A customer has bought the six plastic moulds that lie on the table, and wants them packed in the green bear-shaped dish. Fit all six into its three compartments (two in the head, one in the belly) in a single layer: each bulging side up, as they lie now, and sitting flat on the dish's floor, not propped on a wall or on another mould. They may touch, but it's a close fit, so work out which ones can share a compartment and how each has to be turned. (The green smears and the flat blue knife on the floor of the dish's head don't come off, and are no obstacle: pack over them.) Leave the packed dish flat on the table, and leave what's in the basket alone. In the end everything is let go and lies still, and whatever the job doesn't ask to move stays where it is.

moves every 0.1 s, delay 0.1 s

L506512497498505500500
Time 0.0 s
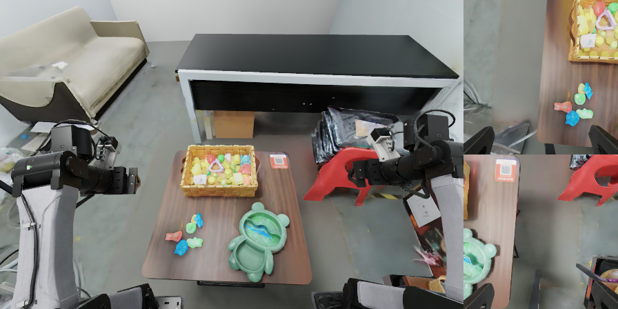C549 R595623337497588548600501503092 L419622332498588548600500504092

L512524493497511500500
L518538490493525501489
L524539490494537502489
L527539492494546502481
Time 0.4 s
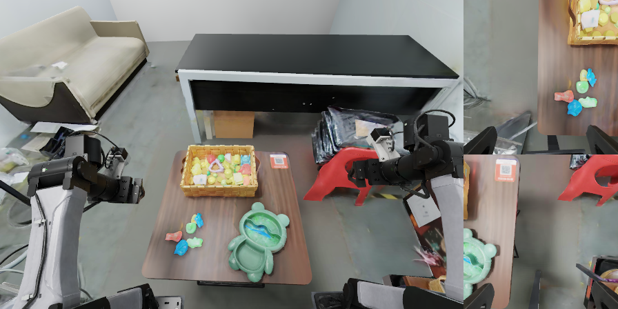C549 R595623337497588548600501503092 L421635328504593535599500490082

L528543492494552503486
L527545493494554504479
L525549494493555505486
L523552495493555506486
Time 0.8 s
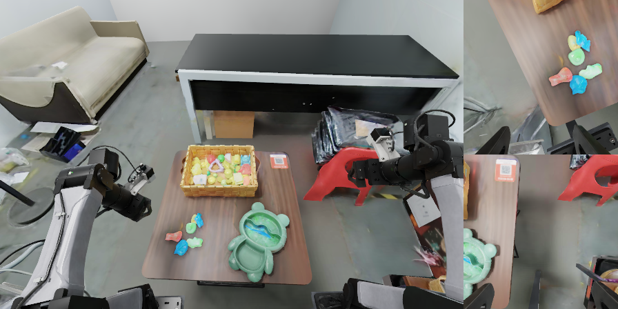C549 R595623337497588548600501503092 L428651324513597519583500444055

L521554495493555508493
L517555495495554510500
L512556496497554512500
L507554498498551513500
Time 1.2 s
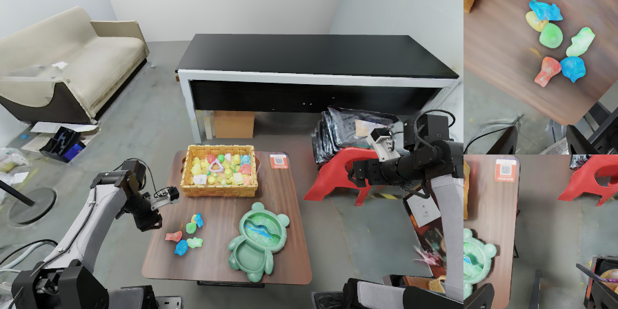C549 R595623337497588548600501503092 L434670321512599503543497410048

L505551500500549514500
L502544502501536511500
L500538503502525507500
L498529505502514504500
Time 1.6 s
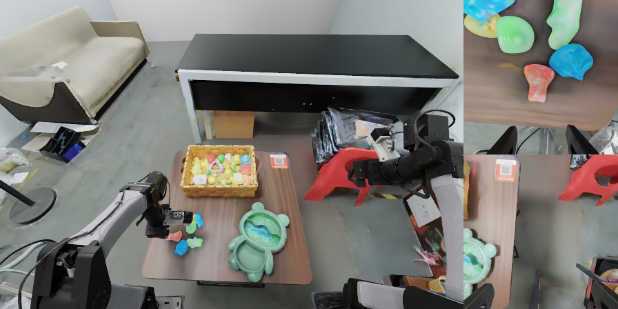C549 R595623337497588548600501503092 L436685320501600498505498400048

L498523504502508503500
L500514503501505502500
L500508500500504501500
L500504498498503501500
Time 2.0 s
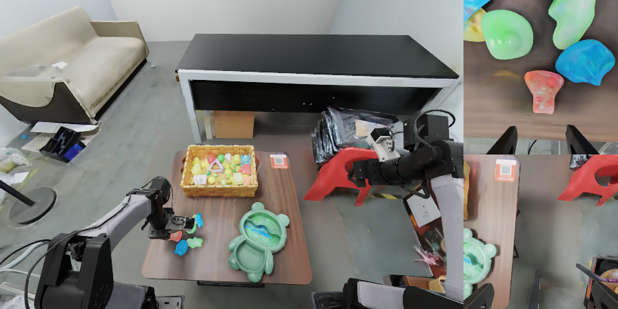C549 R595623337497588548600501503092 L436690322499600502500502400048

L500503495497503501500
L500503493496502501500
L500503493497502501500
L500503493497502501500
L500503493496502501500
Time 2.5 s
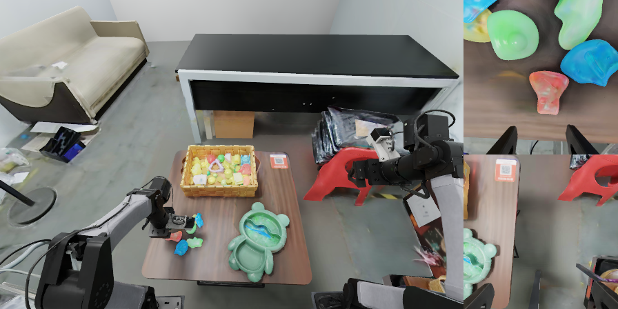C549 R595623337497588548600501503092 L436690323499600503500503400048

L500503493496502500500
L500503493496502500500
L500503493496502500500
L500503493496502500500
L500502493496502500500
L500502493497502500500
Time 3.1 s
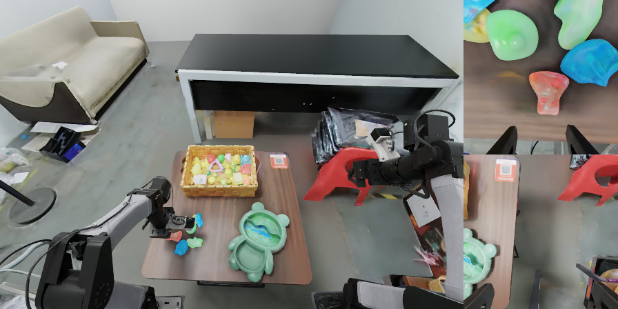C549 R595623337497588548600501503092 L436691323499600502499502400048

L500501493497501500500
L500501493497501500500
L502506493497503500500
L503511493497505500500
L503515493497504500500
L502516494497504500500
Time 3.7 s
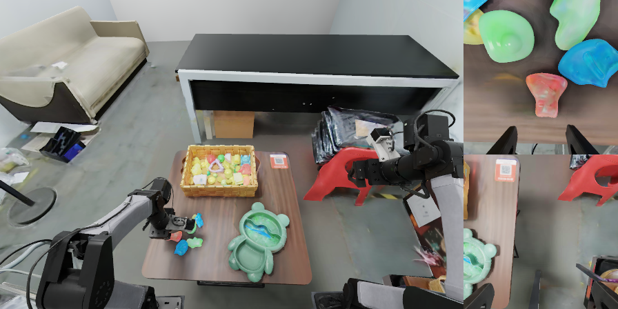C549 R595623337497588548600501503092 L436693322499600501497501400048

L502515496498503500500
L502513498
L502510498
L502510497
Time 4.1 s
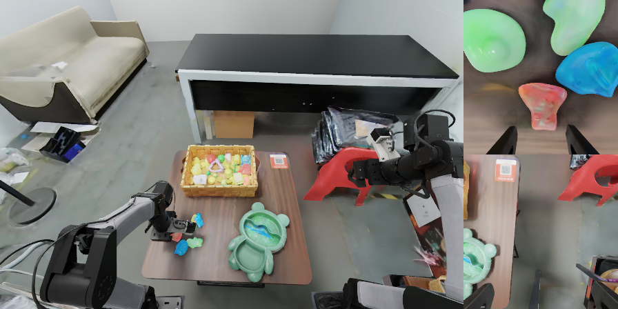C549 R595623337497588548600501503092 L436697322499600501496501400048

L502510496
L502509496
L501508496
L501508496
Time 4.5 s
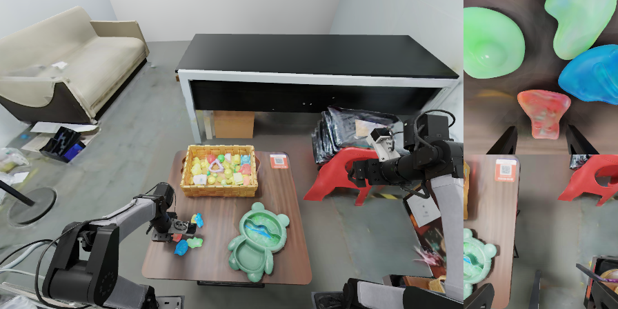C549 R595623337497588548600501503092 L436699322499600501496501400048

L501506495
L501505495
L501503495
L501503495
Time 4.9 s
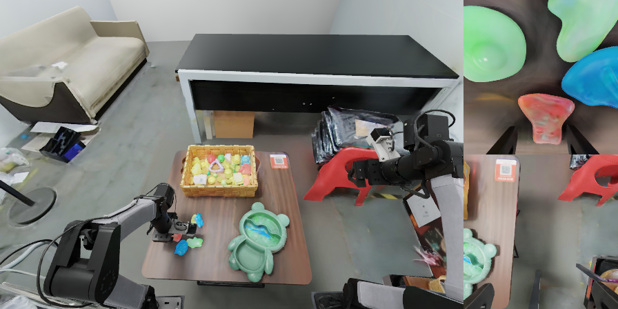C549 R595623337497588548600501503092 L436700322499600502496502400048

L501502494
L501502494
L501502494
L501503494
L501502494
L501502494
L501502494
L501502494
L501502494
L501502494498501500495
L501502494498501500495
L501502495498501500495
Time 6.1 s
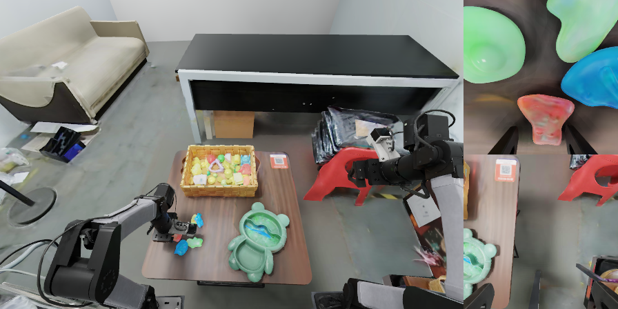C549 R595623337497588548600501503092 L436700322499600501495501400045

L501502496498500500495
L501502497499501500495
L501502497499500500495
L501501498499500500495
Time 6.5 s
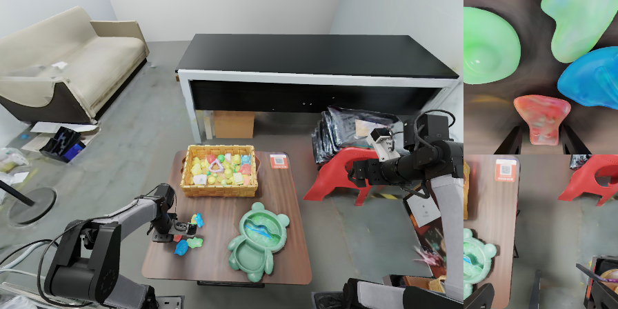C549 R595623337497588548600501503092 L436700321499600500495500400038

L501501498499500500495
L501501499499500500495
L501501499500500500495
L501501499500500500495
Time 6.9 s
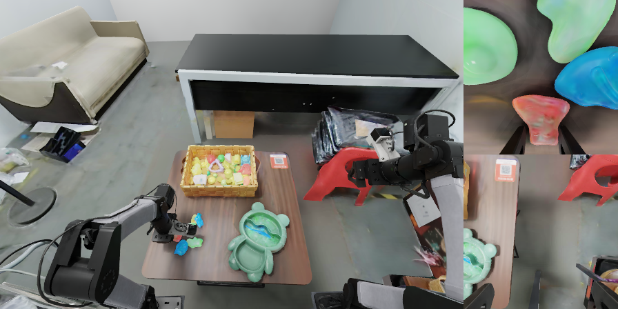C549 R595623337497588548600501503092 L436700321499600500495500400031

L501501500500500500495
L501501500500500500495
L501501500500500500495
L501501500500500500508
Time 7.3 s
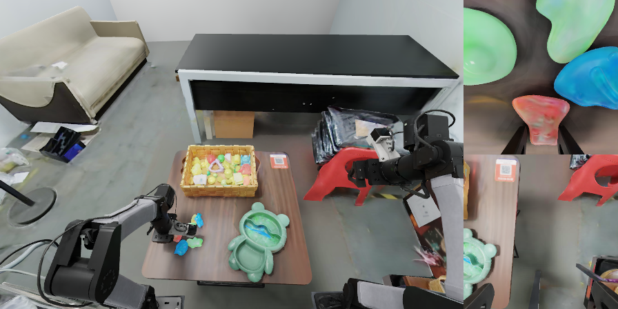C549 R595623337497588548600501503092 L436700321499600500495500400030

hold
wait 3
L501486500
L501471500
L501450500
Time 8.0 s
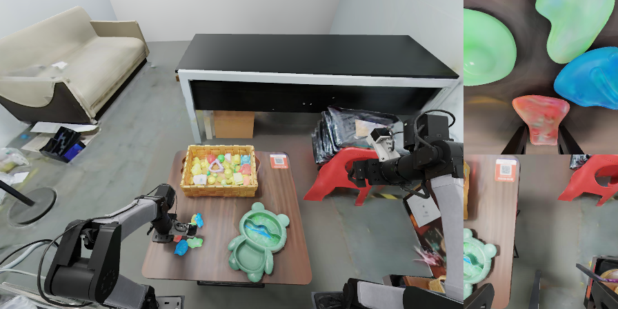C549 R595623337497588548600501503092 L436699321498600499494499400030

L501431500
L525434489500492499500
L547447473497484500500
L567466460493474500500
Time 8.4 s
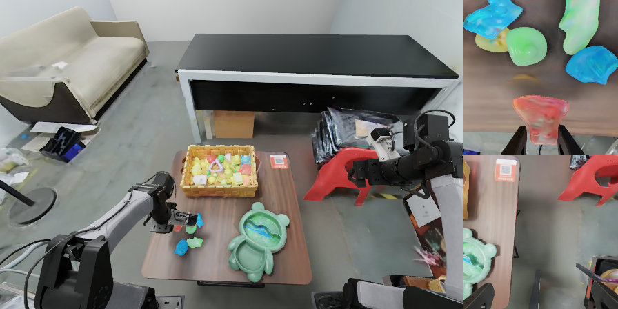C549 R595623337497588548600501503092 L445682323500600505494505400030

L570475459494463500500
L570480465496455500500
L571484470497451500500
L572490473497450501500
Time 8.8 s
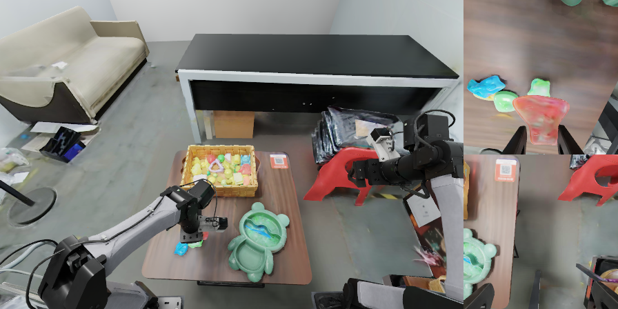C549 R595623337497588548600501503092 L471678312500600502519502402030

L573493474497449501500
L570495476498451501500
L567496478499452500500
L558499481499457500500
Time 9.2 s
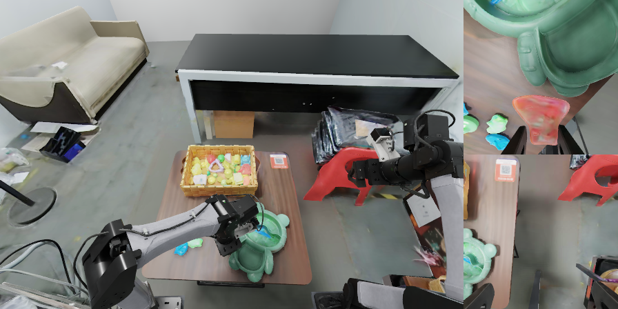C549 R595623337497588548600501503092 L494679305499600501550501413030

L551501483499461500500
L536508489499472501500
L524515493499482501500
L511516498499490500500
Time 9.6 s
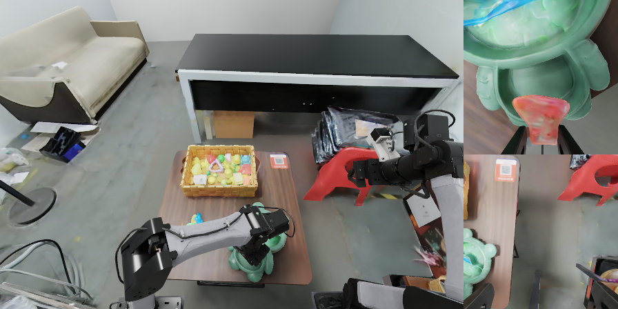C549 R595623337497588548600501503092 L511683299497600500573502431030

L509514502500495498500
L507507503501497497500
L504504502500497498500
L502502501
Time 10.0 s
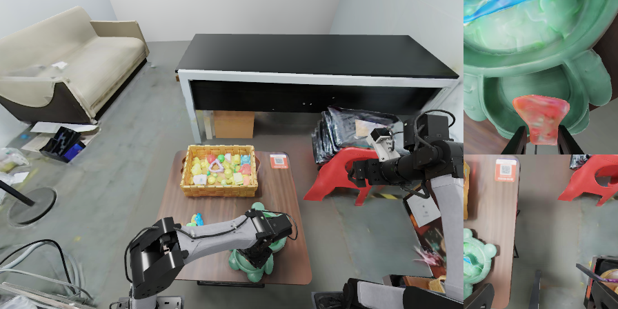C549 R595623337497588548600501503092 L513687299498600500575502434030

hold
hold
hold
hold
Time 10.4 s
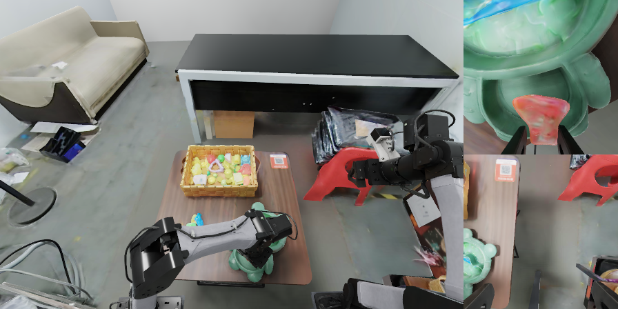C549 R595623337497588548600501503092 L513688299498600500576501435030

L501500498
L502500497499500500500
L503506495
L504511494
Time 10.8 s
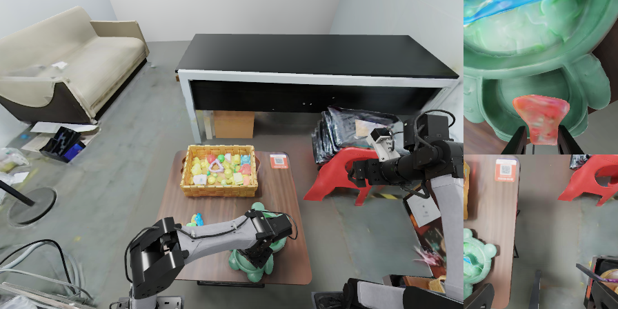C549 R595623337497588548600501503092 L513688299498600500576502436030

L503514495
L502516497
L503514499
L504512499
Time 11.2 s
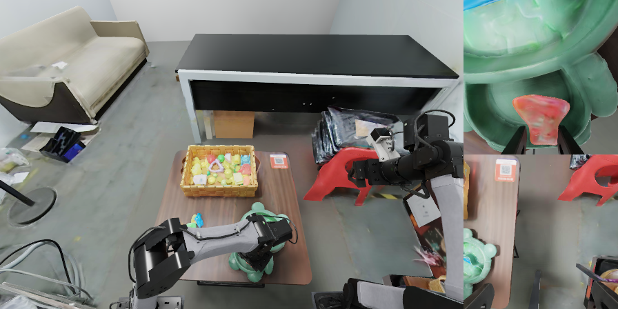C549 R595623337497588548600501503092 L513692297497600500576502435030

L504509499
L503508499
L503508499
L502507499
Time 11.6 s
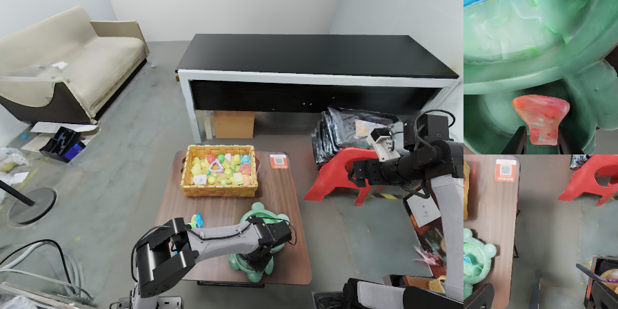C549 R595623337497588548600501503092 L514695298498600500576502435030

L502507499
L502507498
L502505498
L501503498
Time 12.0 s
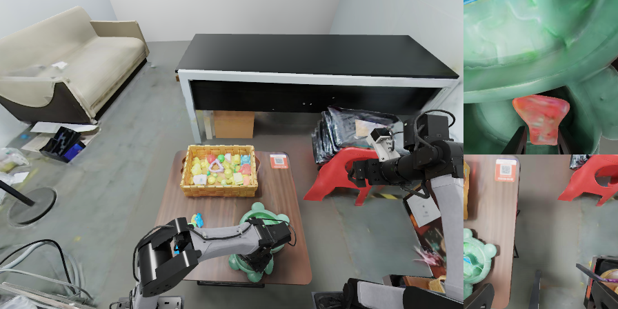C549 R595623337497588548600501503092 L514698298498600500576502435030

L501501498
hold
hold
hold
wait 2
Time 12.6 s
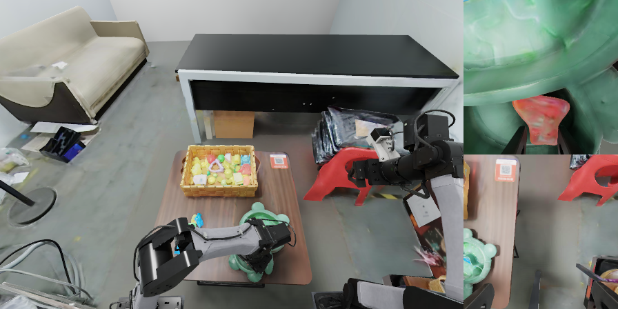C549 R595623337497588548600501503092 L514698297498600500576501435030

hold
hold
hold
L500500500500501500514
L500500501500501500505
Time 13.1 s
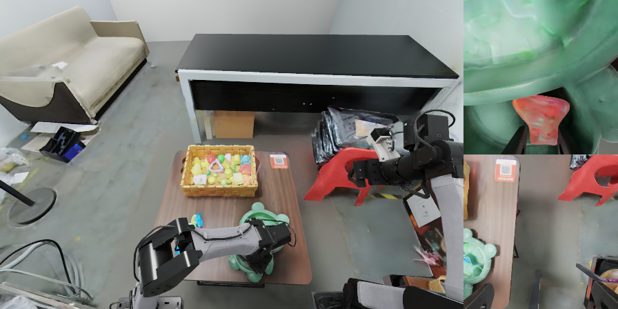C549 R595623337497588548600501503092 L514698297498600499576501435035

hold
L500500500500501500495
hold
hold
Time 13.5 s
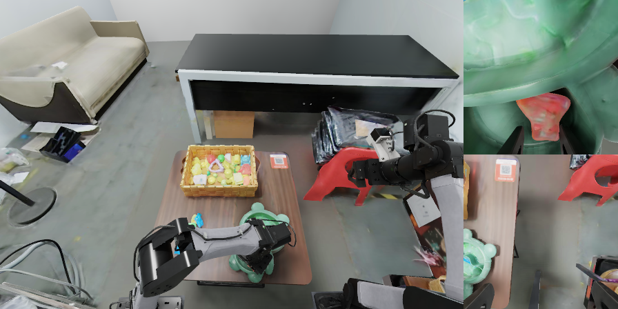C549 R595623337497588548600501503092 L514698297498600499576501435035

hold
L500485501
L500469501
L496450503
L493433507
L470436522501508500510
L448444536500515501510
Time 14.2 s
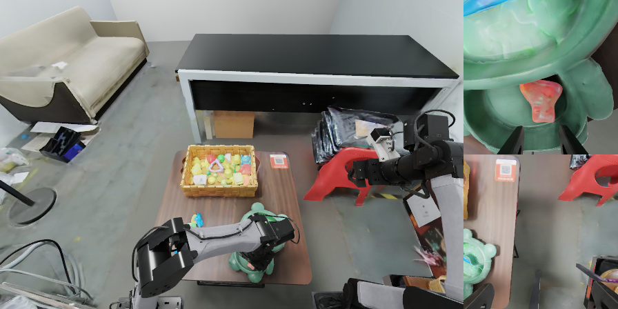C549 R595623337497588548600501503092 L514687298499600499575500434039

L427460548500521503523
L419474550500525506518
L417485545499530507522
L421489545500533506513
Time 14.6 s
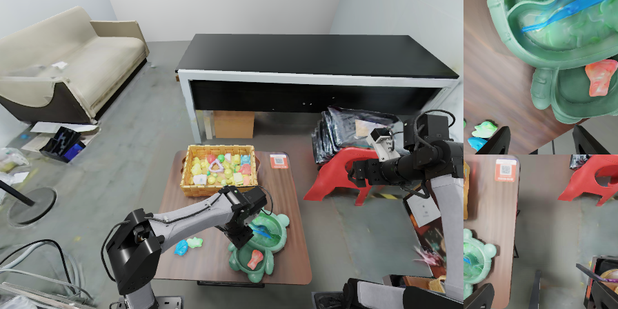C549 R595623337497588548600501503092 L493680316498600498565500424068

L425492545501533505507
L428494544503533505500
L437499539503531504500
L445503536504529504500
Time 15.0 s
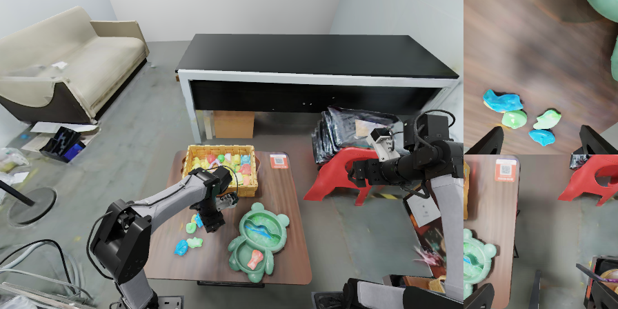C549 R595623337497588548600501503092 L473682328495600496549499413075

L464511527505523502500
L478520520505516502500
L491522511504511502500
L497521509504507502500
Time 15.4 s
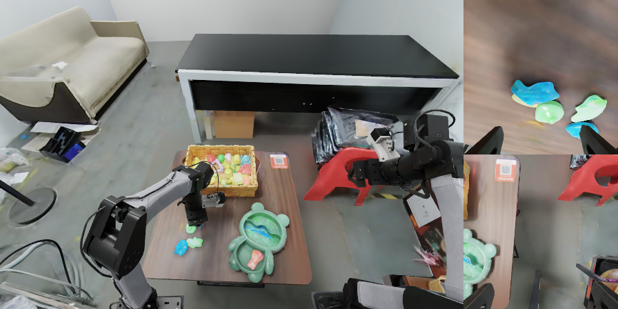C549 R595623337497588548600501503092 L462688334494600498532500405075

L498512508504505502500
L497504508504503502500
L496499508503503502500
L496498506503502502500
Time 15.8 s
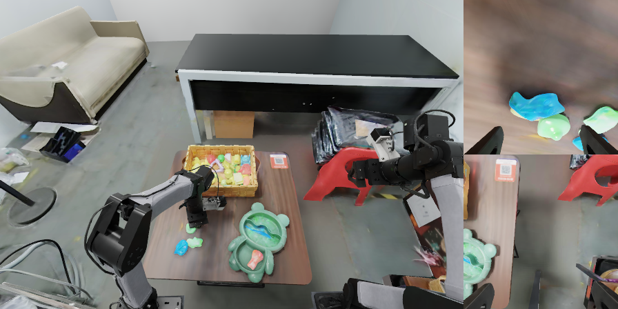C549 R595623337497588548600501503092 L463691335494600500530502405075

L495498505502502503500
L495498504502502503500
L495498504502502503500
L495498504502502503500
L495498504502502503500
L495498504501502503500
L495498504501502503500
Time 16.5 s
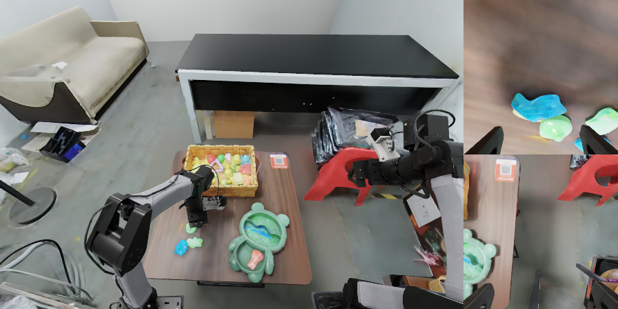C549 R595623337497588548600501503092 L462691336494600501530502405075

L496498503501502502500
L496498503
L496498503
L496498503
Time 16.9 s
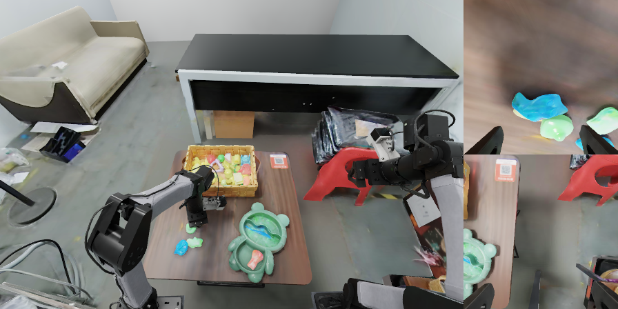C549 R595623337497588548600501503092 L462691336494600501529502404075

L496498503
L496498503
L496498503
L497498503
L498498502
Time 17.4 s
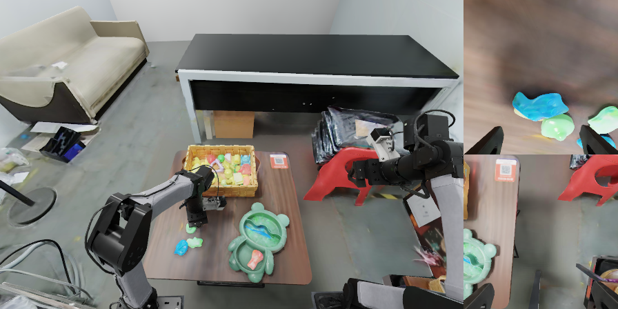C549 R595623337497588548600501503092 L462691336493600501528503404075

L499498502
L500498501
L500498501
L500498501
L500498502
L500498502
L500498501
L500498501
L500498501
L500498501
L501503501501501500500
L502508501501503500500
L501512501501503500500
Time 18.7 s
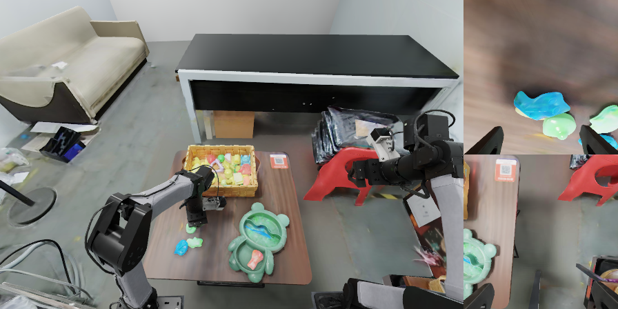C549 R595623337497588548600501503092 L462691337492600502527504404075

L500516500
L500517499
L500516499
L500512499
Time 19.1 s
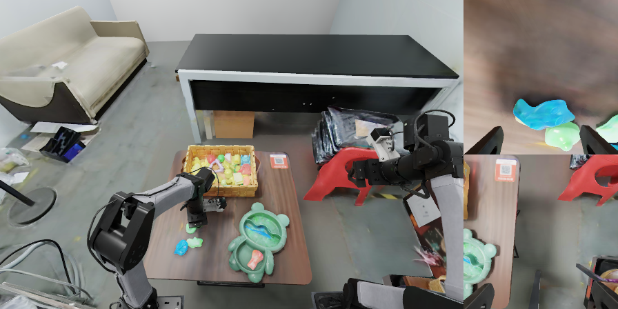C549 R595623337497588548600501503092 L462695337492600502525504403075

L500511499
L500512499
L500511498
L500511498
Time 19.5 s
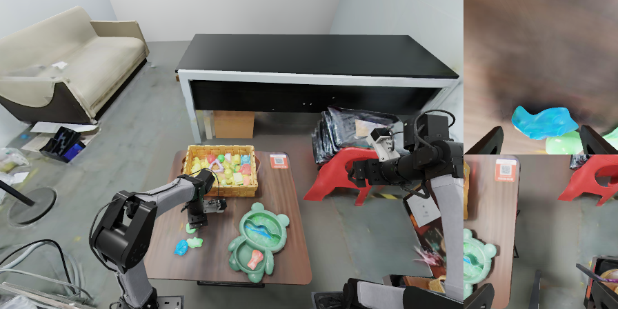C549 R595623337497588548600501503092 L462697337492600503525505403075

L500510498
L500509498
L500507497
L500506498
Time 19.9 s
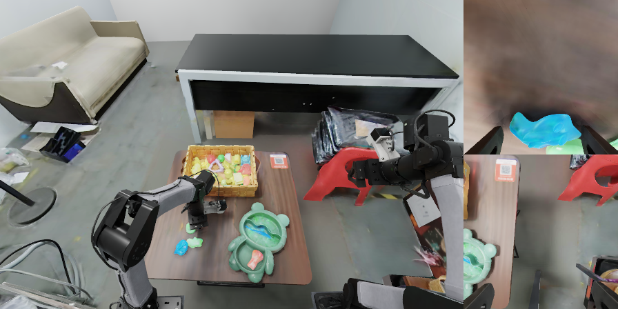C549 R595623337497588548600501503092 L462699337493600503525505403075

L499505497
L499505497
L499505497
L499505497
L499505497
L499505497
L499504497
L500502498
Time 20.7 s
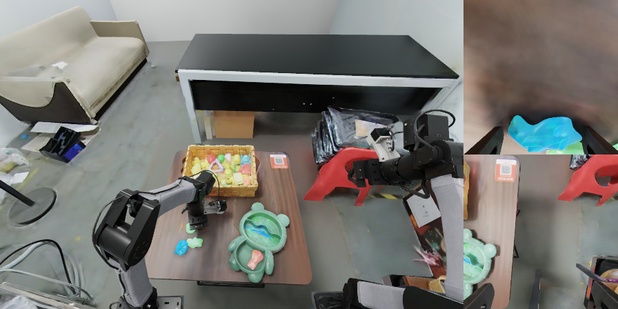C549 R595623337497588548600501503092 L462699337492600503525505403075

L500502498
L500502498
L500502498
L500502498
L500502498
L500502498
L500502498
L500502498
L500502498
L500502498499500501495
L500503498499500501495
L500503498499500501495
L499502498500500501495
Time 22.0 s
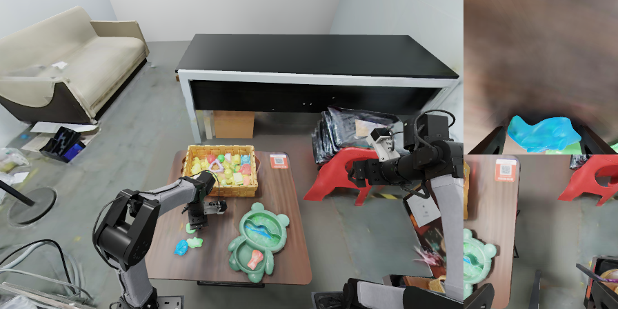C549 R595623337497588548600501503092 L462699337492600503525505403070

L499502498500500501495
L499503499500500500495
L499502499500500500495
L499502500500500500495
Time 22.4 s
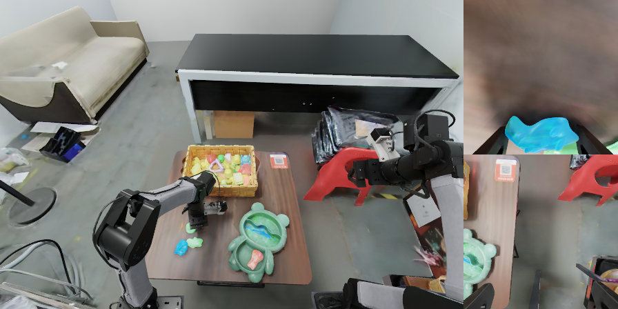C549 R595623337497588548600501503092 L462699336492600502525504403064

L498502499500500501495
L498502500500500501495
L498502500500500501495
L499502500500500501508
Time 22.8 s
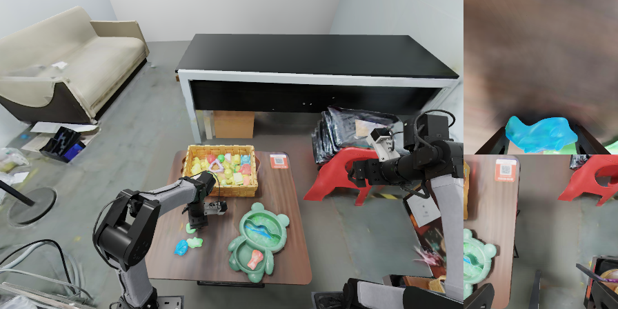C549 R595623337497588548600501503092 L462699336492600502524504403062

L499502501
L499502501
L499502501
L499488501
L499474501
L499455501
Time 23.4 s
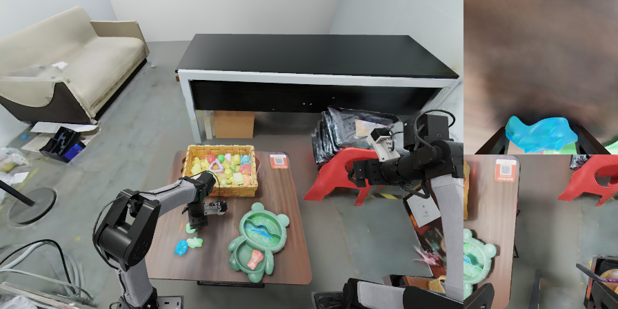C549 R595623337497588548600501503092 L462699336492600502524504403062

L500437501
L521434497501495497500
L540437490501491494500
L561453482500485492500
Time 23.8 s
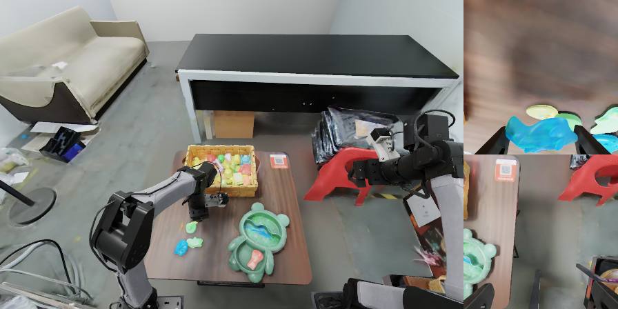C549 R595623337497588548600501503092 L468685340493600505525507403062

L571466478499480489500
L576478478498475487500
L578488480497472486500
L579494483497471486500
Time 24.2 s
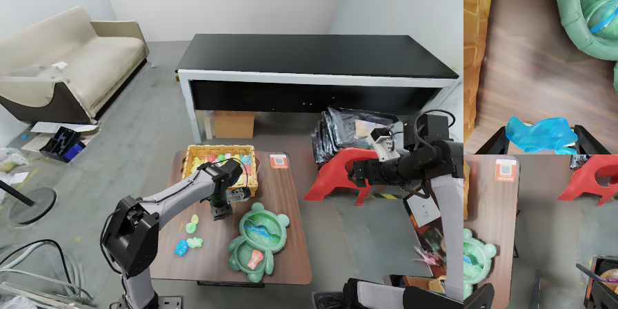C549 R595623337497588548600501503092 L489678336500600510535509407062

L581494486499470486500
L580494490501471485500
L578495492503472485500
L569499496504475486500
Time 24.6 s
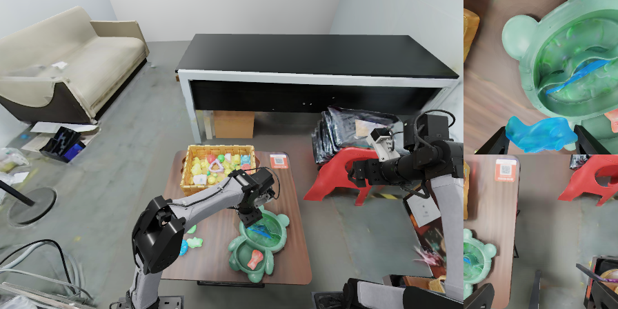C549 R595623337497588548600501503092 L515680330507599511557505418062

L562501499504477487500
L545507504504483489500
L532512507504489492500
L520512509503494493500
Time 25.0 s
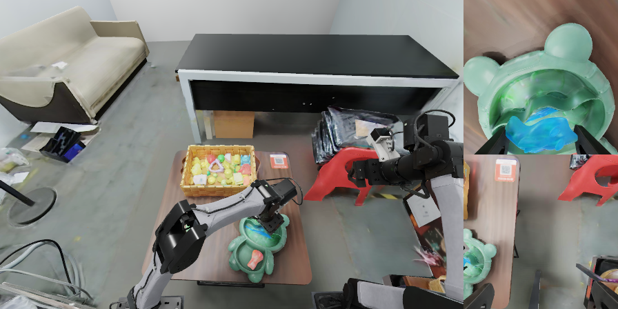C549 R595623337497588548600501503092 L529685328512598514568502427062

L514511508503497494500
L510506506502498495500
L507502504502498496500
L507499504502498497500
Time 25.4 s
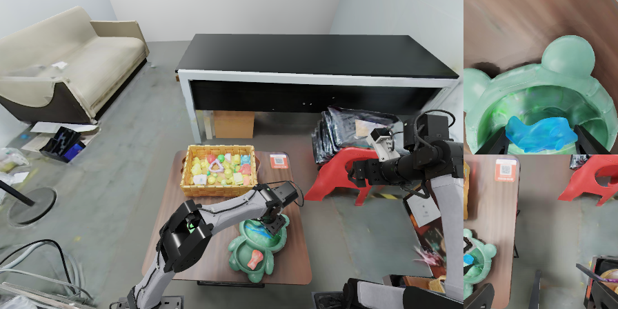C549 R595623337497588548600501503092 L531689329514598515568502427062

L506498503501498497500
L505498503501498497500
L505498503501498497500
L505498503501498497500
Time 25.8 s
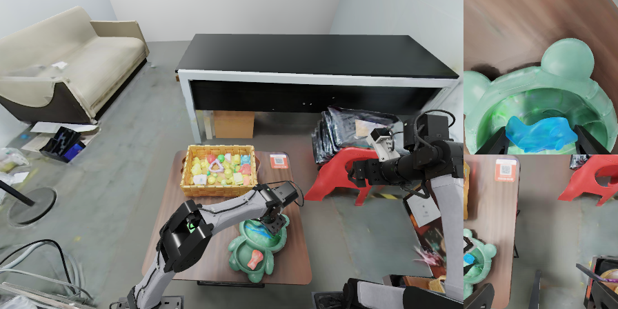C549 R595623337497588548600501503092 L532689329515598516568501427062

L505498503501498498500
L504498502501498498500
L504498502501498498500
L504498502501498498500
L503498502500498498500
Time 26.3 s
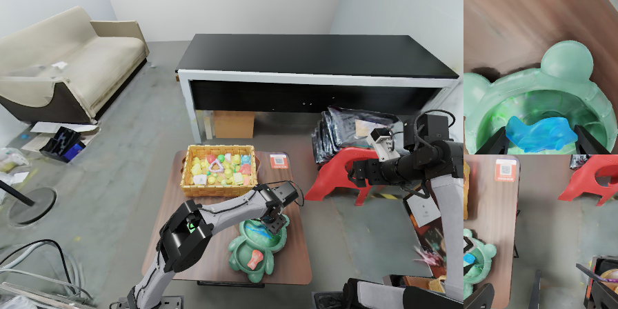C549 R595623337497588548600501503092 L532689330515598516568501427062

L503498502
L503498501
L503498501
L503498502
L503498502
L503498501
L503498501
L504498502
L506498502500497498500
L507503502500497498500
L508508502500497498500
L508510502501498498500
L508509502501498498500
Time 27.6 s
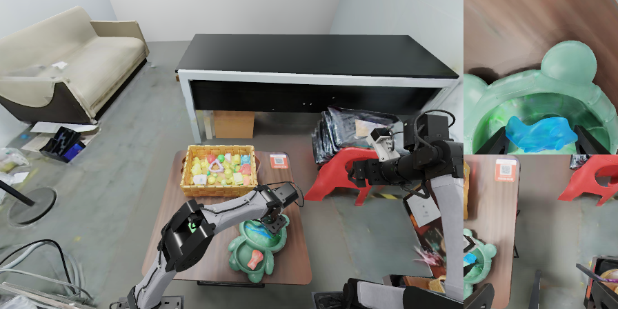C549 R595623337497588548600501503092 L532691330515598516569501428062

L506507501
L505507500
L504508500
L504508500
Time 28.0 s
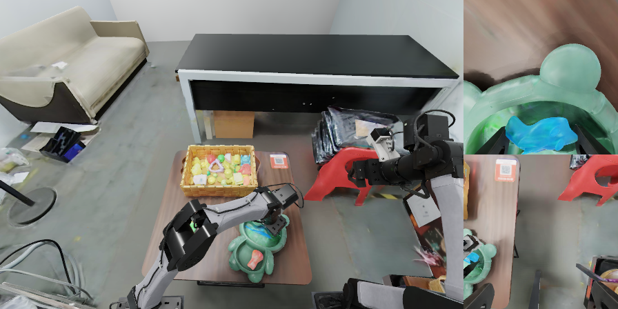C549 R595623337497588548600501503092 L533693330515598516569501428062

L505508500
L505508500
L505506500
L504504500
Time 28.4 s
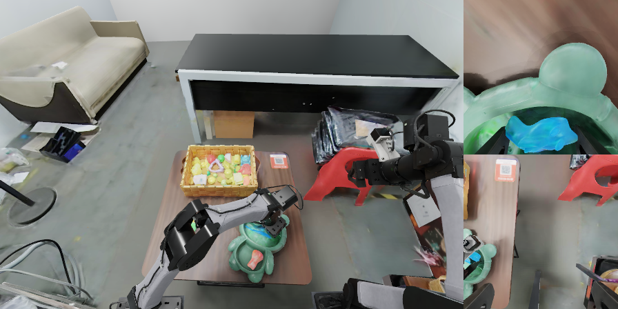C549 R595623337497588548600501503092 L533696330515598516569501428062

L504501500
L503501500
L503501500
L503500500
L503500500
L503500500
L503500500
L503500500
L503500500
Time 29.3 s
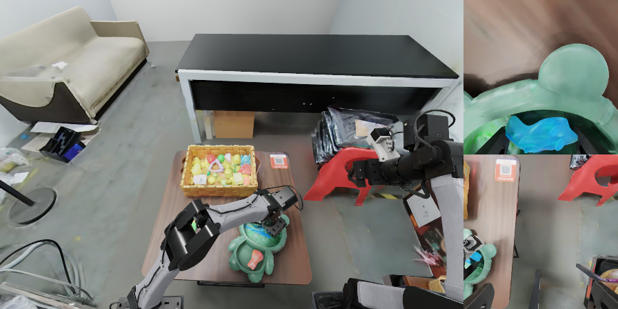C549 R595623337497588548600501503092 L533696330516597516570501428062

L503500500
hold
hold
hold
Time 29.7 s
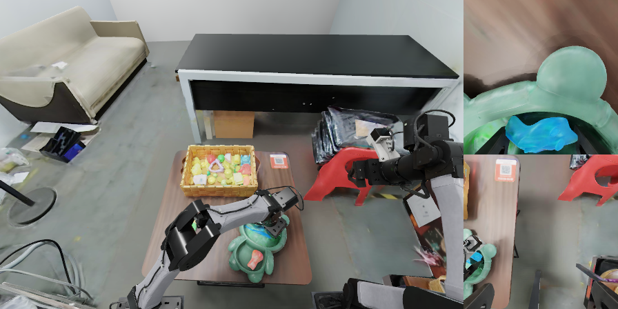C549 R595623337497588548600501503092 L534696330516597517570501429062

hold
L501499500500500500514
L501499500500500500505
hold
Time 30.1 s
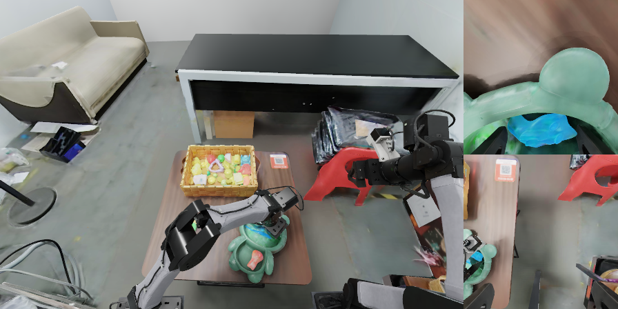C549 R595623337497588548600501503092 L534696330516597517571501429072

hold
hold
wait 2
L500483501
L501468501
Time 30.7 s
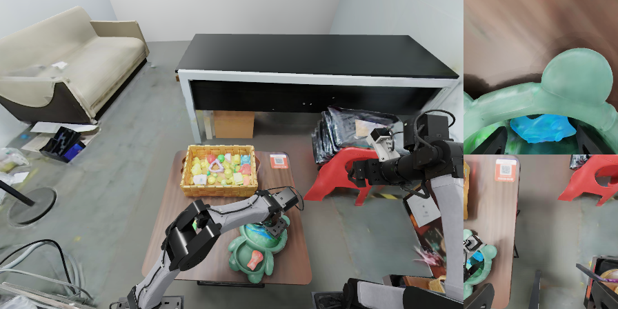C549 R595623337497588548600501503092 L534696330516597517571501429068

L492453500
L481445498
L451451496497497502500
L429451496497495501500
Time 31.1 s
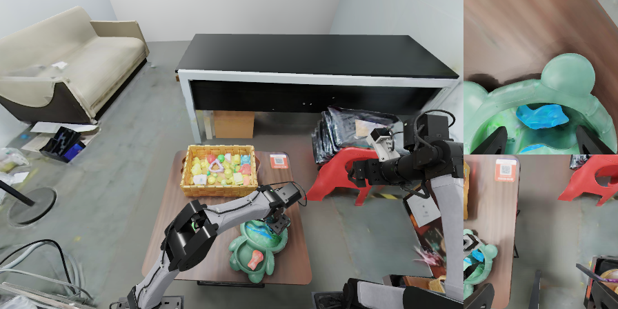C549 R595623337497588548600501503092 L534689330516597517571501429068

L410459497496493501495
L404469498495493501495
L407482495494494501495
L410489490492496501495
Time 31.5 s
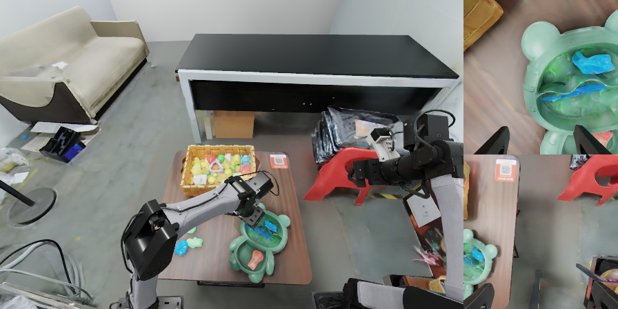C549 R595623337497588548600501503092 L508679332511598517578502438063

L411493488492496500495
L412494488493497499500
L417498487494498498500
L422501486494499498500
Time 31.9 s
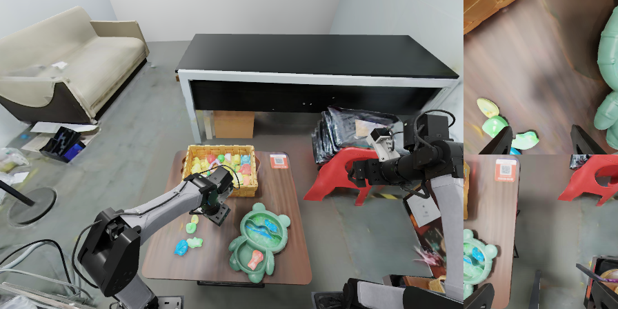C549 R595623337497588548600501503092 L474679332506599512586501449057

L434507485495500497500
L444511485495502497500
L467517488497504497500
L486521494500506498500
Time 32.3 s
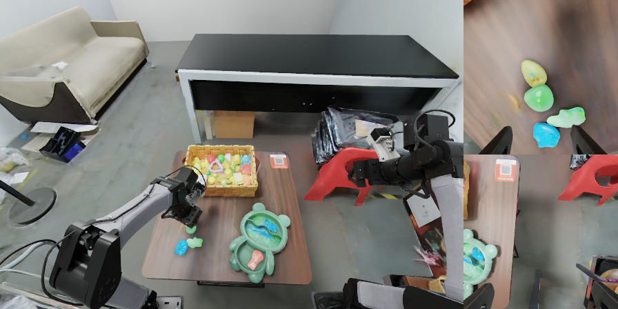C549 R595623337497588548600501503092 L453685329503600505589500455057

L502519499503506499500
L508518502504505500500
L507512502503504500500
L503508500502503500500
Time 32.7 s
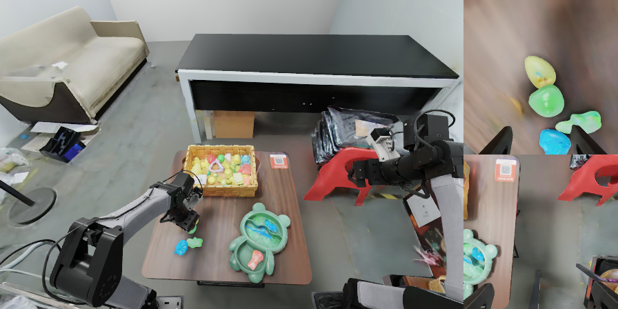C549 R595623337497588548600501503092 L454690329504600507587500451057

L499503499
L498502497
L498503495
L498503494
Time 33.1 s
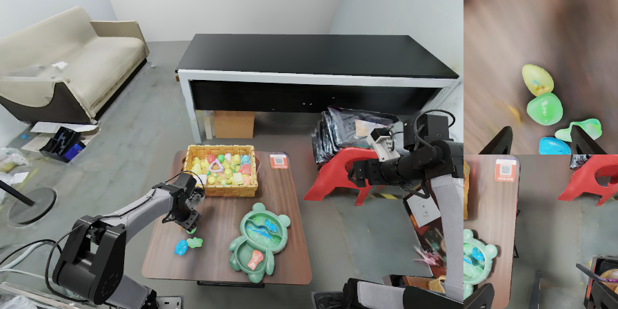C549 R595623337497588548600501503092 L455690330504600509587501450057

L497503494
L497503494
L497503494
L497502494
L497503494
L497503494
L497502494
L500507495500503500500
L502512495501505500500
L502516495500505500500
L500517495500505500500
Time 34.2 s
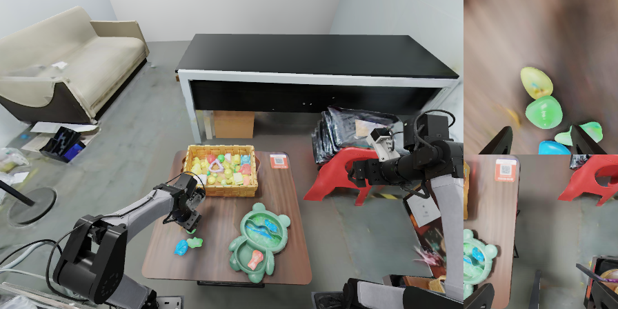C549 R595623337497588548600501503092 L455692330504600509586501450057

L499515497500504500500
L499513497501503500500
L499510497
L499510497
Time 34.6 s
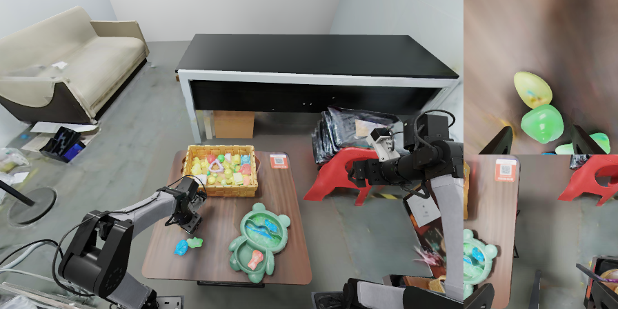C549 R595623337497588548600501503092 L455696330504600509586501448057

L499510496
L498509496
L498509495
L498508495
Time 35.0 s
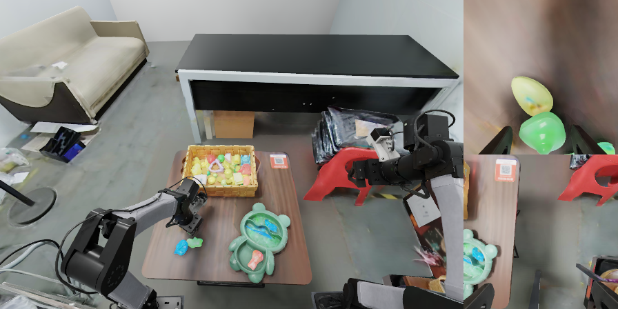C549 R595623337497588548600501503092 L456698331504599509586501448057

L498507495
L498505494
L498504494
L498503494
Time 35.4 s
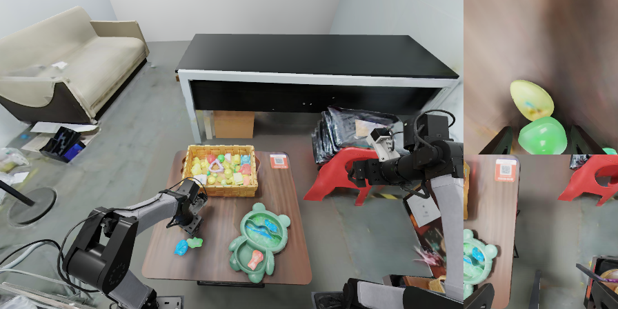C549 R595623337497588548600501503092 L456699331504599510586502448057

L497503494
L497503494
L497503494
L497503494
L497503494
L498502495
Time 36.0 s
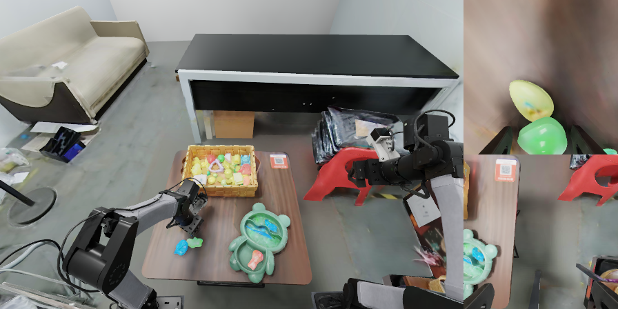C549 R595623337497588548600501503092 L456700331504599510585502448057

L498502495
L498502495
L498502495
L498502495
L498502495
L498502495
L498502495
L498502495
L498502495
L497500493498501501500
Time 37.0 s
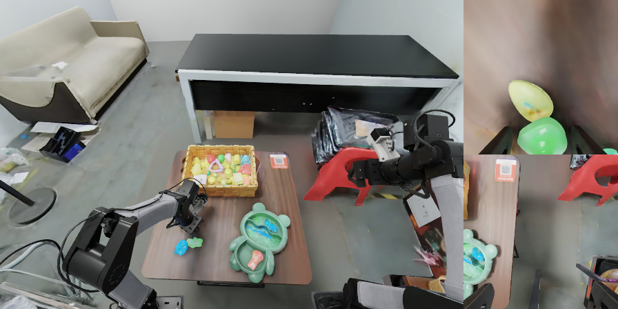C549 R595623337497588548600501503092 L456700331504599510585502447057

L496498492497502501500
L496499492497502501500
L497500493
L497501493
L497502493
L497502493
L497502493
L497502493
L497502493
L497502493
L497502493
L497502493
L497502493
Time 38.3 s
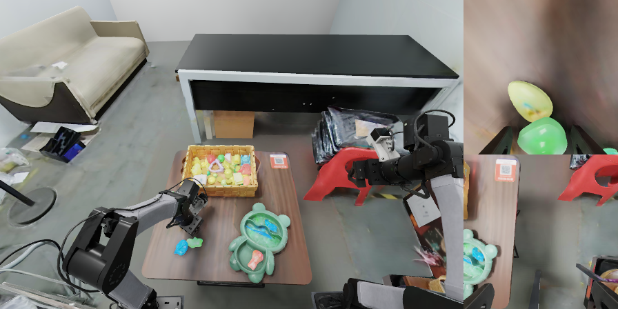C549 R595623337497588548600501503092 L456700331504599510584502446057

L497502493
L497502493
L497502493
L497502493
L497502493
L496500492497500501500
L496498490496500501500
L496499490496500501500
L496501490496500501500
L496501490497500501500
L496502490497500501500
L496502490497500501500
L496502490496500501500
L496502490496500501500
L496502490496500501500
L496502490496500501500
L496502490496500501500
L496502490496500501500
L497502490496500501500
L497502491496500501500
L497502491497500501500
L497502491497500501500
L497502491496500501500
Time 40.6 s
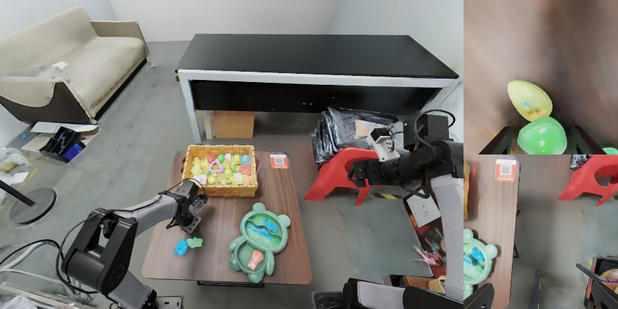C549 R595623337497588548600501503092 L456700330505599511584502446057

L497502493496500501500
L498502493496500501500
L498502493497500502500
L497502493497500502500
L497502493496500501500
L497502493496500501500
L497502493496500501500
L498502493497500501500
L498502493497500501500
L498502493496500501500
L497502493497500501495
L497502493496500501495
L497502493497500502495
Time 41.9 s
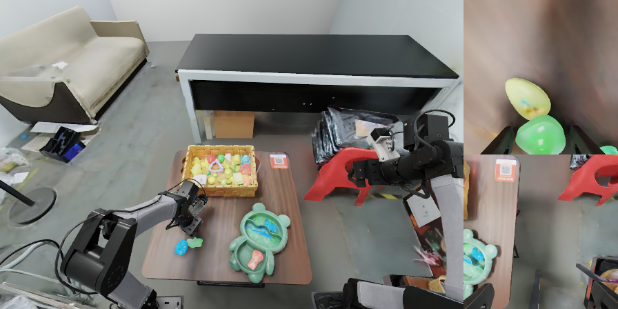C549 R595623337497588548600501503092 L456700330506599510584501445053

L497502494497500502495
L496502494497500502495
L495501495497499503495
L495501495498499503495
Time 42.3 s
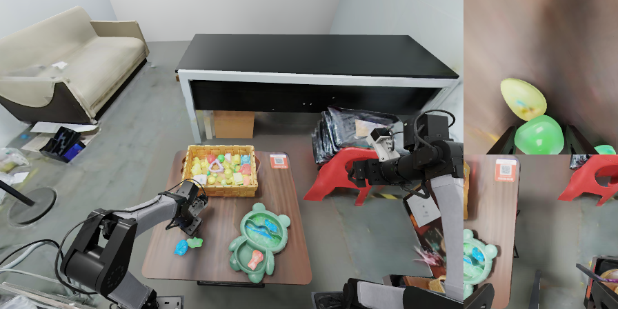C549 R595623337497588548600501503092 L456700329507599509583500445047

L495501496498499503495
L494501496498499503495
L495501497498499503495
L495501497498499503495
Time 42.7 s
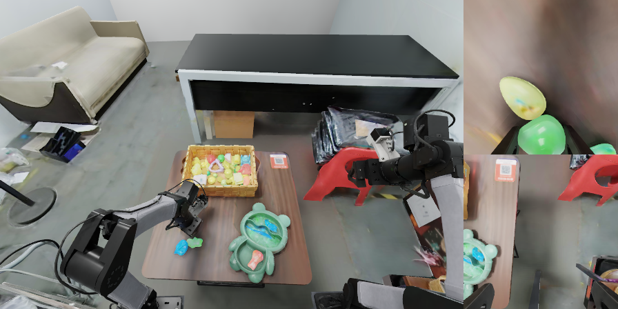C549 R595623337497588548600501503092 L456700329506599509583500445042

L495501497498499503495
L495501497498499503508
L495501497498499503500
L495501497498499503500
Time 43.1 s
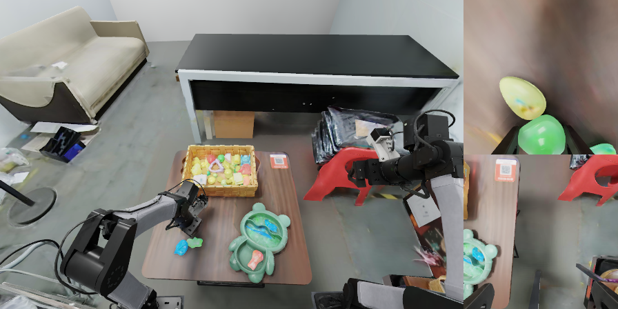C549 R595623337497588548600501503092 L456700329506599509583500445042

L495501497498499503500
L496501497498499503500
L496501497498499503500
L496501497498499503500
L496501498498499503500
L496501498499499502500
L496501498
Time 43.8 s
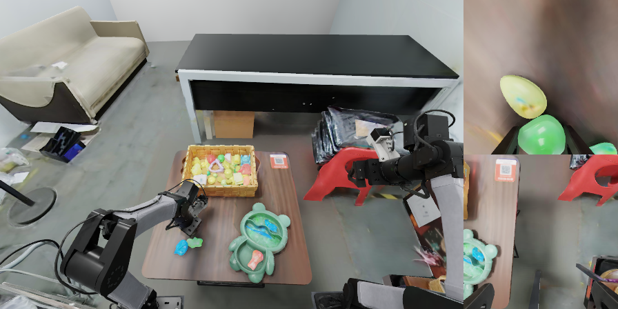C549 R595623337497588548600501503092 L456700329506599509583500445042

L497501498
L497501498
L497501498
L497501498
L497501498
L497501498
L497501498
L497501498
L497501498
L497486498
L497471498501499501500
L499451499
L506431509506500497500
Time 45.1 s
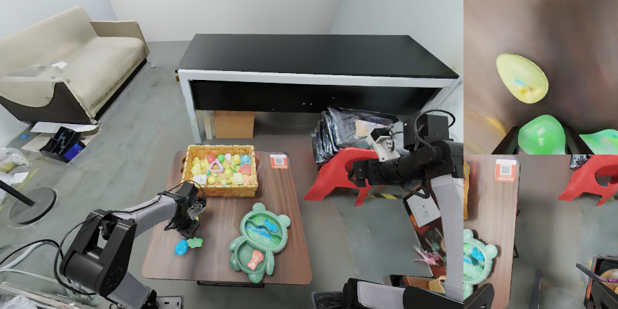C549 R595623337497588548600501503092 L452698323499600500584501445042

L536428519511503493500
L560437516511506491500
L582457507509510491500
L591470504508509490500
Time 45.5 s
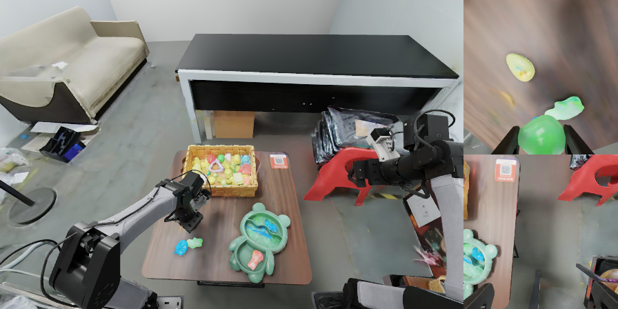C549 R595623337497588548600501503092 L461682325500600506579504439042

L594481507508508489500
L596486509508507488500
L595488511508506486500
L595488512509506484500
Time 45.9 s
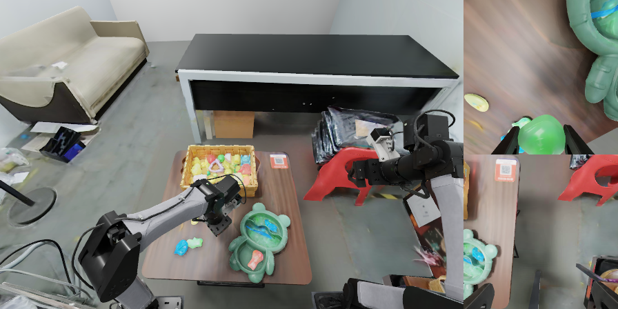C549 R595623337497588548600501503092 L489680322502600507567504426042

L588492513509505484500
L585494514509505483500
L570501515508503483500
L559507517508502483500
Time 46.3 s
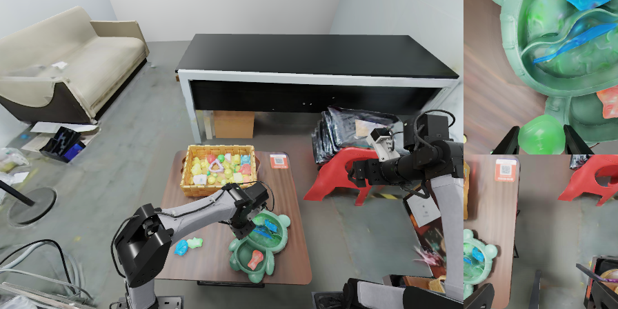C549 R595623337497588548600501503092 L505684320503600507561504421042

L546507517507501484500
L540506517507501484500
L535500515506501485500
L532496513506501486500
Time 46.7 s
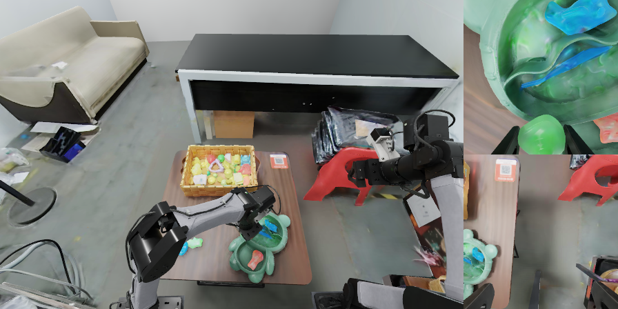C549 R595623337497588548600501503092 L510689322505600508560504420042

L532492512505501486500
L531492512505501486500
L530492511505501487500
L530492511505501487500
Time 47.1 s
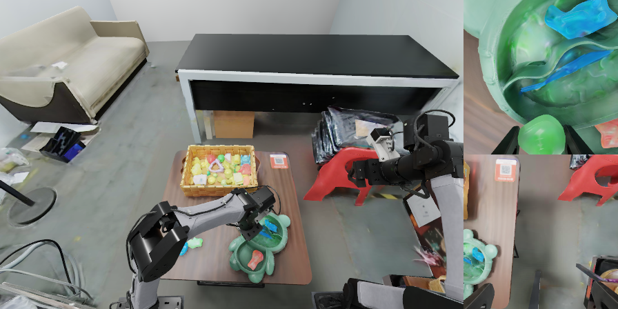C549 R595623337497588548600501503092 L510690322506599509560504420042

L529492510504501487500
L529492510504501487500
L529492510505501487500
L529492510504501487500
L529492511504501487500
L530491511505501487500
L530491511505501487500
L530491511505501487500
L500500500500500500500
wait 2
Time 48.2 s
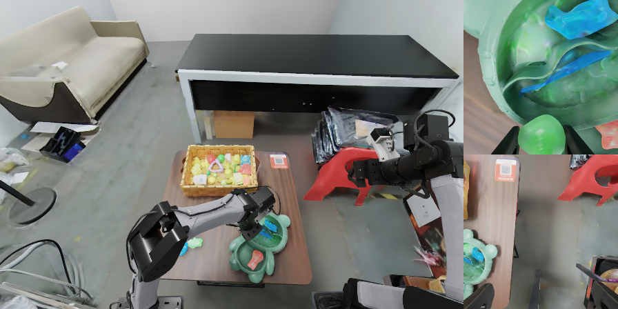C549 R595623337497588548600501503092 L510690322505599509560504420042

L506498502
L509498503501500496500
L509498504501500496500
L509497504501500496500
L507498503501500497500
L502499501500500499500
L500500500500500500500
hold
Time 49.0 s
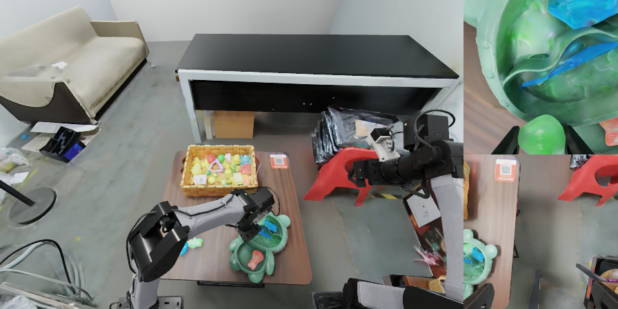C549 R595623337497588548600501503092 L508690321503600508560505420042

hold
L502500501
L503500501
L503500501
L503500501
L503500501
L503500501
L503500501
L503500501
L503500501
L503500501
L503499501
L503499501
L503499501
L503485501
L503472501
L515468506501500493500
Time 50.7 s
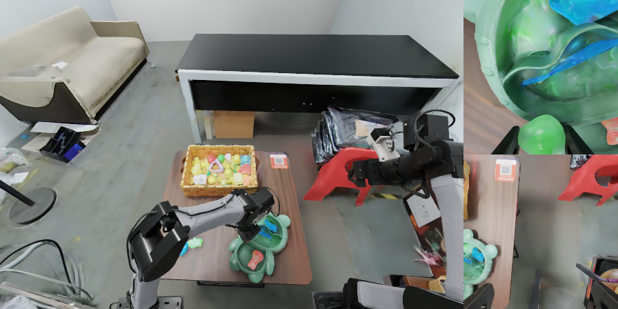C549 R595623337497588548600501503092 L508690321502600508560505420042

L526467510501501487500
L529482510500501484500
L529495508499501482500
L524503507502501486500
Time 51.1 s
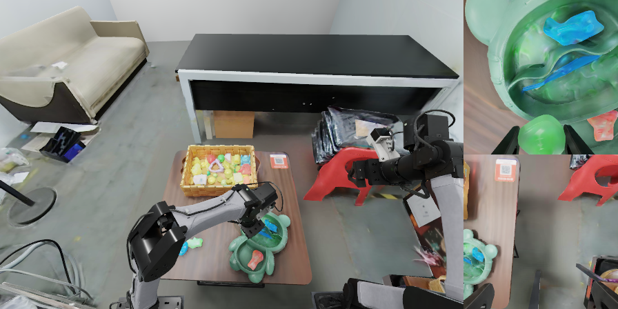C549 R595623337497588548600501503092 L513685323510599509560501420042

L518509506505501492500
L512506505505501495500
L511501505504500496500
L509499504503500496500
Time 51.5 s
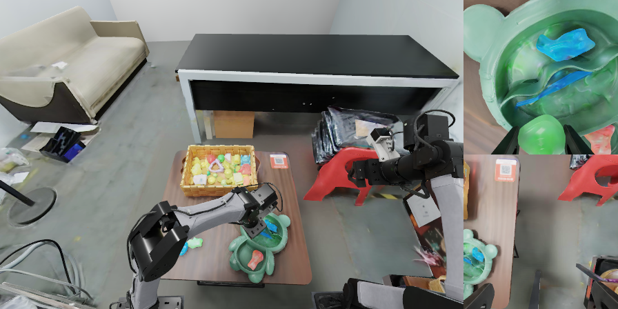C549 R595623337497588548600501503092 L516688324515598511560500420042

L507498504503500497500
L506499504503500497500
L505499503502500498500
L505499503502500498500
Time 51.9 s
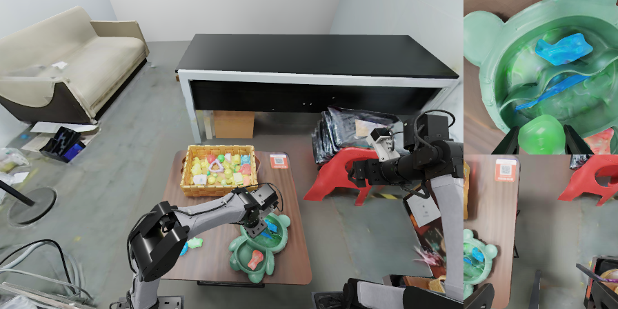C549 R595623337497588548600501503092 L516688324515598511560500420042

L505498503502500498500
L505498503502500498500
L505498503502500498500
L505498503502500498500
L505498503502500498500
L505498503502500498500
L504498502
L503499502
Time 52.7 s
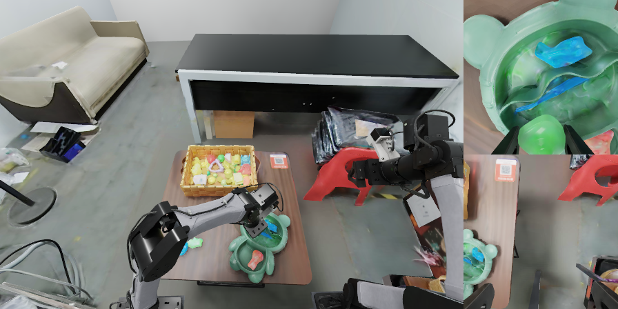C549 R595623337497588548600501503092 L517688325517598512559500420042

L502499501
L501499501
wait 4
L502504500499500502500
L504510499497500504500
L504509499497500504500
L503507500
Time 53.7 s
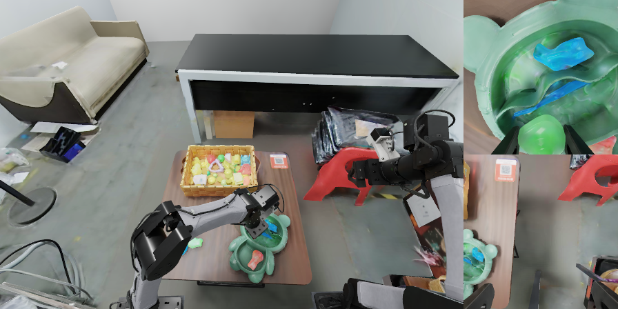C549 R595623337497588548600501503092 L518692325514598511559500419042

L502502501
L501500501
L501503501
L501505501
L501506501
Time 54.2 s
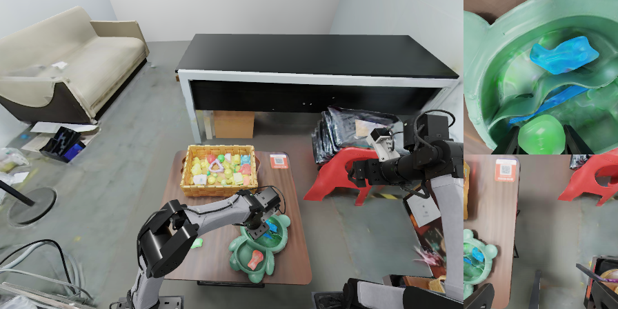C549 R595623337497588548600501503092 L518693324514599510559500419042

L501508501
L500509500
L499508499
L498506499
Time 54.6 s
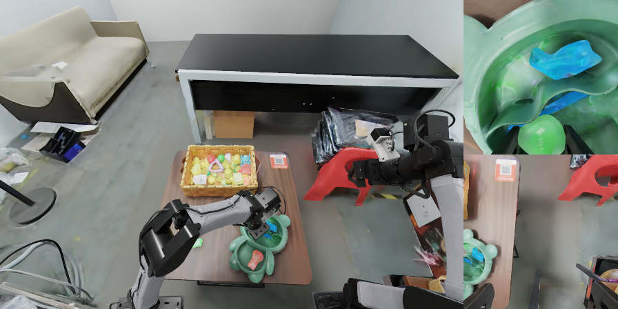C549 R595623337497588548600501503092 L519695325514598510559500419042

L499503499
L499503500
L499503499
L499503499
L498503499
L498503499
L498503499
L498503499
L498503499
L498503499
L498502499
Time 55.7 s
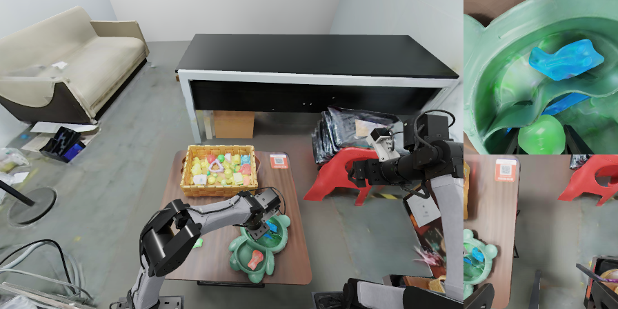C549 R595623337497588548600501503092 L519696325514599510559500419042

hold
hold
hold
L500500500500500500514
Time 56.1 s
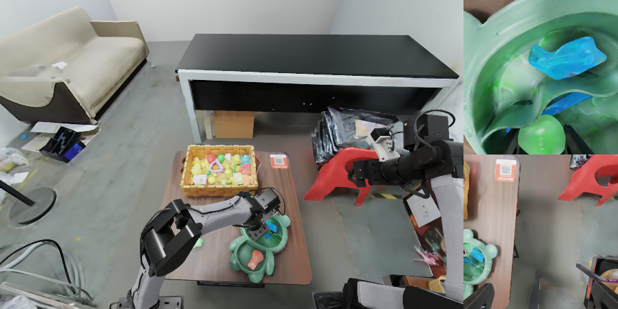C549 R595623337497588548600501503092 L518696325513599510559500419042

L500500500500500500505
hold
L500500500500500500495
hold
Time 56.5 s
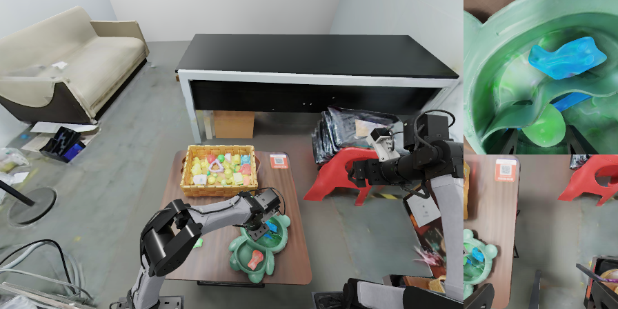C549 R595623337497588548600501503092 L518696325513599510559500419047

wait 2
L500485500
L500470500
L493454502500501500500
L488438504500503499500
L462440507499513501500
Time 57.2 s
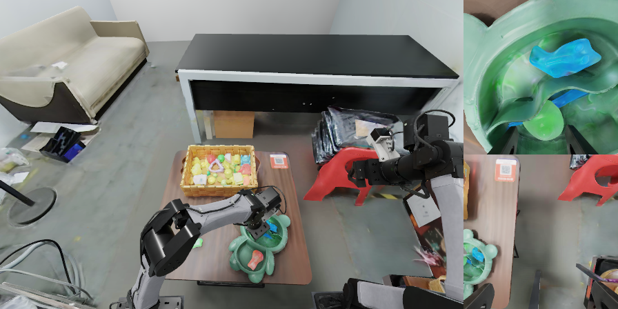C549 R595623337497588548600501503092 L518692325512599509559500419047

L439444511499523502500
L419457514498531504509
L411472508495537506509
L411485501494542508508
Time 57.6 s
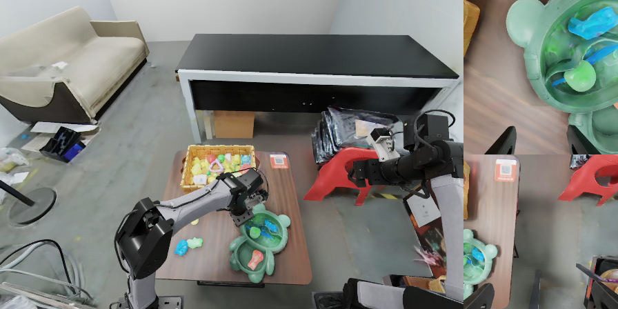C549 R595623337497588548600501503092 L497680333509599509543504410055

L415490499494545508500
L421493498495545506500
L426494499496544505500
L437499498497540504500
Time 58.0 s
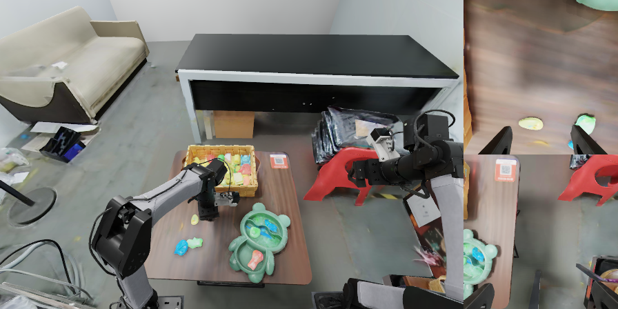C549 R595623337497588548600501503092 L470682337502600502510501400058

L444504498498536504500
L465510499500527502500
L483514503502519500500
L498512507504512498500
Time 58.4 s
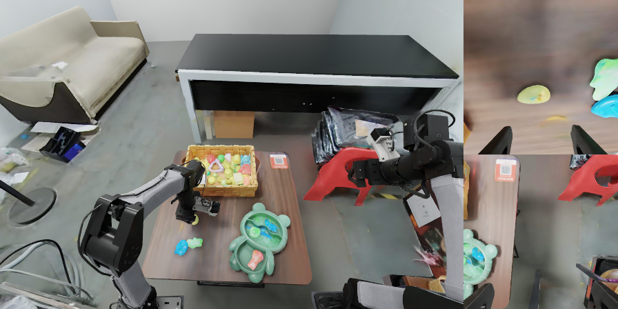C549 R595623337497588548600501503092 L456688336497600497485496401058

L504511509503508498500
L504506506502505499500
L502503502500504499500
L500499499500503499500
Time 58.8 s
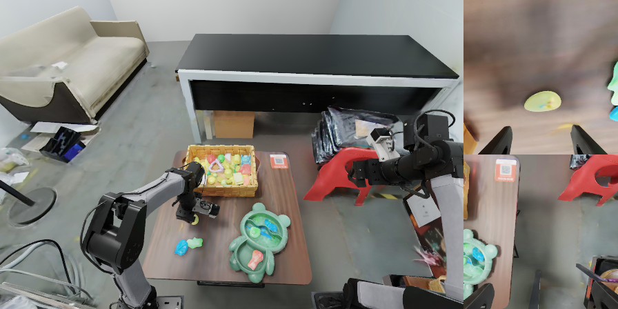C549 R595623337497588548600501503092 L457691339498600501481500402058

L500498497499503500500
L500498497
L499498496
L500498496498503500500
L500498496499503499500
L500498496498503499500
L500498496498503500500
L500498496498502500500
L500498496
L500498496
L501502496498504500500
L502507495498506500500
L501511495498506500500
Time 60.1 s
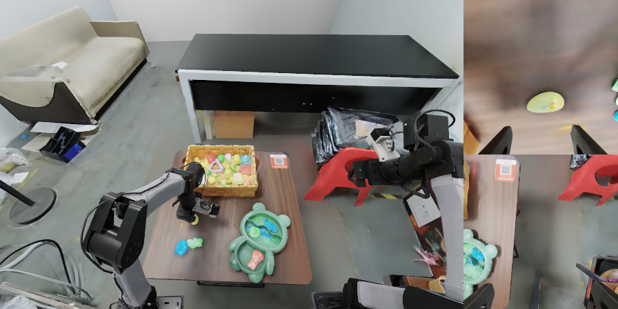C549 R595623337497588548600501503092 L457692339498600501480500402058

L501514495499505499500
L501513497499504499500
L502511499500503499500
L502507500
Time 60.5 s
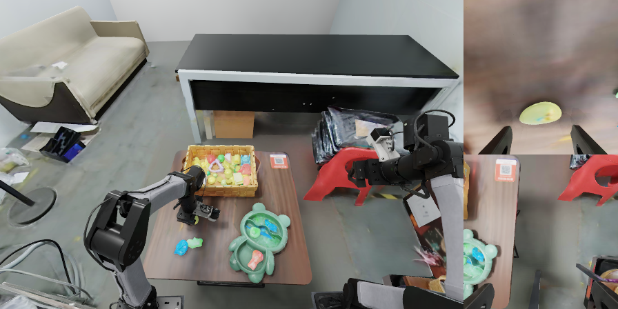C549 R595623337497588548600501503092 L457697338498600500477499403058

L502507499
L502507499
L501506498
L501506498
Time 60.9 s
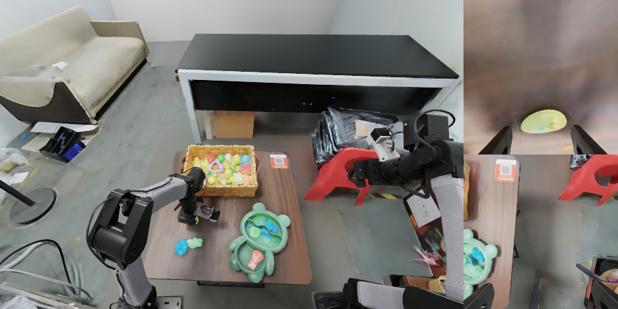C549 R595623337497588548600501503092 L457699339498600501477500403058

L501506497
L501504498
L501502497
L501502497
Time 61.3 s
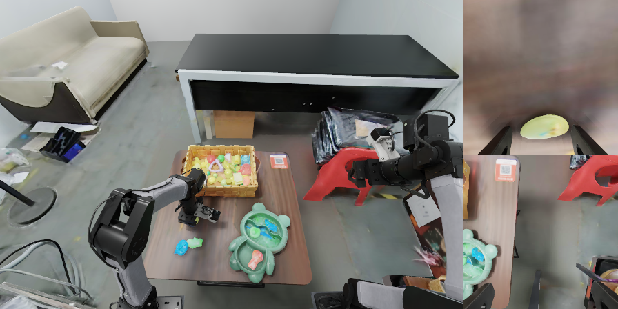C549 R595623337497588548600501503092 L457700339498600501477500403058

L501502497
L501502497
L501502497
L501502497
L501502497
L501502497
L501502497
L501502497
L501502497
L501502497
L501503497499502499495
L501503497499502499495
L501503497499502499495
L501503497499502499495
L501503497499502499495
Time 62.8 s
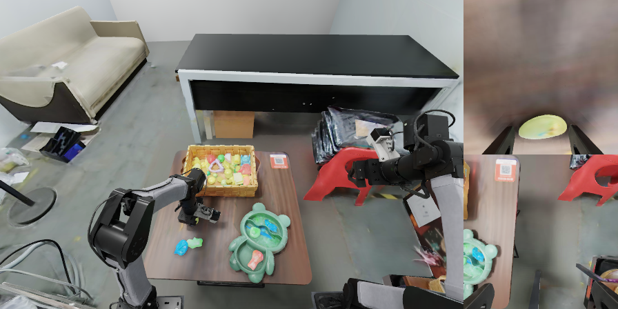C549 R595623337497588548600501503092 L457700338498600500477500403051

L501503497499502499495
L501503497499502499495
L501503497499502499495
L501503497499502499495
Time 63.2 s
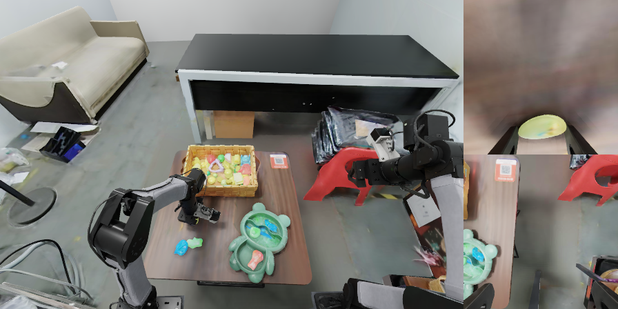C549 R595623337497588548600501503092 L457700338498600500477500403046

L501503498499501499495
L501503498499501500495
L501503498499501499495
L501503498499501499495
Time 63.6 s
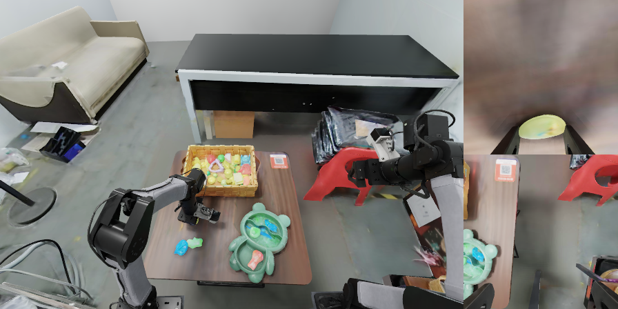C549 R595623337497588548600501503092 L457700338498600500476500403043

L501503498499501500508
L501503498
L501488498
L501472498
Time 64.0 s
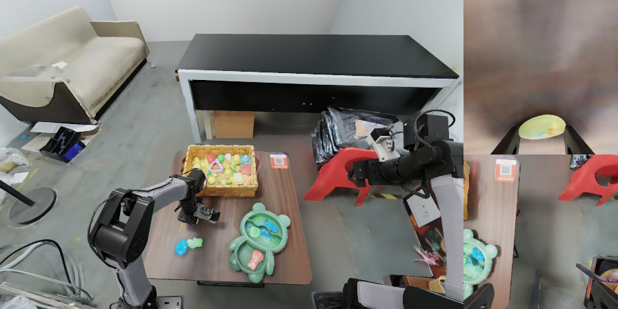C549 R595623337497588548600501503092 L457700338498600500476500403043

L502451499
L502431499
L518424497500491499500
L533426490500482499500
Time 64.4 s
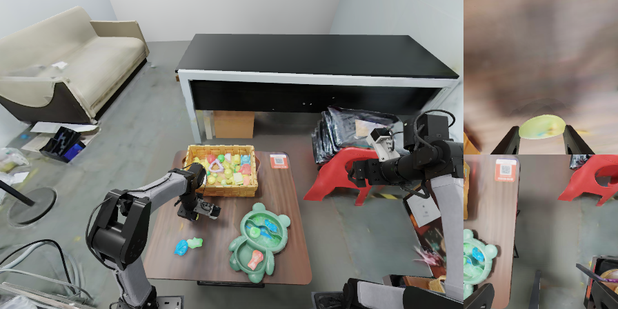C549 R595623337497588548600501503092 L459688342499600502477502403043

L551445482497466500500
L559462478495452500500
L562477479494442500500
L562488482493436501500
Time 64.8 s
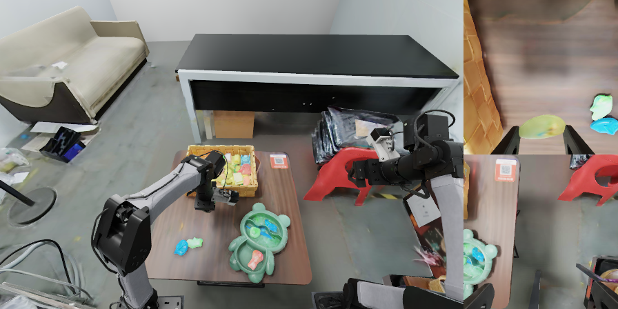C549 R595623337497588548600501503092 L481675340501600505507505400043

L562493484494434501500
L563492486495432501500
L563493487496432501500
L561495488497433501500
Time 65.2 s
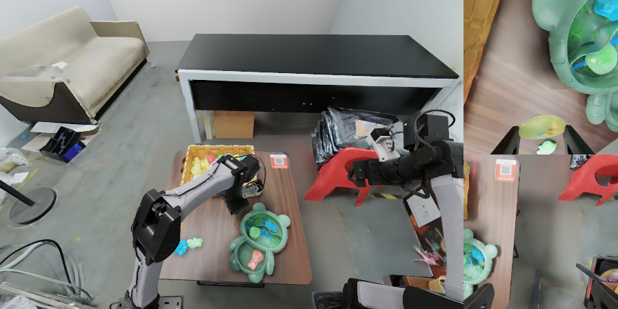C549 R595623337497588548600501503092 L502676338500600502553502416043

L552503487496441501500
L543509487496449502500
L521517489496465503500
L506523493496478503500
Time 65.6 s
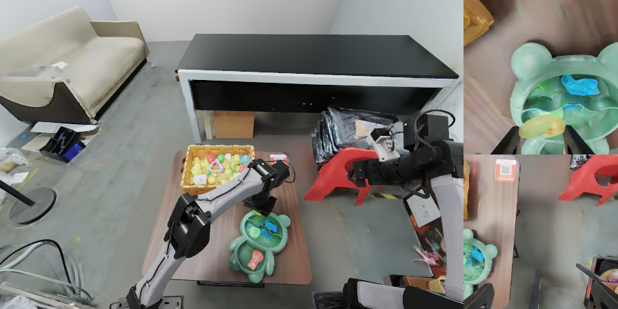C549 R595623337497588548600501503092 L522681336500600502587500451043

L495520495497488502500
L498517499499494500500
L501508502500496498500
L504499504501497497500
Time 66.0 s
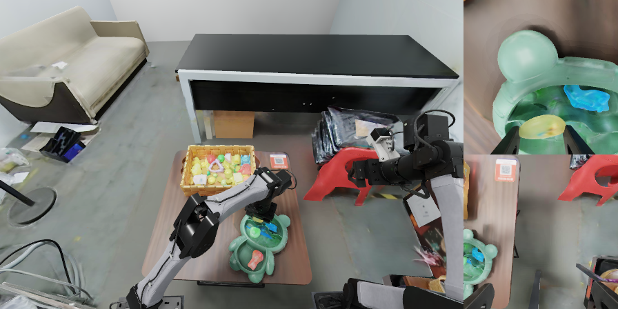C549 R595623337497588548600501503092 L522690333496600498592503461043

L504495504501497497500
L502495502501497498500
L501494502500497498500
L500495501500497499500
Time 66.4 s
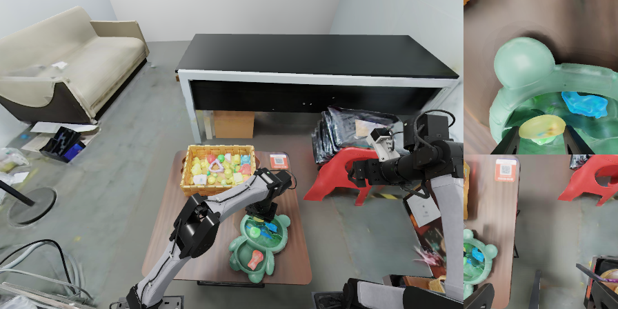C549 R595623337497588548600501503092 L522690334497600499592502461043

L500494501500497499500
L500494501500497499500
L500494502500497499500
L500494501500497499500
L500494501500497498500
L500494501500497498500
L500494501500497499500
L500492502500497498500
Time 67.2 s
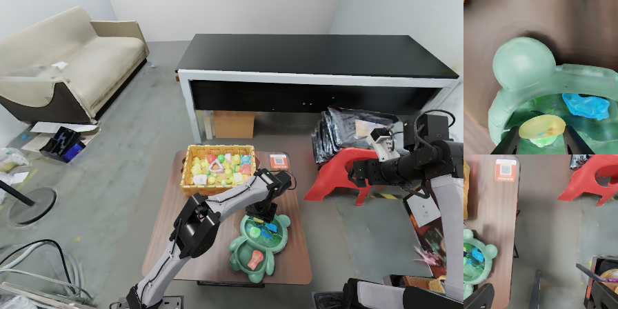C549 R595623337497588548600501503092 L522691334497600499592502461043

L500491502500497498500
L500491502500497498500
L502495500500499498500
L502498499500500499500
L502500499
L501502500
L501504499
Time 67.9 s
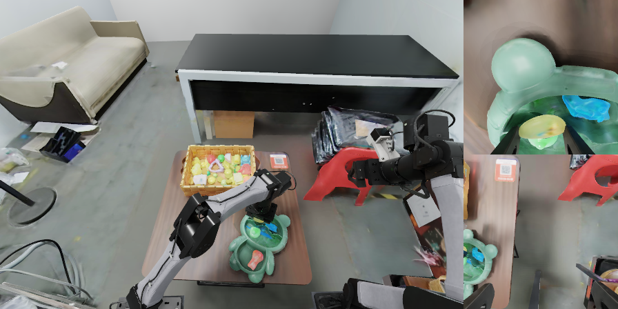C549 R595623337497588548600501503092 L522692334497600499592502461043

L501503499
L502503499
L502502500
L502501500
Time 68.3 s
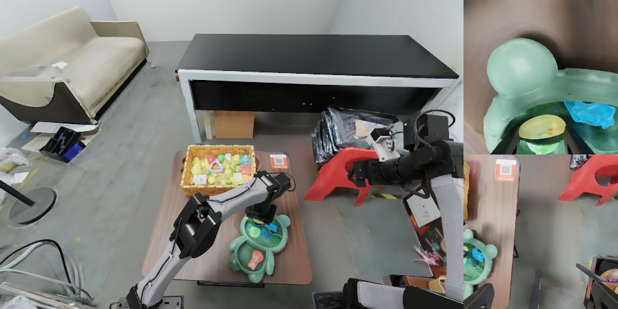C549 R595623337497588548600501503092 L522694334497600499592502461043

hold
L502498499
L501498499
L501498499
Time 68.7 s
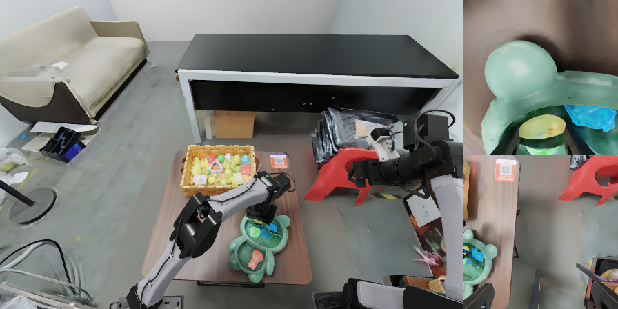C549 R595623337497588548600501503092 L523694334498600499592502461043

L501498499
L501498499
L501498499
L501498499
L501498499
L501498499
L501498499
L501498499
L501498499500500499514
L501498499500500499505
L500498499
L500498499500500499495
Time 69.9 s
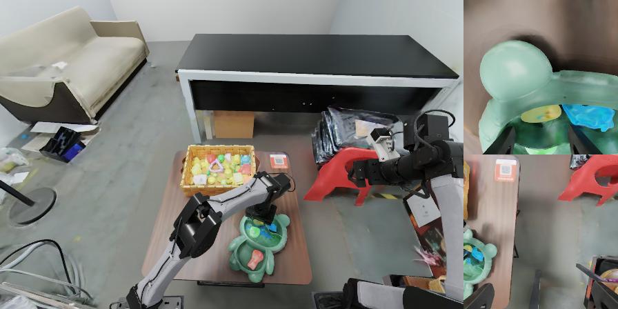C549 R595623337497588548600501503092 L523694334498600499592502461050

L500498499
L501497500
L501497500
L501482500
L501468500
L490455496500504499500
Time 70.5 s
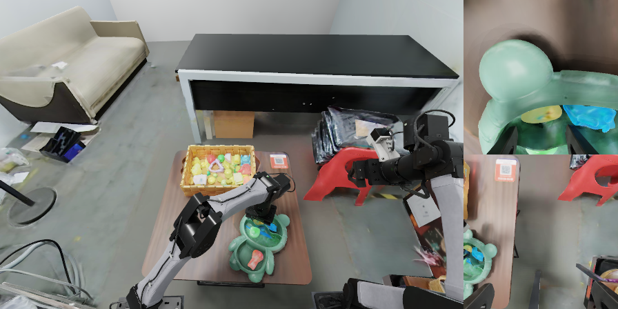C549 R595623337497588548600501503092 L523693334498600500592502461048

L476449491499507500500
L449456481498520501505
L431455476499531499505
L420460477500540496511
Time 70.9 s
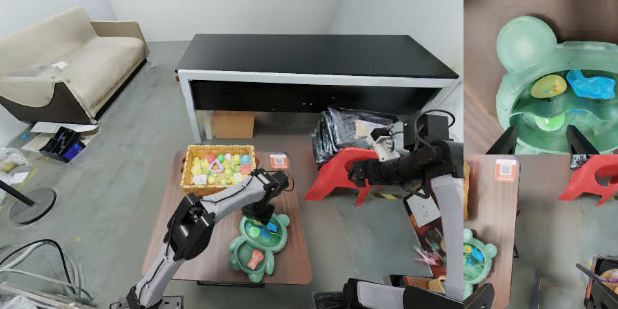C549 R595623337497588548600501503092 L511686327493600495585504448052

L425466485502545491508
L429477486503549490512
L431485484503552490508
L432490483503554489505
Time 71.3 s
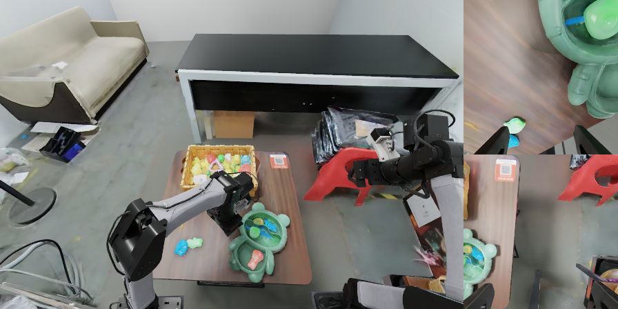C549 R595623337497588548600501503092 L483680320494600494558499419067

L432492483504554489500
L435495484505553489500
L439499484505551490500
L449505485505546491500
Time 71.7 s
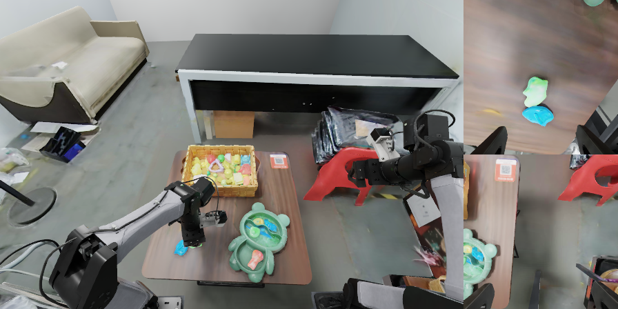C549 R595623337497588548600501503092 L459680313499600495517496402068

L456510486505541492500
L476517493505531495500
L492521500506521497500
L505519507506513499500
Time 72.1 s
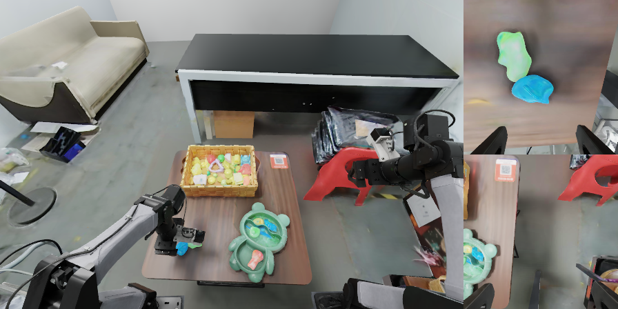C549 R595623337497588548600501503092 L447686308501600495491495401068

L508516510506508501500
L506510509505505501500
L502505506505502501500
L498500504504501501500
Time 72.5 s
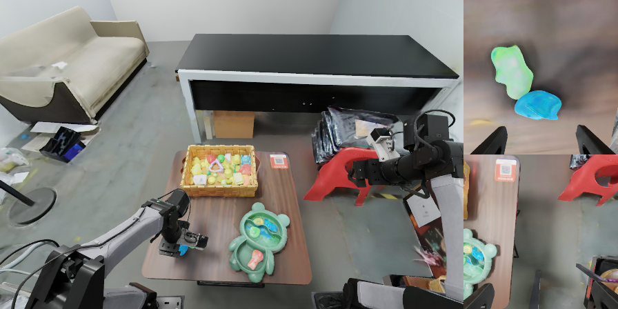C549 R595623337497588548600501503092 L449691310501600498482498402068

L498499502503501501500
L498498501
L498498500
L498498500
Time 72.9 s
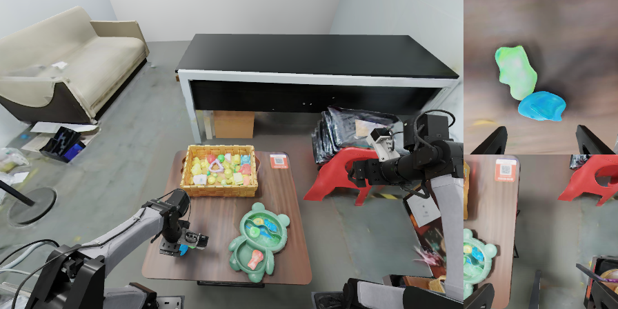C549 R595623337497588548600501503092 L449691311501600499482500402068

L497498500
L497498500
L497498500
L497498500
L497498500
L498498500
L499498500
L499498500
L500498500
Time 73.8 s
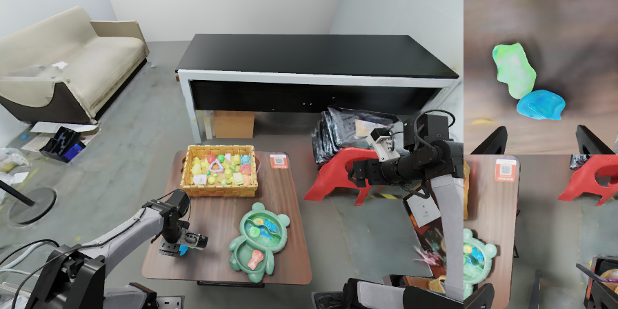C549 R595623337497588548600501503092 L449691310500600499482499402068

L500497500
L500497501
L501497501
L502501501502502499500
L503506502503504499500
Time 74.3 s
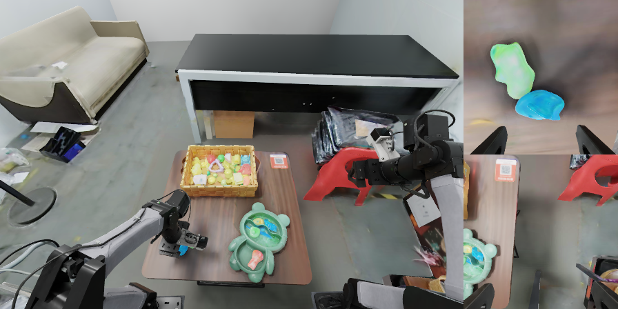C549 R595623337497588548600501503092 L448692310500600499482499402068

L503510501503504499500
L503511502502503499500
L502511503
L502511504
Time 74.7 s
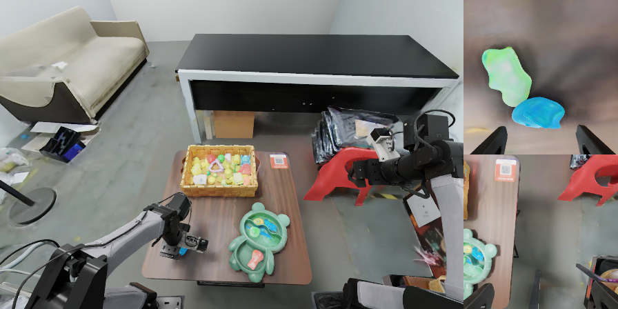C549 R595623337497588548600501503092 L449695310500600501480501402068

L501510502
L501509502
L501509502
L501508501
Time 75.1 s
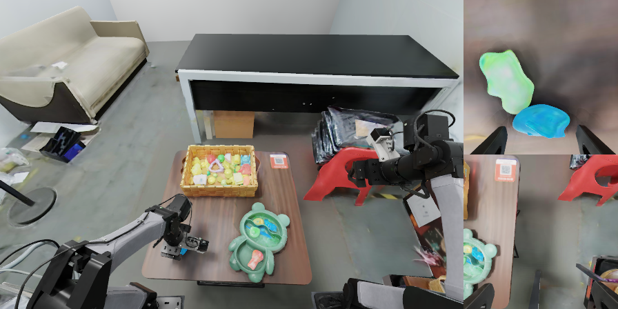C549 R595623337497588548600501503092 L449697310500600502479502402068

L501508500
L501507501
L501506500
L501505500
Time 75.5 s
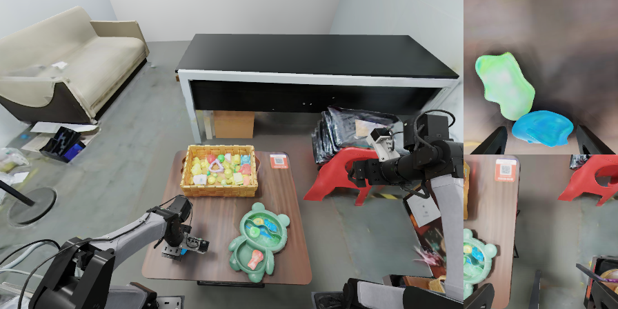C549 R595623337497588548600501503092 L449699311501600502479502402068

L500503500
L500502500
L500502499
L500502499
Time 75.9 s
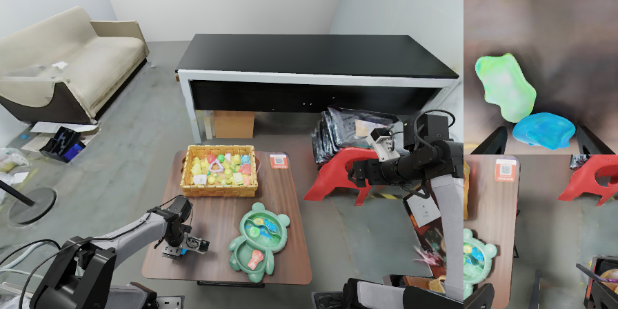C549 R595623337497588548600501503092 L449699311501600502479502402068

L500502499
L500502499
L500502499
L500502499
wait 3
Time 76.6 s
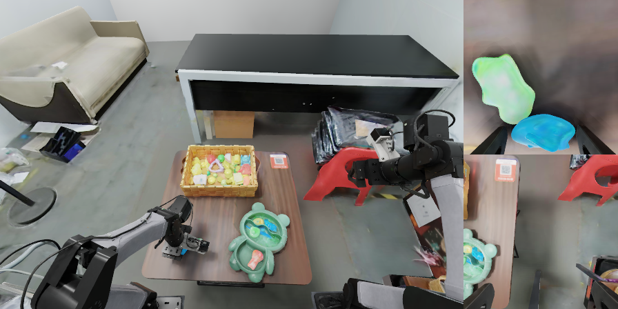C549 R595623337497588548600501503092 L449700311500600502479502402068

L500501499500500500495
L500501499500500500495
L500501499500500500495
L501501500500500500495
L501500500501500500495
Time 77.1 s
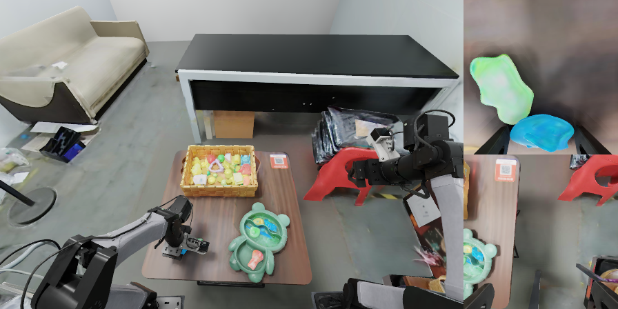C549 R595623337497588548600501503092 L449700310500600501479501402062

L501500501501500500495
L501500502501500500495
L501500502501500500495
L501500502501500500495
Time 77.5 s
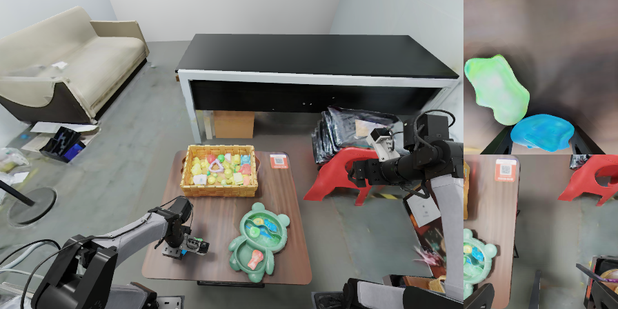C549 R595623337497588548600501503092 L449700310500600500478500402055

L501500503501500499495
L501500503501500499495
L501500503502500499495
L501500503502500499508
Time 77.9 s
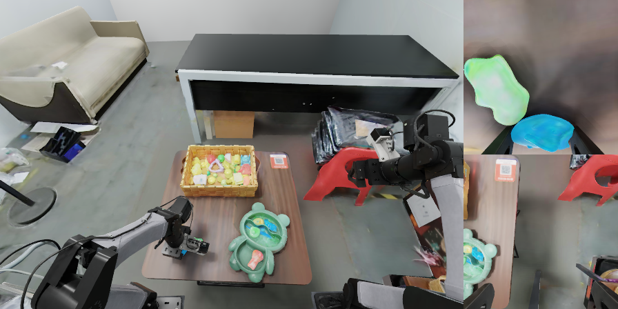C549 R595623337497588548600501503092 L449700310500600500478500402054

L501500503
L501500502
L501485502
L501471502
L501451503
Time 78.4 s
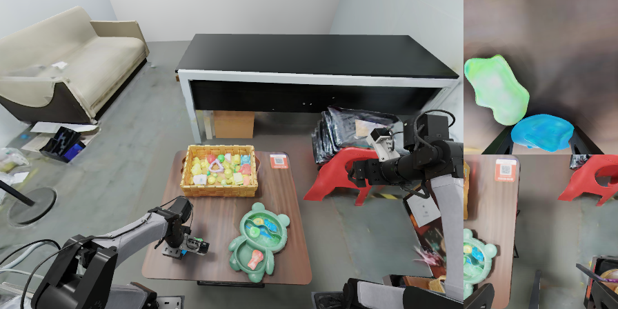C549 R595623337497588548600501503092 L449700310500600500478500402054

L501434503
L520438499499488500500
L538451493495477501500
L553469488493461502500
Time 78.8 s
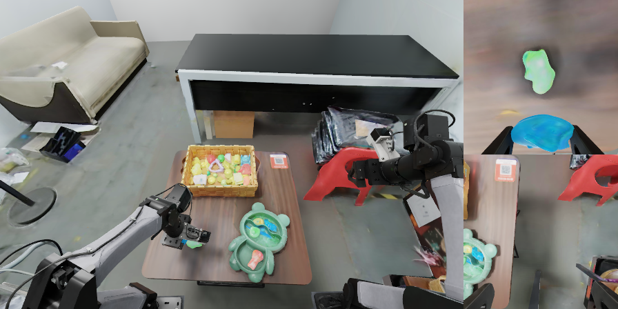C549 R595623337497588548600501503092 L457681315503600508481508402054

L557481491492448502500
L557487495493439502500
L558488500496434502500
L560489502497433501500
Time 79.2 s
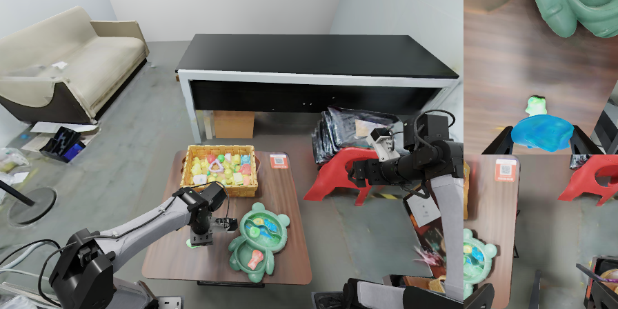C549 R595623337497588548600501503092 L479678314501600502524502403054

L562490503498433501500
L561493503498433501500
L562494503498433502500
L560497502498434502500
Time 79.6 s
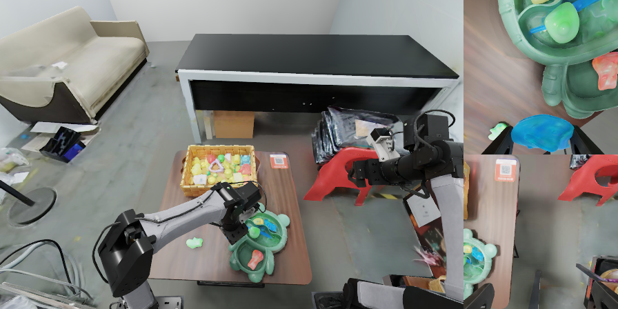C549 R595623337497588548600501503092 L502678316502600501573500432054

L559499502498434502500
L551503501498440503500
L545505501498444503500
L528512499498461504500
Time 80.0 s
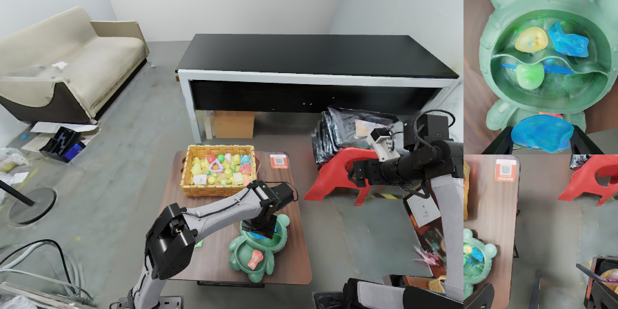C549 R595623337497588548600501503092 L524680317503600501598497479054

L514518498498476504500
L501519498498487505500
L499518500499493504500
L499512501500496502500
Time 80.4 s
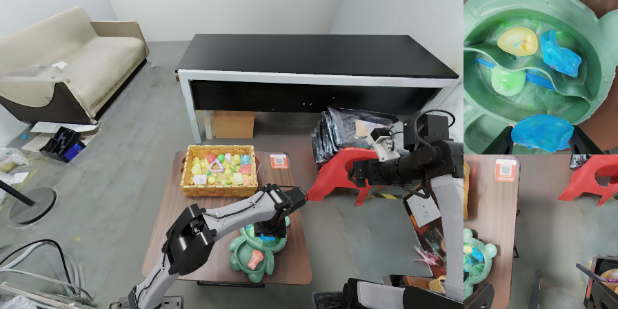C549 R595623337497588548600501503092 L528686317500600500600500495054

L499508501501497501500
L499505501501497501500
L500502501501497501500
L501501502501497501500
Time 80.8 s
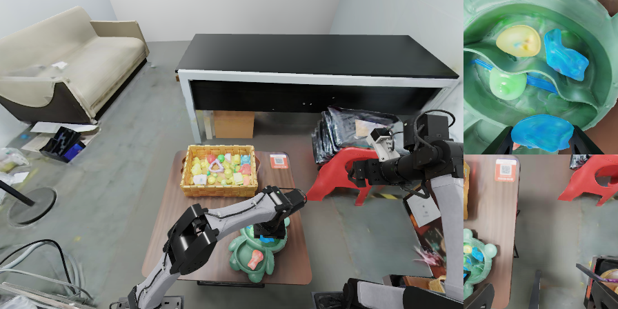C549 R595623337497588548600501503092 L527688317500600499600500496054

L501500502501497501500
L501500502501497501500
L500500502501497501500
L501500502501497501500
L501500502501497501500
L500500502501497501500
L501500502501497501500
L501500502501497501500
L500500502501497501500
L502505500501498501500
L504510498501499501500
L503514499
L502518499
L500519500
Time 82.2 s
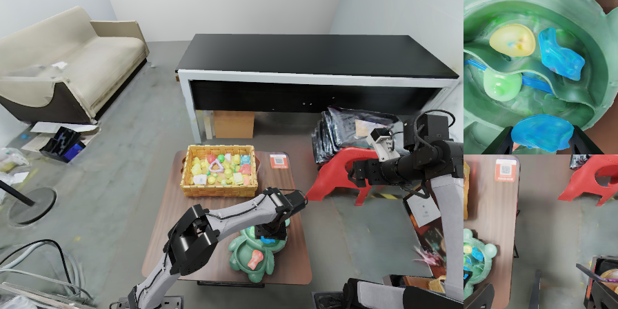C549 R595623337497588548600501503092 L528689316500600500600500495054

L500518501
L500513501
L501512502
L501513502
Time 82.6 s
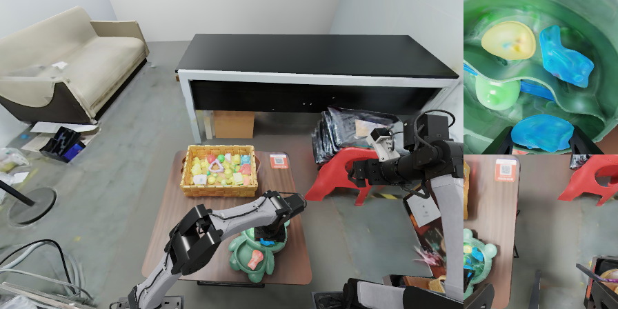C549 R595623337497588548600501503092 L528693316500600500600500495054

L500512501
L499512501
L499511501
L499510501
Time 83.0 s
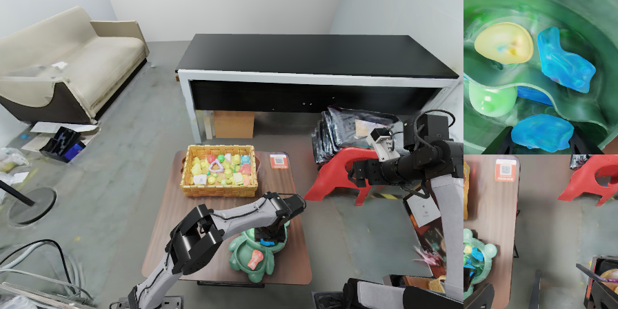C549 R595623337497588548600501503092 L529695316501600500600499495054

L499509500
L499507500
L499506500
L498506500
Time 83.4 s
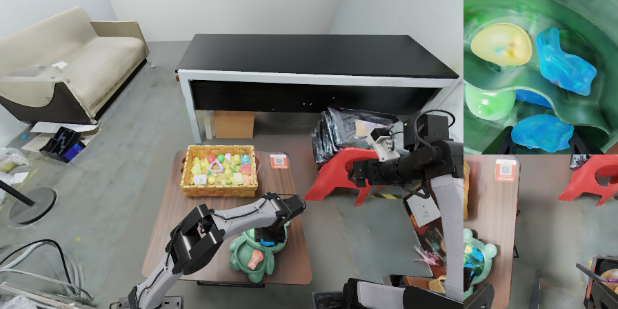C549 R595623337497588548600501503092 L529696316500600500600499495054

L498506500
L498506500
L499506500
L499505500
L499505501
L499503501
L499503500
L499503500
L499503501
L499503501
L499503500
L499503500
L499503501
L499503500
L499503500
L499503500500498502514
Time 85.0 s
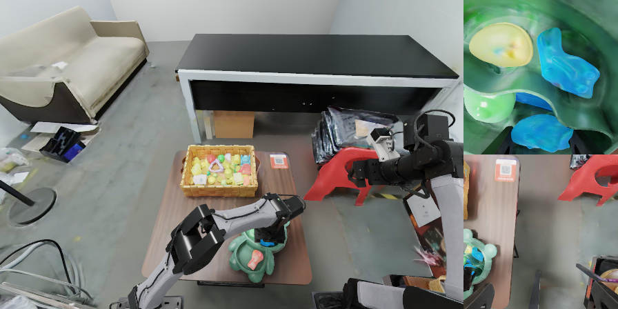C549 R595623337497588548600501503092 L529696316500600500600500495054

L499503500500498502505
L499503500
L499502501500498501495
hold
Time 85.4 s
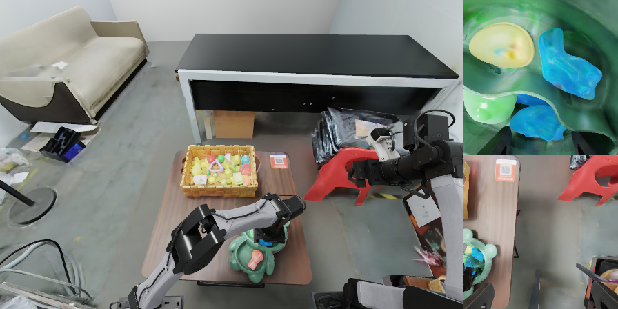C549 R595623337497588548600501503092 L528697316500600499600500495059

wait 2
L499486500
L499471501
L493453500501500501500
L486440500501502501500
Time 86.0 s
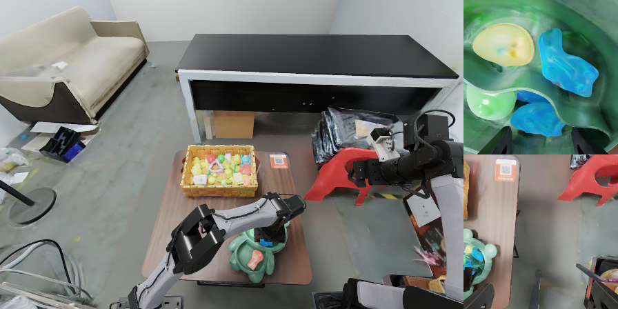C549 R595623337497588548600501503092 L530693317501600500600499496059

L460446498500518502500
L439448498500535501500
L424455498501548500500
L420465501501554499500
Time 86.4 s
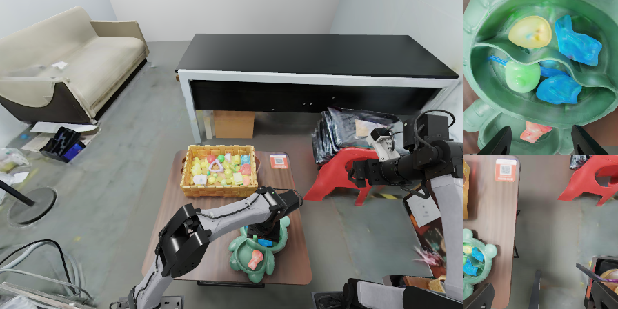C549 R595623337497588548600501503092 L515683315498600498596502474059

L425477501501559498500
L431484502501562497500
L435488503502564495500
L436490504502564494500
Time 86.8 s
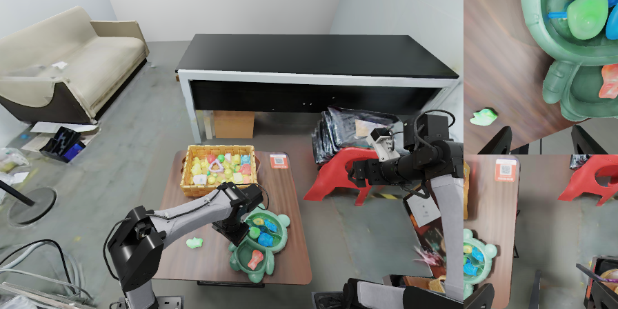C549 R595623337497588548600501503092 L489680313494600495570501429059

L436493504503565494500
L437496504503565494500
L443503504503561495500
L449508504503557495500
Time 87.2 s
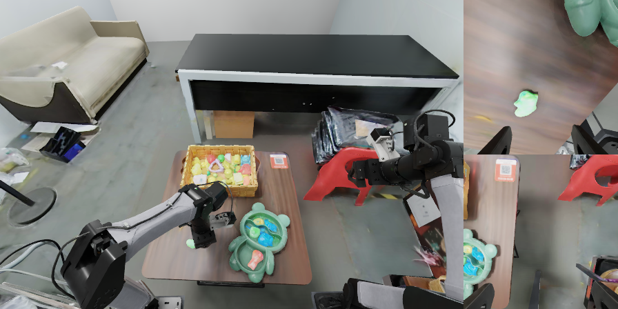C549 R595623337497588548600501503092 L469681312496600495529497404059

L470515506504542496500
L487520508504529496500
L503518510505517496500
L508515511505510496500
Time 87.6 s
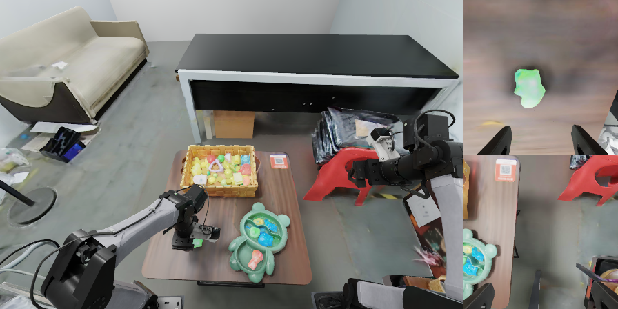C549 R595623337497588548600501503092 L457688312496600496493496400059

L508509509504506497500
L505504506503504497500
L503500504502503498500
L502499502501503498500
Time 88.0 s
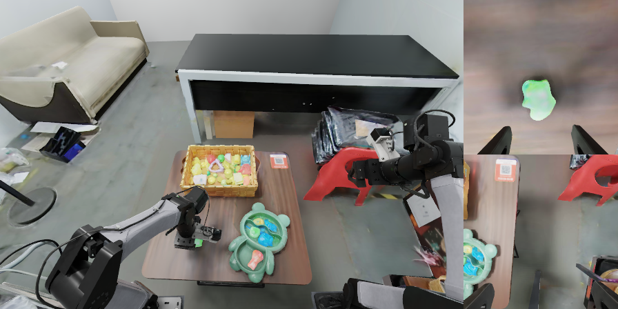C549 R595623337497588548600501503092 L459691315498600499489499401059

L501499500500503499500
hold
hold
hold
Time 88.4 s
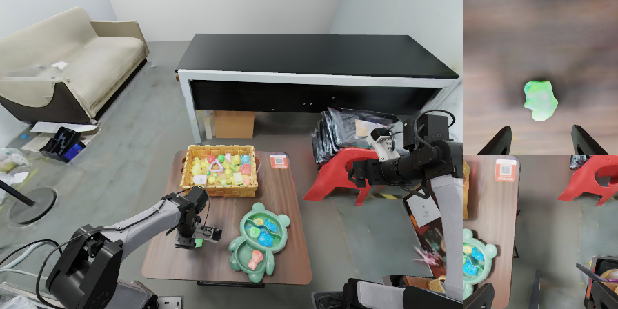C549 R595623337497588548600501503092 L459691315498600500488499401059

hold
L501498500
hold
hold
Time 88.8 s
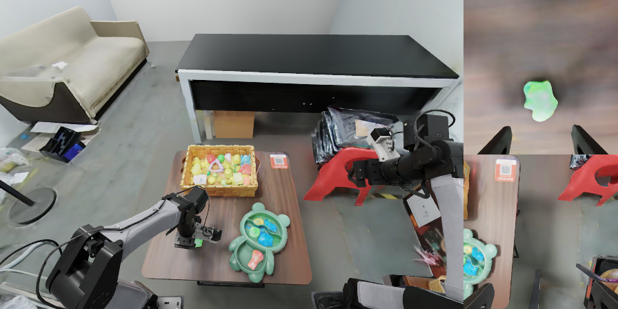C549 R595623337497588548600501503092 L459691315498600500487499401059

hold
L502503499500501499500
L503508499500503499500
L503513499
L503516499
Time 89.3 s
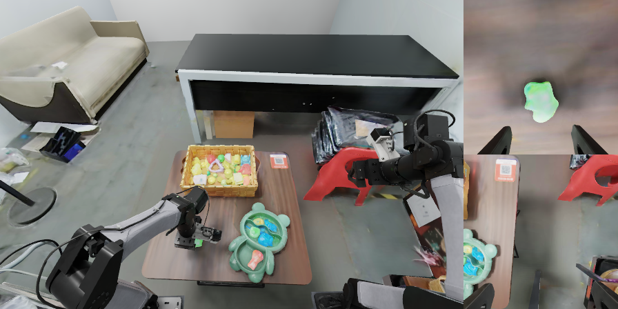C549 R595623337497588548600501503092 L459692315498600500485500401059

L503515500
L504513501
L504510501
L504509500
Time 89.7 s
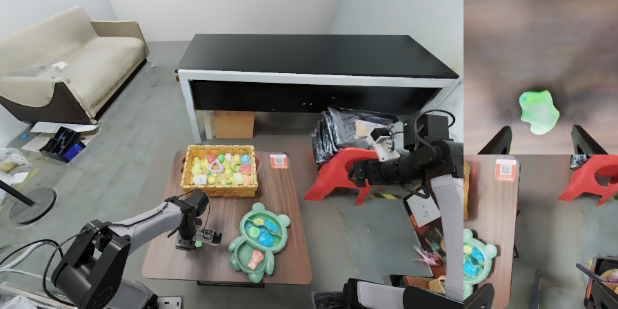C549 R595623337497588548600501503092 L459697315498600500484499401059

L503510500
L503508499
L502508499
L503508499
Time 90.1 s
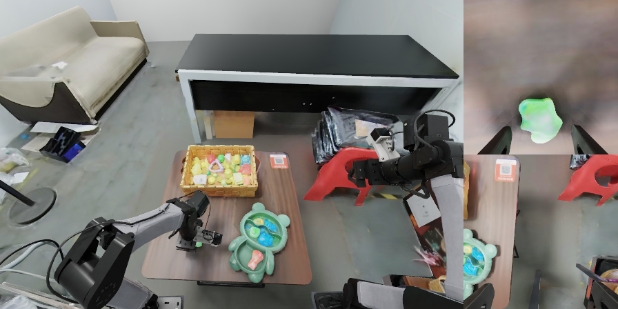C549 R595623337497588548600501503092 L459698315498600500484500401059

L502507499
L502505498
L502503499500500499495
L502502498500500499495
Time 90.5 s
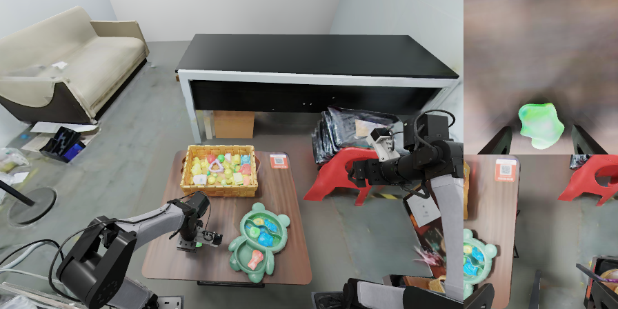C549 R595623337497588548600501503092 L459700315498600500484500401058

L502502498500500499495
L502502498500500500495
L502502498500500499495
L502502498500500499495
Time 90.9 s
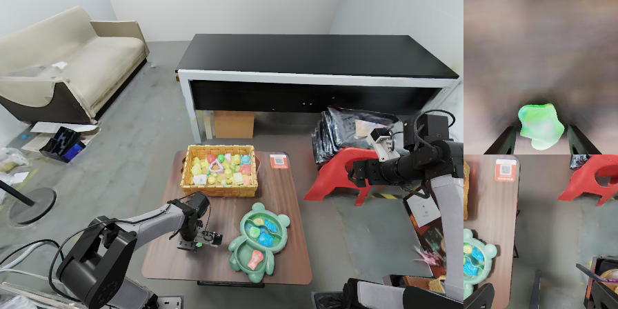C549 R595623337497588548600501503092 L459700315498600500484500401050

L502501499500500499495
L502502499500500499495
L502502499500500499495
L502502499500500499495
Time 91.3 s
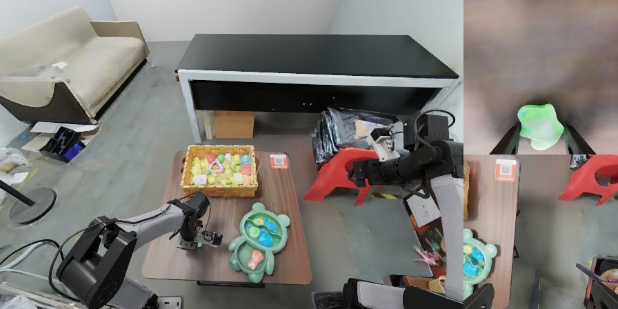C549 R595623337497588548600501503092 L459700315498600500484500401043

L502501499500500499495
L502501499500500499495
L502501499500500500495
L502501499500500500495
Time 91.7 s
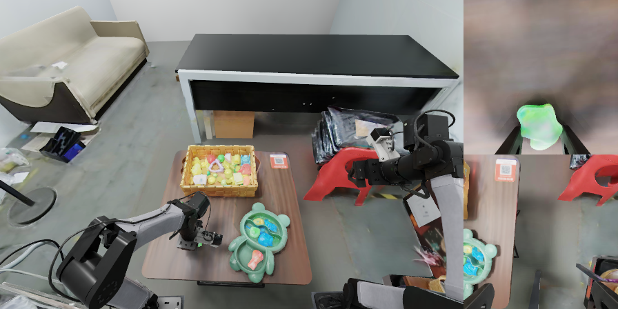C549 R595623337497588548600501503092 L459700315498600500484500401037

L502501499500500499495
L501501499500500499495
L502501499500500500508
L502501499
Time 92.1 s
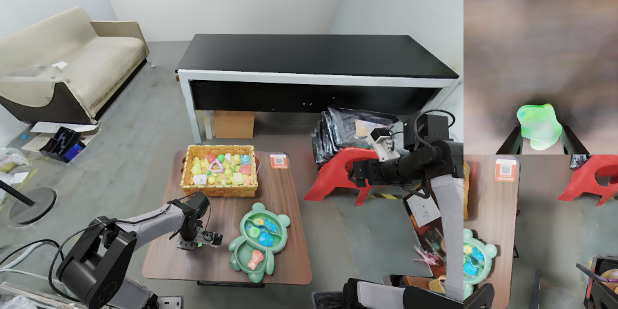C549 R595623337497588548600501503092 L459700315498600500484500401037

L501501499
L501501499
L502501499
L501501499
L501501499
L501501499
L502501499
L502502499
L501501499
L501501499
L501501499
L502488499
L501474499
L501455499
L501438500
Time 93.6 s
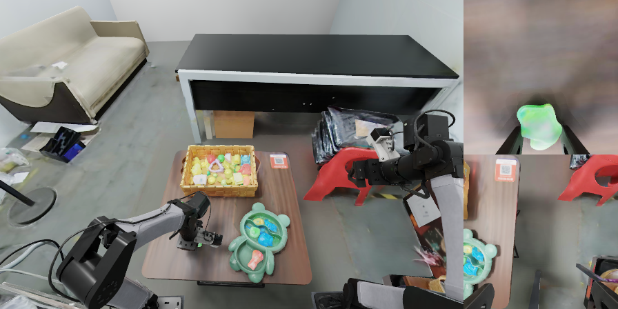C549 R595623337497588548600501503092 L459698315498600500484499401037

L516436495500490499500
L527443485498479500500
L542461476495465501500
L549474473495453502500
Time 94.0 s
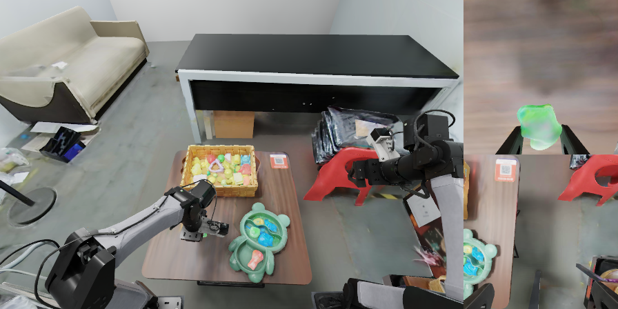C549 R595623337497588548600501503092 L468681317501600504490505401037

L554486475494444502500
L556493477495439502500
L555497481496438502500
L555498483498438501500
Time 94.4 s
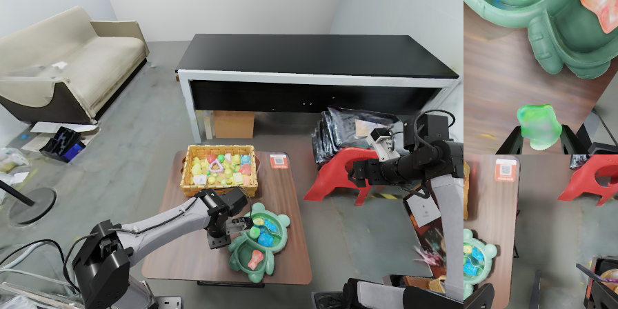C549 R595623337497588548600501503092 L491678309499600501538502407037

L549503486498442501500
L544507488498446501500
L529514492498461501500
L518519496499476500500
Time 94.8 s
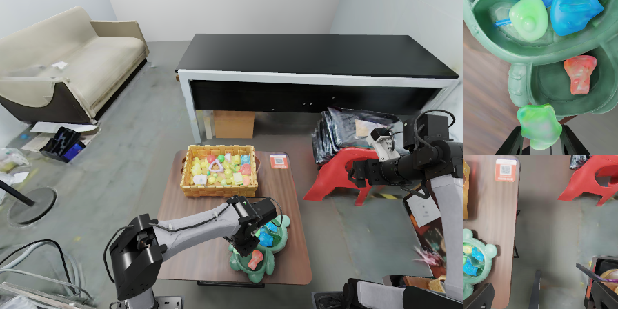C549 R595623337497588548600501503092 L505681305498600500572502431037

L510518499500487499500
L508517501500494498500
L505513500500496499500
L504508500500497499500
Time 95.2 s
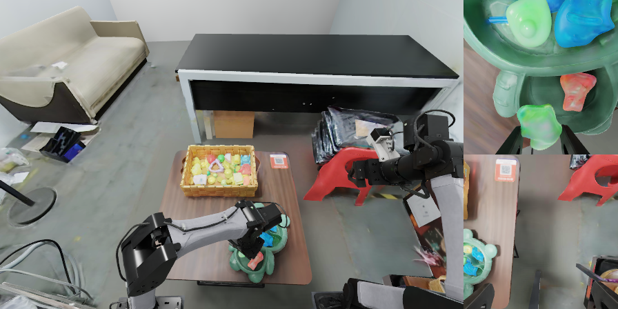C549 R595623337497588548600501503092 L507686304497600500580502440037

L504504499500497499500
L503502499
L502502499
L501502499
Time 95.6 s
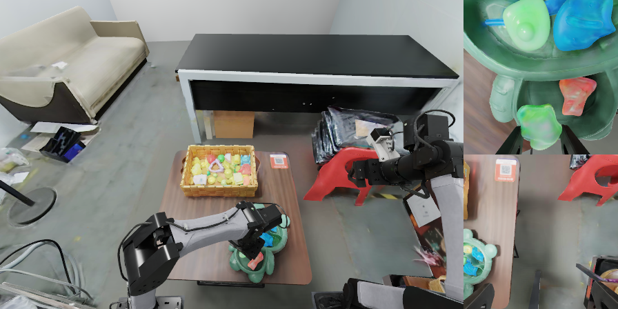C549 R595623337497588548600501503092 L508687305498600500580502440037

L501502499
L501502499
L501502499
L501502499
L501502499
L501502499
L501502499
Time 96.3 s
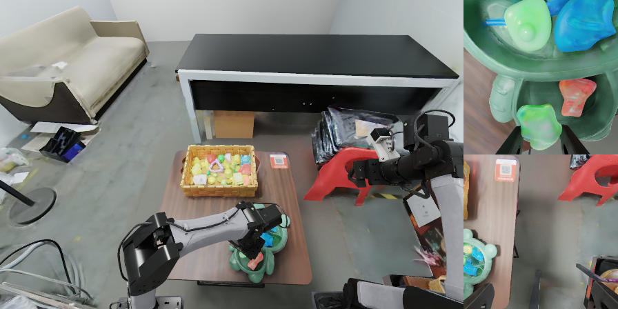C549 R595623337497588548600501503092 L508687305498600500581502442037

L500502499
hold
hold
hold
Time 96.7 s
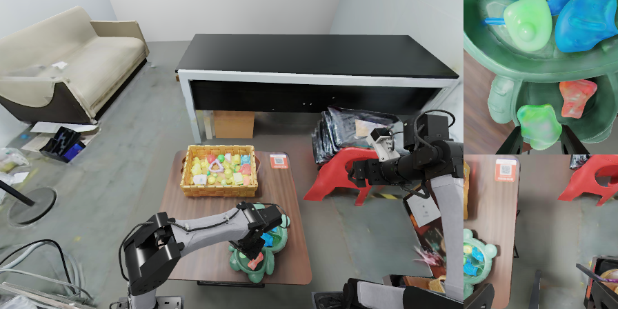C549 R595623337497588548600501503092 L508688304498600500582502442037

hold
L501505498500502500500
L502510497500504500500
L502514497500504500500
L502514499500503499500
L502510501
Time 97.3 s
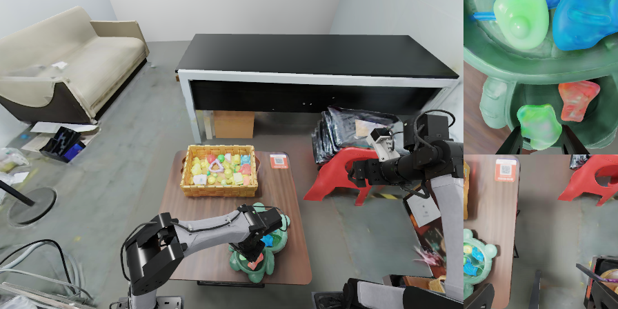C549 R595623337497588548600501503092 L508692303497600499581502441037

L503508502500503499500
L503507502
L502507502
L501507501
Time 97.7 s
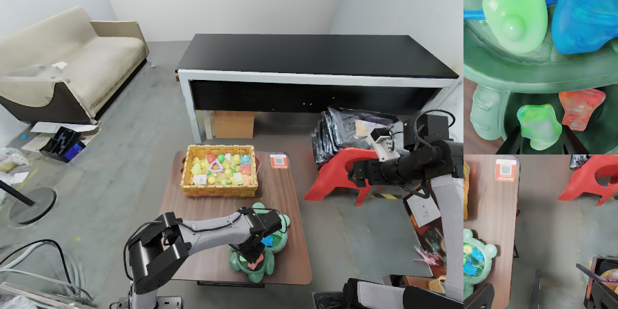C549 R595623337497588548600501503092 L508694303498600499581501441037

L501507501
L501506501
L501504501
L501501501
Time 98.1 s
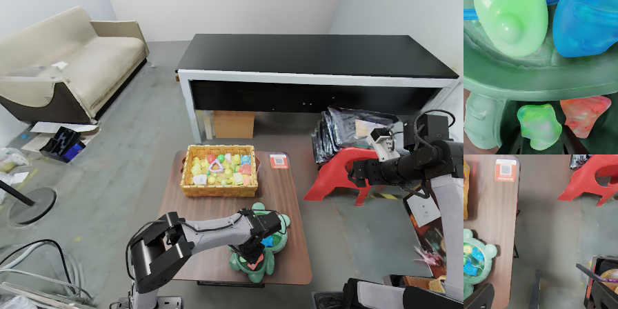C549 R595623337497588548600501503092 L508696303498600499581501441037

hold
hold
hold
L500500501500502499514
L500500501500502499505
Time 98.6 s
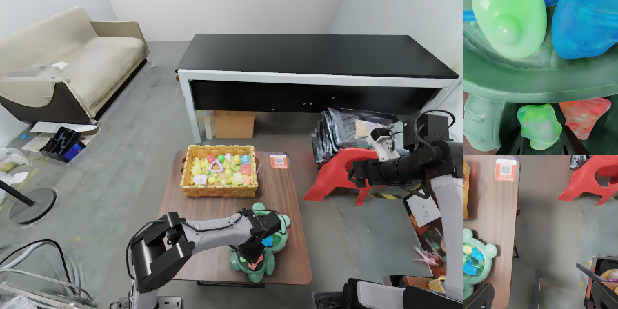C549 R595623337497588548600501503092 L508696303498600499580501441042

hold
hold
hold
hold
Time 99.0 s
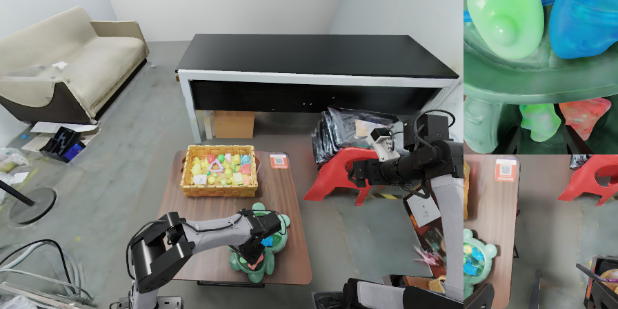C549 R595623337497588548600501503092 L509697303498600499580501440042

hold
L499484501
L500469501
L497449503502499499500
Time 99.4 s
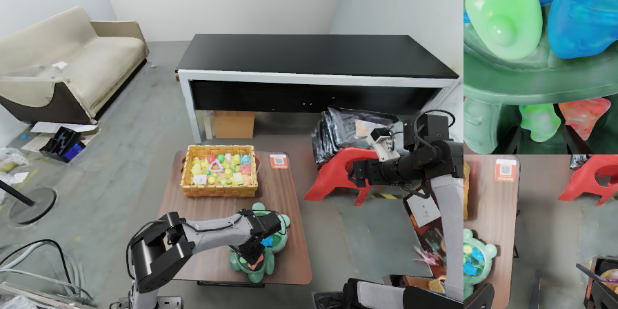C549 R595623337497588548600501503092 L508696303498600499579501439042

L495431505504499497500
L477422516512496491531
L458421526518493488531
L442430535522490487535
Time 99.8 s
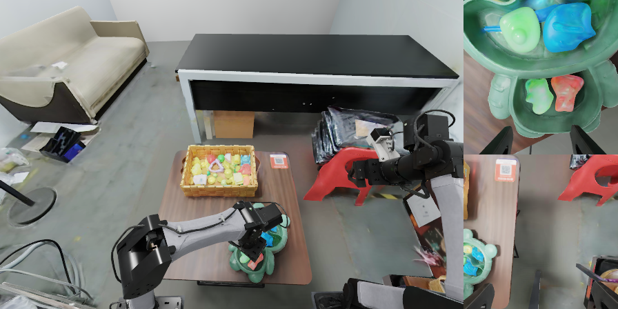C549 R595623337497588548600501503092 L508681305506600504580498440064

L436442540524490489519
L443456539524491492510
L452463538523493492500
L469475532519495494500
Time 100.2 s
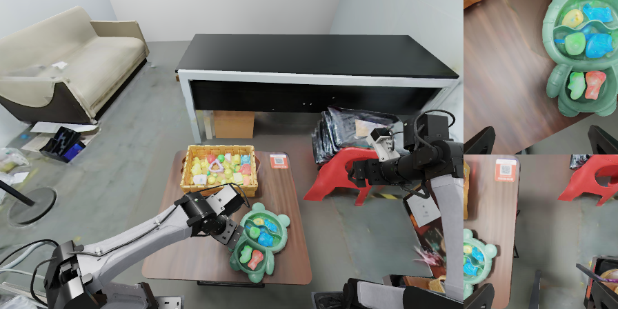C549 R595623337497588548600501503092 L487663315517595525586497450091

L480484526515497495500
L493495517512499497500
L499502512510499498500
L501497511509499497500
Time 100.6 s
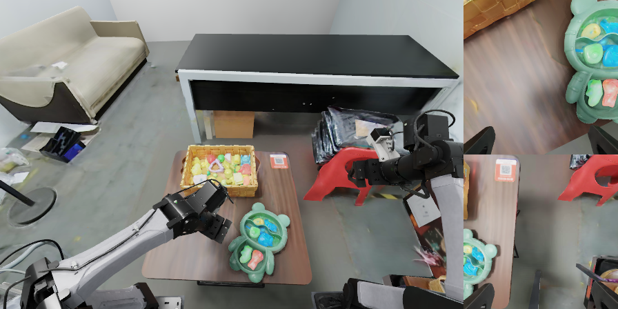C549 R595623337497588548600501503092 L482665318518594530587499451091

L502489512509499496500
L503484513509498496500
L502485511509498497500
L501485510508498497500
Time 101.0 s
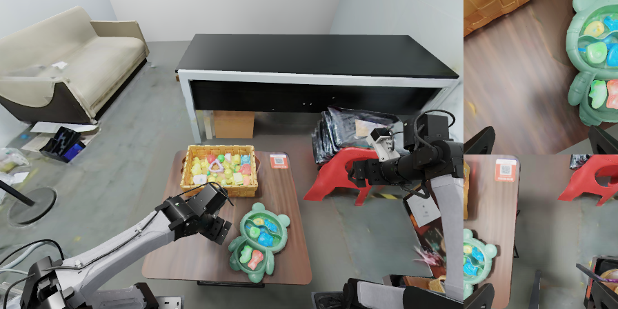C549 R595623337497588548600501503092 L482666319519593531587499450091

L501485510508498497500
L500485510508498497500
L501485510508498497500
L501485510508498497500
L501485510508498497500
L500485510508498497500
L500485510508498497500
L501487509507498497500
L501489507506498498500
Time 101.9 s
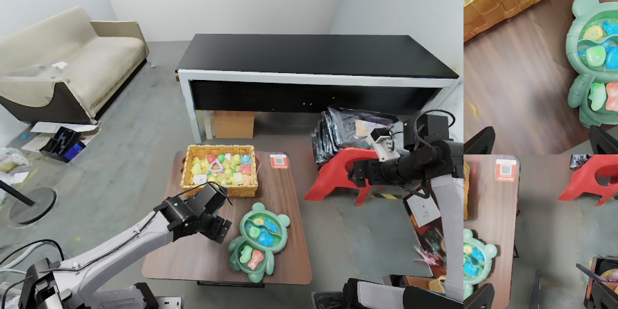C549 R595623337497588548600501503092 L482665319520592533587499451091

L500490507506498498500
L500490507505498498500
L500490507505498498500
L500490506505499498500
L500490506505499498500
L500490506505499498500
L500490506505499498500
L501490506505499498500
L501490506505499498500
L501490506505499498500
L500490506505498498500
L500490506505498498500
L500491505504499498500
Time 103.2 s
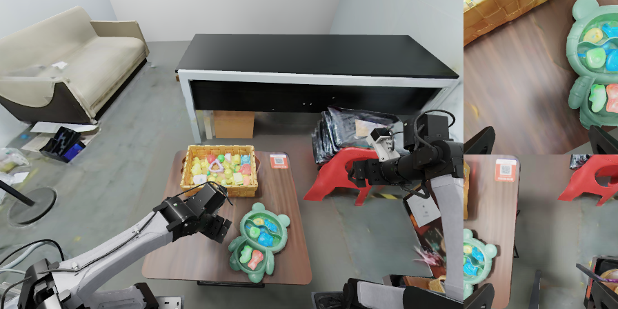C549 R595623337497588548600501503092 L482664320520592535587500451091

L500493505504499499500
L501493505504499499500
L501493505504499499500
L500493505503499499500
L500493505503499498500
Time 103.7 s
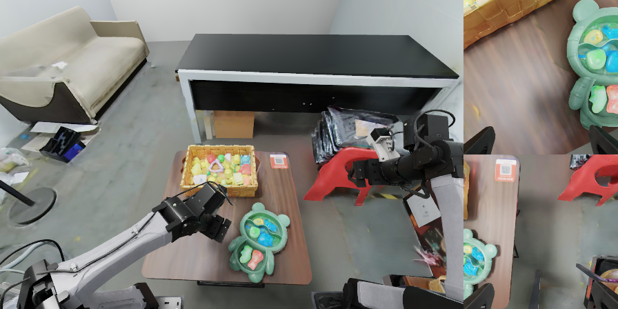C549 R595623337497588548600501503092 L482664320520591535587500451091

L500493504503499498500
L501493504503499499500
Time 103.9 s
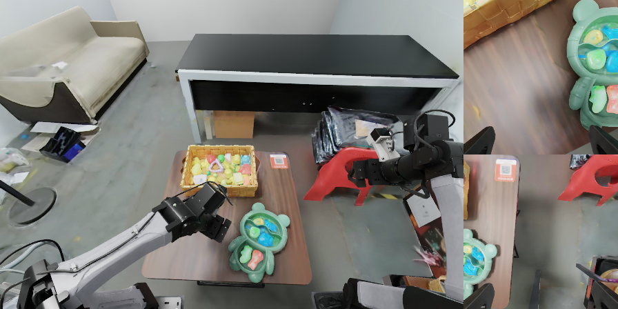C549 R595623337497588548600501503092 L482664320520591535587500451091

done
